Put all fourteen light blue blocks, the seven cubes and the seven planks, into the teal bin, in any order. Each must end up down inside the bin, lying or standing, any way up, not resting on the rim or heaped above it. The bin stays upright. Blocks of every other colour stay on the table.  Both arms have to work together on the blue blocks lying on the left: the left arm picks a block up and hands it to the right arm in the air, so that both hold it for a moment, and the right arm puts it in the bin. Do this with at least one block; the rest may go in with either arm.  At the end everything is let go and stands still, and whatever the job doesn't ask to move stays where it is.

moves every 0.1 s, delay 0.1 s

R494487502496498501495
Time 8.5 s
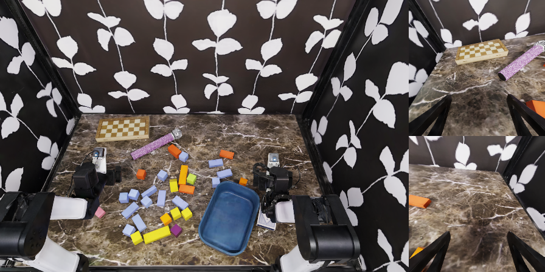C550 R565705375519547586598486486093 L405699380492539592599515502093

R488474504491497501495
R475466510488495502500
R465467513485494503500
R469489505482495503500
R470506499477497502500
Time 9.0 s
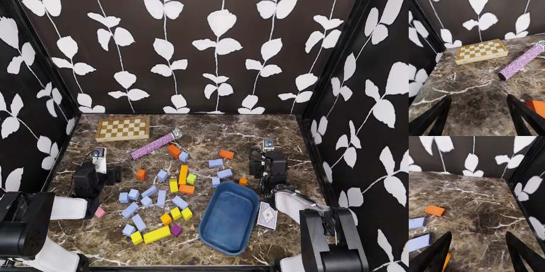C550 R555691382511554583599487495089 L405699380492539592599515502093

R469512499476497502500
R470510502479497502500
R468507504481497502500
R467508504480497502500
R469507504482497502500
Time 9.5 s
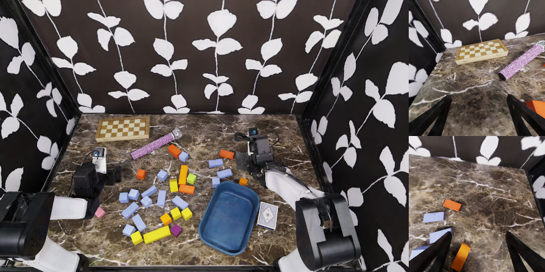C550 R544692384506571571599489503089 L405699380492539592599515502093

R466508505482496502500
R465510503480496502500
R467510504482496502500
R465512503482496503500
R468513500482496503500
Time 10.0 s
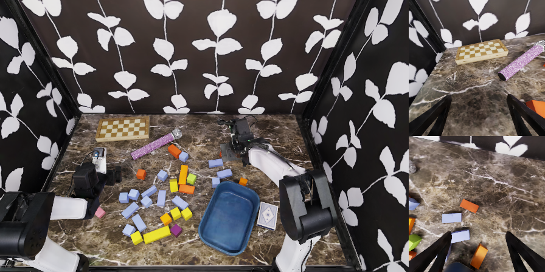C550 R530694390501583556599492511089 L405699380492539592599515502093

R469513502482496503500
R478510498486497502500
R483511495489498501500
R486512494491499501500
R485512498492499501500
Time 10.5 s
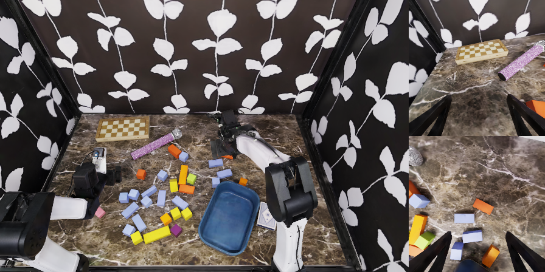C550 R521697392497590543599496516089 L405699380492539592599515502093

R486511500494499501500
R488509500495499501500
R489507500495500501500
R489506501496500501500
R488506501496499501500
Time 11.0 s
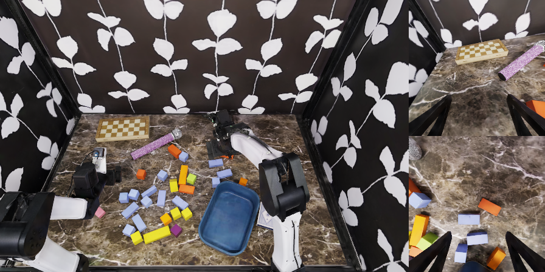C550 R517700393496592538598497518089 L405699380492539592599515502093

R489507500496499501500
R491506500496499501500
R494504499497500501500
R496503498
R497502498
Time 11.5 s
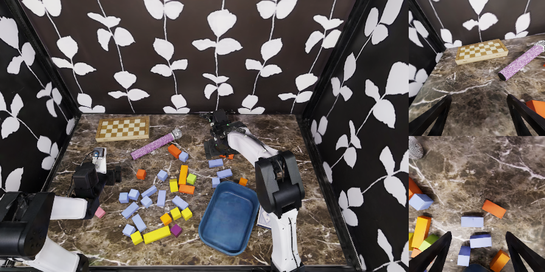C550 R515702393495593537598498518089 L405699380492539592599515502093

R497502498
R496502498
R496501498
R497502498
R497502498
R496501498
R497501499
R496501498
R496501499
R492514497
R488525496498501501500
R488526496
R491531496
R494528498
R495526500
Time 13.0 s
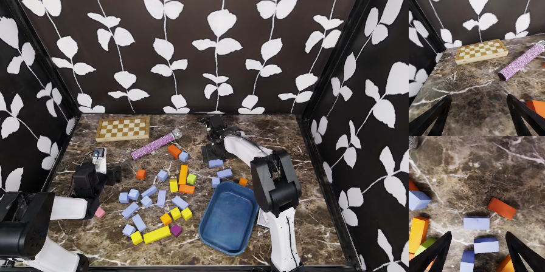C550 R512708392495594535598499518089 L405699380492539592599515502093

R495524501
R495518501
R496516500
R496515499
R497516498
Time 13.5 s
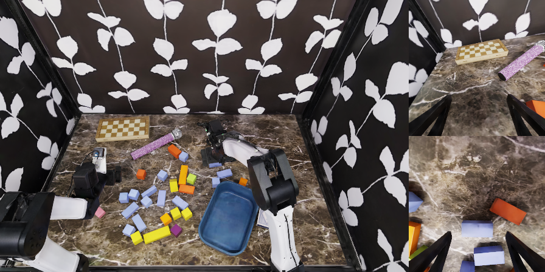C550 R512714392494593536598499517089 L405699380492539592599515502093

R497518498
R497518498
R497517498
R497514497
R497511497
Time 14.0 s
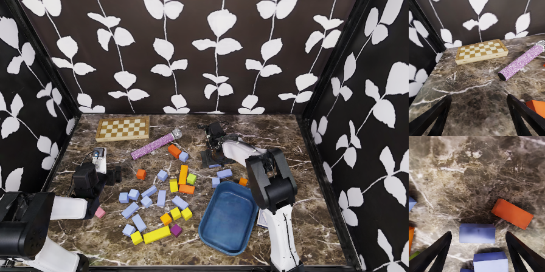C550 R512717393494593536598499517089 L405699380492539592599515502093

R497509497
R497509497
R497509496
R498508496
R499507497
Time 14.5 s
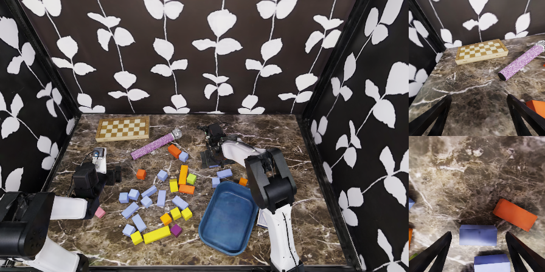C550 R511718393494593536598499517089 L405699380492539592599515502093

R499506498
R499506498
R499506498
R499506498
R499506498
R499505498
R499503498
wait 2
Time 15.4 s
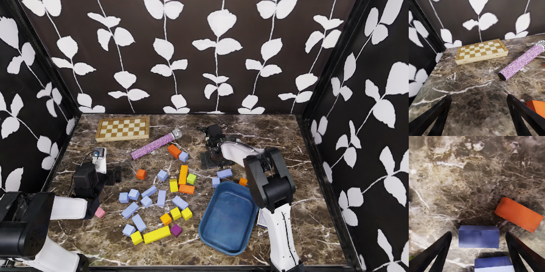C550 R511720392495594535599499517089 L405699380492539592599515502093

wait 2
R501499500500500500460
R501499500500500500460
R500499500500500500460
R500499500500500500460
R500499500501500500460
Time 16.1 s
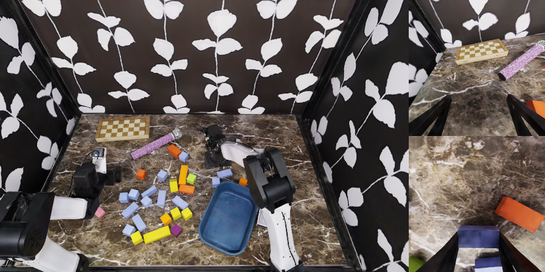C550 R511720392495594535599499517060 L405699380492539592599515502093

R500499500501500500460
R500483500
R500468499
R505450489500505500490
R510431480501509501490
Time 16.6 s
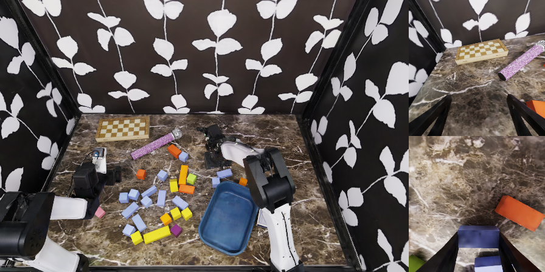C550 R512719391495594533599499517060 L405699380492539592599515502093

R517423465503515502490
R524425455504519501490
R528447449502519500490
R529468450500518498490
R528480454499517498490
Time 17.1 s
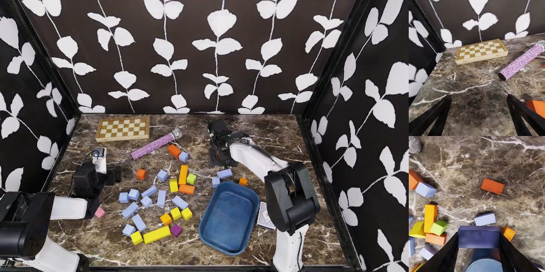C550 R517697375499593536600502499060 L405699380492539592599515502093

R522485468499513498490
R521485470502513498490
R522488468503513498490
R526492460503514498490
R520489472504511499490
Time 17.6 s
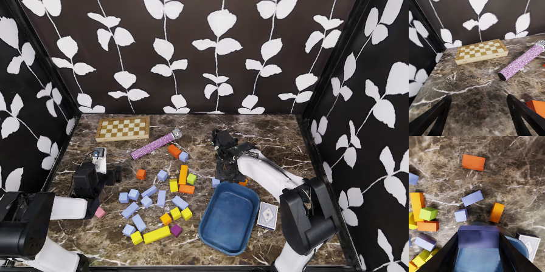C550 R524697360506595532599499484060 L405699380492539592599515502093

R519497477505512498490
R518508479505513498490
R521519474504515497490
R516510484505512498490
R510509496507511500490
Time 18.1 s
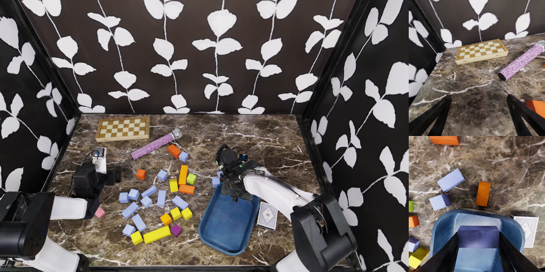C550 R530704349513595529596496472060 L405699380492539592599515502093

R505509503508510501490
R505514502507509500490
R505514502506508500490
R504511504506506499490
R503509505505504499490
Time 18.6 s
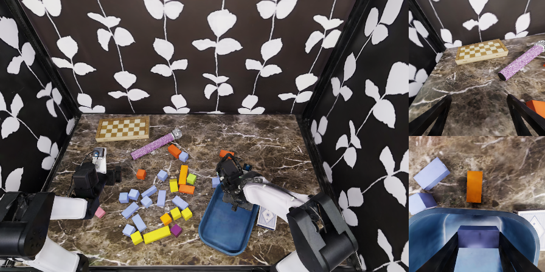C550 R532712346515594530592498462060 L405699380492539592599515502093

R502507505504503500490
R502505505503502500490
R502505504
R502505504
R502506503
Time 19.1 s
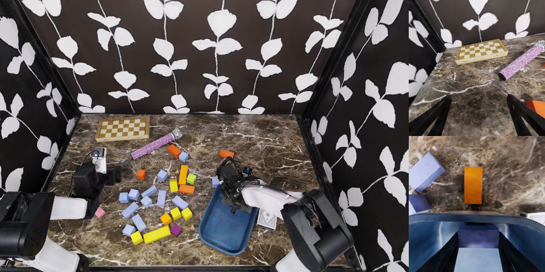C550 R531716347514594531592499460060 L405699380492539592599515502093

R502505502501501500490
R502502502
R502499502
R502498502
R503498501
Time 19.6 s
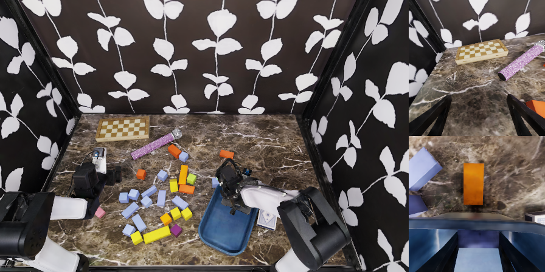C550 R531718347514594532592500460060 L405699380492539592599515502093

R503498501
R503498500
R503498500
R503498500
R503498500
R503498500
R503498500
R503498500
R502498500
R502498500500500499515
R502498500500500499515
R502498500500500499514
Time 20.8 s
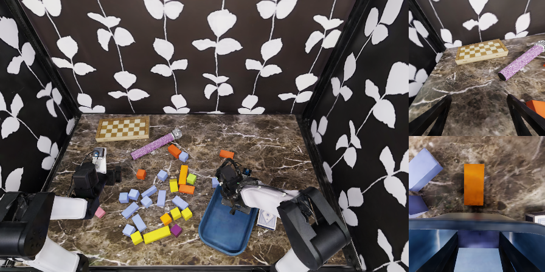C550 R531718347514594532592500460067 L405699380492539592599515502093

R502498500
R502498500
R501498501
R500483502498498500500
R499468503496495501500
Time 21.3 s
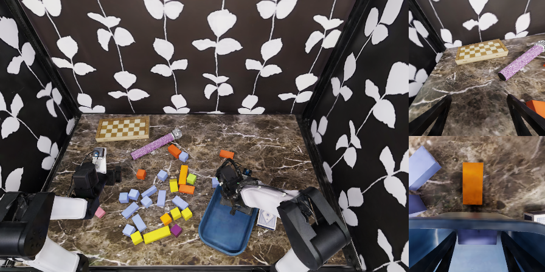C550 R532718346515594530592498460073 L405699380492539592599515502093

R494453508492490502500
R488446510488486504500
R482452511483482504500
R479462509478480503500
R475478508475480501500
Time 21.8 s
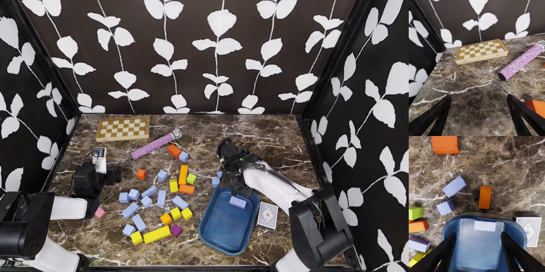C550 R527699355508596526595501470074 L405699380492539592599515502093

R473487508475480501500
R480493501480484501500
R480498503481485502500
R480501504482486502500
R478503509483487502500
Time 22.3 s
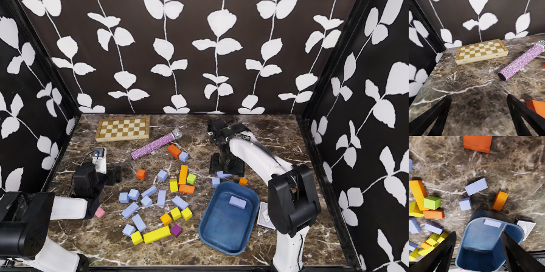C550 R518693362504600507599497488074 L405699380492539592599515502093

R485505503487490502500
R490509497489492502500
R492511495490493502500
R491513500492494502500
R491513502493495502500
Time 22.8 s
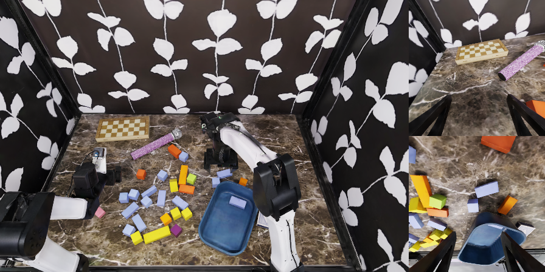C550 R513695366503600496600497498074 L405699380492539592599515502093

R492512501494496502500
R492509501495496502500
R492509502495496502500
R492510502495496502500
R492509501495497502500
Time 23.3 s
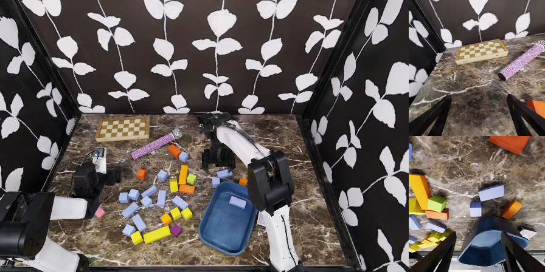C550 R512698368503600492600497502074 L405699380492539592599515502093

R494507498496497502500
R495505497496498502500
R495503497497498502500
R495503497497498502500
R495503497497498502500
R496503497497499502500
R496503497497499502500
R496503497497499502500
R496503498497499502500
R496503498497499502500
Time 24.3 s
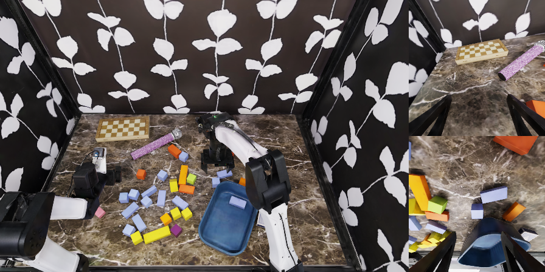C550 R511700368502600491600498503074 L405699380492539592599515502093

R496503498497499501500
R497503498
R497503499
R497503498
R497503499
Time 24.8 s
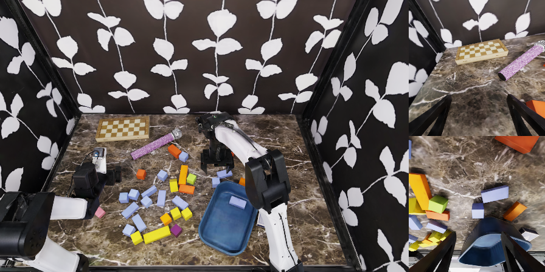C550 R511700368502599490600498503074 L405699380492539592599515502093

R497503499
R497503499
R497503498
R497503499
R498503499
R498502499
R498502499
R498502499
R498502499
R498501499
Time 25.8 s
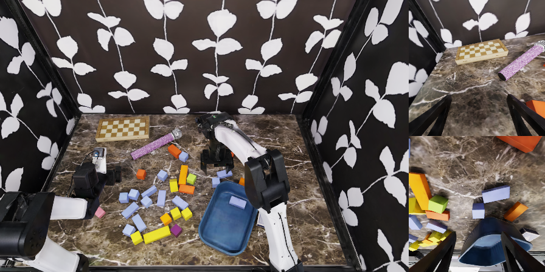C550 R510700368502599489600499504074 L405699380492539592599515502093

hold
hold
hold
R500512499500499500485
R501522499500498500485
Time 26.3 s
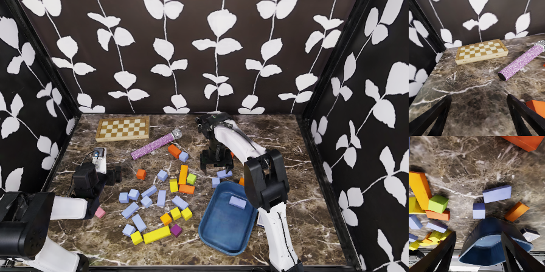C550 R510700368501599488600499504071 L405699380492539592599515502093

R501524499500498500491
R501524500
R499522503
R499522503
R499520502
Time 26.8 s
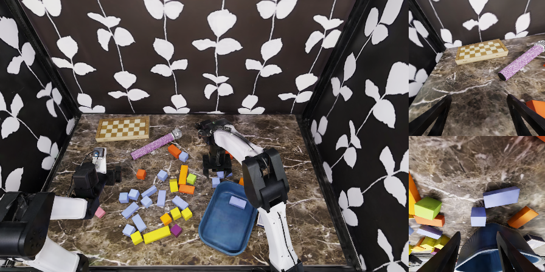C550 R511708367502599487600499506059 L405699380492539592599515502093

R499516502
R500514502
R500513502
R500514501
R501515499
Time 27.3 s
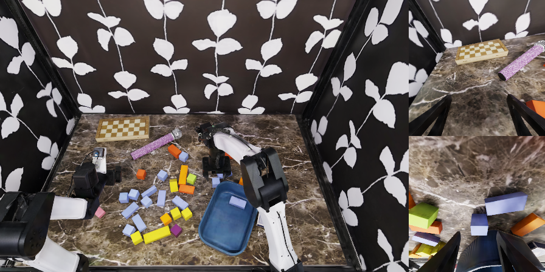C550 R510712368501599488600499506059 L405699380492539592599515502093

R501516499
R501512499
R500509500
R500507500
R501506499
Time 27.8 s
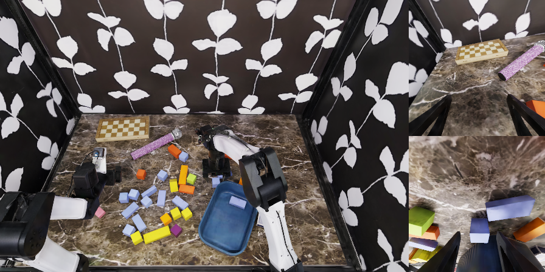C550 R510715368501599488600499506059 L405699380492539592599515502093

R501506499
R501506498
R501506498
R501506498
R502506498
R502506498
R502506498
R501506498
R501506498
R501504498
R501503499
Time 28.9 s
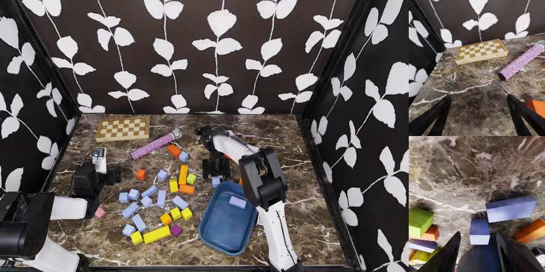C550 R510715368501599488600499506059 L405699380492539592599515502093

R501503499
R501503499
R501503499
R501503499
R501503499
R501502499
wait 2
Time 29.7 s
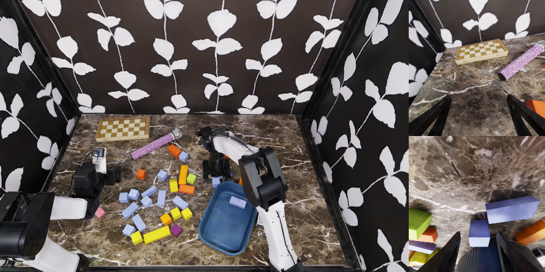C550 R510716367502599488600499506059 L405699380492539592599515502093

hold
hold
R500499501500500500460
R500499501500500500460
R500499501500500500460
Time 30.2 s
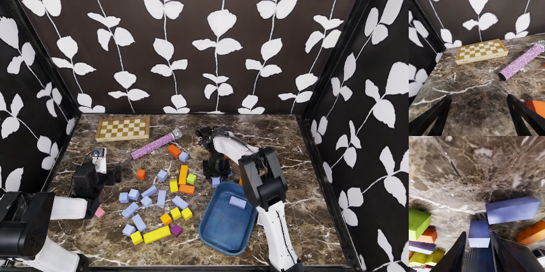C550 R510716367502599488600499506029 L405699380492539592599515502093

R500499501500500500472
R500499501500500500472
R500499501500500500472
R500484501
R500469500
R500448500504501502490
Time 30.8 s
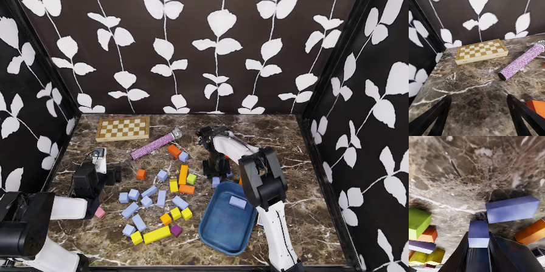C550 R510714368502599488600499506029 L405699380492539592599515502093

R501433497507503504490
R508426483508505505490
R511421473511507507490
R516444463509508506490
R519473456505508504490
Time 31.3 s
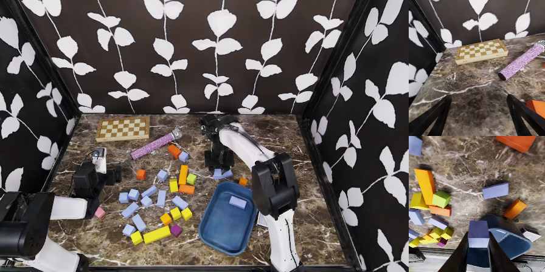C550 R512695364497600496600503504029 L405699380492539592599515502093

R518497456502508503490
R509502474503506503490
R506503479505506504490
R505503481506506504490
R509509471504507504490
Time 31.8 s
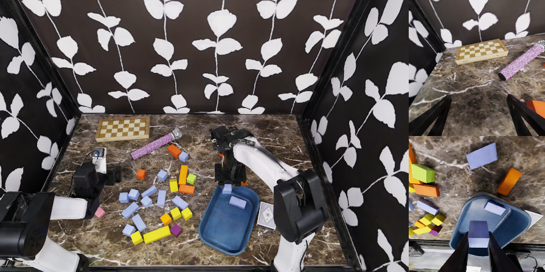C550 R520695347497600495600503497029 L405699380492539592599515502093

R506504480504506503490
R503506480503506504490
R502510480502506503490
R505516471500506503490
R503510478501505503490
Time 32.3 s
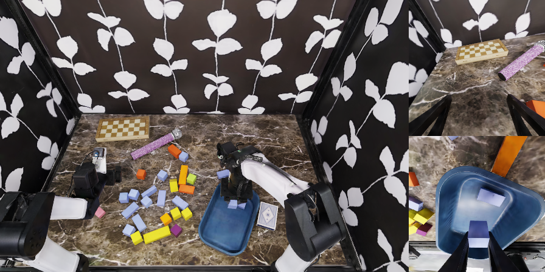C550 R524701336497600492600503491029 L405699380492539592599515502093

R501510482501504503490
R499510486501504502490
R500513485500503501490
R501512485500503501490
R500509489501503502490
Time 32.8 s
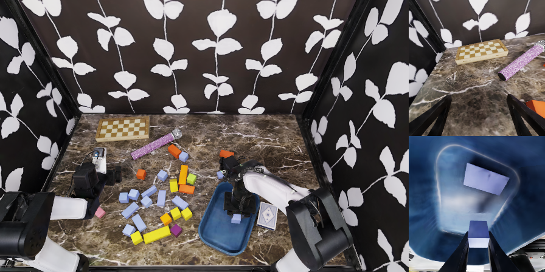C550 R527709327498599486599500488029 L405699380492539592599515502093

R498503495502503502490
R497502499503502502490
R498502502504502502490
R499505501503502501490
R500506500503502500490
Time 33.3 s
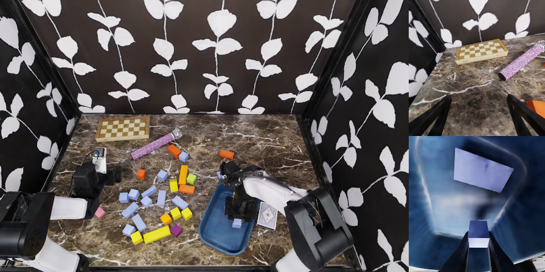C550 R527712325498599486599500487029 L405699380492539592599515502093

R501506501503502500490
R501508500
R501506500502501499490
R501504501
R500502501
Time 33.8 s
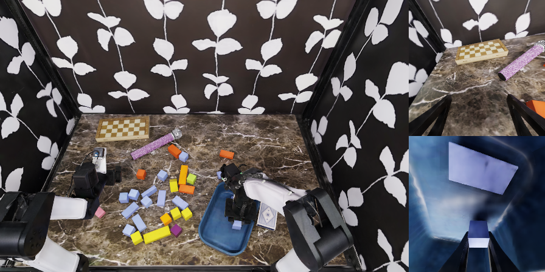C550 R527714325497599487599501486029 L405699380492539592599515502093

hold
hold
hold
R501501500501501499515
R501501500501501499515
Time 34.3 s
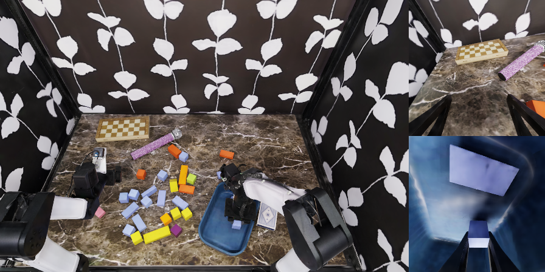C550 R527714325497599487599501486029 L405699380492539592599515502093

R501501499501501499514
hold
hold
hold
R500484502501499500500
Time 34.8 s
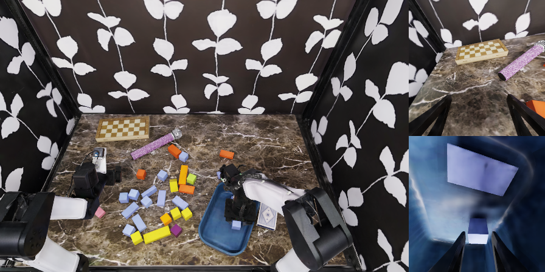C550 R528715325498599488599500485043 L405699380492539592599515502093

R500469505502498500500
R497456520505493501500
R495448534508490502500
R495456540507487501500
R498468539505487499500
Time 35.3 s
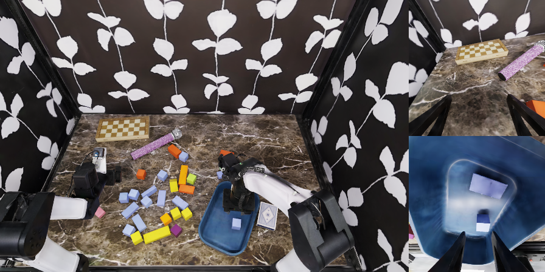C550 R524701335496600496600504492043 L405699380492539592599515502093

R501482533502488497500
R501489533502488498500
R500489538504488499500
R498488540505488499500
R496492543505488500500
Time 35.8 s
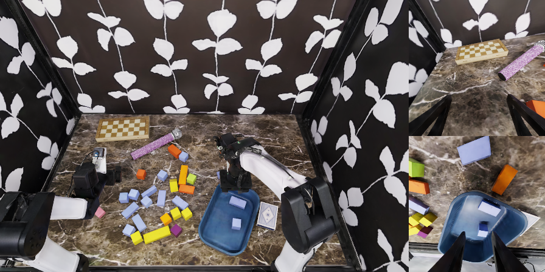C550 R523697348498600500600502503043 L405699380492539592599515502093

R496495543505488500500
R497497542505488500500
R497502543506488500500
R496504542506488500500
R496507540506489500500
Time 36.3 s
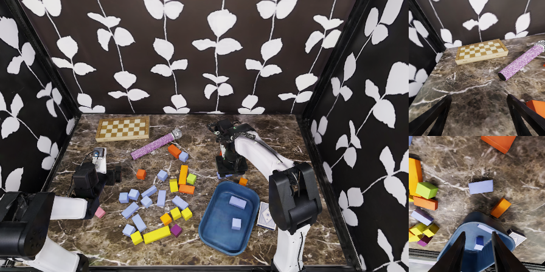C550 R521697363498600505599501516043 L405699380492539592599515502093

R497504532505491500500
R498507526505493501500
R499508521505495501500
R499510520504496501500
R499511518504497501500
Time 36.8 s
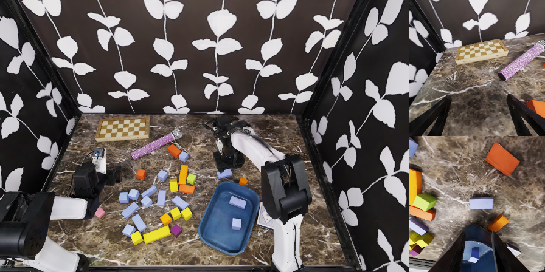C550 R520701371498600508597500524043 L405699380492539592599515502093

R499510516503497501500
R500507515504497501500
R500507514503498501500
R501508513503498501500
R501510512502498501500
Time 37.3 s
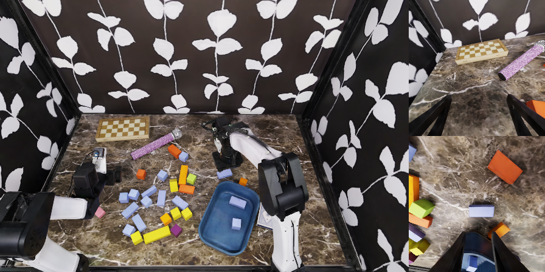C550 R519705375498600510596500527043 L405699380492539592599515502093

R501508511
R502505509
R502503507
R502502506
R502502506
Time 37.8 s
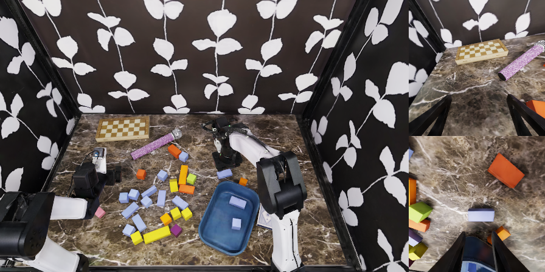C550 R519706376497599510596500527043 L405699380492539592599515502093

R502502506
R502502506
R502502505
R501502505
R500500503
R499500502
R499499502
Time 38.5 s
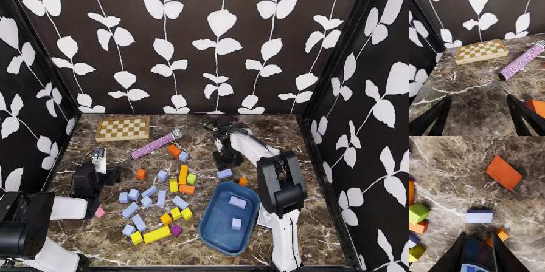C550 R520707377497599511596499528043 L405699380492539592599515502093

R499499502
R499499502
R499499502
R499499502
R499499502
R499499502
R499499502
R499499502
R499499502
R499499502
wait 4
R501510500500500500540
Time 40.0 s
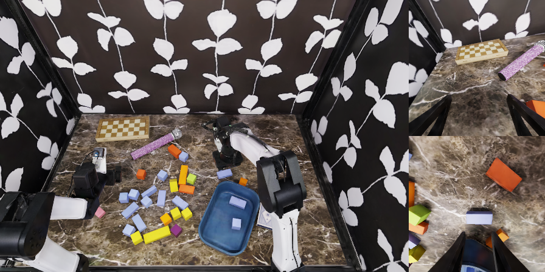C550 R520707378497599511596499528043 L405699380492539592599515502093

R501519501500500500540
R502525500500500500527
R503528497499500499507
R502520497
R501515499
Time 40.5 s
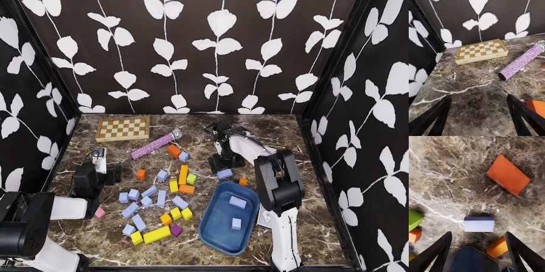C550 R520713378497599512596499528088 L405699380492539592599515502093

R501513498
R502514496
R502516494
R502516494
R502516495
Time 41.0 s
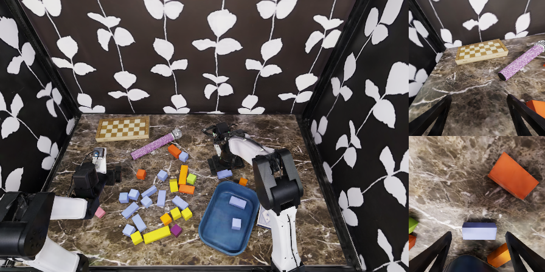C550 R519716379497599513596500528089 L405699380492539592599515502093

R502515495
R502512494
R502509494
R502506494
R502506494
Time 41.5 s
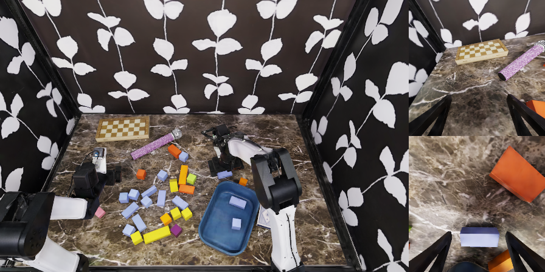C550 R519718380497599513596500528089 L405699380492539592599515502093

R503506493
R503506493
R503506493
R503506493
R503506493
R502505494
R502504495
R502503495
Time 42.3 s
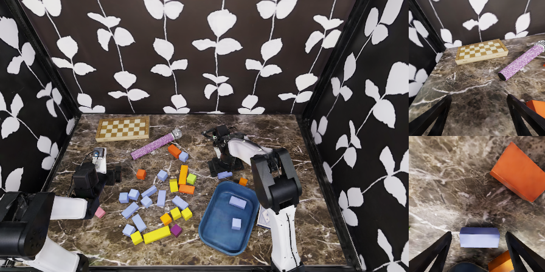C550 R520719379497599513596500528089 L405699380492539592599515502093

R502503495
R502503495
R502503495
R502503495
R502503496
R501501498
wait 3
R500500500500500500460
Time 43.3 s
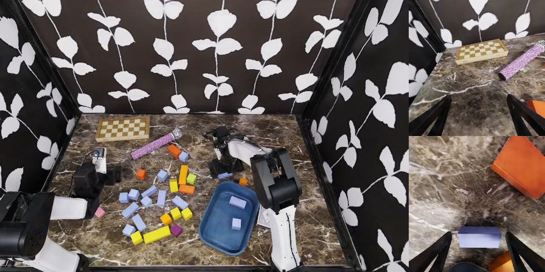C550 R520720378497599512596499528089 L405699380492539592599515502093

R500499500500500500460
R500500500500500500460
R500499500500500501460
R500499500500500501460
R500500500500500501460
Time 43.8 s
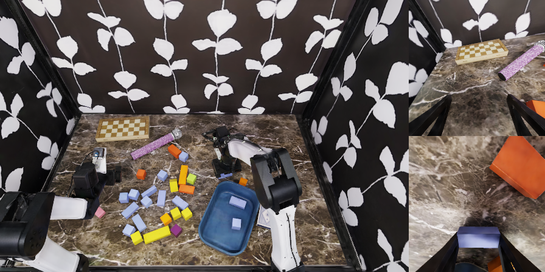C550 R520720378498599512596499528060 L405699380492539592599515502093

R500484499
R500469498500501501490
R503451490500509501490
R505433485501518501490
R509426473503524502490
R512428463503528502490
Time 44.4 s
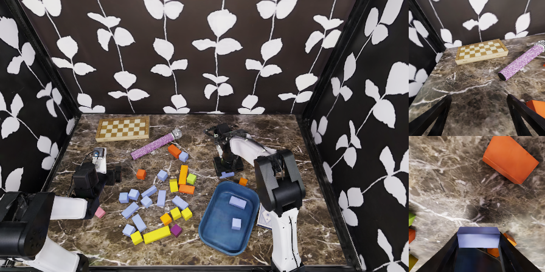C550 R522709374498600510598500518060 L405699380492539592599515502093

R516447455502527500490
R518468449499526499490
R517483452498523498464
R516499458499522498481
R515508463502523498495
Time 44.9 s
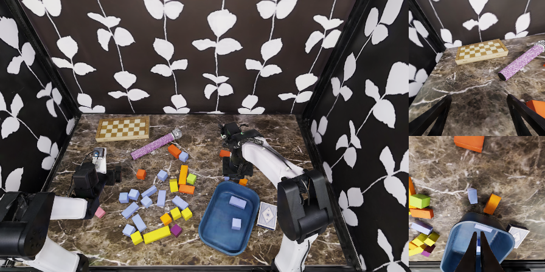C550 R527696359501599510600500491003 L405699380492539592599515502093

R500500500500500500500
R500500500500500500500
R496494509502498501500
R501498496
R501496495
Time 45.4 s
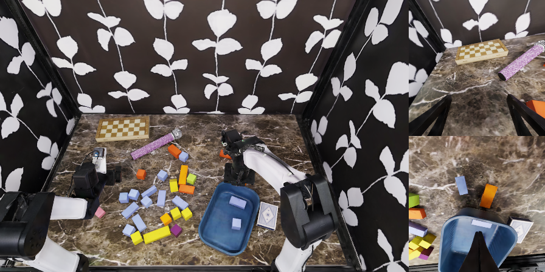C550 R529699355504600508599498485000 L405699380492539592599515502093

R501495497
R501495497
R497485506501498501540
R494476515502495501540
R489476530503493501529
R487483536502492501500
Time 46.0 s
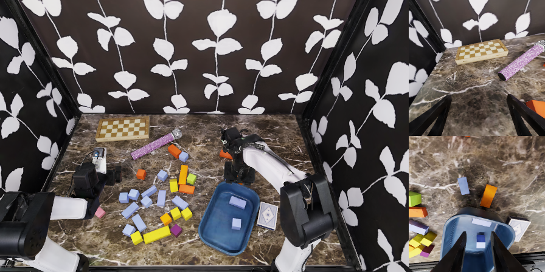C550 R527695359502599511599499488041 L405699380492539592599515502093

R488493531500492501500
R493497519499494500500
R494500513499494501500
R495501511500495501500
R495504512500496501500
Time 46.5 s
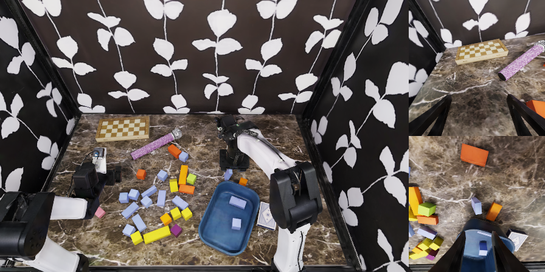C550 R525695368502599511600499495043 L405699380492539592599515502093

R494504512501497501500
R494502513502497501500
R494499514503498502500
R494498514503498502500
R494499514503498502500
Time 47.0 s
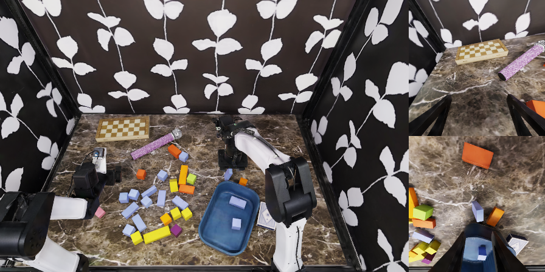C550 R524699371502600509600498498043 L405699380492539592599515502093

R494500513503498502500
R495498510503498502500
R495496508503499501500
R496495507
R496495506
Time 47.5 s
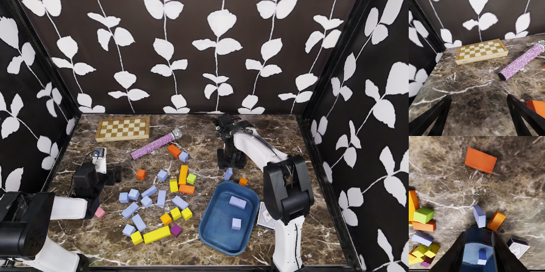C550 R523700373501599510600499500043 L405699380492539592599515502093

R496495506
R496495506
R496495506
R496495506
R496495506
R496496504
R497497502
hold
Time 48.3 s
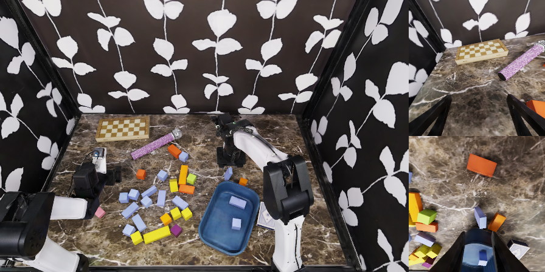C550 R523699374501599512600499500043 L405699380492539592599515502093

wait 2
R499501501
R499503503
R499504504
R499503503
R499501502
hold
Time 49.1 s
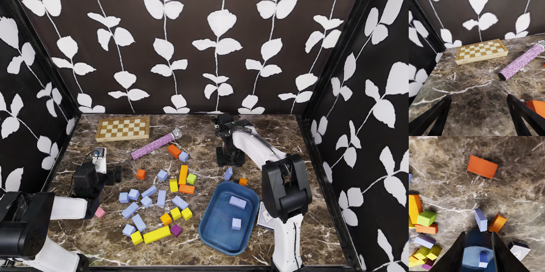C550 R522700375501599512600499500043 L405699380492539592599515502093

R499499501
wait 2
R501503500500497508500
R503508498499496515500
R505516496499495519500
R505516495500495518500
R498506498503495516500
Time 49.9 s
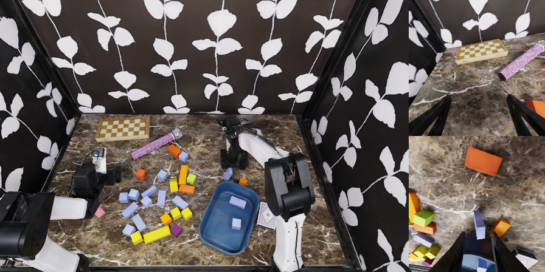C550 R525706374490599508600510501043 L405699380492539592599515502093

R493499502505495512500
R492497502506496508500
R494498501505498505500
R497499499503499503500
R498499499503499502500
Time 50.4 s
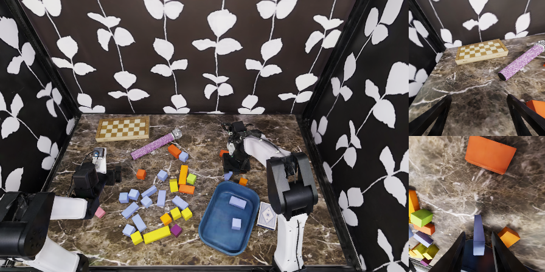C550 R524711375480598509598520505043 L405699380492539592599515502093

R499501498502499502500
R499504496
R500503495
R500501495
R500500495
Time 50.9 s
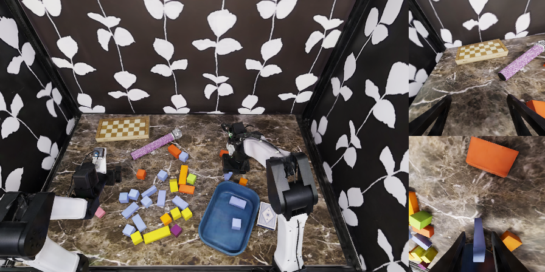C550 R523712375479597510598520506043 L405699380492539592599515502093

R500499495
R500499495
R500498496
R500496498
R500495499
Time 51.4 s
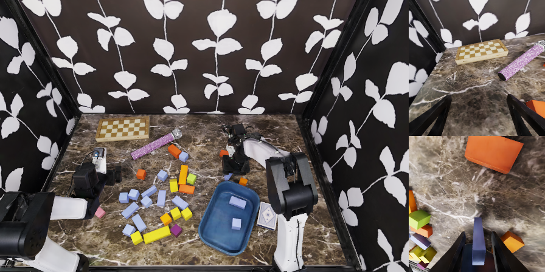C550 R523713374479597509598521506043 L405699380492539592599515502093

R500495499
R500495499
R500495499
R500495499
R500495500
R500495500
R500495500502500501460
R500495500502500501460
R500494500501500501479
R501494500501500500487
R501494500501500500487
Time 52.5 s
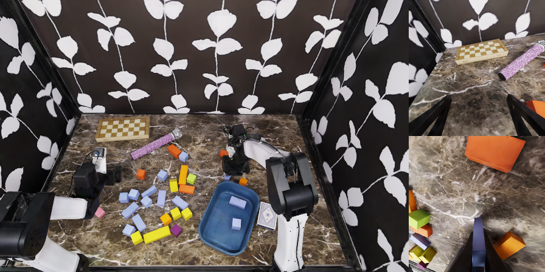C550 R523714374478597510598521506014 L405699380492539592599515502093

R501494500501500500487
R501479500
R501464499501501500490
R501443493501505498490
R501429488501509497490
R503432468500513494490
R504443450497515493490
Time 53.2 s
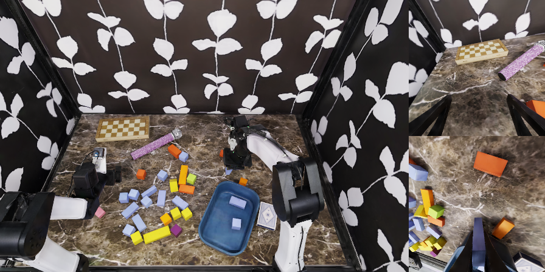C550 R523698373479597513598521503014 L405699380492539592599515502093

R506466440495515492490
R508486441493515492490
R510499445493515491490
R509503463495512493490
R508504465497512494490
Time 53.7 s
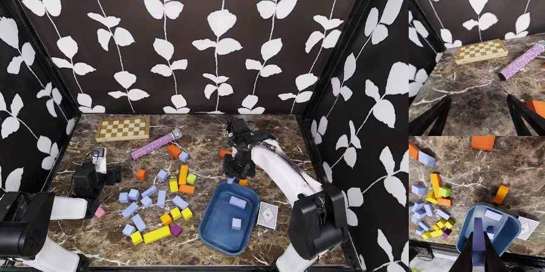C550 R523685354486598513598516490014 L405699380492539592599515502093

R508505464498512494490
R507508457498513493490
R505504469500510494490
R506507470500511494490
R507512468500512494490
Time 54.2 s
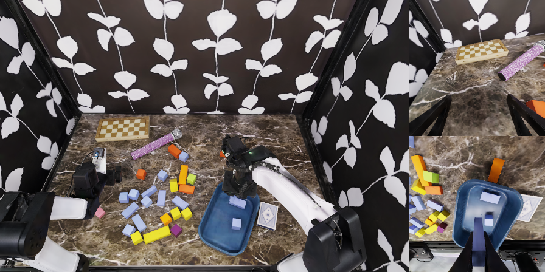C550 R523687338492599512597510480014 L405699380492539592599515502093

R507516461499513493490
R506511472501511495490
R507513476502513494490
R508518475503513493490
R508524469503513491490
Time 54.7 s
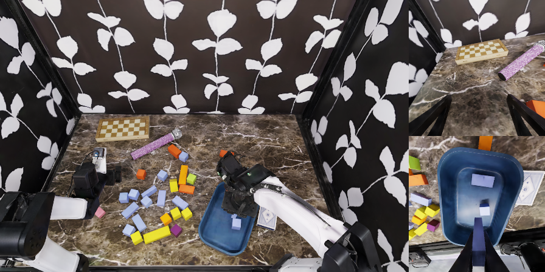C550 R524693325498599510596505472014 L405699380492539592599515502093

R507518478503512493490
R506519488504511495490
R505522495504510497490
R505525494504507497490
R503522495503505498490
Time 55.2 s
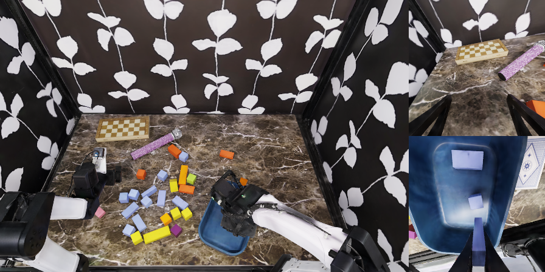C550 R525702315504599509593499464014 L405699380492539592599515502093

R501515499504504498490
R501512502504504499490
R500511503503503499490
R502511502502503499490
R502511502502502498490
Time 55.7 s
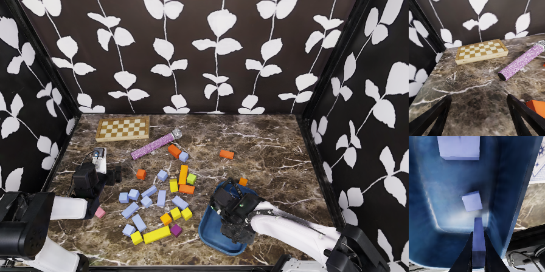C550 R525708314503599510592501462014 L405699380492539592599515502093

R502511501501502498490
R502512501
R502511500
R502509500500502498490
R503506500499502498490
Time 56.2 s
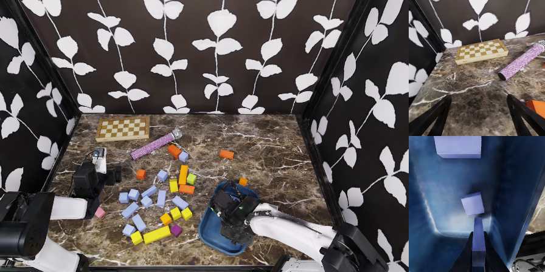C550 R525711314503599511592502461014 L405699380492539592599515502093

R503504499499502497490
R504504499499502497490
R504504499499501497490
R504503499499502497490
R504503499499501497490
R504503499500501497490
R504503499500501497490
R504503499500501497490
R504503499499502497490
R505503499499502497490
R505503499499502497490
R504503499499501497527
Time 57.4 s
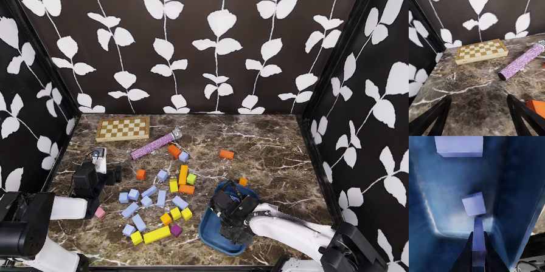C550 R524712314502599511592503461014 L405699380492539592599515502093

R504503499500501497527
R504503499500501496522
R505503499500501496500
R505503499500502496500
R505503499500502496500
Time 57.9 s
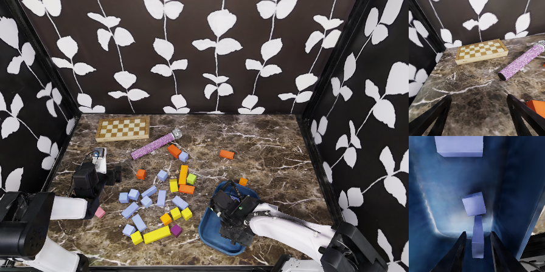C550 R524712314502599511592503461040 L405699380492539592599515502093

R505487499499502496500
R505470499500501496500
R497455506501495497500
R491449512503489498500
R485461516503483497500
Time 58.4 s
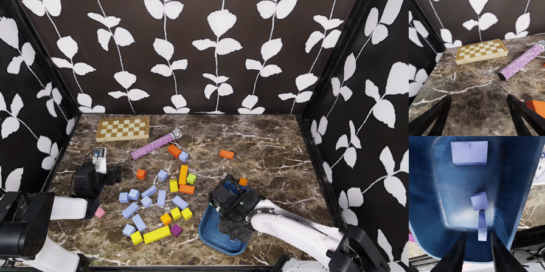C550 R522703316500599513592505462040 L405699380492539592599515502093

R482474518502479495500
R488489513500482493500
R484494517501481494500
R478494521503479496500
R480494520503482497500
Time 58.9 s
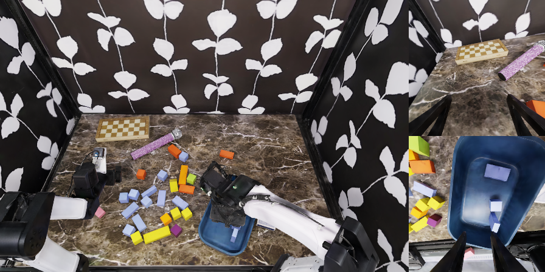C550 R514693324497599515599505485040 L405699380492539592599515502093

R475495524505481498500
R471497526505480499500
R474498524504483499500
R471499526505481500500
R469499528505479500500
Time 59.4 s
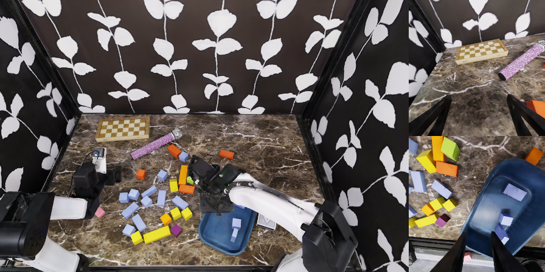C550 R505692332494598518600505507040 L405699380492539592599515502093

R473499524505483500500
R469501527505482501500
R468503528505480501500
R472502525504483501500
R470503528505482501500
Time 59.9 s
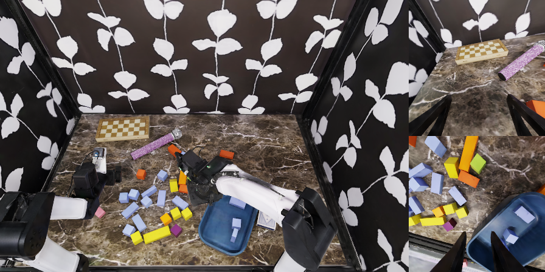C550 R495693339489597520596505528040 L405699380492539592599515502093

R469504529505480501500
R473503527505484501500
R470506528505482501500
R469507528505480501500
R472506526504483501500
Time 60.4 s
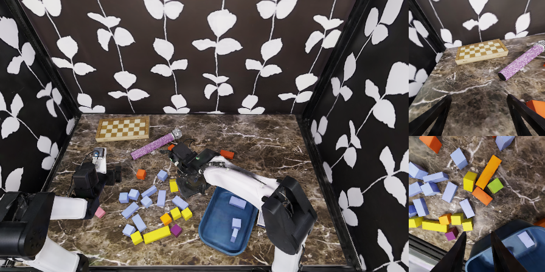C550 R485694348484596521588504548040 L405699380492539592599515502093

R471508528504482501500
R469509528504480501500
R473508524504484501500
R472511525504482501500
R471512526504480500500
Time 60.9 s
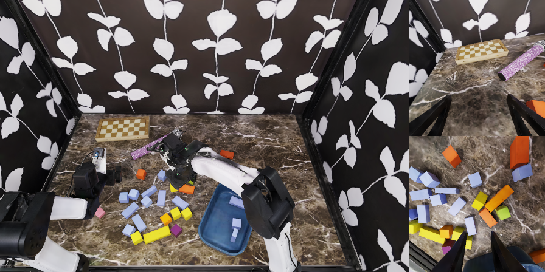C550 R475696357477595521575503566040 L405699380492539592599515502093

R473510524503483501500
R474513524503483500500
R476515520502482499500
R476515520502483500500
R481518516501487499500
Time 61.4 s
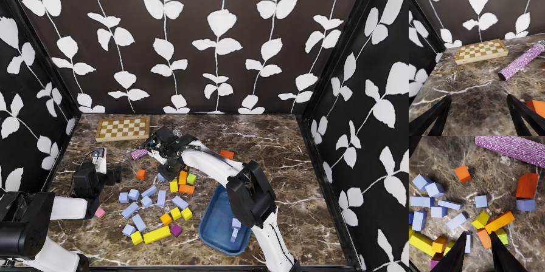C550 R464698367471593521559501581040 L405699380492539592599515502093

R487519511499491498500
R488518510499494498500
R490517509499496499500
R492516507498498499500
R493516505
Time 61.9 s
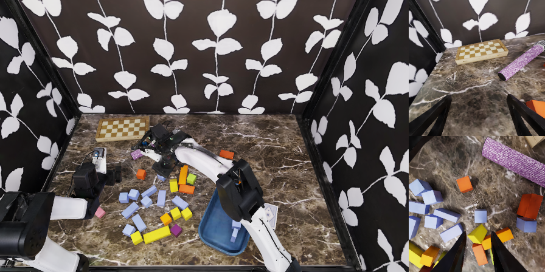C550 R459702372469593519550499587040 L405699380492539592599515502093

R493515506498499499500
R494515505
R494515506498498498500
R496514504
R498514502
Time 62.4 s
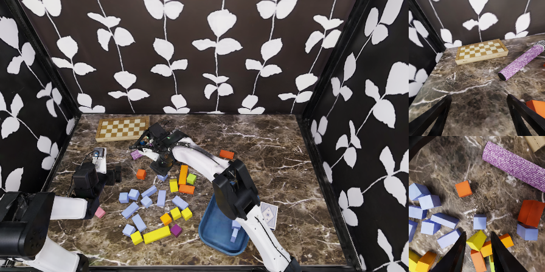C550 R456703374468593519548499587040 L405699380492539592599515502093

R500513500
R500512500
R500512501
R500512501
R499512501
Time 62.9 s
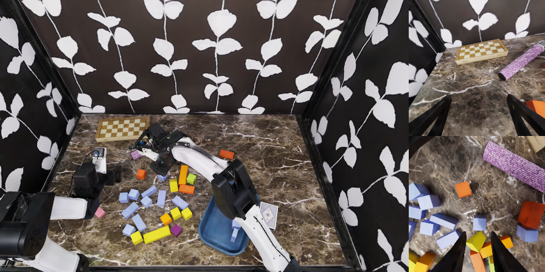C550 R456704374468593519548499588040 L405699380492539592599515502093

R499512501
R499512501
R500512501
R500512501
R499512501
R499512501
R500512501
R500521502498501499518
R500528502499501499518
R501534503499502499510
R501534503
R498523506
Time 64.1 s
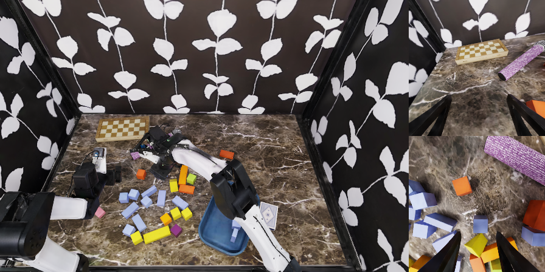C550 R457709373470594517548499588058 L405699380492539592599515502093

R497520507
R499521506
R500525504
R501528502
R501528502
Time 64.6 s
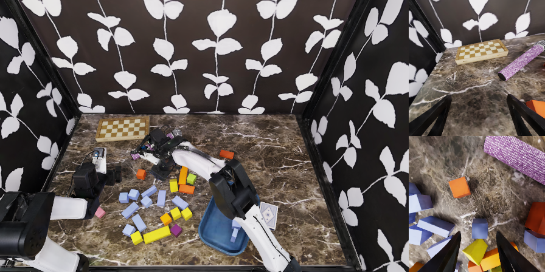C550 R456711374468593519548498588058 L405699380492539592599515502093

R501527502
R501524502
R501521502
R501519502
R501518502
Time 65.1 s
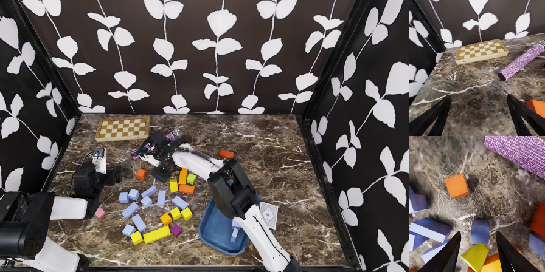C550 R456713375468593519548498588058 L405699380492539592599515502093

R502518501
R502518501498502499500
R502518501498502499500
R502518501498502499500
R501516502
R501515502
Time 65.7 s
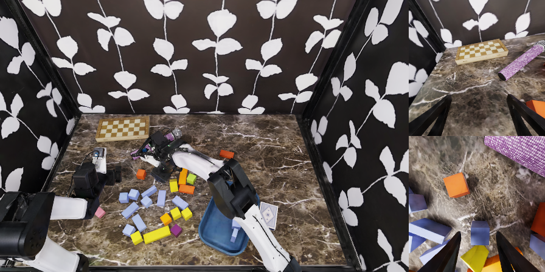C550 R456714375468593519548498588058 L405699380492539592599515502093

R501515501
R501515501
R501515501
R501515501
R501516501
R502515501
R502513501
R502513500
R502512500
R501512500
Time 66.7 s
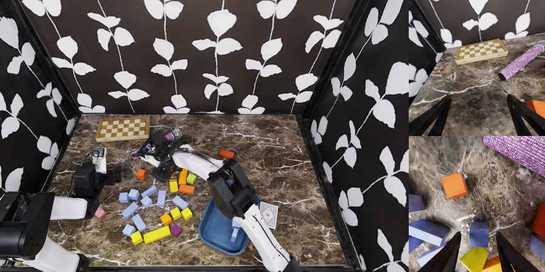C550 R456715375468593519548498588058 L405699380492539592599515502093

R501512500
R501511500
R501512500
R501512500
R501511500
R501511500
R501511500
R501512500
R501511500
R501510500
R501508500
R501508500
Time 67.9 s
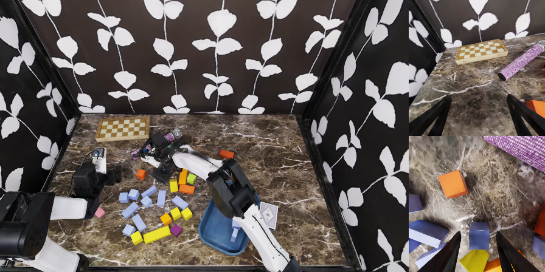C550 R456716375468593519549499587058 L405699380492539592599515502093

R501508500
R501508500
R501508500
R501508500
R501507500
R501506500
R500505500
R501505500
R501505500499500499460
R500505500499500499460
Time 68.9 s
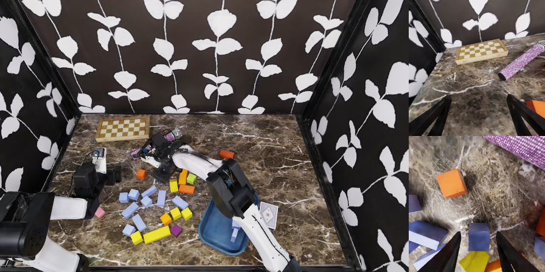C550 R456717375468593519549499587049 L405699380492539592599515502093

R500505500499500499461
R500504500499500499472
R500504500499500499472
R500504500499500499472
R500489500
R501474499
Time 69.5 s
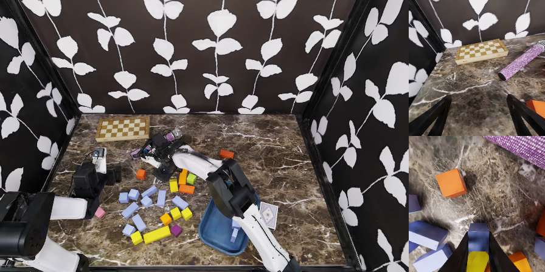C550 R456717375469593519549499587029 L405699380492539592599515502093

R511457494
R522444488
R539440479500498500490
R549432475502497502490
R548438476503497503490
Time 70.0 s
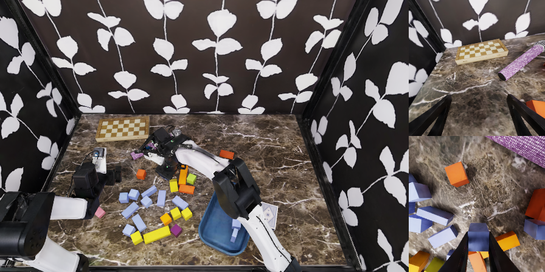C550 R464707371472595516550501587029 L405699380492539592599515502093

R541449479504496503490
R536462479503496502490
R524476483501495501490
R525478483501496502490
R529476482502496502490
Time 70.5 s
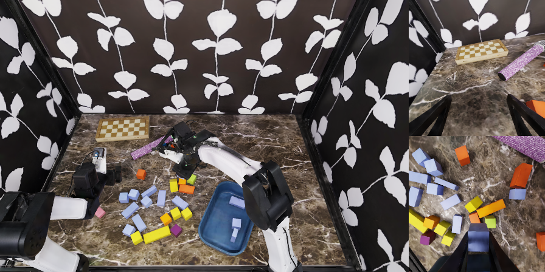C550 R479694364471594516548500587029 L405699380492539592599515502093

R537475477502496502490
R526472484504496503490
R526476484504496503490
R529483481503495503490
R538488476502495502490
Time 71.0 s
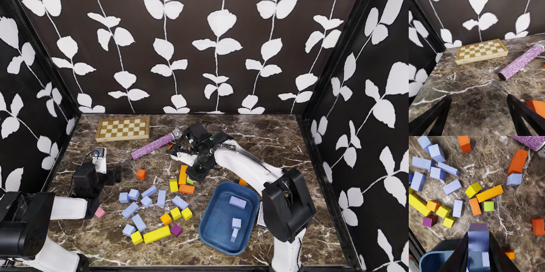C550 R491690358470594515547500588029 L405699380492539592599515502093

R527485484503496503490
R523488485504496504490
R524496483504495504490
R532505477502495504490
R523499485503496504490
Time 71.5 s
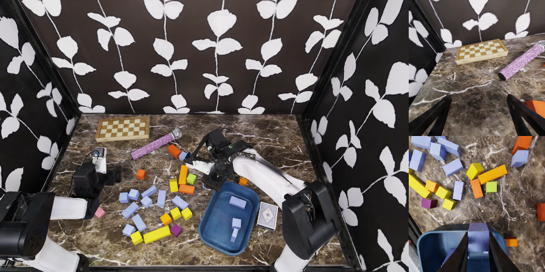C550 R507693349470595513546502589029 L405699380492539592599515502093

R515503491505495505490
R511512492505494505490
R515523488504494504490
R511514493504496504490
R503511499506496504490
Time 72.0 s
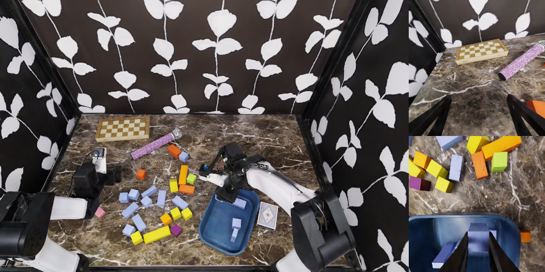C550 R515702344470595510544505589029 L405699380492539592599515502093

R497510504507496505490
R498514503506496505490
R499514502505497504490
R498511503505497503490
R497510503504497502490
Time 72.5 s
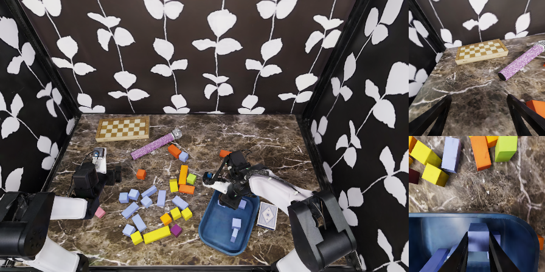C550 R516709343468594513543503590029 L405699380492539592599515502093

R498509503503498501490
R498508502503498501490
R499507501503498501490
R500507501
R500508501502498499490
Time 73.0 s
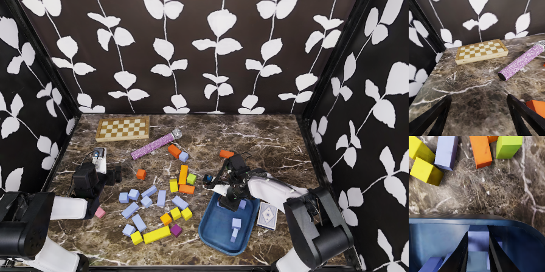C550 R516713344467593514542501591029 L405699380492539592599515502093

R500507501
R501504501
hold
hold
hold
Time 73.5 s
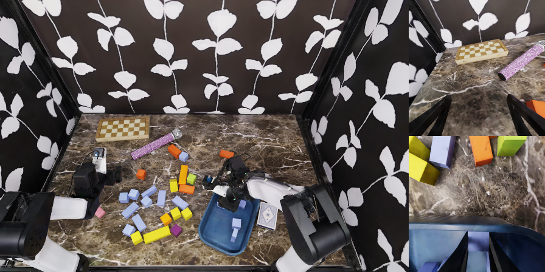C550 R516715345467593515541501591029 L405699380492539592599515502093

hold
hold
hold
hold
R499498500
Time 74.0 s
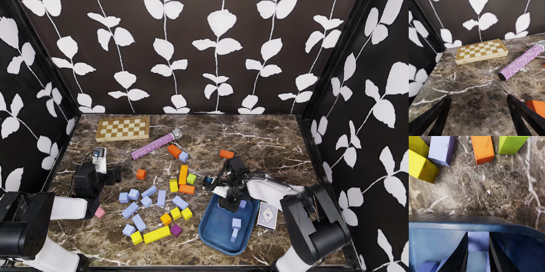C550 R516716344468593515540500591029 L405699380492539592599515502093

R499498500
R499498500
R499498500
R499498500
R499498500501500501528
R499498501501501501528
R499497501501501501524
R499497501
R499497501
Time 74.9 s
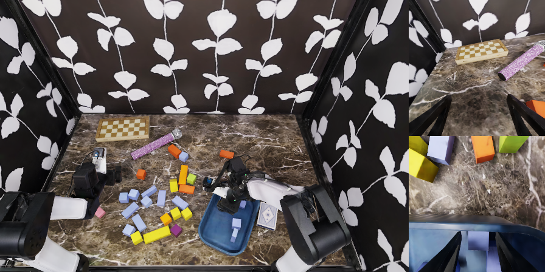C550 R517716344468593515540499591056 L405699380492539592599515502093

R500497500
R500480500499501499500
R500463500499502498500
R491445501497505495500
R483436501495508492500
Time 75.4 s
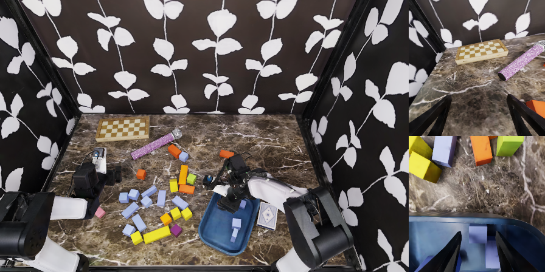C550 R517711345469594516541498591056 L405699380492539592599515502093

R472454496491509490500
R470476491488510488500
R471499489486511487500
R471511491486512486500
R468510495489513487500
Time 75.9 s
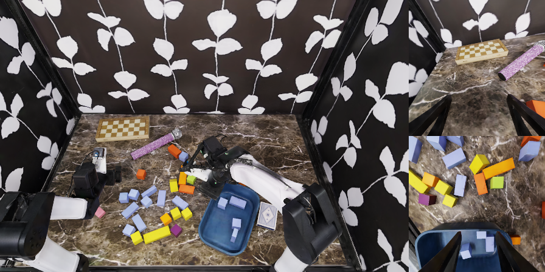C550 R500695347479597512546499589056 L405699380492539592599515502093

R465508500491512488500
R464510500492512489500
R466513500492512489500
R470515499493511489500
R480513498494509490500
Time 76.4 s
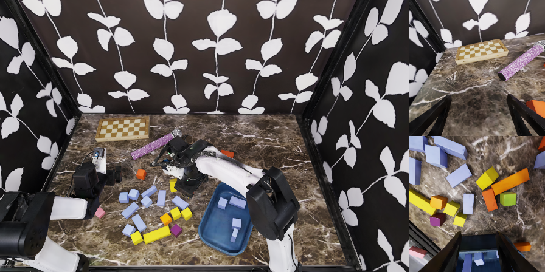C550 R484698349488599507553500585056 L405699380492539592599515502093

R487514497495508492500
R491514497495507493500
R490514498496506494500
R490514498496504494500
R492513497497503495500
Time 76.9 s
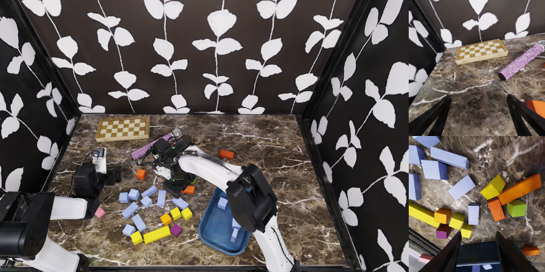C550 R476702349494600504559500581056 L405699380492539592599515502093

R493511497497503495500
R495510497497503495500
R494510498497502495500
R495511497498502495500
R496511497498502496500
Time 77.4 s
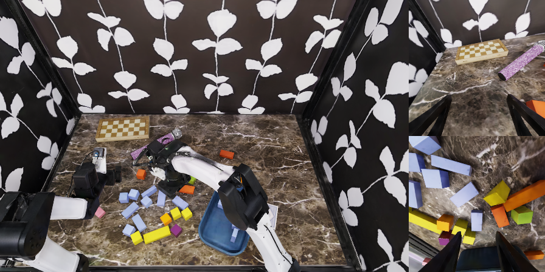C550 R473704350495600503560501580056 L405699380492539592599515502093

R499509496498502496500
R500507497498502496500
R500506498498502497500
R500506498498501497500
R501506498498501497500
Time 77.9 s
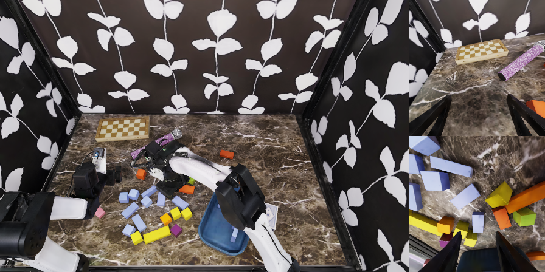C550 R472705349496600502560501580056 L405699380492539592599515502093

R501506498498501497500
R501506498498501497500
R501506498498501497500
R501506498498501497500
R501506498499501497500
R501504498
R501501498
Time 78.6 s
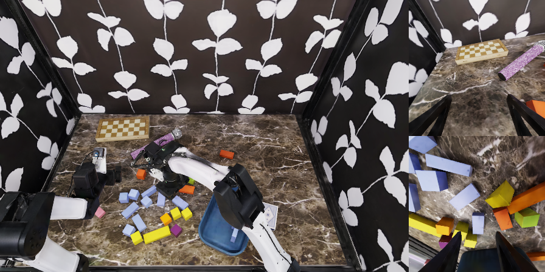C550 R472707349498600501561501579056 L405699380492539592599515502093

hold
hold
hold
R500510499500500499487
R501518499500500499487
R501525498500500499493
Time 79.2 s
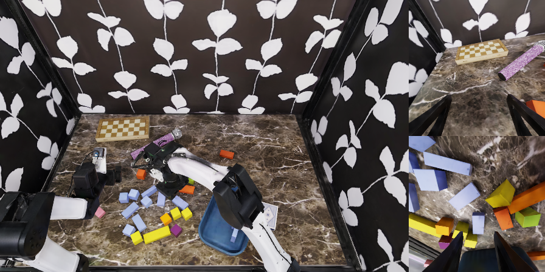C550 R472707349499600501561500579047 L405699380492539592599515502093

R502528498
R500520500
R498516501
R497513502
R498515501
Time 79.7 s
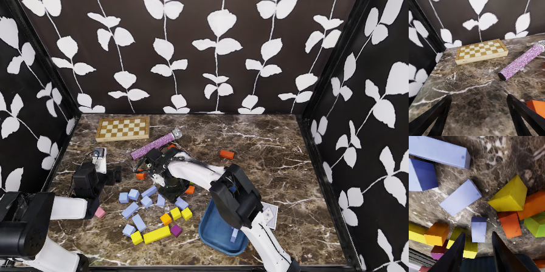C550 R473714348500600500561500579044 L405699380492539592599515502093

R499516500
R500517499
R501516499
R500514500
R500511500
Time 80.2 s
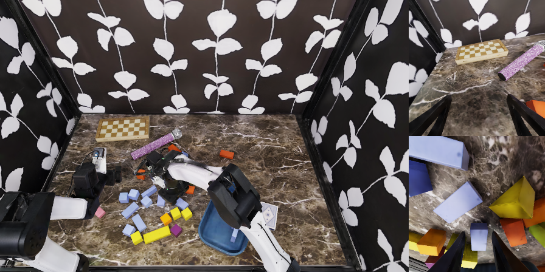C550 R473717348500600500561500579044 L405699380492539592599515502093

R500509500
R501507499
R502507499
R502507498
R502506499
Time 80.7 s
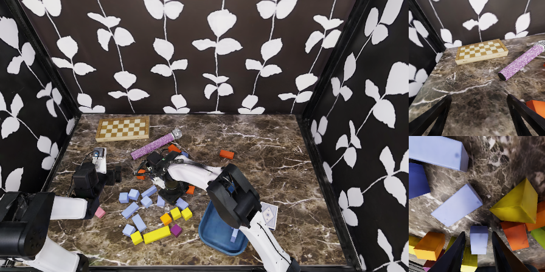C550 R472718349499600501561500579044 L405699380492539592599515502093

R502506499
R501506499
R502506499
R502506499
R502506499
R502506499
R502506499
R502506499
R501505499
R501503499
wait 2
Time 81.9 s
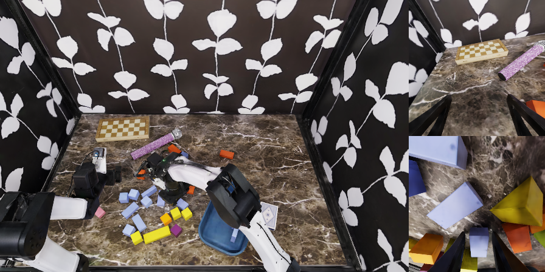C550 R473720348500600500561500579044 L405699380492539592599515502093

hold
hold
R500500500500499500460
R500500500500499500460
R500500500500499500474
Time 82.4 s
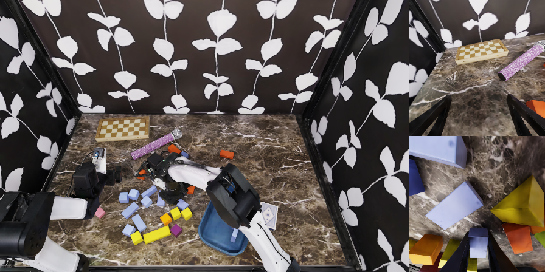C550 R473720348500600500561500579027 L405699380492539592599515502093

R500500500500500500474
R500500500500500500474
R500486501
R500473501
R504454503500498500490
R509439504501497501490
R527436502501495501490
R544436500501493501490
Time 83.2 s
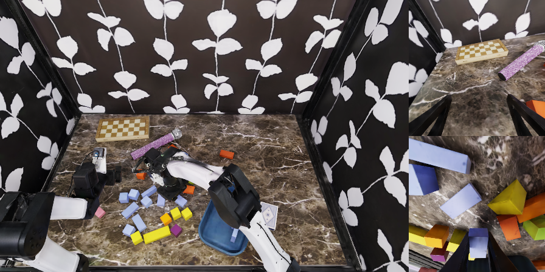C550 R473712349501600500560500580027 L405699380492539592599515502093

R554445501501493501490
R555459500501493501490
R549473498501493500490
R546483496500492500490
R544485498501491502490
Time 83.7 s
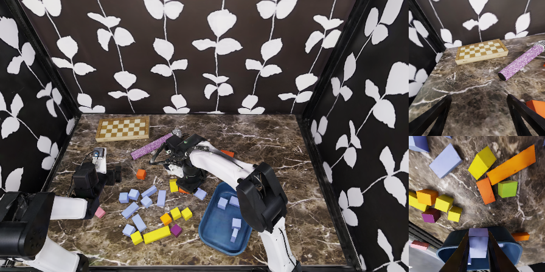C550 R492699349502600500556499583027 L405699380492539592599515502093

R542485500503492503490
R541487502504492504490
R540491503505492504490
R538494503504492504490
R538500503504492504490
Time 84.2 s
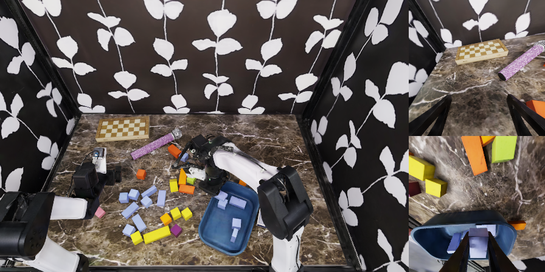C550 R512700346503600497550501587027 L405699380492539592599515502093

R537503504505491504490
R534505504505492504490
R527508505505492504490
R518509507506493504490
R513509507505494504490
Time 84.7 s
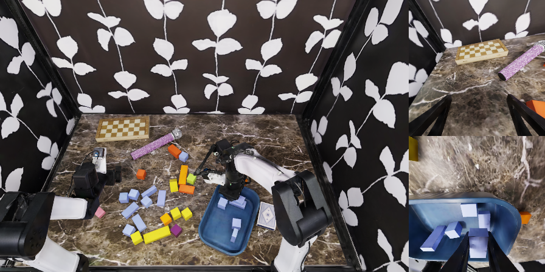C550 R525706345503600497546502589027 L405699380492539592599515502093

R509507507505495504490
R507502508506496504490
R503501507505497504490
R500500506505498503490
R498499506504498503490
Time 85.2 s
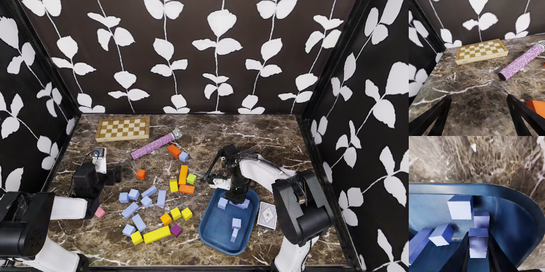C550 R529712346502600498542501591027 L405699380492539592599515502093

R499500505504499503490
R499501504503499502490
R500503503502499502490
R499501503
R500500502
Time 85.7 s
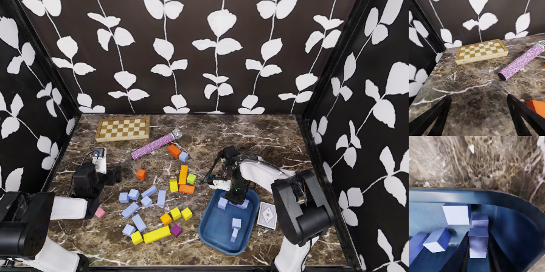C550 R529714346501600501541499591027 L405699380492539592599515502093

R500499502
hold
hold
hold
R501498500
R501498500
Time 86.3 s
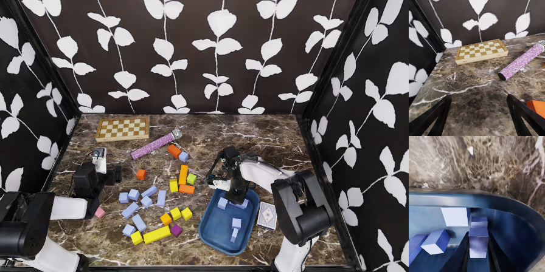C550 R529714347501600501541499591028 L405699380492539592599515502093

hold
hold
hold
hold
R499498500
R498498500
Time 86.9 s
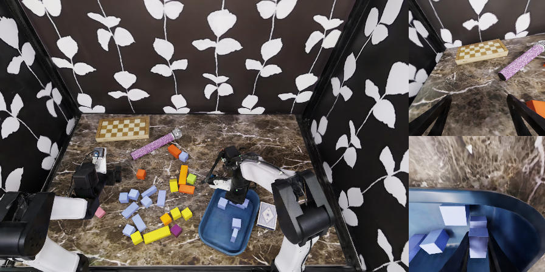C550 R530714347501600501541499591028 L405699380492539592599515502093

R499498500
hold
hold
R499498500501500500515
R499498500501500500515
R499498500501500500514
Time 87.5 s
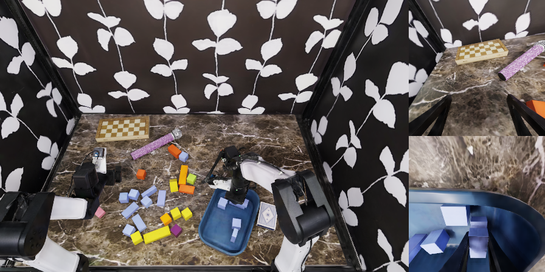C550 R529714347500600501540499591035 L405699380492539592599515502093

hold
hold
hold
R500480501501500502500
R499462501502501503500
R489447511504502507500
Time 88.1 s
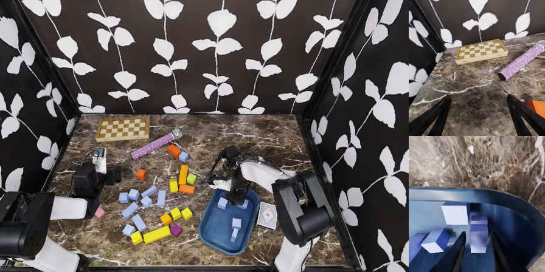C550 R529712346500600501540499591042 L405699380492539592599515502093

R478440522505502510500
R471455527503503510500
R469473525501503509500
R468491523498503507500
R476502514496502505500
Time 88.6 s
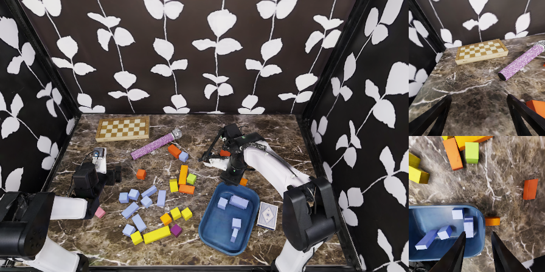C550 R521693358488598513543494590042 L405699380492539592599515502093

R474503518497502505500
R471501523499503507500
R464500532501503508500
R470502524501502507500
R469503526501502507500
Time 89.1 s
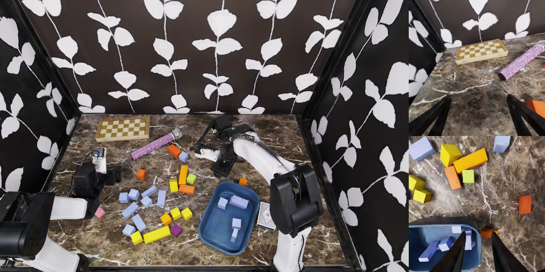C550 R512693366482598512545497589042 L405699380492539592599515502093

R468504528502502508500
R462504536503502509500
R469506527502502507500
R468507527502502507500
R466508529503502508500
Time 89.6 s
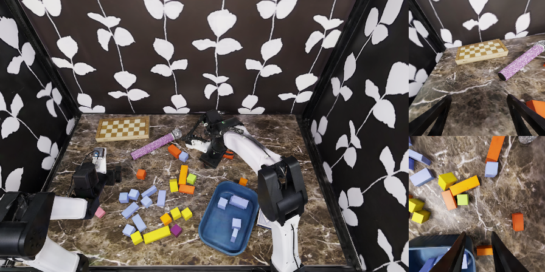C550 R502694375475596515546498589042 L405699380492539592599515502093

R461508536504503509500
R468509529503502508500
R468510528502502508500
R467512530502502509500
R463512534503502509500
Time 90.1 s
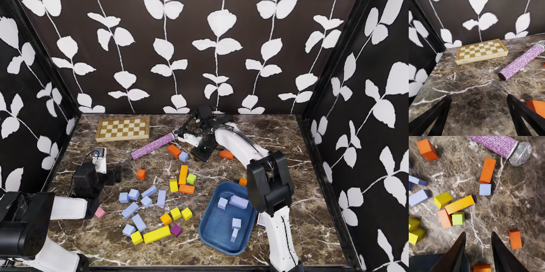C550 R492696385469593519548498587042 L405699380492539592599515502093

R468513527503502508500
R473515521502501506500
R477515517502501505500
R478515519502501505500
R480516517501501504500
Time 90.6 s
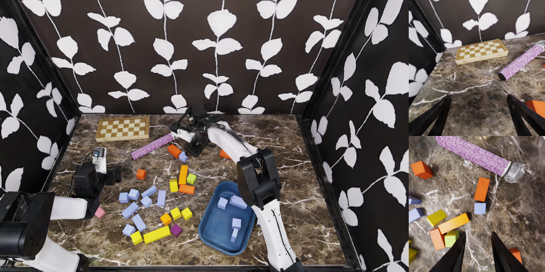C550 R484700393464590522550499587042 L405699380492539592599515502093

R482515515501501504500
R484513512501500503500
R485511510501500503500
R485511511501500503500
R485512511501500503500
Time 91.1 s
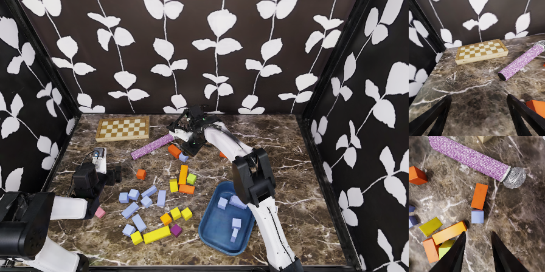C550 R481703397462590523551499586042 L405699380492539592599515502093

R486512510501500503500
R488511508
R489509506
R489507506
R489507506
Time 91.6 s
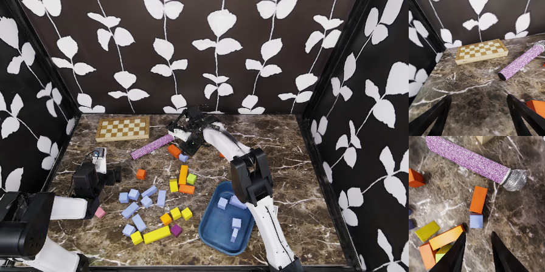C550 R480704398462589524551499586042 L405699380492539592599515502093

R490507506
R490508505
R491508505
R491508505
R491508505
R491508505
R491508505
R491508505
R492508504
R494505502
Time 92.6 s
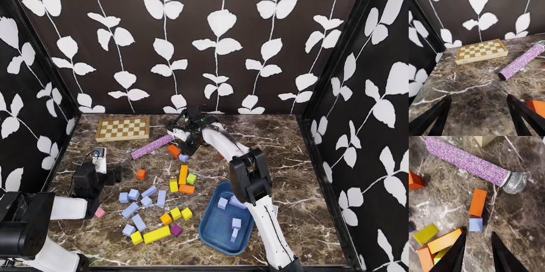C550 R478706399461589524551499586042 L405699380492539592599515502093

R497500501
R498497502
R499497502
R499497502
R500498501
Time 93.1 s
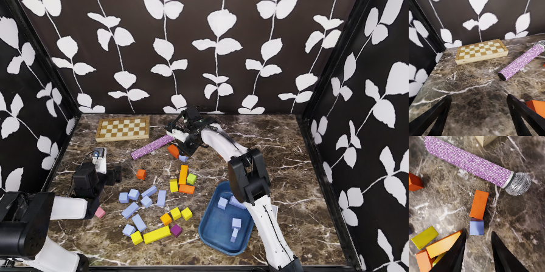C550 R477707399460589524550499586042 L405699380492539592599515502093

R500498501
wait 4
R499508501500500500511
R499515501500500500511
R499522500500500500506
R500527498
R501523496
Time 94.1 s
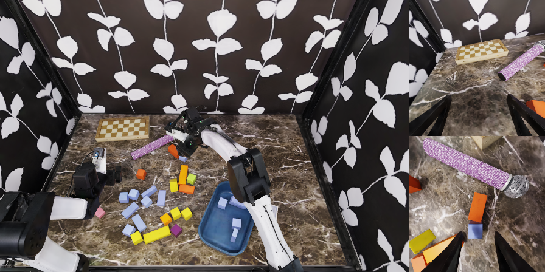C550 R477709400459588525550499586052 L405699380492539592599515502093

R500519498
R500516498
R501517498
R501520497
R502521496
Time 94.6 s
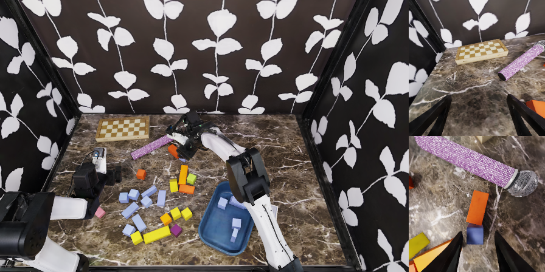C550 R477712401459587526551498586052 L405699380492539592599515502093

R502522496497500499500
R502518495
R502514496
R502512496
R502510496
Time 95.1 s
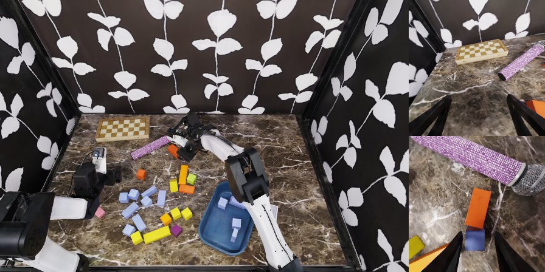C550 R476715400459587526550499586052 L405699380492539592599515502093

R503511496
R503511496
R503511496
R503511496
R503511496
R503510496
R503509496
R503508496
R502508496
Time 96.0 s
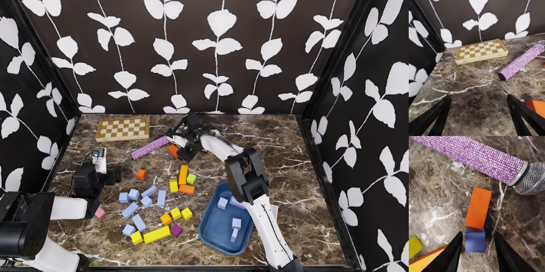C550 R476716400459588525550499586052 L405699380492539592599515502093

R502507497
R502506497
R502506497
R502506497
R502506497
R502506497
R502506497
R502505498
R501504499
R501502499
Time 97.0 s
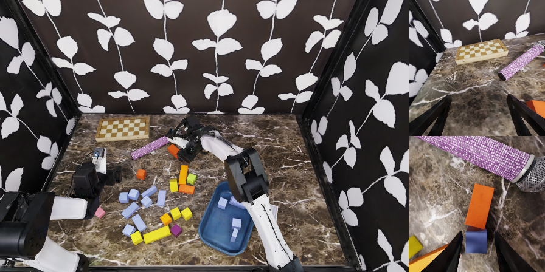C550 R477717400459588524551500586052 L405699380492539592599515502093

hold
hold
hold
hold
hold
R500499501500500500460
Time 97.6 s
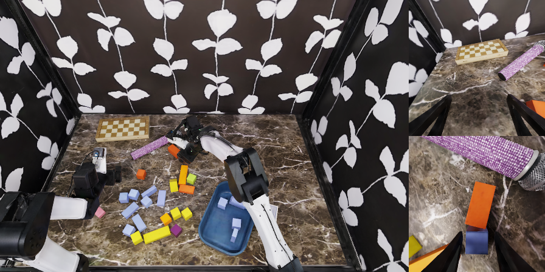C550 R477718399460588524551500586052 L405699380492539592599515502093

R500498501500500500460
R500499501501500500466
R500498501501500500472
R500499501501500500472
R500498501500500500472
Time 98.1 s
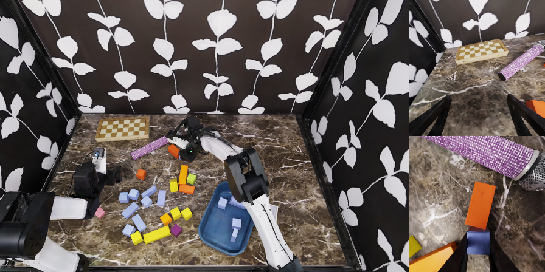C550 R477718399459588524551500586029 L405699380492539592599515502093

R503483499
R506468497
R515454482
R521440468501499500490
R524435460503498501490
R521435465506497503490
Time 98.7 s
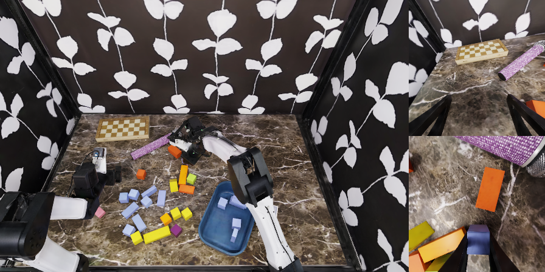C550 R482712390462590519551503586029 L405699380492539592599515502093

R519446468506497503490
R513464479505497502490
R514471478504497501490
R515471475504497502490
R519468466504497502490
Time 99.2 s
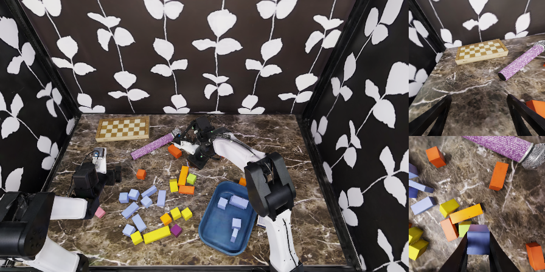C550 R488702379461590519549503587029 L405699380492539592599515502093

R514465476506497503490
R513464478507497503490
R514469475507497503490
R519474465505497502490
R514476474505497502490
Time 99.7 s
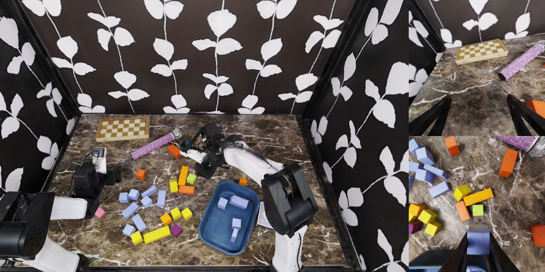C550 R496697364461590518547503588029 L405699380492539592599515502093

R513476476506497503490
R515480472505497502490
R520484462504496501490
R515482473504497502490
R514486473504497502490
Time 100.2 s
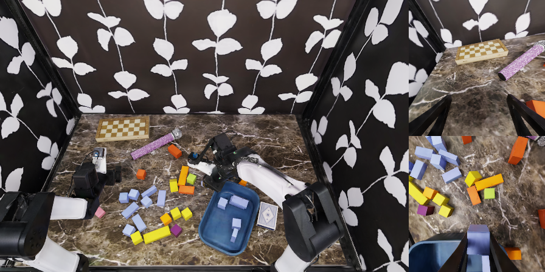C550 R502694353460590519546502589029 L405699380492539592599515502093

R514493469503496502490
R518499460502496502490
R512494472503496503490
R508500478504496504490
R507510480504496504490
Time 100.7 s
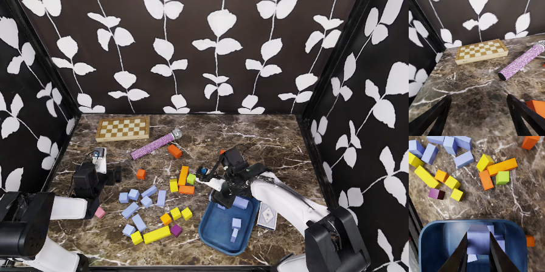C550 R508695340458589518544503590029 L405699380492539592599515502093

R510522474503496503490
R506512483504496503490
R500510495506497504490
R496510504508497504490
R496515503507497504490
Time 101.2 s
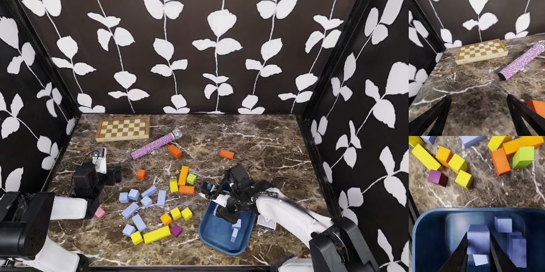C550 R512706331458590515542505591029 L405699380492539592599515502093

R497515503506497503490
R496511505505498503490
R496508507505498502490
R497505508505499502490
R498503508505499501490
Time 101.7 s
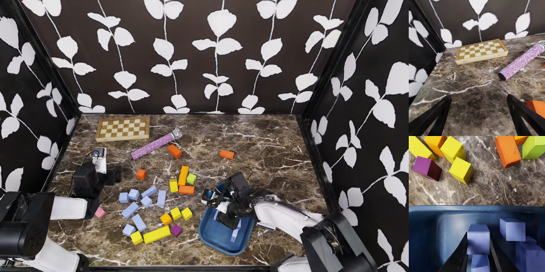C550 R512714330457589516542504591029 L405699380492539592599515502093

R499503507505499500490
R499504506505499500490
R501505506504499499490
R501504505504499499490
R501501506504499499490
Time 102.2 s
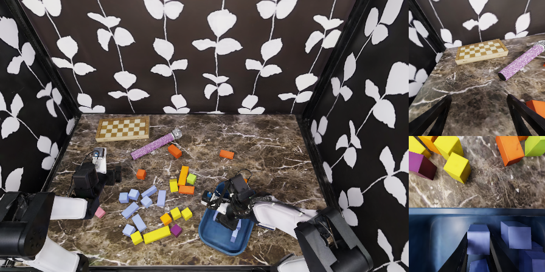C550 R512717331457588517541503591029 L405699380492539592599515502093

R501498506504500499490
R501497505504500499490
R502497505504500499490
R502498504503500499490
R502497504503499499490
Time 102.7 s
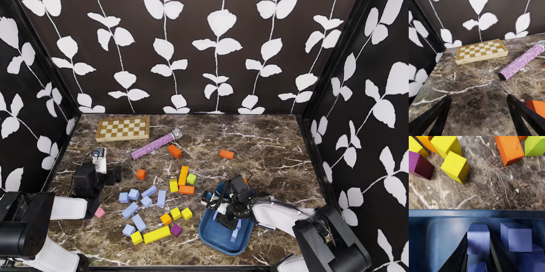C550 R512717331456588518542502591029 L405699380492539592599515502093

R501497504503499499490
R501497504503499499490
R501497503503499499490
R501497504503500499490
R501497504503500499490
R501497504503500499490
R502497503503499499490
R502497503503499499516
R501497503503499499516
R501497503502500499515
R501497503
R501497503
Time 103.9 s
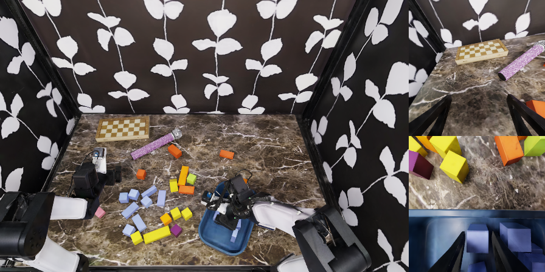C550 R512717332457588518541502591044 L405699380492539592599515502093

R501497503
R501482502 L496493498495500499500
R501467502 L492486495490499498500
R501462503 L492483495489499498500
R494454505502502499500 L489486492486499498500
R491456501499503496500 L487502487480500497500
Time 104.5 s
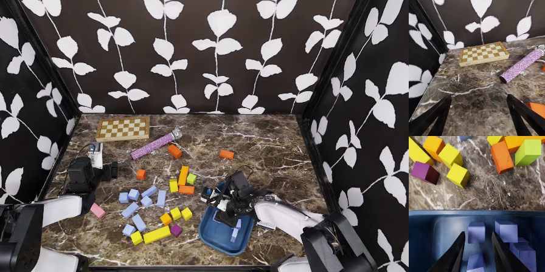C550 R511710333456588520541500591044 L403692380491542590599515503093

R488457499497505494500 L485509482476500497500
R480463501497506494500 L485508481477500497500
R474473502496508494500 L487506481477501497500
R469483503495508493500 L488505480478502496500
R482491503496508494500 L493506483483502497500
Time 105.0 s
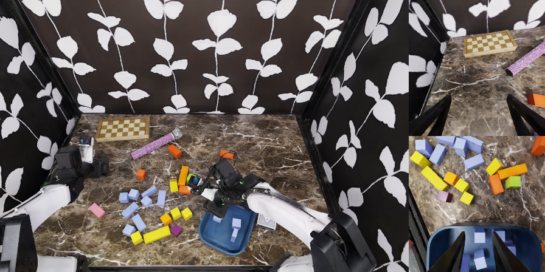C550 R500696334460589519543500591044 L395690377490561579599513503093

R480492506497509495500 L493506482483502497500
R476492508498509495500 L492506482482502497500
R464491511498508495500 L487502483481501497500
R472492508499506496500 L491503487485501497500
R474493508499507496500 L492509483483502497500
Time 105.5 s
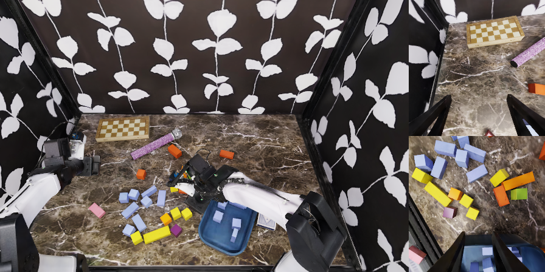C550 R487696336466592517548502588044 L390688374490573568599511502093

R473495508499508496500 L492511480481502496500
R464496510499508495500 L487508481479501496500
R474496507500506496500 L491505485484501497500
R475498508500507496500 L493507483483502496500
R474499508499507495500 L492509480482502496500
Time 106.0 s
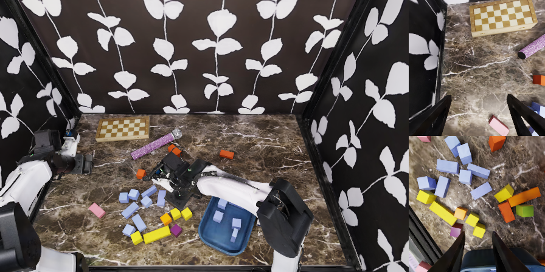C550 R474696339470594516552502585044 L385688371492583554600509502093

R464500510499507495500 L488507480480501495500
R474500507499506496500 L492506483484501496500
R477502505499506495500 L493506481483501496500
R476503506499507495500 L493507479482501495500
R469504509499507495500 L489506480481501495500
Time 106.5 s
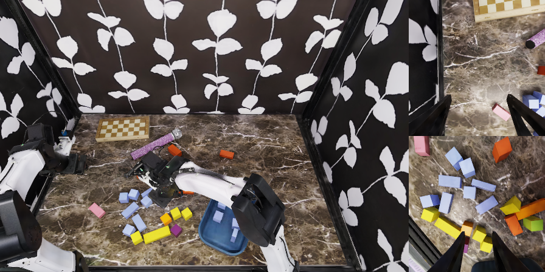C550 R461698342474595515557502582044 L380689368494591540600507501093

R476504505499505495500 L491506481483500496500
R485507503499505495500 L493506480485501496500
R492507503499504495500 L494506480487501497500
R492507504500503496500 L492505481488501497500
R492507504501503496500 L493505483489501498500
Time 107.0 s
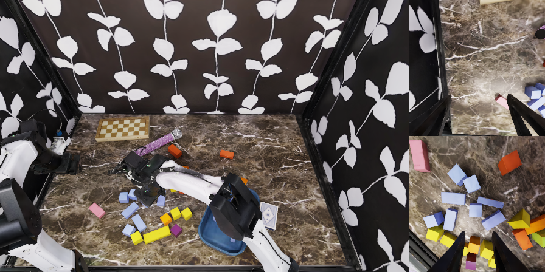C550 R450702344477596514561502579044 L375689365496596527600504501093

R494505502501502497500 L494504485490501498500
R494503502501502497500 L496504486491501498500
R495501503 L496504487492500498500
R495501504 L496504487492500498500
R496502503 L496504487492500498500
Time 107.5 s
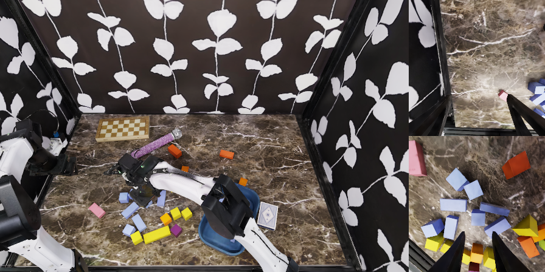C550 R446706345479597514562502578044 L372690363496598522600504500093

R497502502 L497503488492500498500
R498500502 L498503489493501498500
R500498501 L500503490494501498500
R502497501 L501503491495501498500
R502496502 L501503491495500498500
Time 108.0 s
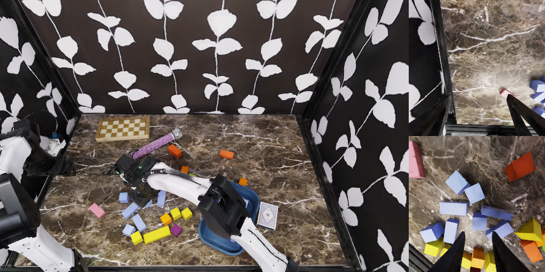C550 R445707345480597514562502578044 L371690362497598519600503500093

R502496501 L501503492495500498500
R502496502 L501503492495500498500
R502497502 L501503492495500498500
R502496502 L501503492495500498500
R502496501 L501503492495500498500
R502496502 L501502493496500498500
R502497502 L501502494
R502496501 L501500497
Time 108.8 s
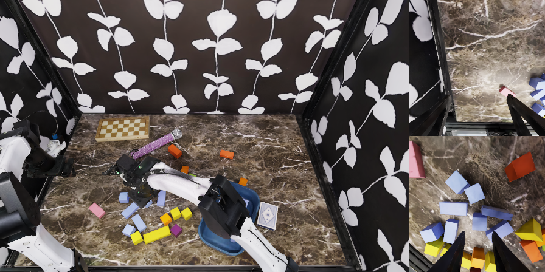C550 R445707345480597514562502578044 L371690360498599515600502500093

R502496501
R502496502
R502497502
R501506502
R501513502
R501519502
R502522502501502498500
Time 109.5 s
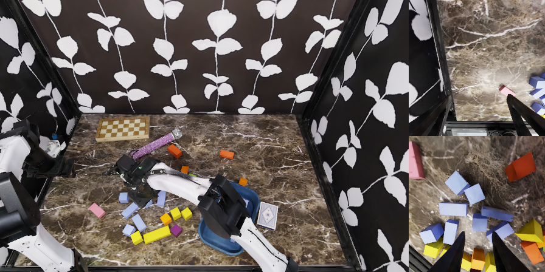C550 R445709345479597514562502578044 L371690360498599515600502500093

R500516503
R499512503
R499509504
R501510503
R501512502
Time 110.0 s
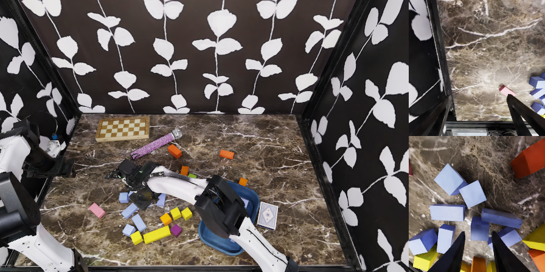C550 R445714345480597514563502577044 L371690360498599515600502500093

R502513502
R501513502
R502510502
R501507502
R502504502
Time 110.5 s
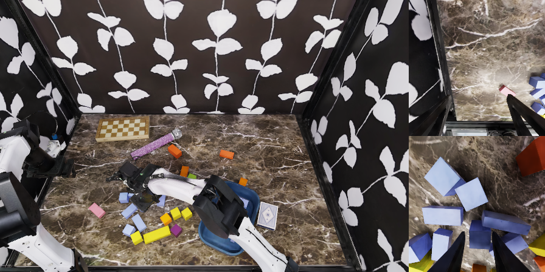C550 R445717345480597514563502577044 L371690360498599515600502500093

R502503502
R502503502
R502503502502500498500
R503503502502500497500
R503503502502500497500
R503503501
R502503501
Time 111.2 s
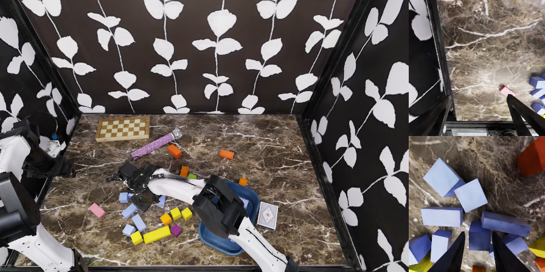C550 R445718346480597514563502577044 L371690360498599515600502500093

R502502501
R502502501
R502502501
R502501501
R502501501
R502500501
R502500501
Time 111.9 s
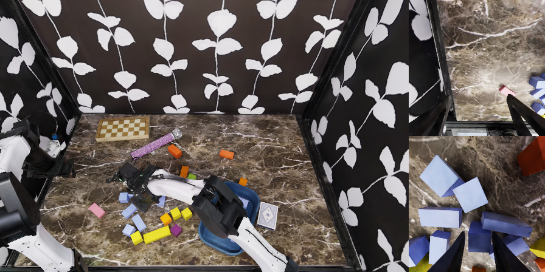C550 R445718346481597515563501577044 L371690360498599515600502500093

R502500501
hold
hold
hold
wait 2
R499498501
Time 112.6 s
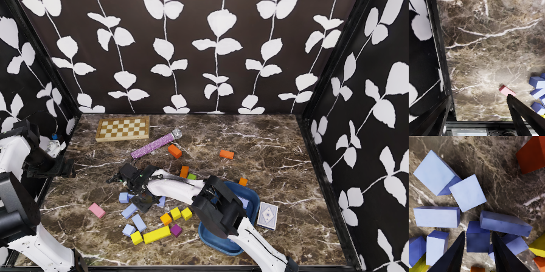C550 R445719346482597515564499577044 L371690360498599515600502500093

R498498501
R498498501
hold
hold
hold
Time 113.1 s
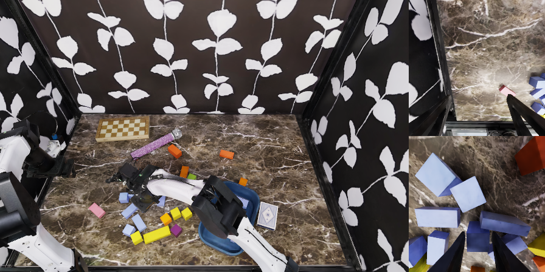C550 R445718346482597516564499577044 L371690360498599515600502500093

R499500500500500501460
R499499500500500501460
R500500500500500501472
R500500500500500501472
R500500500500500501472
R500486498
R500472496
R508456493500505501490
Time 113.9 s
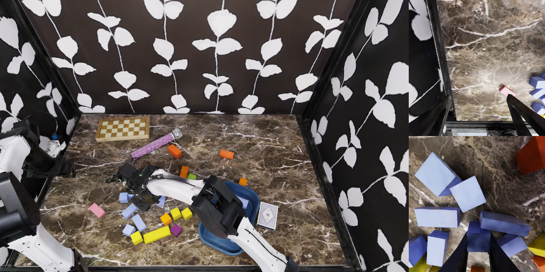C550 R446718345483597515563499577029 L371690360498599515600502500093

R515442492500509502490
R528441492500516502490
R536442493501520503490
R535457495501519502490
R539469496501520501490
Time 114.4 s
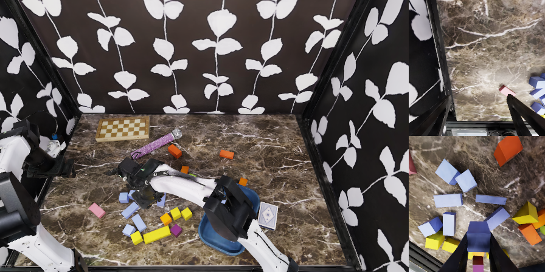C550 R452704342485597516572500569029 L371690360498599515600502500093

R542477498501521501490
R539481499501519501490
R539476503502521503490
R540474504503522505490
R537478503503520504490
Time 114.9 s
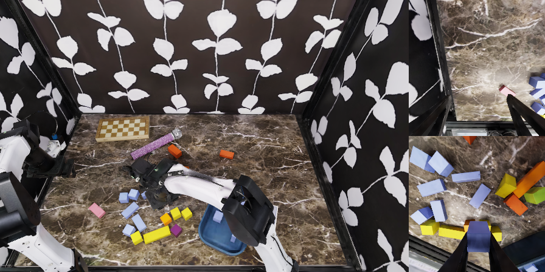C550 R467699339492598518586498550029 L371690360498599515600502500093

R538479503503521504490
R539481503504522504490
R536485501503519503490
R540486502503521503490
R541486503504522504490
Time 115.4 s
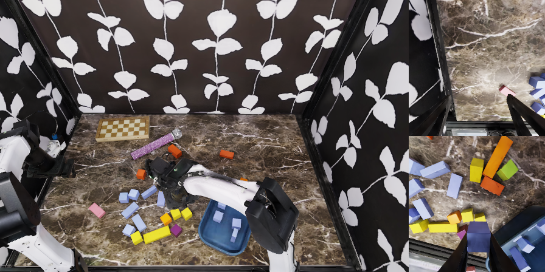C550 R480697338495598520595498532029 L371690360498599515600502500093

R538489502503520503490
R540489502503520503490
R541491502504521503490
R539493500503519502490
R540494500503520502490
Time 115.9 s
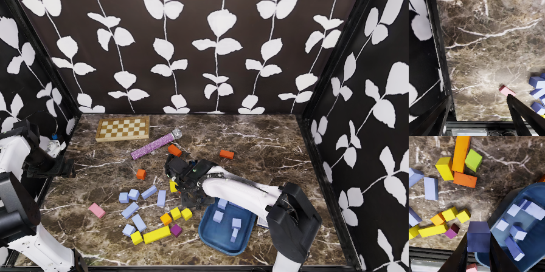C550 R495696337500598521600498509029 L371690360498599515600502500093

R541496501504521502490
R538498500503519501490
R540501501504520501490
R541503502504520501490
R538504501504518501490
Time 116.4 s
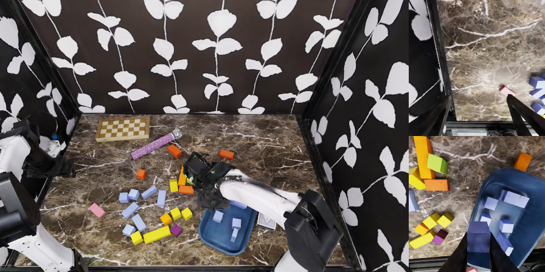C550 R508697336505598521599498487029 L371690360498599515600502500093

R538507502505520500490
R536512504506520501490
R532512503505518500490
R525516504505514501490
R514516506506508502490
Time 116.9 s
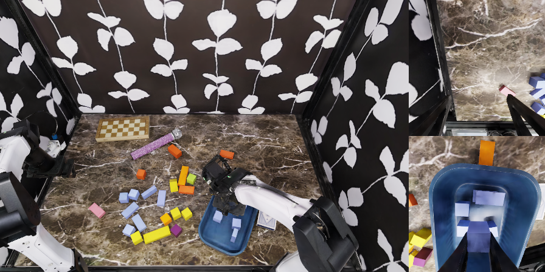C550 R522704335512597519594496465029 L371690360498599515600502500093

R510518505505505502490
R509516506505504502490
R506512506505503502490
R504511505504502501490
R503509503503502501490
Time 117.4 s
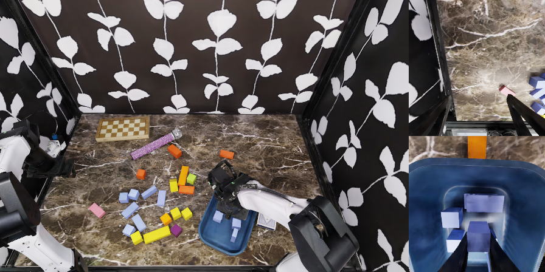C550 R525712336511597521592498461029 L371690360498599515600502500093

R502509502
R503510500501501501490
R502510499
R502511499
R502508499
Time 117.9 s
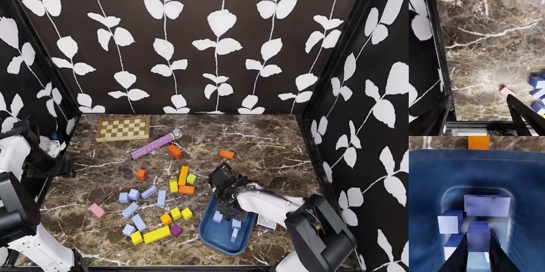C550 R525715336510597522592499461029 L371690360498599515600502500093

R502505499
R502503499
R503502499
R504502498
R504502498
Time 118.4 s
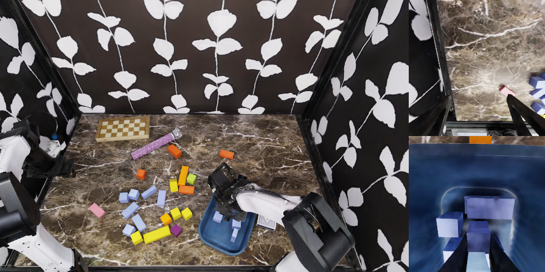C550 R524716337510597523592500461029 L371690360498599515600502500093

R504502497
R504502497
R504502497
R504502497
R504502497
R503501498
hold
R500498501
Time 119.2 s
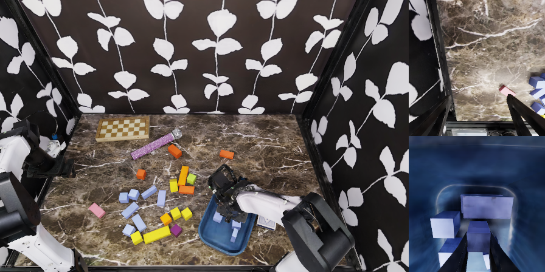C550 R525717336510597522592499461029 L371690360498599515600502500093

R500498501
R500498501
R500498501
R500498501
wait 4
R500499501500500501515
R500499500500500501515
R500500500500500500514
hold
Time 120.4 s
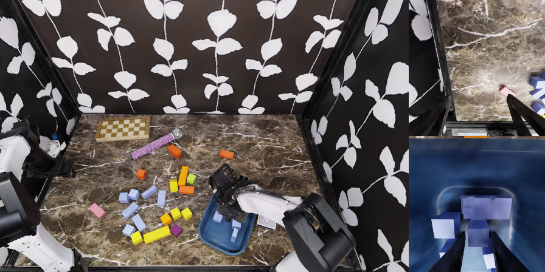C550 R525716336510597522591500459043 L371690360498599515600502500093

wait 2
R499483499
R498466499499498500500
R485449503500495500500
R473441506500492500500
R465455503498490499500
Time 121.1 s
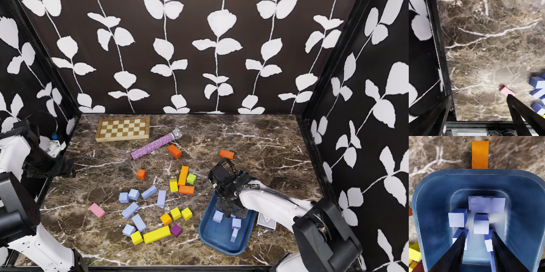C550 R521703339506596526592504462043 L371690360498599515600502500093

R465472499496490497500
R468489497494491494500
R466497499494492494500
R462497503496493496500
R460497506497493497500
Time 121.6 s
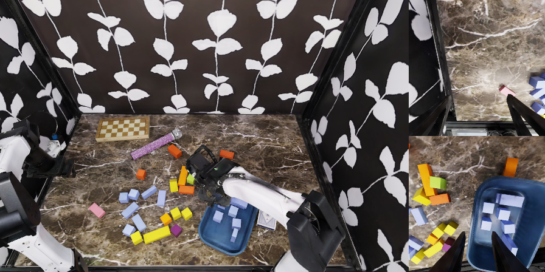C550 R505694341504597525596503474043 L371690360498599515600502500093

R458501506498493497500
R457504506498493497500
R457506506498493497500
R458508507498493497500
R458510507498492498500
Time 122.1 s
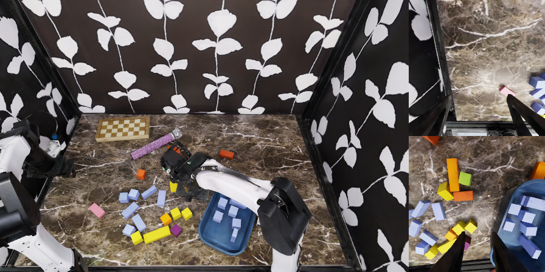C550 R487694345502597525598502483043 L371690360498599515600502500093

R458512506498492497500
R458515506498491497500
R458517505498491497500
R462518504498491497500
R472515502498492497500
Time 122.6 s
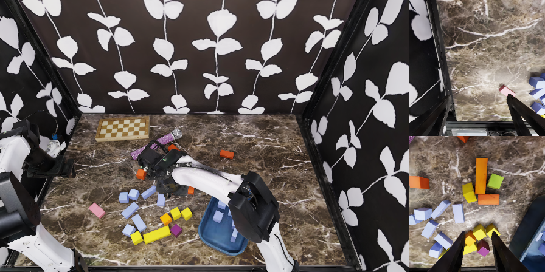C550 R472697349500597526599503489043 L371690360498599515600502500093

R478516500498494497500
R482517499498495497500
R483518499498495497500
R484518499498495497500
R486517498498496497500
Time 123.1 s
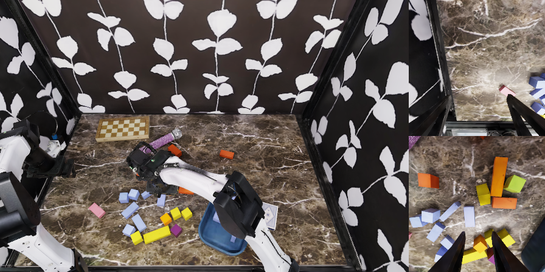C550 R463701351499597526600503493043 L371690360498599515600502500093

R488514498498496497500
R489513498498496497500
R490514497498496497500
R490515497498496497500
R491515496498496497500
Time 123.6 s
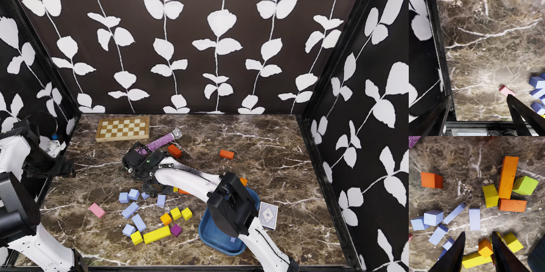C550 R460703352499597526600503495043 L371690360498599515600502500093

R493513496498497497500
R495511496498497497500
R497509496498497497500
R497510496498497497500
R497510496498497497500
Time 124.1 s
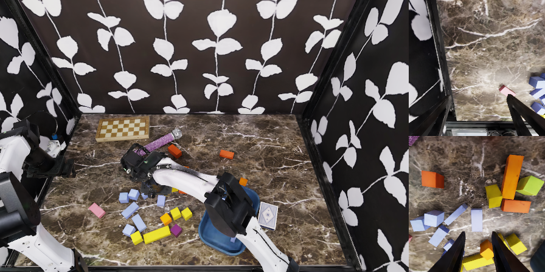C550 R459704352499597526600502495043 L371690360498599515600502500093

R497510496498497497500
R497510496498497497500
R497511496498497497500
R497511496498497497500
R497511496498497497500
R497511496498497497500
R497510496498497497500
R498509496498497498500
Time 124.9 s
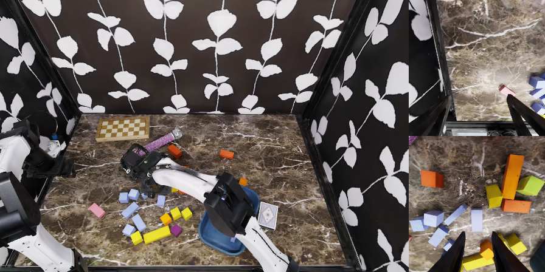C550 R458705352500597525600501496043 L371690360498599515600502500093

R499506497
R500502498
R500502499
R500502499
R500502499
hold
R500502499
hold
R500502499
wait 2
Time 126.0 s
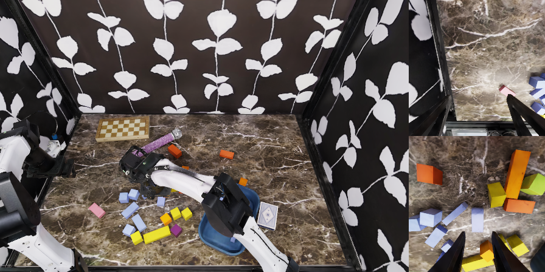C550 R458706352500597524600500498043 L371690360498599515600502500093

R500512500500500499511
R500521500500500499511
R499527500500500499506
R499527500
R497517502
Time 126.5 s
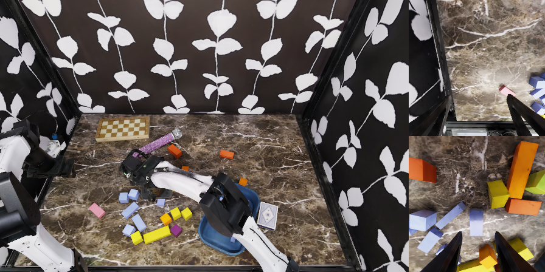C550 R458711351501597523600499498054 L371690360498599515600502500093

R497512502
R497510503
R498512502
R499512501
R499513501
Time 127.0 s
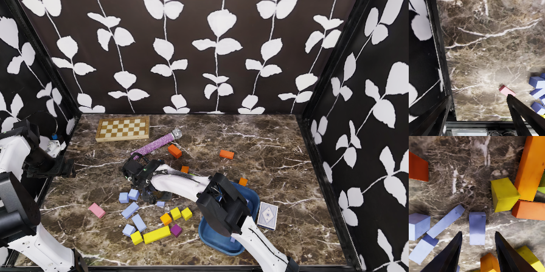C550 R458716351501597523600500498054 L371690360498599515600502500093

R500513501
R500512501
R500509501
R500506501
R500505501
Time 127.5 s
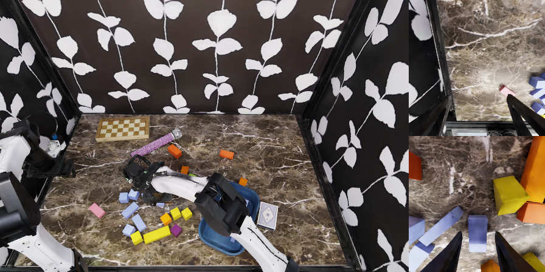C550 R458718351501597523600500498054 L371690360498599515600502500093

R500505501
R501504500
R501504500
R501504500
R501504500
R501504500
R501503500
R500502500
hold
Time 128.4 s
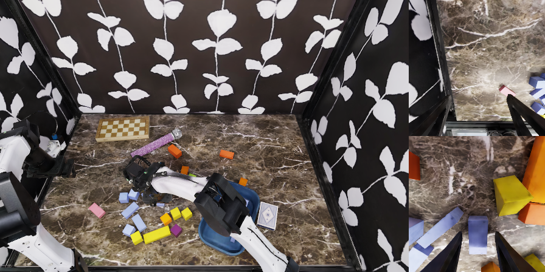C550 R457719351500597523600500498054 L371690360498599515600502500093

hold
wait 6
R501500501500500500460 L500501500500500500460
R501500501500500500460 L500500500500500500460
R501500501500500500465 L500500499500500500466
R501500501500500500474 L500500499500500500488
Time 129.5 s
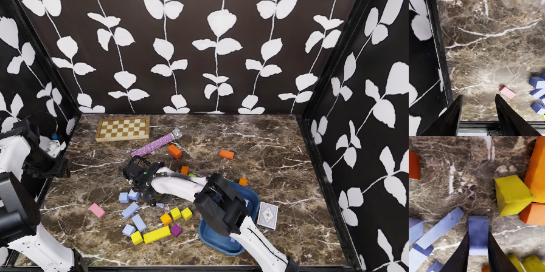C550 R457719351500597524600500498027 L371690360498599515600502500051

R501500501500500500474 L500500499500500500493
R501500501500500500474
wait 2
R501485500 L513497496500504500500
R501470500 L526493492501507500500
R501470500 L525492492501507500500
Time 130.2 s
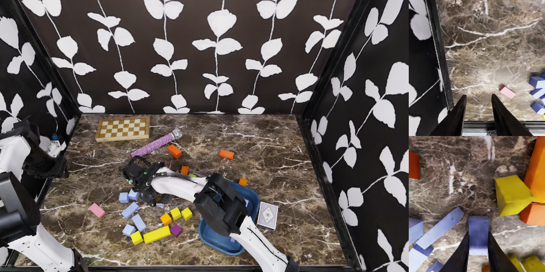C550 R458719351501597523600499499028 L372691359499599514600501499042

R509461500501502501490 L531491493503510501500
R520457499501504501490 L533494493504511500500
R528449497501505501490 L539499491504513500500
R535445498502507503490 L541500493505514500500
R540449500503509504490 L539500496506514500500
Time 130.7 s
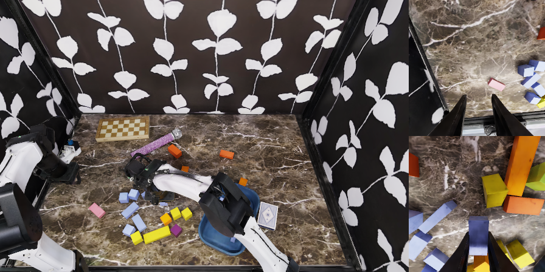C550 R462712349503598522600497498028 L385691354502599513599500486042

R544458498503510503490 L538501497507514500500
R531468500502508503490 L527499500506511500500
R531472500503508503490 L527500500506511500500
R534474499503508503490 L529501500506511500500
R543473497503509503490 L535504496506513499500
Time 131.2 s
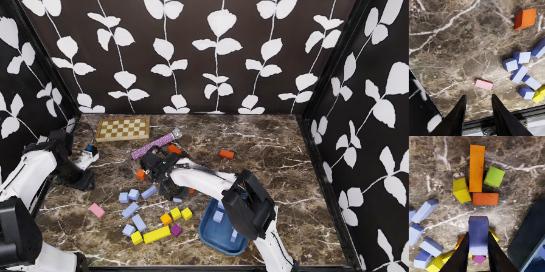C550 R477704348506598521599496489028 L398693351505599514595500470042

R531471501504508504490 L528502498506510499500
R529472503505508505490 L528502500506509499500
R531476501504508504490 L530503500507510499500
R541479498503509503490 L537506498507512499500
R532479501503508503490 L528503499506509499500
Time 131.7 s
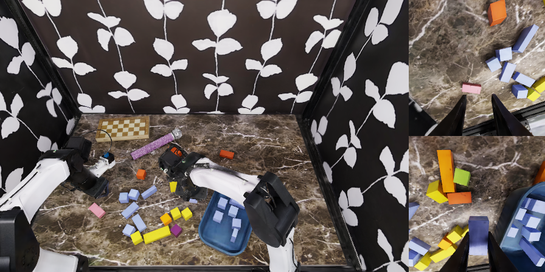C550 R492700346508598520598496481028 L410696347508599515589499455042

R531480501504507504490 L527503501506508499500
R533483499504507504490 L529505501506508498500
R542486496503508503490 L536508498506511498500
R532484500504506503490 L528505499506508498500
R529487501504506504490 L526507502506505498500
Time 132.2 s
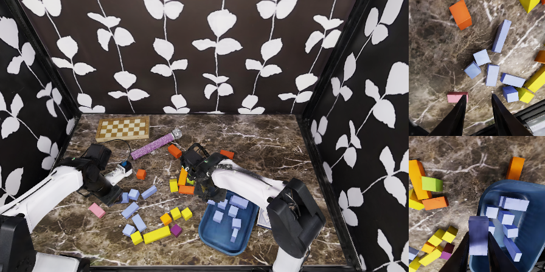C550 R508698344510598519596496471028 L422701343511598515581500441042

R530493500504505504490 L526510502506504498500
R538498497503506504490 L530515501506504498500
R529495500503505504490 L523512502506503499500
R519500502504504505490 L512506506505500499500
R512505503504502505490 L505501509505498499500
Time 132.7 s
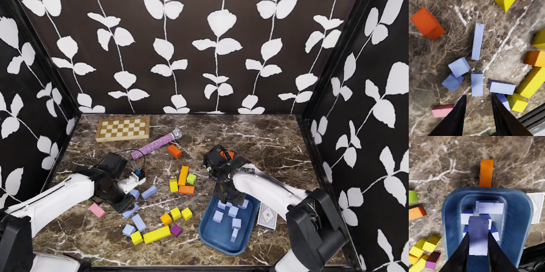C550 R522700343512598518592496462028 L431706340514598516575500434042

R513510501503502504490 L502499509504498500500
R512507503504503505490 L501500507503498500500
R506501506505502505490 L500500506
R500499507505501505490 L501500505
R497498507505500505490 L501500505
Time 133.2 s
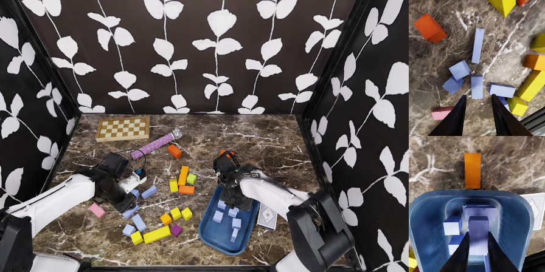C550 R529708341513598517591495459028 L432706341515597517576500435042

R496500506505500504490 L501500505
R497501505504500503490 L501500505
R497500505504500503490 L501500505
R497500506504500503490 L501500505
R498501505503500502490 L501500505
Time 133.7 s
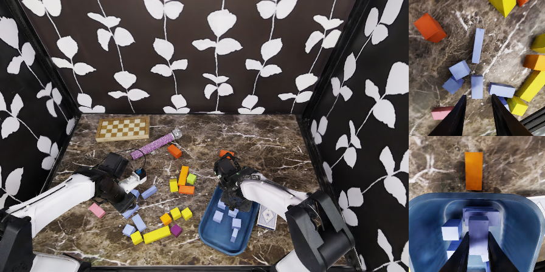C550 R529711342511597519591497460028 L432706341515597517576500435042

R498499504503500502490 L501500505
R498497504 L500501504
R499497504 L500501503
R499496504
R499496503
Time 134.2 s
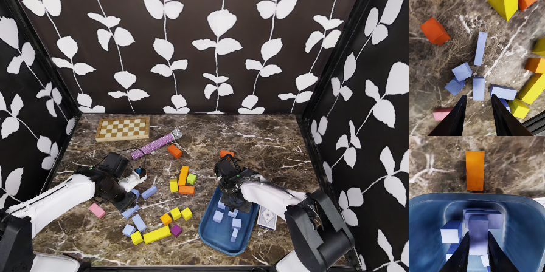C550 R528712342510597521592499460028 L432705342515597520577501436042

R499496503
R499496502
R499495502
R499495502
R499496502
R499495502
R499496502
R499495502
R499495502501501501528
R499495502501501501528
R499495502501501501524
R499496502
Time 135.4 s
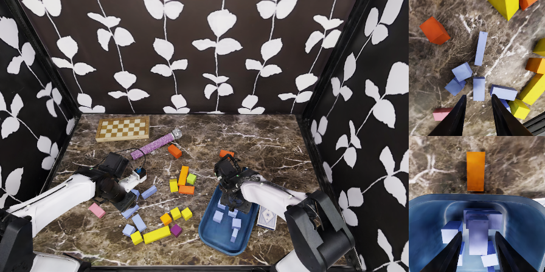C550 R528712342510597521592499460054 L432706342514597520577502436042

R499495502
R499496502
R499485502 L501515500
R499474502 L501530501
R499473502 L501528500
R499464503 L502523504
R500461501 L504514510505501498500
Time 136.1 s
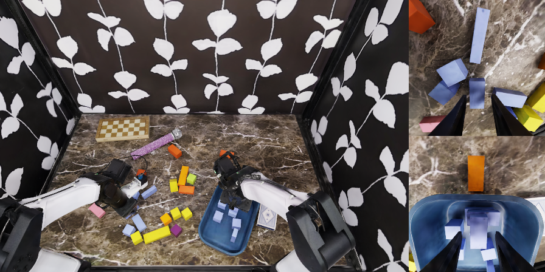C550 R528708343511597521592498460054 L431714340513598516577500436042

R500459501 L503514510505501498500
R501467500 L502510506503501499500
R502472498 L502504506
R503475497 L502499506
R501474499 L501499504
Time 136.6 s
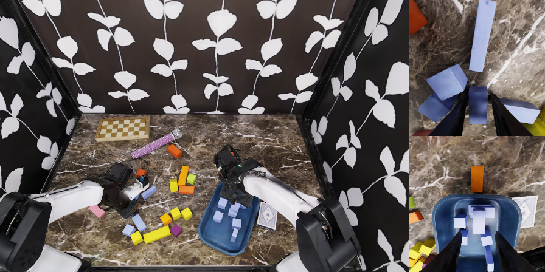C550 R528700343511597520592498460054 L432719342514597519577501436042

R500474500 L501499502
R500475500502501502500
R501477500
R500477500502500502500
R500477500503500502500
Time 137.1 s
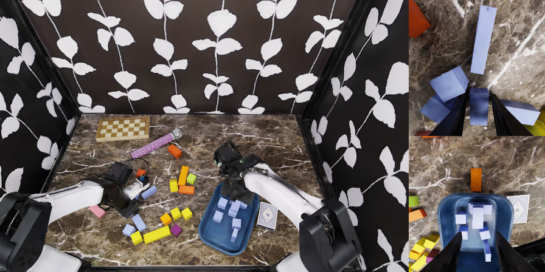C550 R528695343511597519592497460054 L432719342514597520577502436042

R500479500503501502500
R500481501503501502500
R500484501503501502500
R500486501503501502500
R500486501503501502500
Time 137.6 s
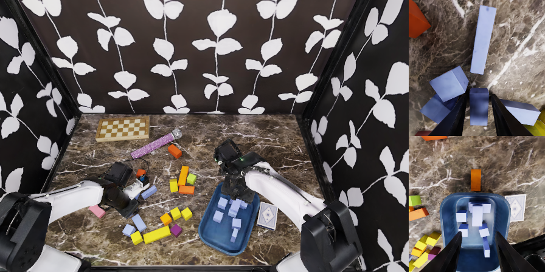C550 R528693342512597519592497460054 L432719342514597520576502435042

R499486501503501502500
R499486502503500502500
R499486502503500503500
R499486502504501503500
R499486502504501503500
R499486502504501503500
R499487502503501503500
R499487502503501502500
R499487502503501502500
R499487502503501502514 L500500501500499499460
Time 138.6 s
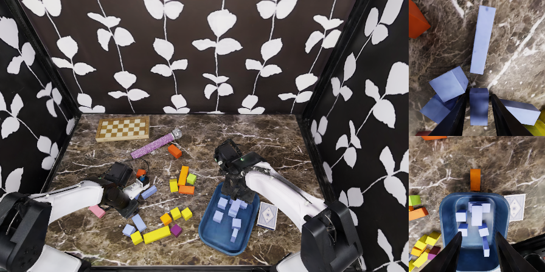C550 R529693342512598519592497460054 L432719342514597520576502435042

R499487502503500502514 L500500501500499499460
R499487503503500503508 L500500501500499499473
R499488502503500502500 L501500500500500500473
R499490501503501502500 L501500500500500500473
R499490501503501502500
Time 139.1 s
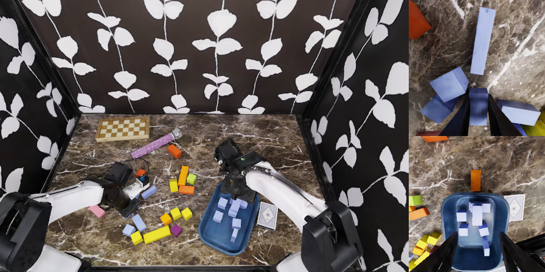C550 R528692342511597519592497460068 L432719342515597520576502435028

R497484502504499509500 L500485500
R494477502505498515500 L500471499
R490475503507496522500 L504460501498498495490
R484477503507494526500 L508456502496496489490
R479484503507492527500 L512464500492494484490
R476488502506491528500 L514473497489492480490
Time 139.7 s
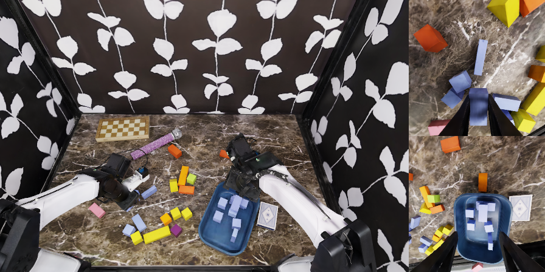C550 R527685343491596526590519461068 L435707346522595521577496436028

R473489503506491529500 L518478496487492477490
R472487505507491530500 L522480497487492476490
R470485506509491530500 L525481500487492475490
R469484506510490530500 L526480501487491474490
R469484507510490531500 L527479503487491473490
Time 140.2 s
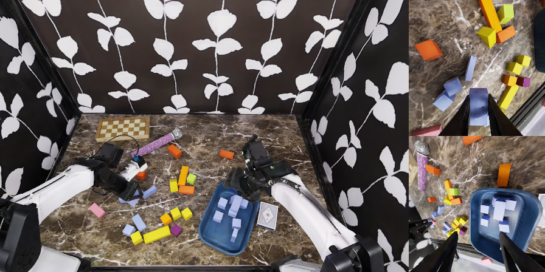C550 R521684343461588529582547467068 L442700348544589513578469446028

R470482508511490531500 L527478504488491473490
R470481508511491531500 L528478506488491473490
R469479508512490532500 L528477508489491473490
R470477508513491532500 L529476511490491472490
R471477508513491532500 L529475513491491472490
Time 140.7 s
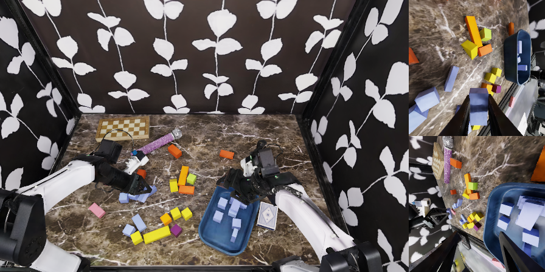C550 R513684345434569530565572475068 L451695349567574507571440462028

R472475508513492533500 L529475513491491472490
R472473509513491533500 L528476512491491472490
R473474509513491533500 L528479510490491472490
R474474509513491532500 L528480509490492472490
R476474507513491532500 L529478511490492471490
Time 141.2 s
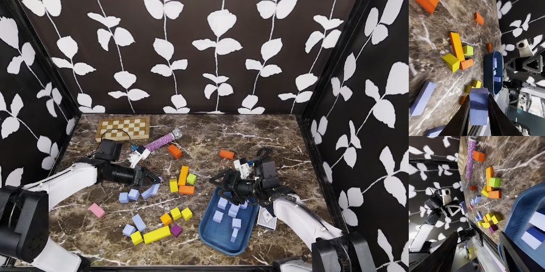C550 R505684347414541530538591483068 L460689354584552511554418478028

R477471507514491532500 L529476512491493471490
R473468506515491531500 L529474513492493471490
R470466506516491530500 L529472514493493471490
R475464501516492523500 L528470514494492472490
R484465498515494517500 L526467514496492473490
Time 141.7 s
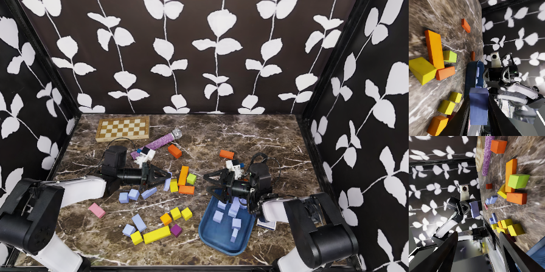C550 R497684351405514528510599487068 L470687357595527516528404498028

R492468495514496512500 L518468511499494478490
R497474494511496508500 L514469511502495483490
R498484493508496505500 L511472510503495487490
R498491492505496503500 L512478508503496490490
R498494493504497502500 L511483507502496492490
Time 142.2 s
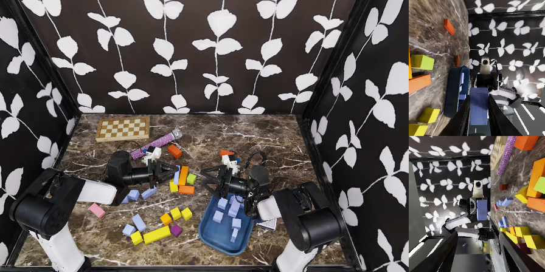C550 R496677352404503528502600496068 L477682360597511520511401503028

R498495493503497501500 L509486507502497494490
R498496493503497501500 L508485508502497494490
R498496493503497501500 L508485508503497494490
R498496493503497501500 L508486508502497494490
R498496493503497501500 L506489506502497496490
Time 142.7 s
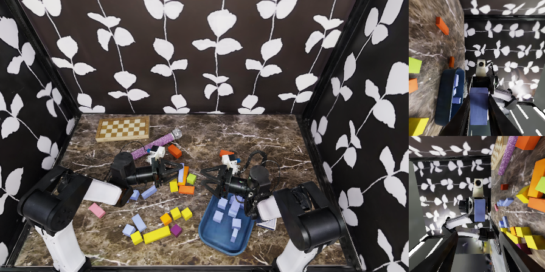C550 R496677352404502528501600496068 L480680360598506521505400505028

R498495493503497501500 L503489506503497497490
R498495494503497501500 L501490505504498497490
R499495496503498501500 L501490505504498497490
R499495497503498501500 L501490504504498497490
R499495497503498501500 L501491504503498498490
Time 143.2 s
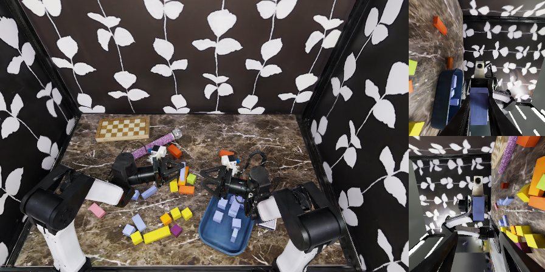C550 R496677351404502527501600496068 L481679361597505522504400506028

R499496497503499501500 L501492503503499498490
R499496498503499501500 L501492503503499498490
R499496498 L501492503503499498490
R499497498 L501492503503499498490
R499497498 L501492503503499498490
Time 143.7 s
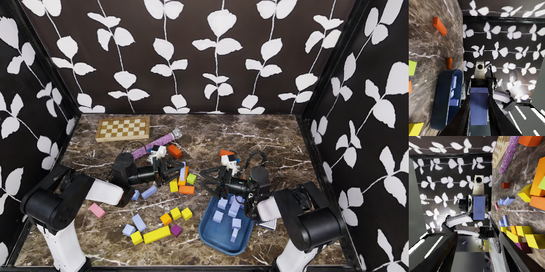C550 R495676350404502526501600498068 L481679361597504522503400506028

R500497498 L501492503504499498490
R500497498 L501493503503499499490
R500497498 L500496502
R500497498 L500497501
R500497499 L500498501
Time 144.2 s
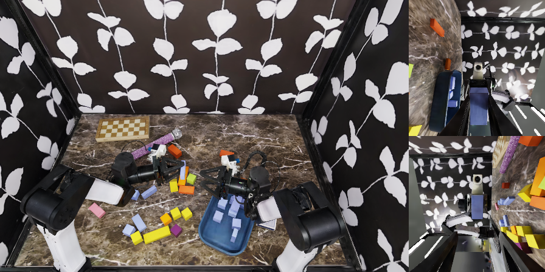C550 R495676350404502526501600498068 L481678362597503523502400504028

R500497499 L500498501
R500497499 L500498501
R500498499 L500498501
R500498499 L500498501
R500498499 L500498501
hold
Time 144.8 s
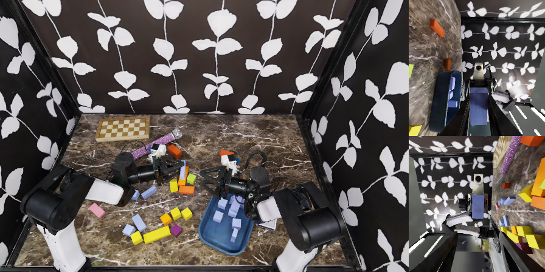C550 R495676350403501526501600499068 L481678362597503523502400504028

L500498500
hold
R488499502
R478499505500500501500
R478500507
R480498513
R483496515500504501500
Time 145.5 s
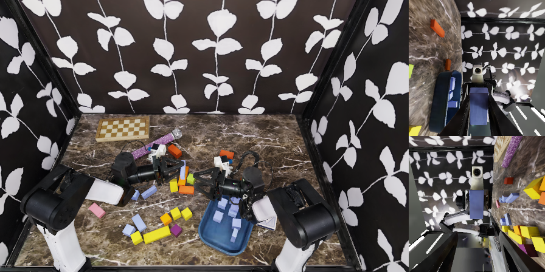C550 R489677349402501522501600498068 L481677362597503523502400504028

R482495515501504501500
R483497512
R487500512499503500500
R489500512499503500500
R490500511
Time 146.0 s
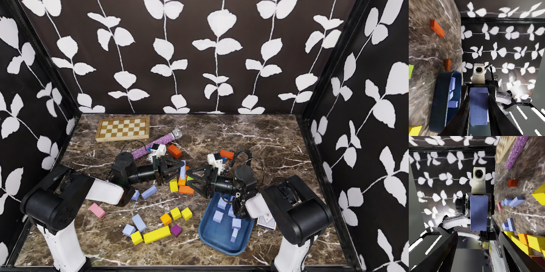C550 R484676351403500523500600499068 L481677362597503523502400504028

R489501510
R490501510
R491502510498502499500
R494502509498502499500
R496502508498502499500
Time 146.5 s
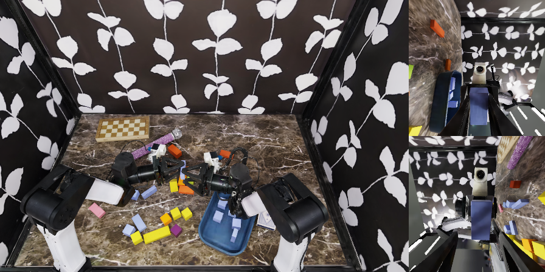C550 R480675352403499523499600500068 L481677362597503523502400503028

R497503507498502499500
R497503507
R497502507
R497502506
R497502506
R497502506
R498502506
R498502507
R498502506
R498502507
R498501507
R498502506499502500460
R498501506499502500460
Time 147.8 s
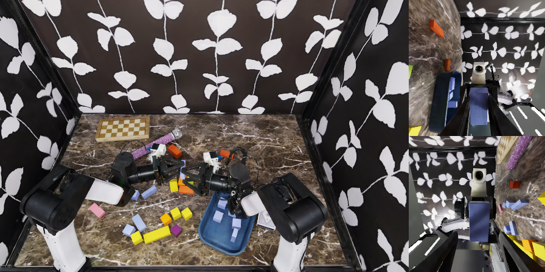C550 R480676352403500523500600499059 L481677362597503523502400503028

R498501506499502500460
R498500506499502500472
R498501506499502500474
R498501506499502500474
R498501506499502500474
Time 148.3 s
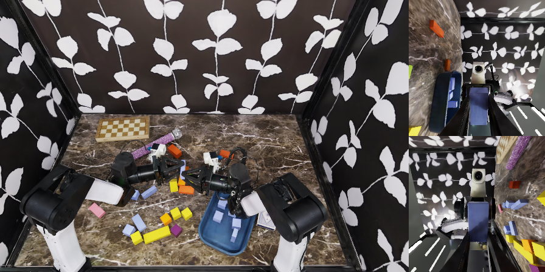C550 R480676353403500524500600499027 L481677362597503523502400503028

R498500506
R498500506
R498500506
R498500506
R498500506
R498500506
R498500505
R499500504 L502500499
R499500504 L502500499
R499500504 L502500499
R499500504 L502500498
R499500504 L502500499
R500500504 L502500499
R500500504 L502500499
R500500503 L502500499
R500500503 L502500499
R500500503 L502500499
R500501503 L502500499500501500531
R500501503 L502500499500501500531
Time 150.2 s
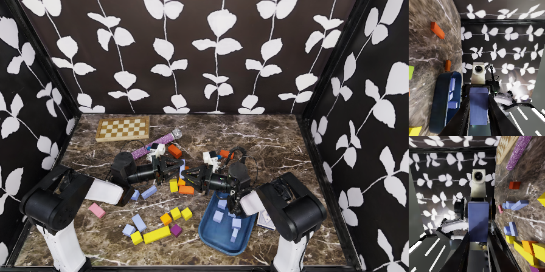C550 R480676353403500524500600498028 L481677363597503524502400503031

R500501502 L501500499500501500527
R501501498 L497500503
R501501495 L495500504
R501501495501497499490 L495500505
R501501495501497499490 L495500505
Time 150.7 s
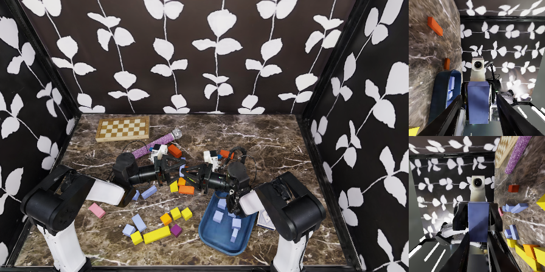C550 R479676355404500528500600497028 L483677361597503522502400503058

R512501492501497498490 L480501501
R523500489502497498490 L466501497
R525499487502497498490 L462502495
R526497485502498491490 L464503494506504505500
R522496483501498485490 L470505492511510510500
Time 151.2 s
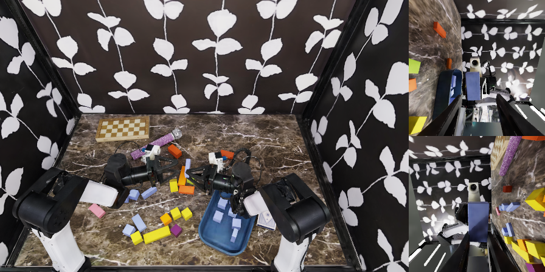C550 R485678356405505530503600493027 L474676361597503524502400501058

R522499482500499479490 L471510491514514514500
R524509482497500475490 L472514491514515517500
R524520485493501473490 L473519490513516518500
R525524486492502472490 L473524486510517518500
R525525485492502472490 L471528482509517518500
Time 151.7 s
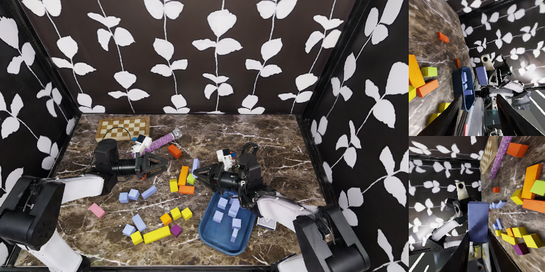C550 R492675352410529533528596492028 L466675362598516512519405474058

R526523483492502472490 L468529480509517519500
R526521483493503472490 L466529478510518519500
R525519483494502473490 L464531476510519520500
R525518483494502473490 L463533474509519521500
R523517483495502473490 L462532472509519522500
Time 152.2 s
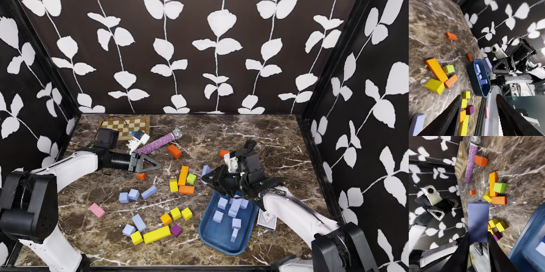C550 R500682350428560535557580480028 L458680362594535502531419450058

R523516483495502474490 L464529472509519521500
R523515484496502474490 L467526472507518520500
R523515486496503474490 L469524475507517519500
R522515487496503474490 L468523479507515518500
R522518488495504474490 L468523482507514518500
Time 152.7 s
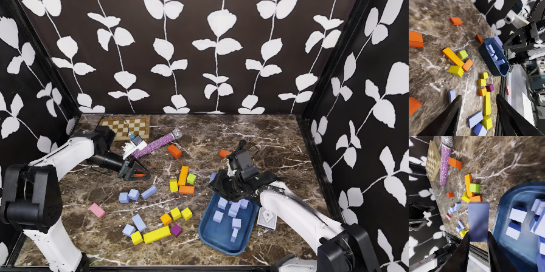C550 R505688346450580534577559474028 L449685358583556494535441427058

R522521488494505474490 L468522484507514518500
R522523489493506474490 L468519486508514518500
R521522489493506474490 L468517486509514518500
R520521491494507475490 L468516486509513517500
R519520491494507475490 L468514485510513517500
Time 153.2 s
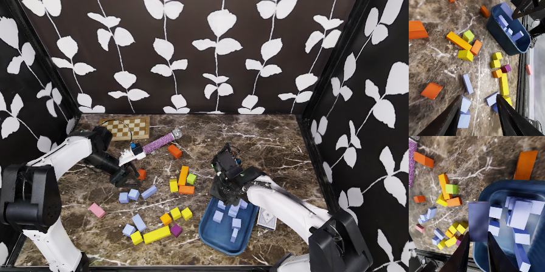C550 R510696343483594530591527468028 L439693356565576493529467410058

R519522491494508475490 L469516484510513517500
R518524491494508475490 L469518485510513517500
R515526491494506483490 L470520486510512517500
R512525491495505491490 L472519488509511516500
R510519493496504497490 L477516489506508513500
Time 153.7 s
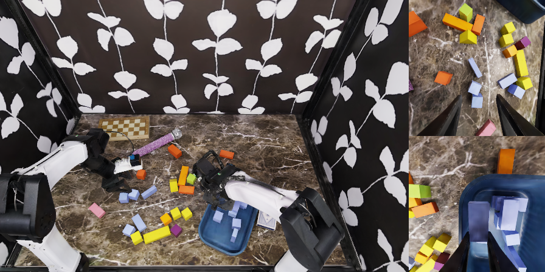C550 R513705342508597524592502461028 L430698354547588501517492402058

R509514493497502499490 L480515490503506509500
R508511493497501499490 L483516489501504506500
R507508493497501499490 L485516488499502504500
R507507493496501499490 L486514488498501503500
R508507492496501498490 L487512489497500503500
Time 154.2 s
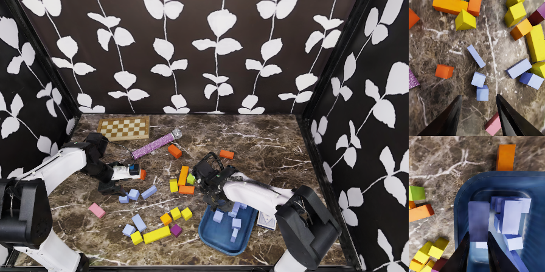C550 R513707342508597525592503460028 L426702355539592505509502400058

R508507492496501498490 L487511489497500502500
R508506492496501498490 L488512487496499502500
R508506492496501498490 L489511487496499502500
R508506492496501498490 L491508487495498501500
R508506492496501498490 L492506487495498500500
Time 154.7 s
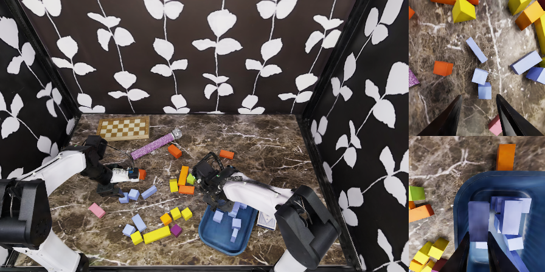C550 R513707342508597525592502460028 L424704355536593508506507400058

R508506492496501498490 L493504487494497499500
R508506492496501498490 L493505486493497499500
R508506492496500498490 L494505486493497499500
R507505493497500499490 L494505485493497499500
R504503495 L494505485493497499500
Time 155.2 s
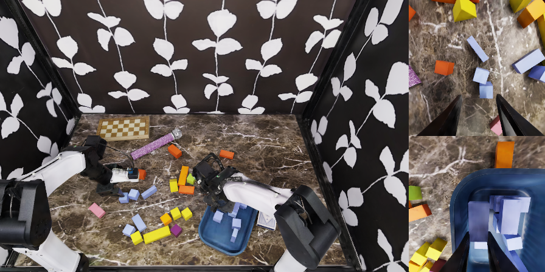C550 R514708341510597523592501460028 L424704355536593509505508400058

R503502496 L494505485492497499500
R502500498 L494505485492497499500
R502500498 L494505485492497499500
R502500498 L494505485492497499500
R502500498 L494504485492497499500
R502500498 L494504485492497499500
R502500498 L496504486493497499500
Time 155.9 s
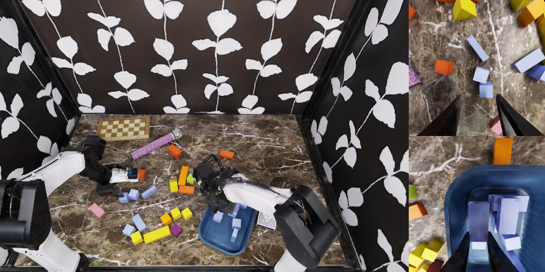C550 R515709341510597523592500460028 L423704355536593509506508400058

R502500498 L497504486493498499500
R501500498 L497504486493498499500
L497504486493498499500
R499499499 L498504486493498499500
R499498499 L498504486493498499500
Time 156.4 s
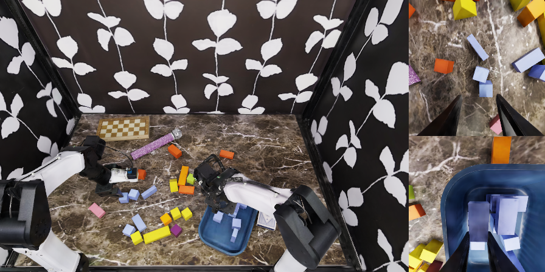C550 R515709340510597522591500459028 L423705355536593509506507400058

R499498499 L498504488494498499500
R499498499 L498503490495498499500
R499498499 L498503490495498499500
R499498499 L499503490495498499500
R499498500 L499503490495498499500
R499498500 L499503491495498499500
R499498500 L499502491495498499500
L499502491495498499500
L499502491495499499500
L499502491496499499500
L499502492496498499500
L499502492496498499500
L499502492496498499500
L499502492496498499500
L499502492496498499500
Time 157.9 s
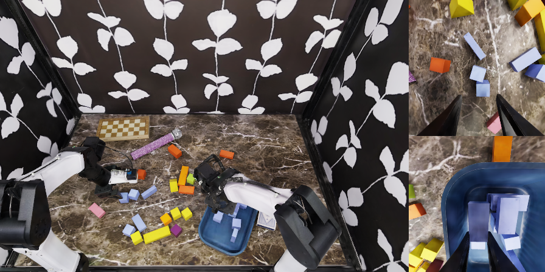C550 R515709340509597522591500459028 L423705354536593507506505400058

L499502492496498499500
L499502492496499499500
L499502492496498499500
L499502493496499499500
L500502493496499499500
L500502494497499499500
L500502494497499499500
L500502494497499499500
L500501494497499499500
L500501495497499499500
R500500500500500500515 L500501495497499499500
R500500500500500500515 L500501495497499499500
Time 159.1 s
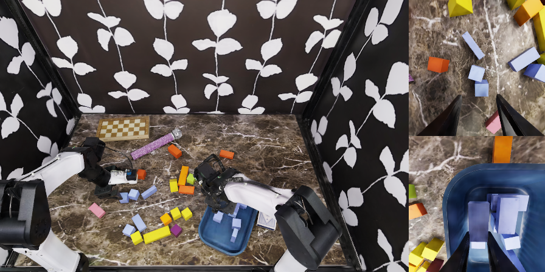C550 R515709340509597522591500460028 L422705353536593506507504400058

R500500500500500500514 L500501495497499499500
L500501495497499499500
L500501495497499499500
L500501496
R504486499 L500513497
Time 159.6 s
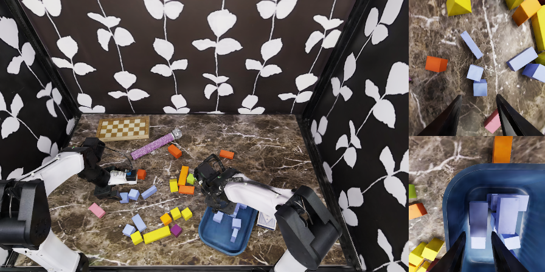C550 R515709340509597522591500460042 L422705352536593505507502400058

R508471498 L500525498
R508468498 L500527500
R516467498499500501500 L500527504
R526473495 L501523508
R536475491496499499500 L501523507
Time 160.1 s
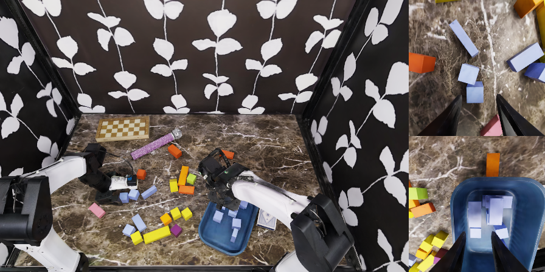C550 R519699340508597523591503459042 L422712350536593502508500400058

R525482492497498499500 L501517506
R526488491496497499500 L501512506
R530493490496497499500 L501506506
R539493489496497499500 L501505504
R529495490497497499500 L501505503
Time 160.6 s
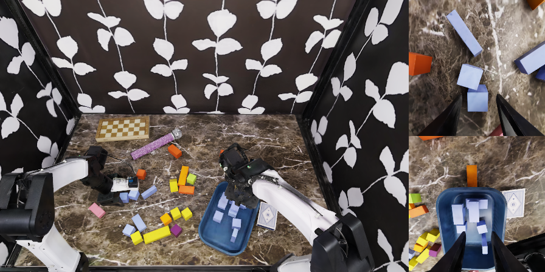C550 R532692338508597521590502457042 L422716351536593504508501400058

R528497490496496499500 L501505502
R530501490496495500500 L501505502
R539502489495496500500 L501505502
R528501491497496500500 L501505502
R525501492497494500500 L501505502
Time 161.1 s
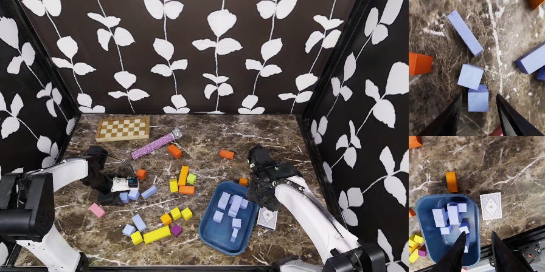C550 R547690335509598519589501455042 L422716351536593504508501400058

R528503492496494500500 L501505502
R538504490496496501500 L501503501
R527503493497495501500
R525503493497493501500
R526504494497493501500
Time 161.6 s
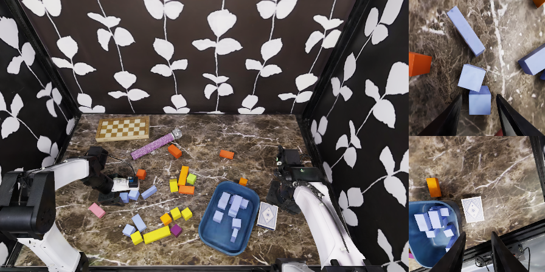C550 R561689332508598517590500456042 L422717352536593504508501400058

R534505493497495501500
R525505494498494501500
R519505496499493501500
R515505498499493501500
R515504499499495501500
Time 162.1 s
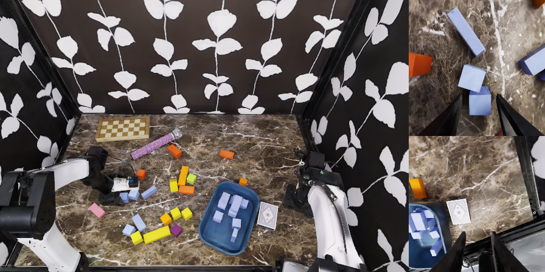C550 R574690328509599514590498456042 L422717352536593504508501400058

R514504500500495501500
R511504502500496502500
R509504503500496502500
R507505505500496502500
R507504506500497502500
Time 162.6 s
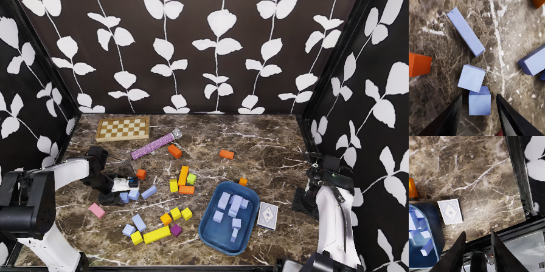C550 R579690326509599513590498457042 L422717352536593504508501400058

R507504506
R508503506
R505502507
R503501508
R501501509
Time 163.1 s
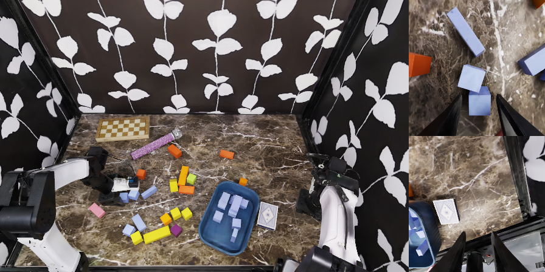C550 R582691325508599512591498458042 L422717352536593504508501400058

R501501509
R501501509
R501501508
R501500508
R501498506
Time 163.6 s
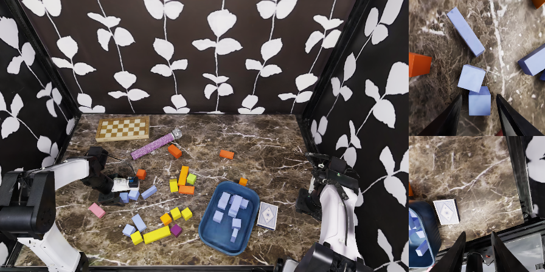C550 R582692326507599512591499459042 L422717352536593504508501400058

R501498505
R501498504
R501498504
R501498504
R501498504
R501498504
R500498503
R500499502
hold
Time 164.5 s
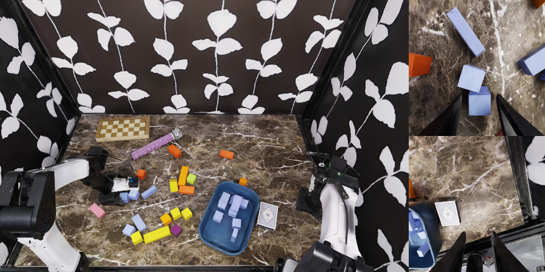C550 R582692327507599513591499459042 L422717352536593504508501400058

hold
L500500500500499500460
L500500500500499500460
L500500500500499500460
L500499501500500500472
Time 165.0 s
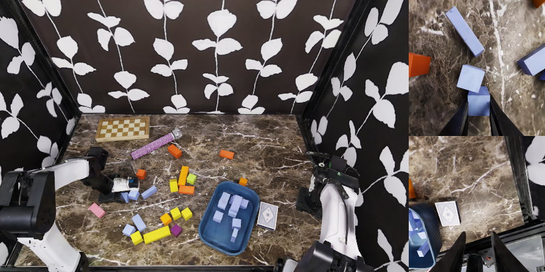C550 R582692327506599514591500459042 L422717351536593504508501400029

L500499501500500500472
L500499501500500500472
L499485500
L498471500
L511457496500501500490
L523446494502503500490
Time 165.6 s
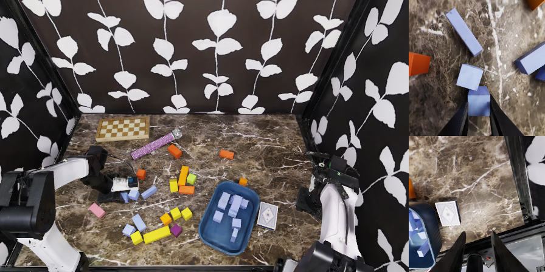C550 R582692327506599514591500459042 L422715351536593502508499400029

L535452487502505500490
L541464482499506500490
L540475481498504500490
L539479483498503500490
L540478487500503500490
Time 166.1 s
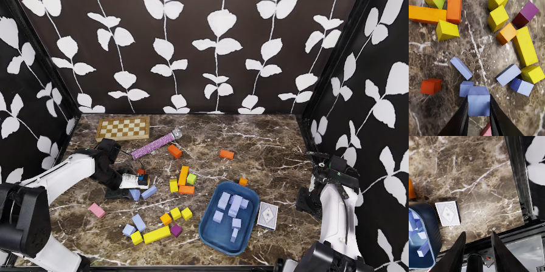C550 R582692327506599514591500459042 L437702346537593499497500400029

L540476490502503500490
L540477490502503500490
L540479490502502500490
L539480490502502501490
L540482491503502501490
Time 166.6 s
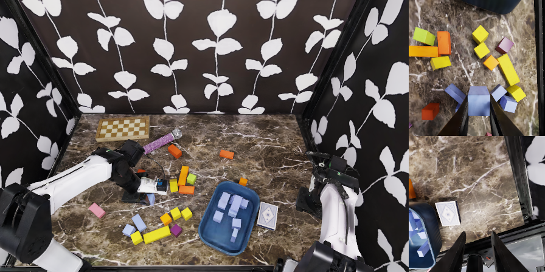C550 R582692327506599514591500459042 L453698340537593495488499401029

L540484491503502501490
L539488491502502502490
L540490492501502502490
L541491493502503502490
L541491493502503501490
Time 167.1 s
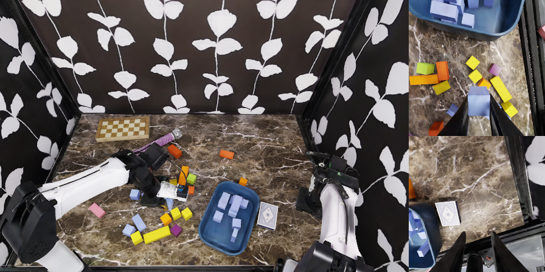C550 R582692327506599514591500459042 L470694335537593492480500402029

L541492492502503501490
L541492492502503501490
L541493492502503501490
L542494491503503501490
L542495491503503501490
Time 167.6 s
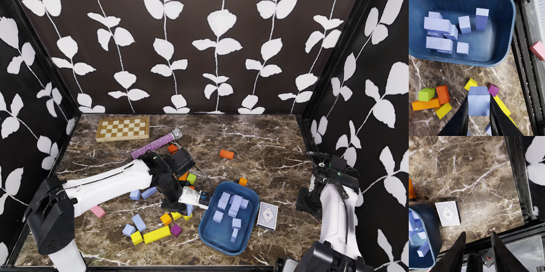C550 R582692327506599514591500459042 L488693329536593488470499404029

L542496491503503501490
L542498492503503501490
L542500492504504501490
L541502492504504502490
L539510492504503502490
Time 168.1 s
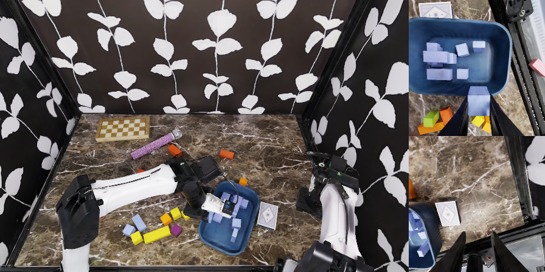C550 R582692327506599514591500459042 L504694324534593486463499407029

L535518493504501501490
L530522495504500501490
L522525500504499500490
L517522505505498498490
L512520507505498497490
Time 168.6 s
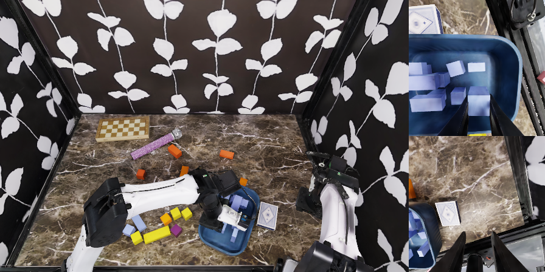C550 R582692327506599514591500459042 L514705320530594484459498409029

L509519507505498497490
L508517506504498498490
L508515505503498498490
L508511505503499497490
L507510504503499497490
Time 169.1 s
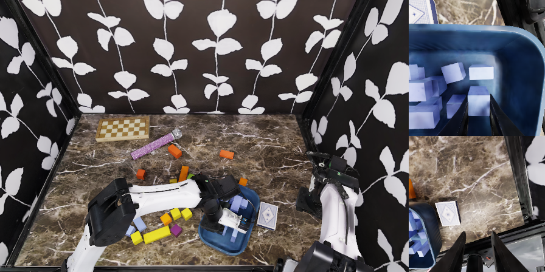C550 R582692327506599514591500459042 L514711320531594485460499408029

L507510503502499498490
L507509502
L507510501501499498490
L506508501
L506505501
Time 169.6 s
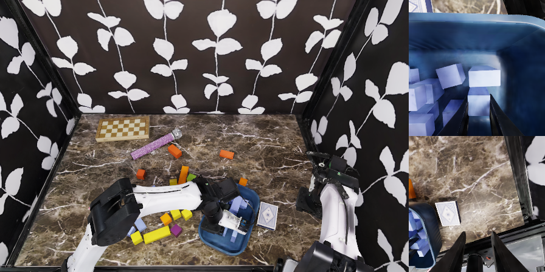C550 R582692327506599514591500459042 L515715320532594486460499408029

L506502501
L506500500
L505500500
L505501500
L505500500
L505500500
L505501500
L505501500
L505501500
L505501500
L504501500
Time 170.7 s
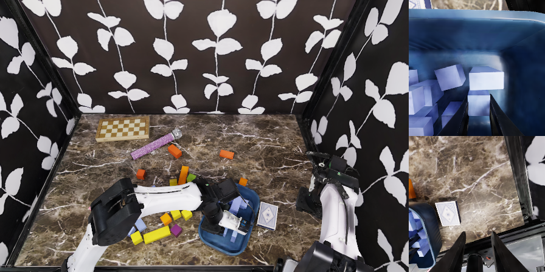C550 R582692327506599514591500459042 L515715320532594486460500408029

L504500500
L502500501
hold
hold
L501500500500500499514
L501500500500500499514
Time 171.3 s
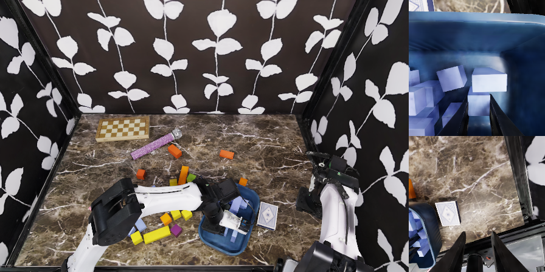C550 R582692327506599514591500459042 L516716321533593486461500408029

L501500500500500500513
hold
hold
hold
L501481500
L501464500
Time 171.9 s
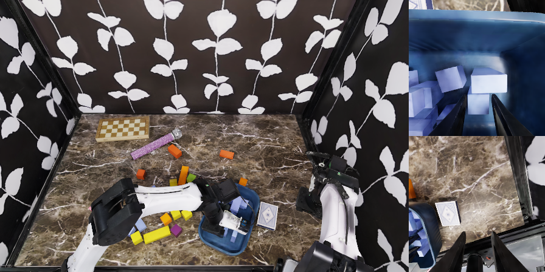C550 R582692327506599514591500459042 L516716320533593486461500408042

L492447504
L482436507502499501500
L466444509502498502500
L458452514503498502500
L452465517503498503500
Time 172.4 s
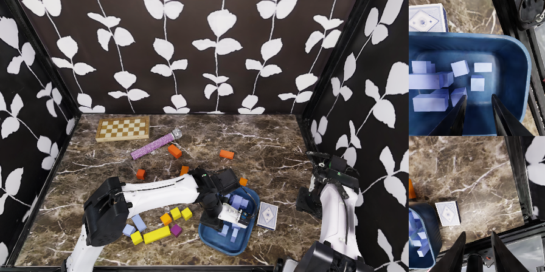C550 R582692327506599514591500459042 L512702322532594486462499407042

L448479516503498505500
L448487515503499505500
L448488515504500505500
L464486511504501502500
L465486512505501502500
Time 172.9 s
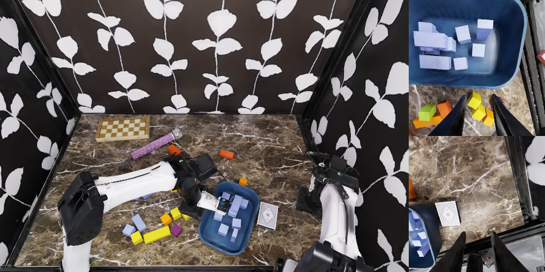C550 R582692327506599514591500459042 L495698329528595487468497405042

L463488512505501502500
L455490515505500503500
L465489513505500502500
L464490513505501503500
L462492512505501503500
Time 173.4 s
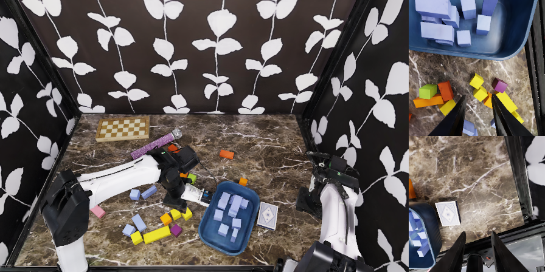C550 R582692327506599514591500459042 L482697336526596491471499404042

L454494512504501504500
L463492510504500503500
L464492510504501503500
L462494510504501504500
L455497511504501505500
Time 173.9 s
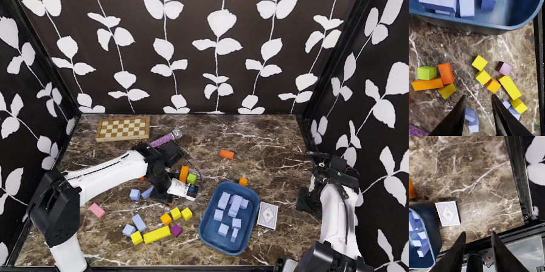C550 R582692327506599514591500459042 L471698340523597492473499404042

L463495510504501504500
L464495509504502504500
L462496509504502504500
L455498510504501505500
L464496508504501504500
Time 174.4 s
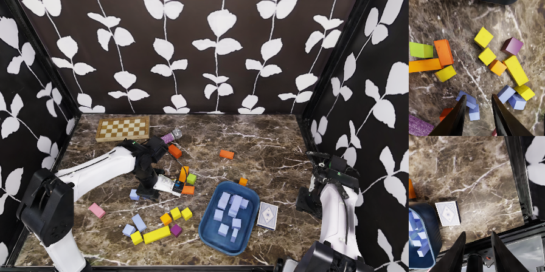C550 R582692327506599514591500459042 L457700346520598494476499403042

L465497508504502504500
L464498509504502504500
L460500510504502504500
L465498510504501504500
L473499508504503503500
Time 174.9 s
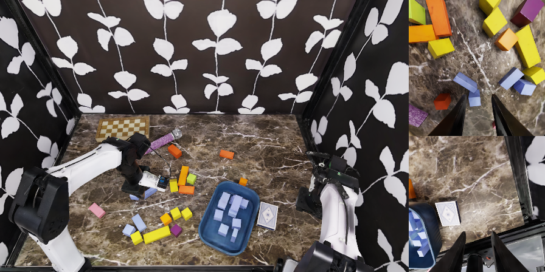C550 R582692327506599514591500459042 L442703351516599495480499402042

L479500506504503503500
L480502505503503503500
L480503505503502503500
L483502504503502502500
L485503502502502502500
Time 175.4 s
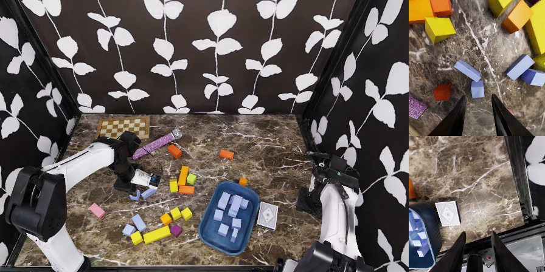C550 R582692327506599514591500459042 L436704354515599497479501402042

L486502501501502502500
L487502502501502502500
L487503501501502503500
L488504500500502503500
L490503498500502503500
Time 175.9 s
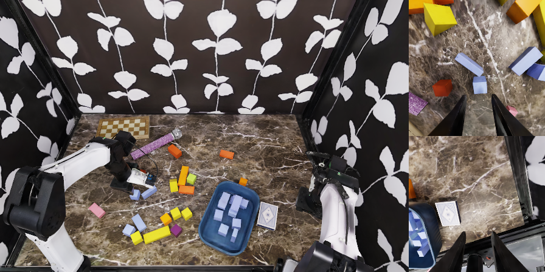C550 R582692327506599514591500459042 L433705356515599499479502402042

L492502498500502503500
L494501497500502502500
L494501497
L494501497
L494500497
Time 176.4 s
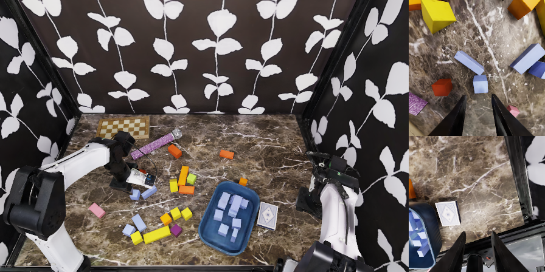C550 R582692327506599514591500459042 L432706356515599500478503402042

L495500496
L495500496
L495500496
L495500496
L495500496
L495500497
L496499498
L496499498
L497499498
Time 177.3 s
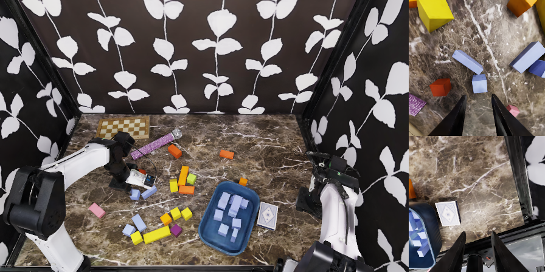C550 R582692327506599514591500459042 L432706356514599499477502403042

L497499498
L497498498
L497498498
L497498498
L497498498
L497498498
L497498498
L498498498
L499498498
L499498498
L500498498
L501506498499494500516
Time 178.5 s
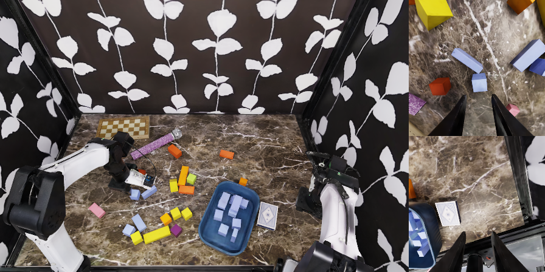C550 R582692327506599514591500459042 L431706356514599499477502403042

L502512498499489500516
L503515498499487500509
L504514502501490500500
L504512505502493500500
L504512506502496500500
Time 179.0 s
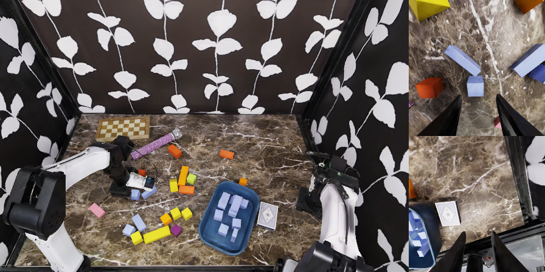C550 R582692327506599514591500459042 L430710354513599499486500401057

L504512505
L504513504
L504512503
L504510503
L504507503
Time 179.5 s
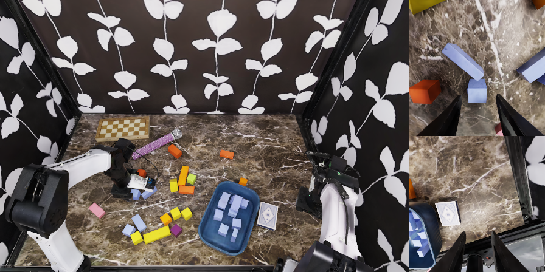C550 R582692327506599514591500459042 L431713354513599500488501401057

L504505503
L504504502
L503504501
L503504501
L503504501
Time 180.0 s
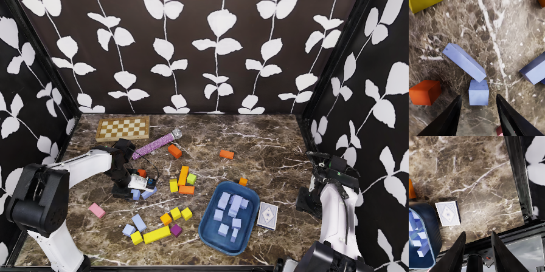C550 R582692327506599514591500459042 L431714355513599501488502401057

L503504501
L503504501
L503504501
L503503500
L502501500
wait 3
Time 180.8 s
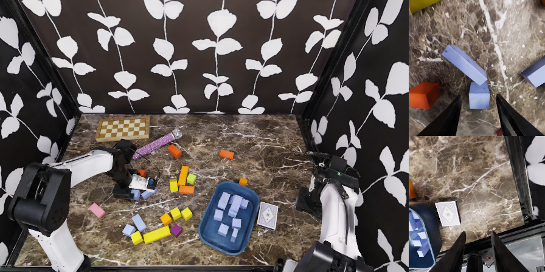C550 R582692327506599514591500459042 L431715355513599500489502401057

L501500500500500500460
L501500500500500500460
L501500500500500500460
L500500500500500500472
L500500500500500500472
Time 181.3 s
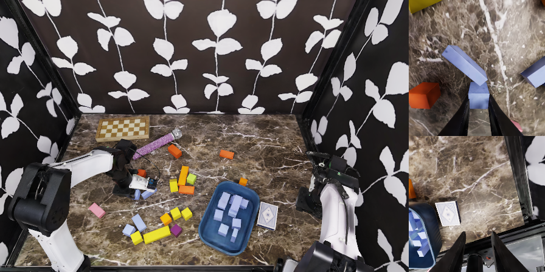C550 R582692327506599514591500459042 L431715355513599500489502401029

L500500500500500500472
L500485500
L500471500
L514455495500501500490
L527444490501503499490
L536447483501504499490
L536456479500503499490
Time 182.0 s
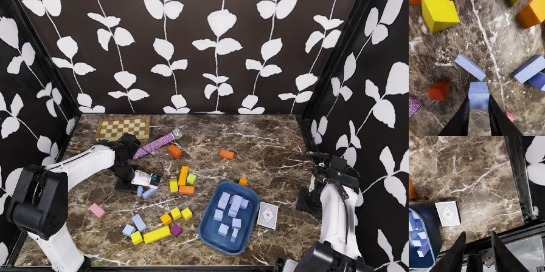C550 R582692327506599514591500459042 L437705355513599501486502401029

L532465478498501500490
L520475484
L521474486499500500490
L525474486500500500490
L532471484501502499490
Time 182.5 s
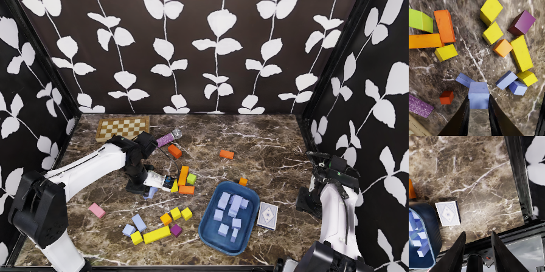C550 R582692327506599514591500459042 L451696348512599498481501402029

L525477488
L523480488500500500490
L525481487499500500490
L533479486500501500490
L526485488
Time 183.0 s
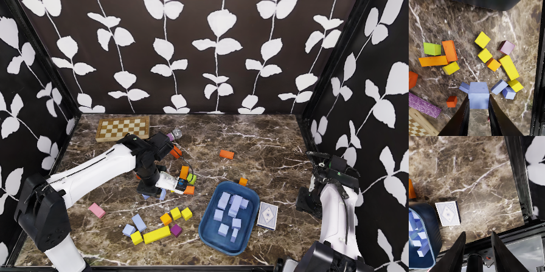C550 R582692327506599514591500459042 L462689343513599499476503403029

L524488487499501501490
L526489487499501501490
L534487486499502501490
L527489488
L526491489499500500490
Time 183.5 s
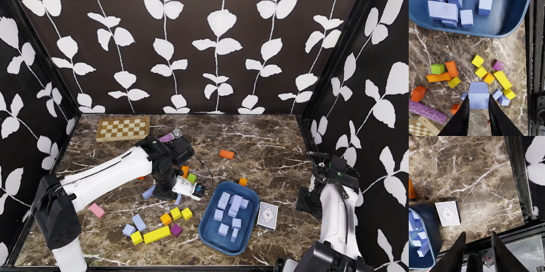C550 R582692327506599514591500459042 L478685336514599498470502405029

L527493487499500501490
L535493486500501500490
L527494488
L526499489500501500490
L527503490501501501490
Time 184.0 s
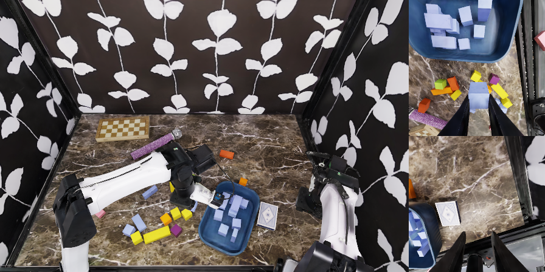C550 R582692327506599514591500459042 L488685331513599497467502406029

L536506489501502501490
L536516487502504501490
L532523489502504500490
L528527494502503500490
L523530499503502499490
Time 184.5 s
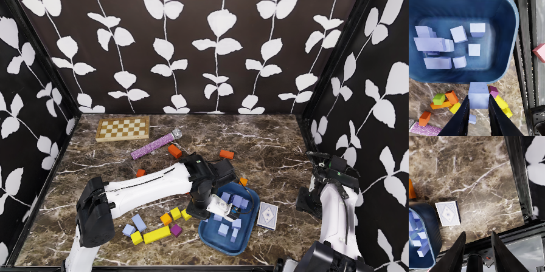C550 R582692327506599514591500459042 L500692325510599496462500408029

L518531502502501498490
L513527503502500497490
L510522504502500497490
L509517504502500497490
L509514503501500497490
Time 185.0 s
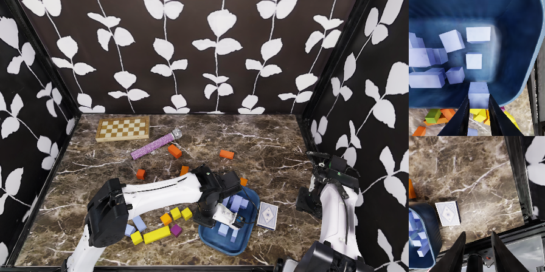C550 R582692327506599514591500459042 L504704324509600497460501408029

L507512502
L506511501
L505511500
L505510500499500498490
L505511500
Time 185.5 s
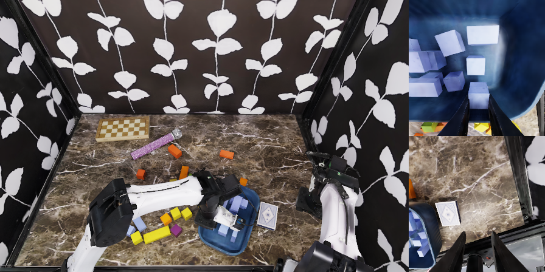C550 R582692327506599514591500459042 L505708324510599497461502408029

L504509500
L504506500
L504503500
L504502499
L503501499
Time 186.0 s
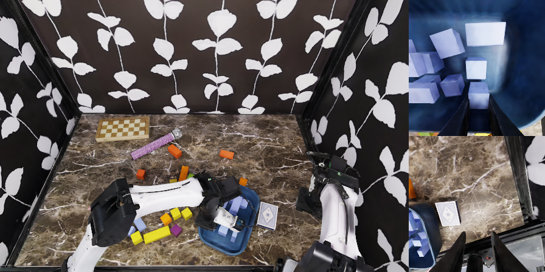C550 R582692327506599514591500459042 L505710324511599498461502408029

L503501499
L502501499
L502501499
L502501499
L502501499
L502501499
L502501499
L501501499
L501501500
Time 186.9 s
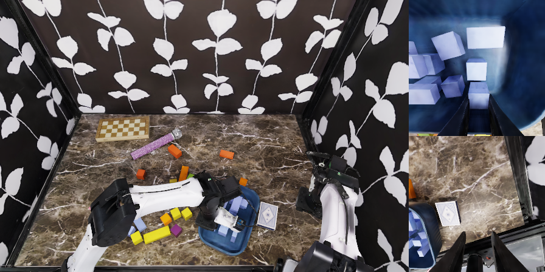C550 R582692327506599514591500459042 L506710324512599497461502408029

hold
hold
hold
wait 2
L500500500500500499515
L500500500500500499515
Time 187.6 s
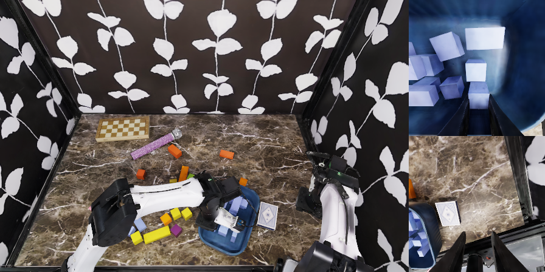C550 R582692327506599514591500459042 L506711324512599496461501408029

L500500500500500500514
hold
hold
hold
L500481501500496500500
L499464501500492500500
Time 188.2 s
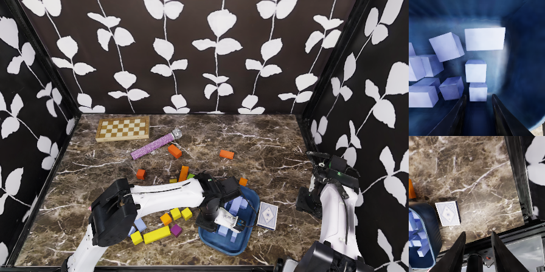C550 R582692327506599514591500459042 L506711324512599496461501408043

L490451506500485499500
L478446510500479500500
L463453514500477501500
L457458520501476499500
L460468520502479499500
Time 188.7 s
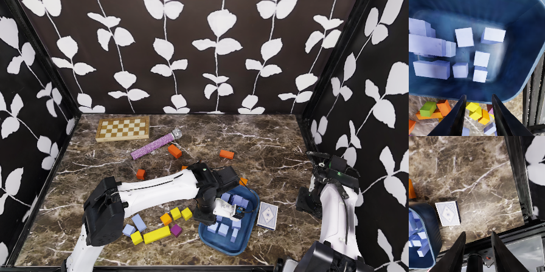C550 R582692327506599514591500459042 L502699327512599497479500402043

L458480518501480500500
L459487518501481501500
L462490517502482500500
L463488521503482499500
L462488522504481498500
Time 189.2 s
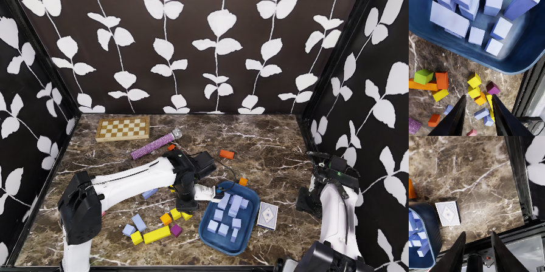C550 R582692327506599514591500459042 L486695334510599498504498400043

L466489522505483498500
L465491523505482498500
L465493523505482498500
L467494521505483498500
L465496523505482498500
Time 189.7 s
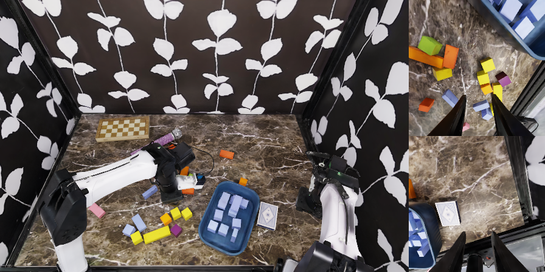C550 R582692327506599514591500459042 L472696341510600500527497404043

L465497524506482499500
L467497522505483499500
L466499522506482499500
L467500522506483499500
L468501521506483499500
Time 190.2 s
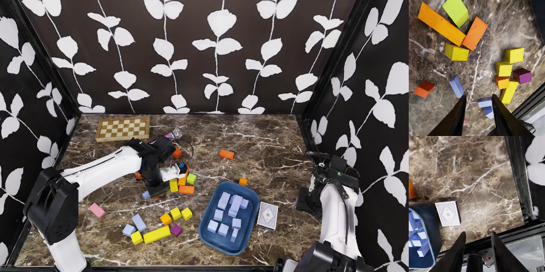C550 R582692327506599514591500459042 L457700349509600502550497414043

L479497517506488499500
L484498514506492499500
L487499512506495499500
L486502511505496500500
L486501510505496500500
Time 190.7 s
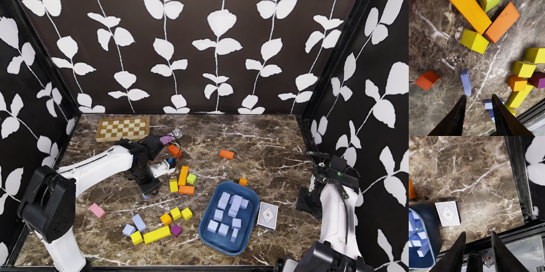C550 R582692327506599514591500459042 L450703353509600504560498420043

L489500510505497500500
L490500508505498500500
L490500508504498500500
L490501507504498500500
L490501507504498501500
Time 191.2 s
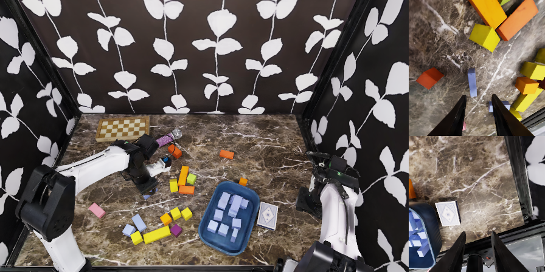C550 R582692327506599514591500459042 L448705355509599506563499423043

L492501506504499501500
L494498505503500501500
L495497505503500501500
L495497504503500501500
L496497503503501501500
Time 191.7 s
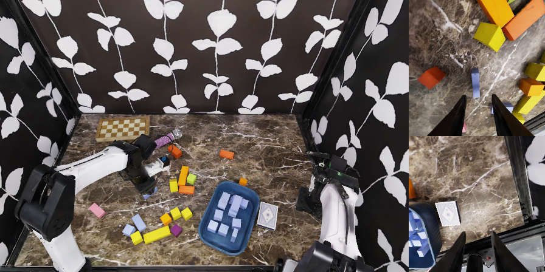C550 R582692327506599514591500459042 L447706356510599507565499424043

L496497503503501501500
L496497503503501501500
L495497503
L495497503
L495497503
L495497502
L496497502
L496497502
L496497502
L496505503502499501500
L497511503502497501500
L498515503502496501500
L498515504502495501500
L499512504502496502500
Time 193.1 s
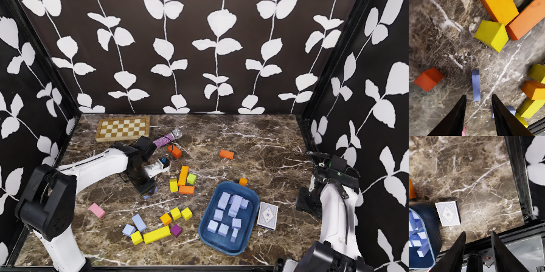C550 R582692327506599514591500459042 L446709356510599508565499424043

L499510504502497501500
L499509504502498501500
L498510503
L498511502
L498511502
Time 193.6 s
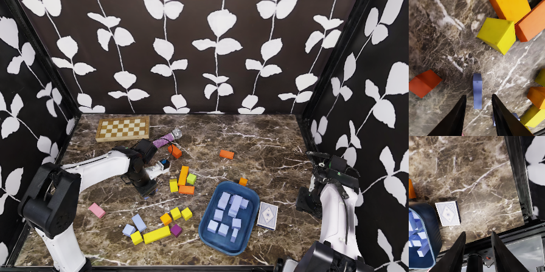C550 R582692327506599514591500459042 L447713356510599509567500426043

L498509502
L499506502
L498503502
L498502501
L498502501
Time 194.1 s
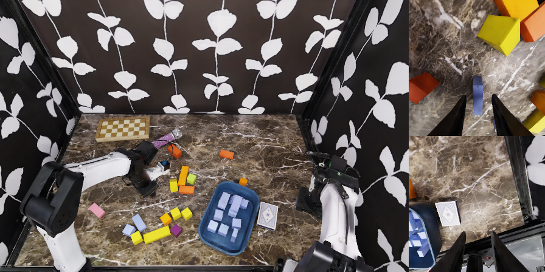C550 R582692327506599514591500459042 L447715357510599509567500426043

L498502500
L498502500
L498502500
L497502500
L497502500
L498502500
L498501501
L499501501
L499501501
L499501500
L498501501
L498501501
L498501500
L499501500
hold
L499501500501500501460
L498501501501500501460
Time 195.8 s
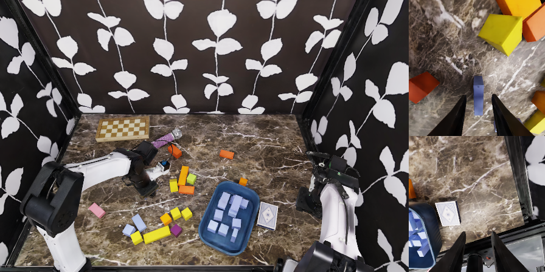C550 R582692327506599514591500459042 L446715357509599509567501426033

L498501501500499501477
L498501500500499501487
L499501500500500501487
L499501500500500501487
L499487500
L500473499
L510459493501507501490
L520449487502514501490
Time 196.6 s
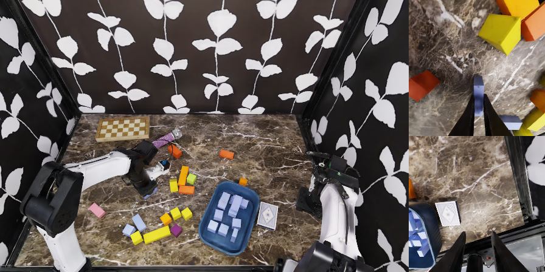C550 R582692327506599514591500459042 L447712357509599508567500426014

L528450479502519500490
L531457474501522500490
L523469476500519501490
L523474475500518501490
L527474475500519500490
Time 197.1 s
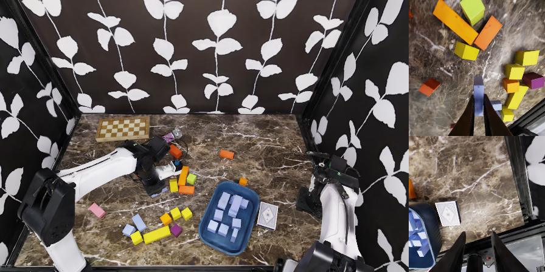C550 R582692327506599514591500459042 L458701350510599507550501413014

L526475478501517499490
L529475478502518499490
L530478477501519499490
L528480478501517499490
L530483478500518499490
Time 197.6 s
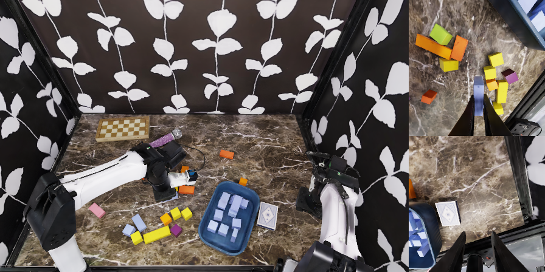C550 R582692327506599514591500459042 L470694342512599506529502404014

L530488476499518501490
L527491478499517501490
L530492475499518501490
L530492475499519501490
L528492478499517500490
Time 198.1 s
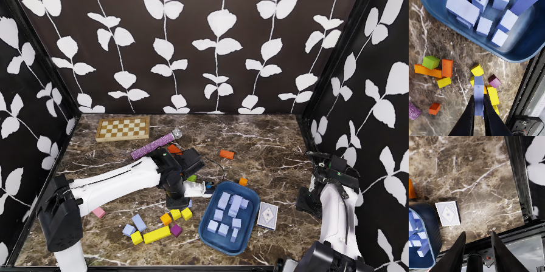C550 R582692327506599514591500459042 L483690332513599503505503400014

L530495476499518500490
L530496475499519501490
L529497477499518501490
L530499475498518500490
L529501474498519500490
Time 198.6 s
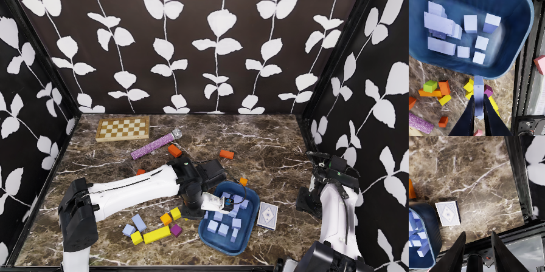C550 R582692327506599514591500459042 L495690325513599501485503401014

L527502475497517500490
L528509474497516500490
L527516475497515500490
L524519478498513499490
L518524485498509499490
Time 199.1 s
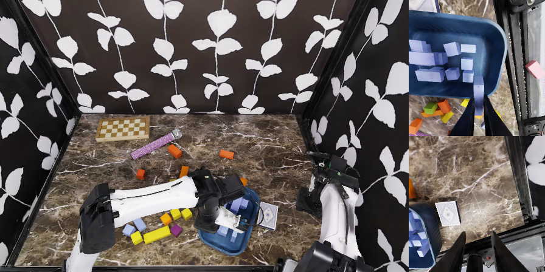C550 R582692327506599514591500459042 L506695316512599496466500406014

L512523492499505497490
L507524497499503497490
L505524498
L507519499
L507515501500501498490
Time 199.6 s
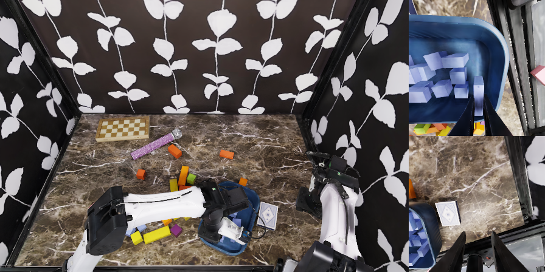C550 R582692327506599514591500459042 L508704313511599494461499408014

L504513501
L503512501501501499490
L501512501
L501511502
L500511504502501500490
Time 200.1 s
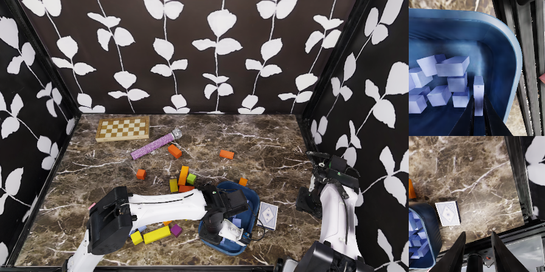C550 R582692327506599514591500459042 L509709313512599495461500408014

L500509503
L500506502
L500504502
L500503501
L499503501
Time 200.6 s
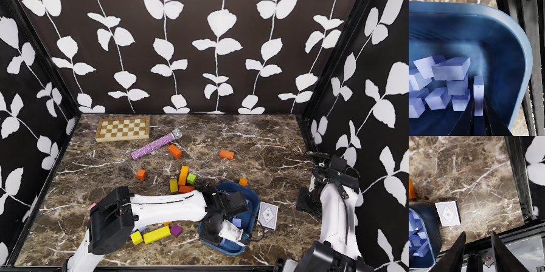C550 R582692327506599514591500459042 L509710313513599496461501408014

L499503501
L499503500
L499503500
L499503500
L499503501
L499503501
L499503501
L499503500
L499503500
L499502500500501501515
L499502500500500501515
L499502500500500501513
hold
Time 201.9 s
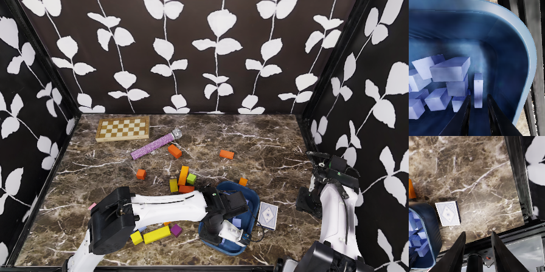C550 R582692327506599514591500459042 L509711314513599496461501408027

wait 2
L499484500
L498468500
L487453501499500498500
L473445501
L457452501499500497500
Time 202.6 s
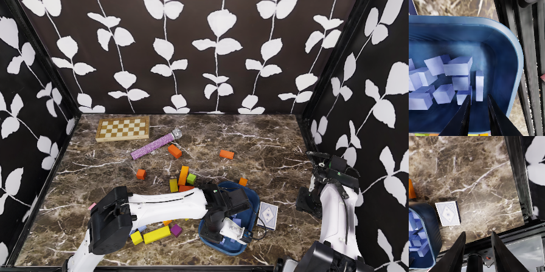C550 R582692327506599514591500459042 L508705314512599496461501408028

L451460501499500496500
L452472500498500496500
L456483499498501496500
L458488499498502496500
L460489499499502495500
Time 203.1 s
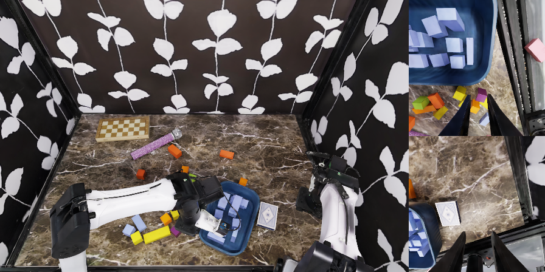C550 R582692327506599514591500459042 L489697316512599495462500407028

L463489501499502493500
L463490502500502492500
L464491502500502492500
L464493502500502492500
L465495501500502492500
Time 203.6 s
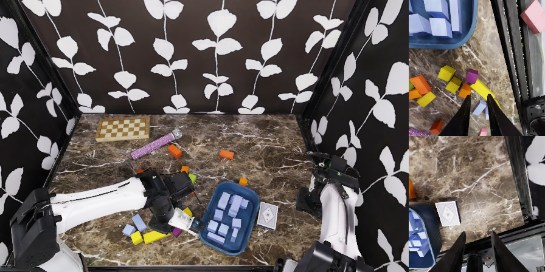C550 R582692327506599514591500459042 L471697317513599494463499407028

L465497501500503492500
L464498501500503493500
L464499501500503493500
L465500500500503493500
L465502500500504493500
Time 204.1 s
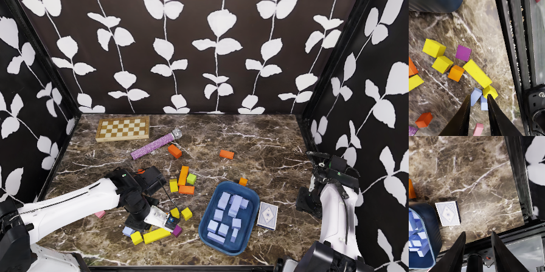C550 R582692327506599514591500459042 L454699319516598493465499406028

L466503499500505493500
L469503499501505493500
L479500498501505494500
L485501498501505494500
L488502498501505495500
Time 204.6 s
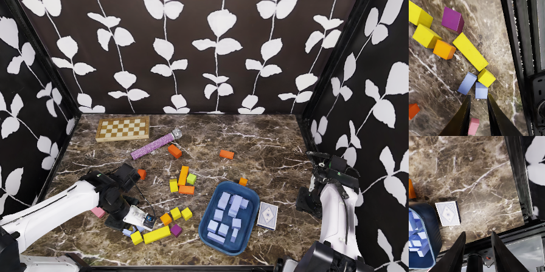C550 R582692327506599514591500459042 L439702321520598493465500406028

L488504497500504495500
L491502497501503495500
L494500498502503495500
L496500498502502495500
L496499499502502496500
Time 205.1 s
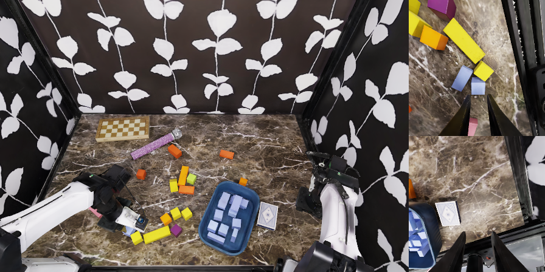C550 R582692327506599514591500459042 L433705320520598491463499407028

L496500499501502496500
L496499499501502496500
L497499498501501496500
L500498498501501496500
L502497497501501496500
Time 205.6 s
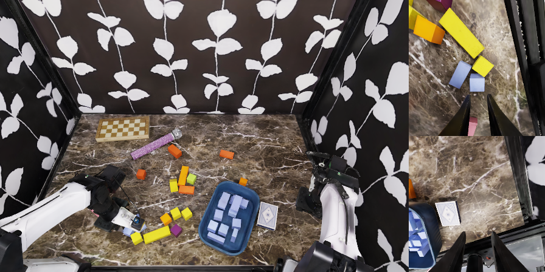C550 R582692327506599514591500459042 L431706321520598492463500407028

L504496498501501496500
L504496497501500496500
L504496497501500496500
L503496497500500496500
L504495497500500496500
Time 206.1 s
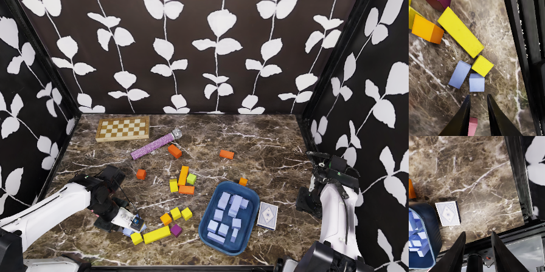C550 R582692327506599514591500459042 L431707321520598492462500407028

L504495498501500496500
L504495498501500496500
L504495498500500496500
L504495497500500496500
L504495497500500496500
L503495497501500496500
L504503498500500497522
L504509498500499497522
L504512498500499497513
L504512498500499497500
L505507500501499496500
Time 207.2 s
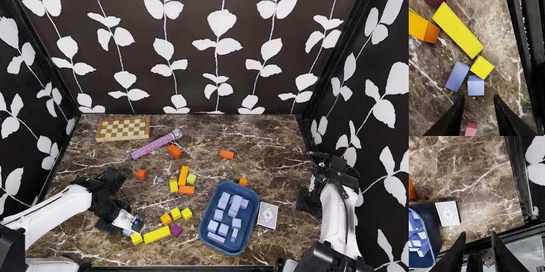C550 R582692327506599514591500459042 L430710320521597491462500407049

L505506500501499496500
L505505500501499496500
L505507499500499497500
L504507499500499497500
L504507499499499497500
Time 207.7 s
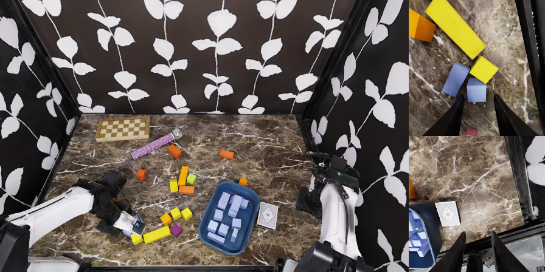C550 R582692327506599514591500459042 L431714321521597493462501407050

L504504499500499497500
L504501499500499497500
L504499498500499497500
L504498498499499497500
L504498497499499497500
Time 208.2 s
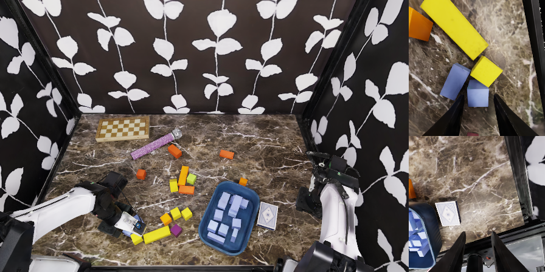C550 R582692327506599514591500459042 L431715321521597493462502407050

L503498497499499497500
L503498497499499497500
L504498497499499497500
L503498497499499497500
L503498497499499497500
L503498496499499497500
L503498496499499497500
L503498496499499497500
L504497497499499497500
L504497497499499497500
L503497497
L503498497
L503498498
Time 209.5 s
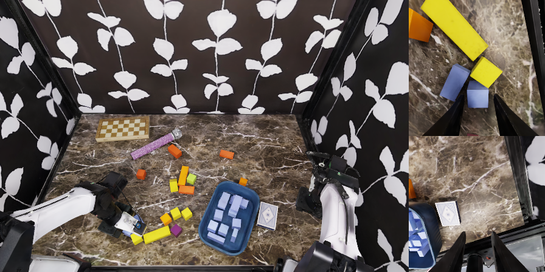C550 R582692327506599514591500459042 L431715321522597493462501407050

L502498497499499498460
L502497498500499498460
L502497498500499498468
L502497498499499498472
L502497498499499498472
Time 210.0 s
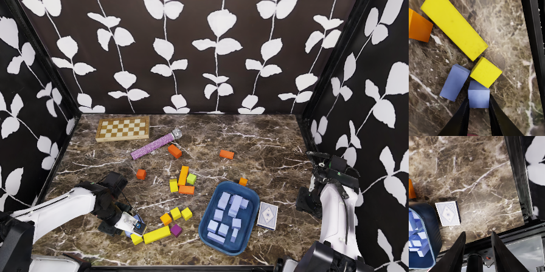C550 R582692327506599514591500459042 L431715321522597493462501407029

L503497498500499498472
L499484500
L495470502
L509455504
L524447504
L536456497498501498490
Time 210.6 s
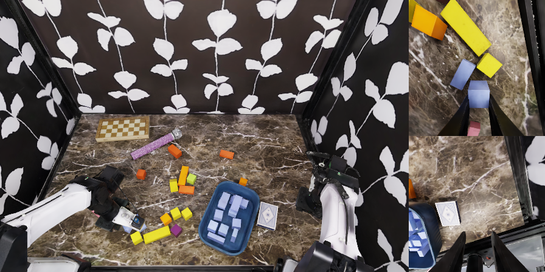C550 R582692327506599514591500459042 L432708324523597495463504407029

L538467492495499499490
L538476491494497500490
L539480493494496500490
L541480496496496500490
L542480498497495500490
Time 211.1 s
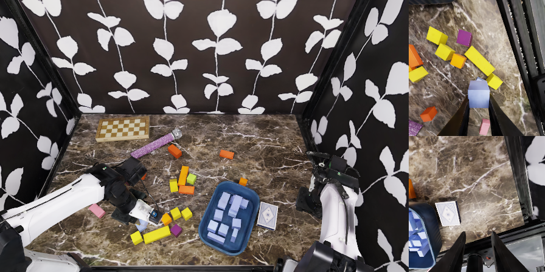C550 R582692327506599514591500459042 L450696324523597493459503409029

L542482499498495500490
L542484500498495500490
L541485500499496500490
L542486502499496500490
L542487502499496500490
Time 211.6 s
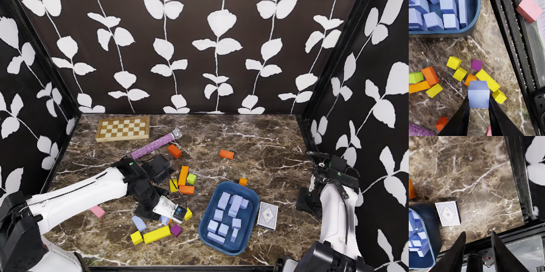C550 R582692327506599514591500459042 L468691324524597491459502409029

L543488502500496501490
L543492501500497501490
L543494501
L542496502
L541501503501497501490
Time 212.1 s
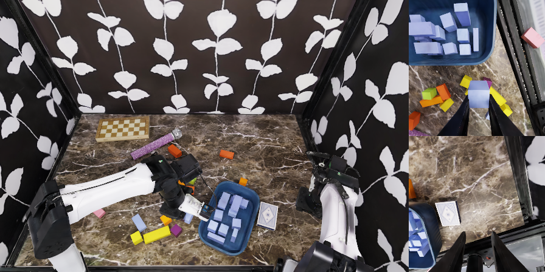C550 R582692327506599514591500459042 L485690324524597491459502409029

L541506504502498501490
L540511503502498502490
L533517504502498501490
L524520503502498500490
L517519503502498499490
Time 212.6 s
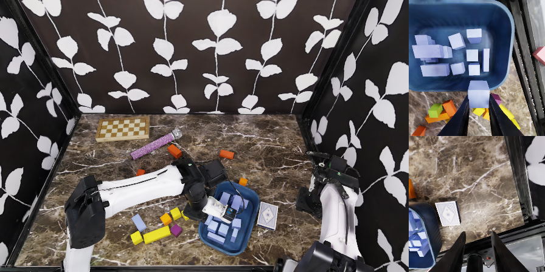C550 R582692327506599514591500459042 L500696324521597491459500409029

L516516504503498498490
L514514503502499499490
L510514501
L507512501501499499490
L506509501500499498490
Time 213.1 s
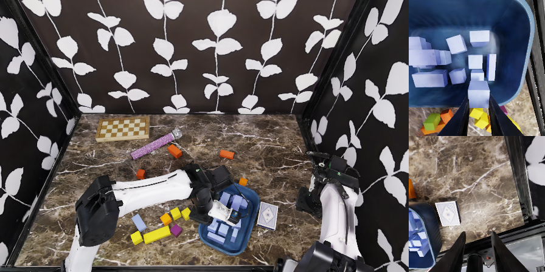C550 R582692327506599514591500459042 L503702325520598492460501408029

L505509500
L505510500
L505511499499499498490
L505509499
L505506499
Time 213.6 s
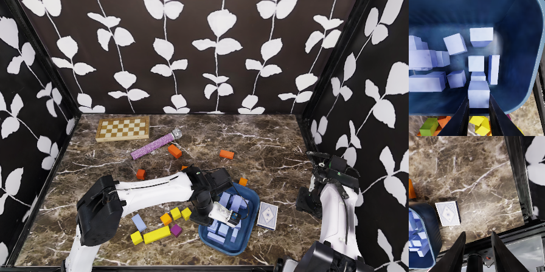C550 R582692327506599514591500459042 L504706325521597492460501408029

L505502499
L504501499
L503501498
L503501498
L503501498
L503501498
L503501498
L503501498
L503501498
L503501498
L503501498
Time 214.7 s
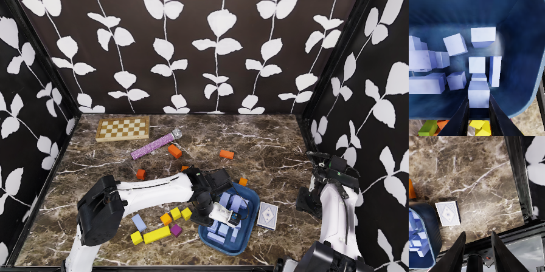C550 R582692327506599514591500459042 L504707325522597492460502408029

L502501499
hold
hold
hold
L500500500500500500514
L500500499500500500514
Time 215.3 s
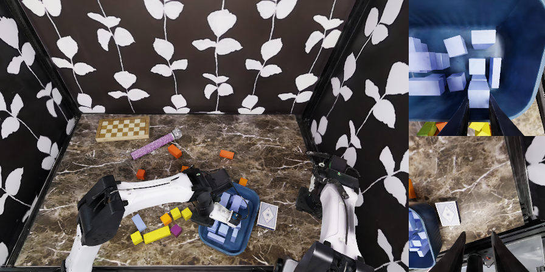C550 R582692327506599514591500459042 L505707325523597492461501408030

L500500500500500500513
hold
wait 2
L497482500500502500500
L493465500500503500500
L482458501500506499500
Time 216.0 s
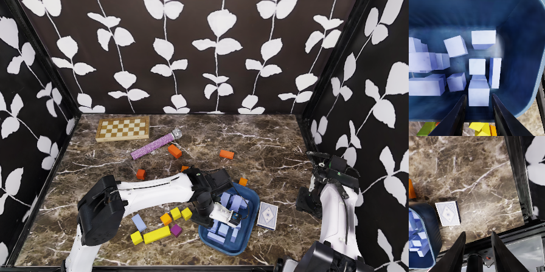C550 R582692327506599514591500459042 L505706325522597491461501408042

L470456500501509499500
L458458500501511499500
L466466500501509499500
L463476498501510499500
L459486497500512500500
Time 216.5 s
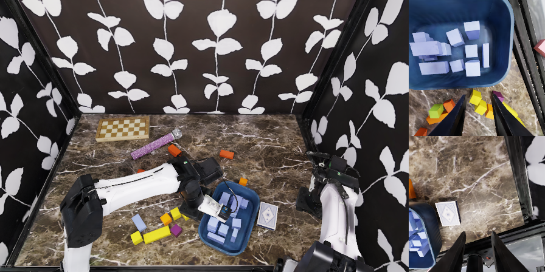C550 R582692327506599514591500459042 L495695326523597489453501412042

L451488497500513500500
L464485501502510498500
L465486500502511497500
L463490499502512498500
L455494498501513498500
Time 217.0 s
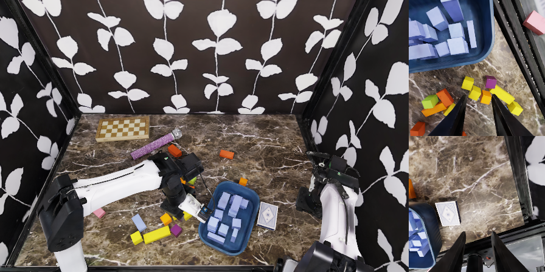C550 R582692327506599514591500459042 L481695326520597486446499416042

L465492500502511498500
L465493499502512498500
L464496498502513498500
L456500497501514498500
L466497499502511498500
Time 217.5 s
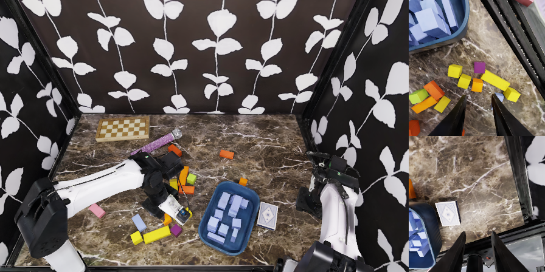C550 R582692327506599514591500459042 L466697327518597484437499422042

L468498499502512497500
L466501498502513498500
L461505498502513498500
L468502500502511498500
L475502500503511498500
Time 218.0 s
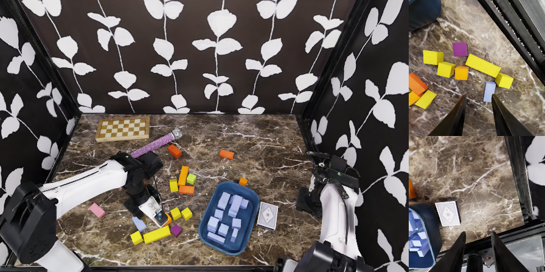C550 R582692327506599514591500459042 L452700328517597481430498428042

L480503501503510498500
L481504500503508498500
L483503500503506499500
L486501501504505499500
L488499501503505499500
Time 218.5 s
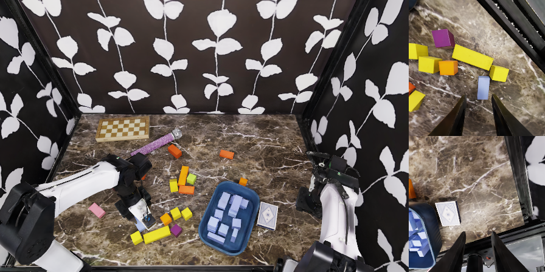C550 R582692327506599514591500459042 L445704328517596480425499433042

L488499501503504499500
L489499501503504500500
L489499499503504500500
L489498500503504500500
L490497500502503501500
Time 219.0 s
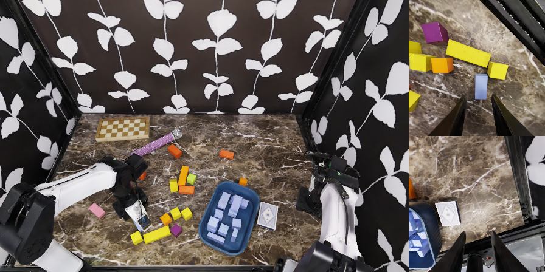C550 R582692327506599514591500459042 L442707328518596480424500435042

L492495500502502501500
L494494499502502501500
L495494499
L495494499
L495494499
L495494499
L495494499
L495495499
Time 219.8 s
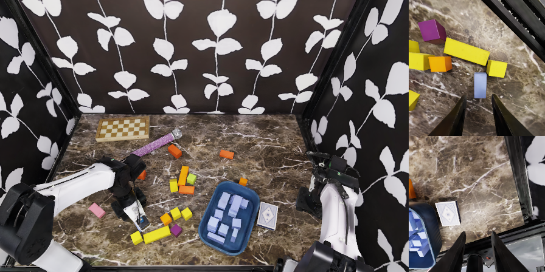C550 R582692327506599514591500459042 L441707329518597481423501436042

L495497498
L496498497
L497499496
L497499496
L497499496
L497499496
L497499496
L497499496
L498499496
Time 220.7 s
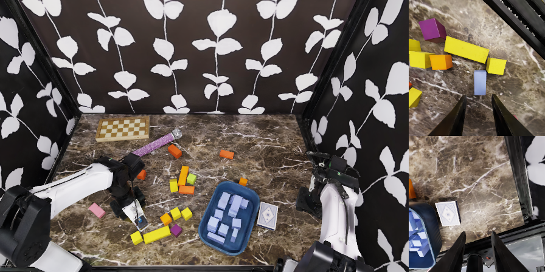C550 R582692327506599514591500459042 L440706329517597482422502437042

L499500497
hold
hold
hold
L500511499500500500515
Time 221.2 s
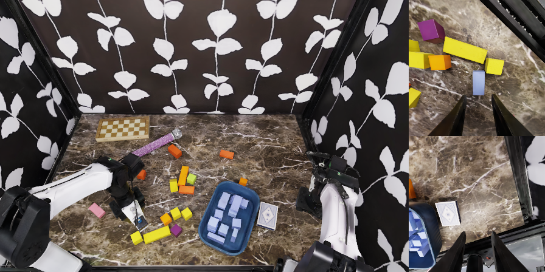C550 R582692327506599514591500459042 L440705329517597482422502437042

L500519499500500500515
L501524501500500500508
L504523507
L505517509
L504516508
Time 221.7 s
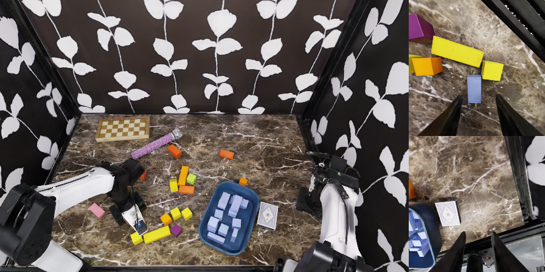C550 R582692327506599514591500459042 L439711327516597480422500437057

L504514507
L503516505
L503516505
L503515505
L503515506
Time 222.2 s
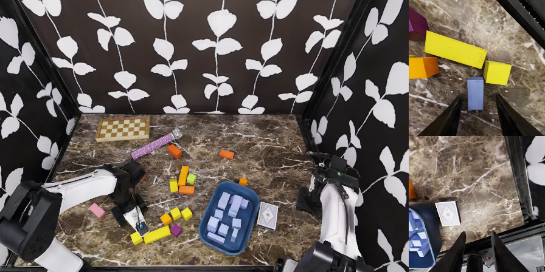C550 R582692327506599514591500459042 L439715327516597481422500437057

L503513505
L503511505
L502508504
L502507504
L502506503
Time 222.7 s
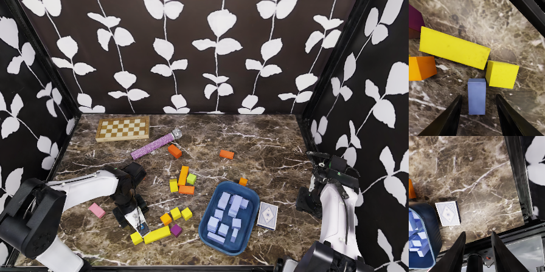C550 R582692327506599514591500459042 L440717328517597481422501437057

L502506503
L502506503
L502506503
L502506503
L502506503
L501505502
L501503502
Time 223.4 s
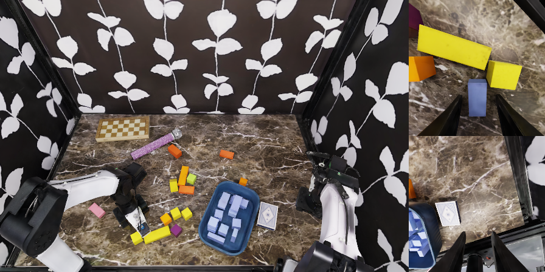C550 R582692327506599514591500459042 L440718328516597481422501437057

L501503502
L501503502
L501503502
L501503502
L501503502
L501502502
L501502501
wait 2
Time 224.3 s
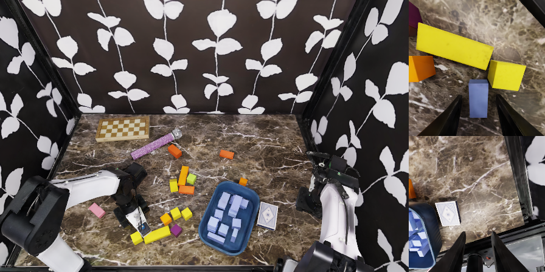C550 R582692327506599514591500459042 L440718328517597481422501437057

hold
hold
L500500500500500500460
L500500500500500500460
L500500500500500500461
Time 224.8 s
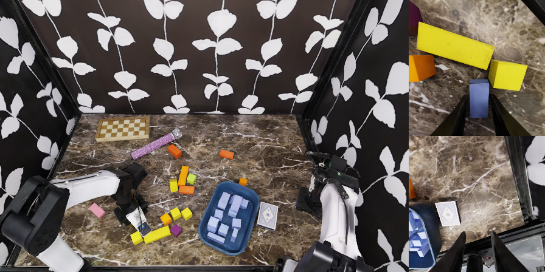C550 R582692327506599514591500459042 L440718329517597481422501437033

L500500500500500500473
L500500500500500500473
L500500500500500500473
L500485502
L500470504
L514454505500497500490
L529444505501495499490
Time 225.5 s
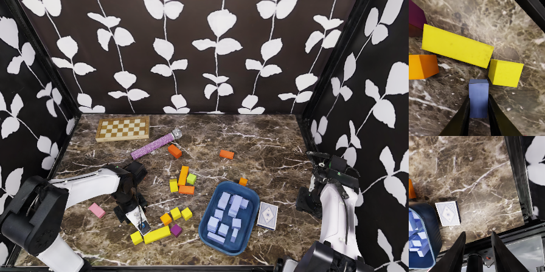C550 R582692327506599514591500459042 L441715330516597481422501437028

L538452500500492500490
L541464493497490500490
L538474491495487501490
L526483493495489501490
L530486495495488500490
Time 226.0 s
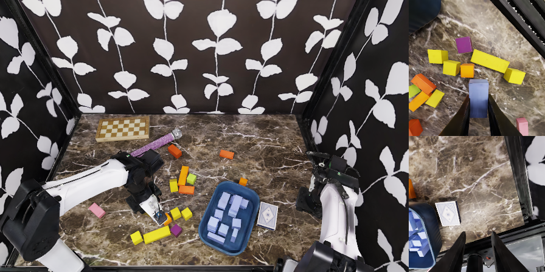C550 R582692327506599514591500459042 L455701332518597486426504433027

L534487495496488500490
L544484497497488499490
L535487497498491499490
L534488497497490499490
L536488497497489499490
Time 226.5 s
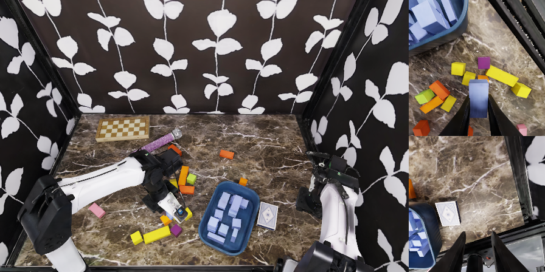C550 R582692327506599514591500459042 L469697331518597486433502426027

L544487499498488499490
L536489497498491498490
L534490498498490499490
L536491498498489499490
L545490500498488499490
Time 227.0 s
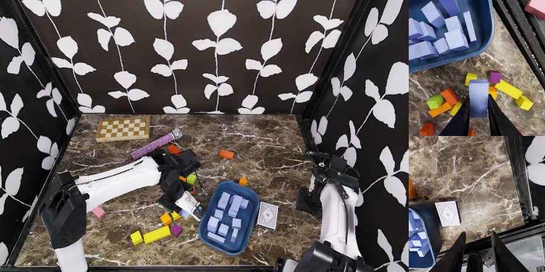C550 R582692327506599514591500459042 L482695331520597487439502420027

L536492498499491499490
L534494498499491500490
L535495499499490500490
L544495501499489500490
L534496499499491499490
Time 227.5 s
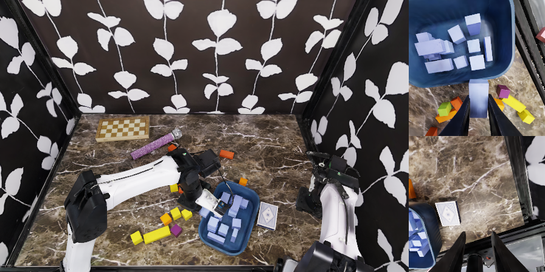C550 R582692327506599514591500459042 L497694331522597488447502415027

L532499499500491500490
L533501500501490501490
L544503503503489501490
L534503500502491500490
L523512499501493501490
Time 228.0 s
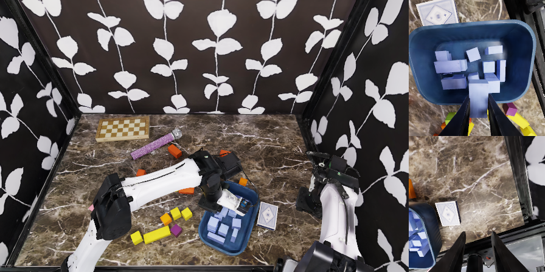C550 R582692327506599514591500459042 L513696331523597491455503411027

L514516500500494501490
L517518504501495500490
L518517504502496499490
L518511504502497497490
L516506502502498495490
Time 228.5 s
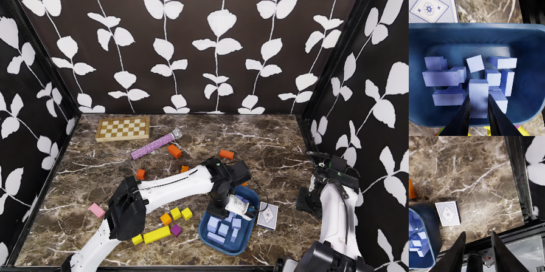C550 R582692327506599514591500459042 L516704330518598491460499409027

L514504502502499495490
L512505502501499495490
L509507500500499496490
L509509500500499496490
L509509499499499496490
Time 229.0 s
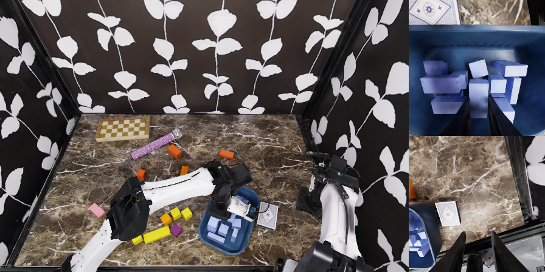C550 R582692327506599514591500459042 L518708330520598492460500408027

L510506499499499496490
L510503500499499496490
L509502499499499497490
L508502499499499497490
L507501499499499497490
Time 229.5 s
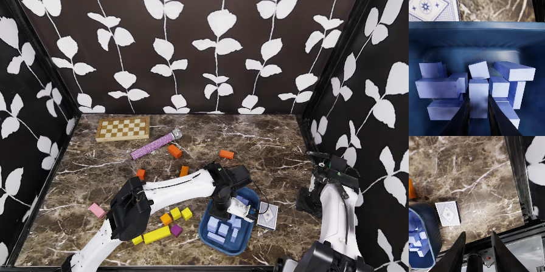C550 R582692327506599514591500459042 L518709330520598492460501408027

L507501499499500497490
L507501499499500497490
L507500499
L507500499
L506500499
L507500499
L507500498
L507500498
L506500499
L506500499499499497515
L506500499499500497515
L507500499499500497514
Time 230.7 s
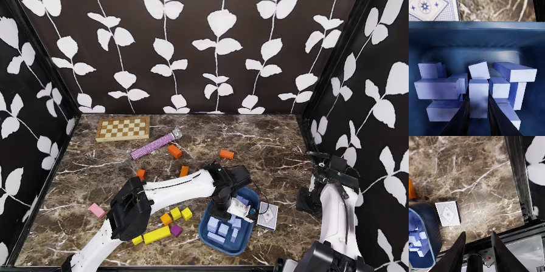C550 R582692327506599514591500459042 L519710330520598492460501408041

L507499499
L507499499
L507499499
L507485499500500497500
L506471498500500497500
L501453496502500492500
L494442494504500487500
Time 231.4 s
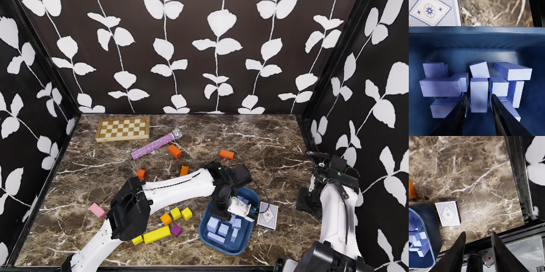C550 R582692327506599514591500459042 L520706331522597493460502408041

L485435489505500485500
L487424490507500480500
L499438496507500481500
L506461499504500486500
L511482501502500491500
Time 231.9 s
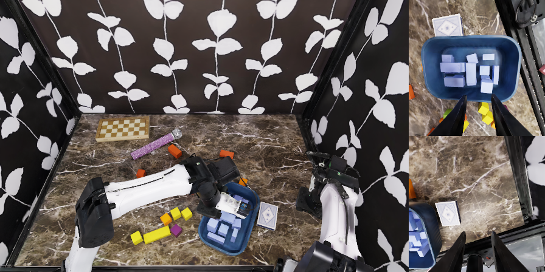C550 R582692327506599514591500459042 L512688326532595497461510409041

L509493501501500495500
L508493500500500495500
L508493501500500495500
L508493500500500495500
L508493501500500495500
L507493501500500495500
L508493501501500495500
L507493501501500495500
L507493501501500495500
L507492501501500495500
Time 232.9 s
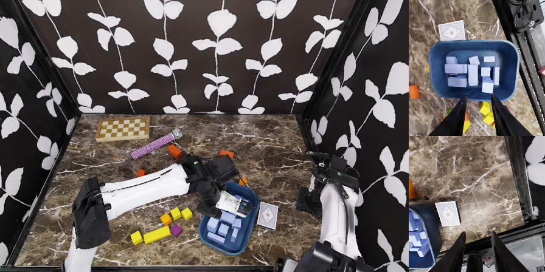C550 R582692327506599514591500459042 L512687326534594497461511409041

L508491501501500495500
L508491501501500495500
L508491501501500495500
L508491501501500495500
L508491501501500495500
L507491501501500495500
L505492501500500496500
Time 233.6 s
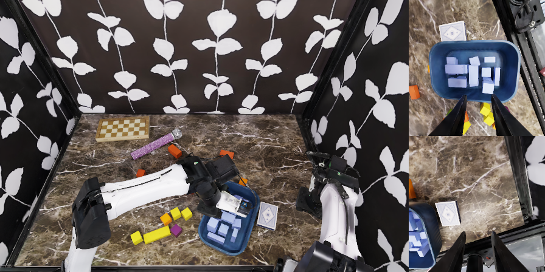C550 R582692327506599514591500459042 L513687327535594497461512409041

L504493501
L502493500
L502493500
L502493500
L502493501
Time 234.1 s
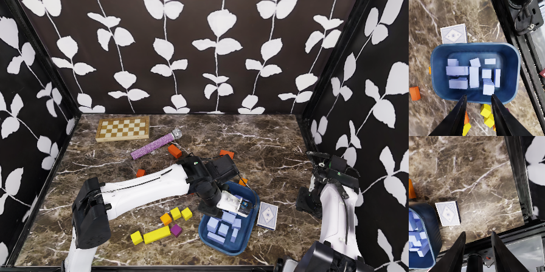C550 R582692327506599514591500459042 L513687326536593497461512409041

L502494501
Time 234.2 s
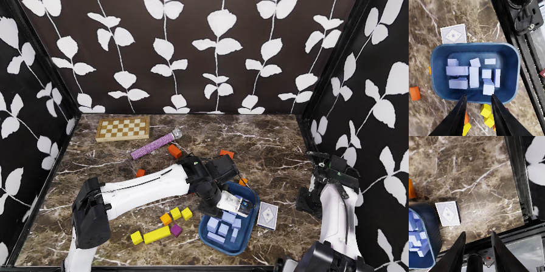C550 R582692327506599514591500459042 L513687326536593497461512409041

done
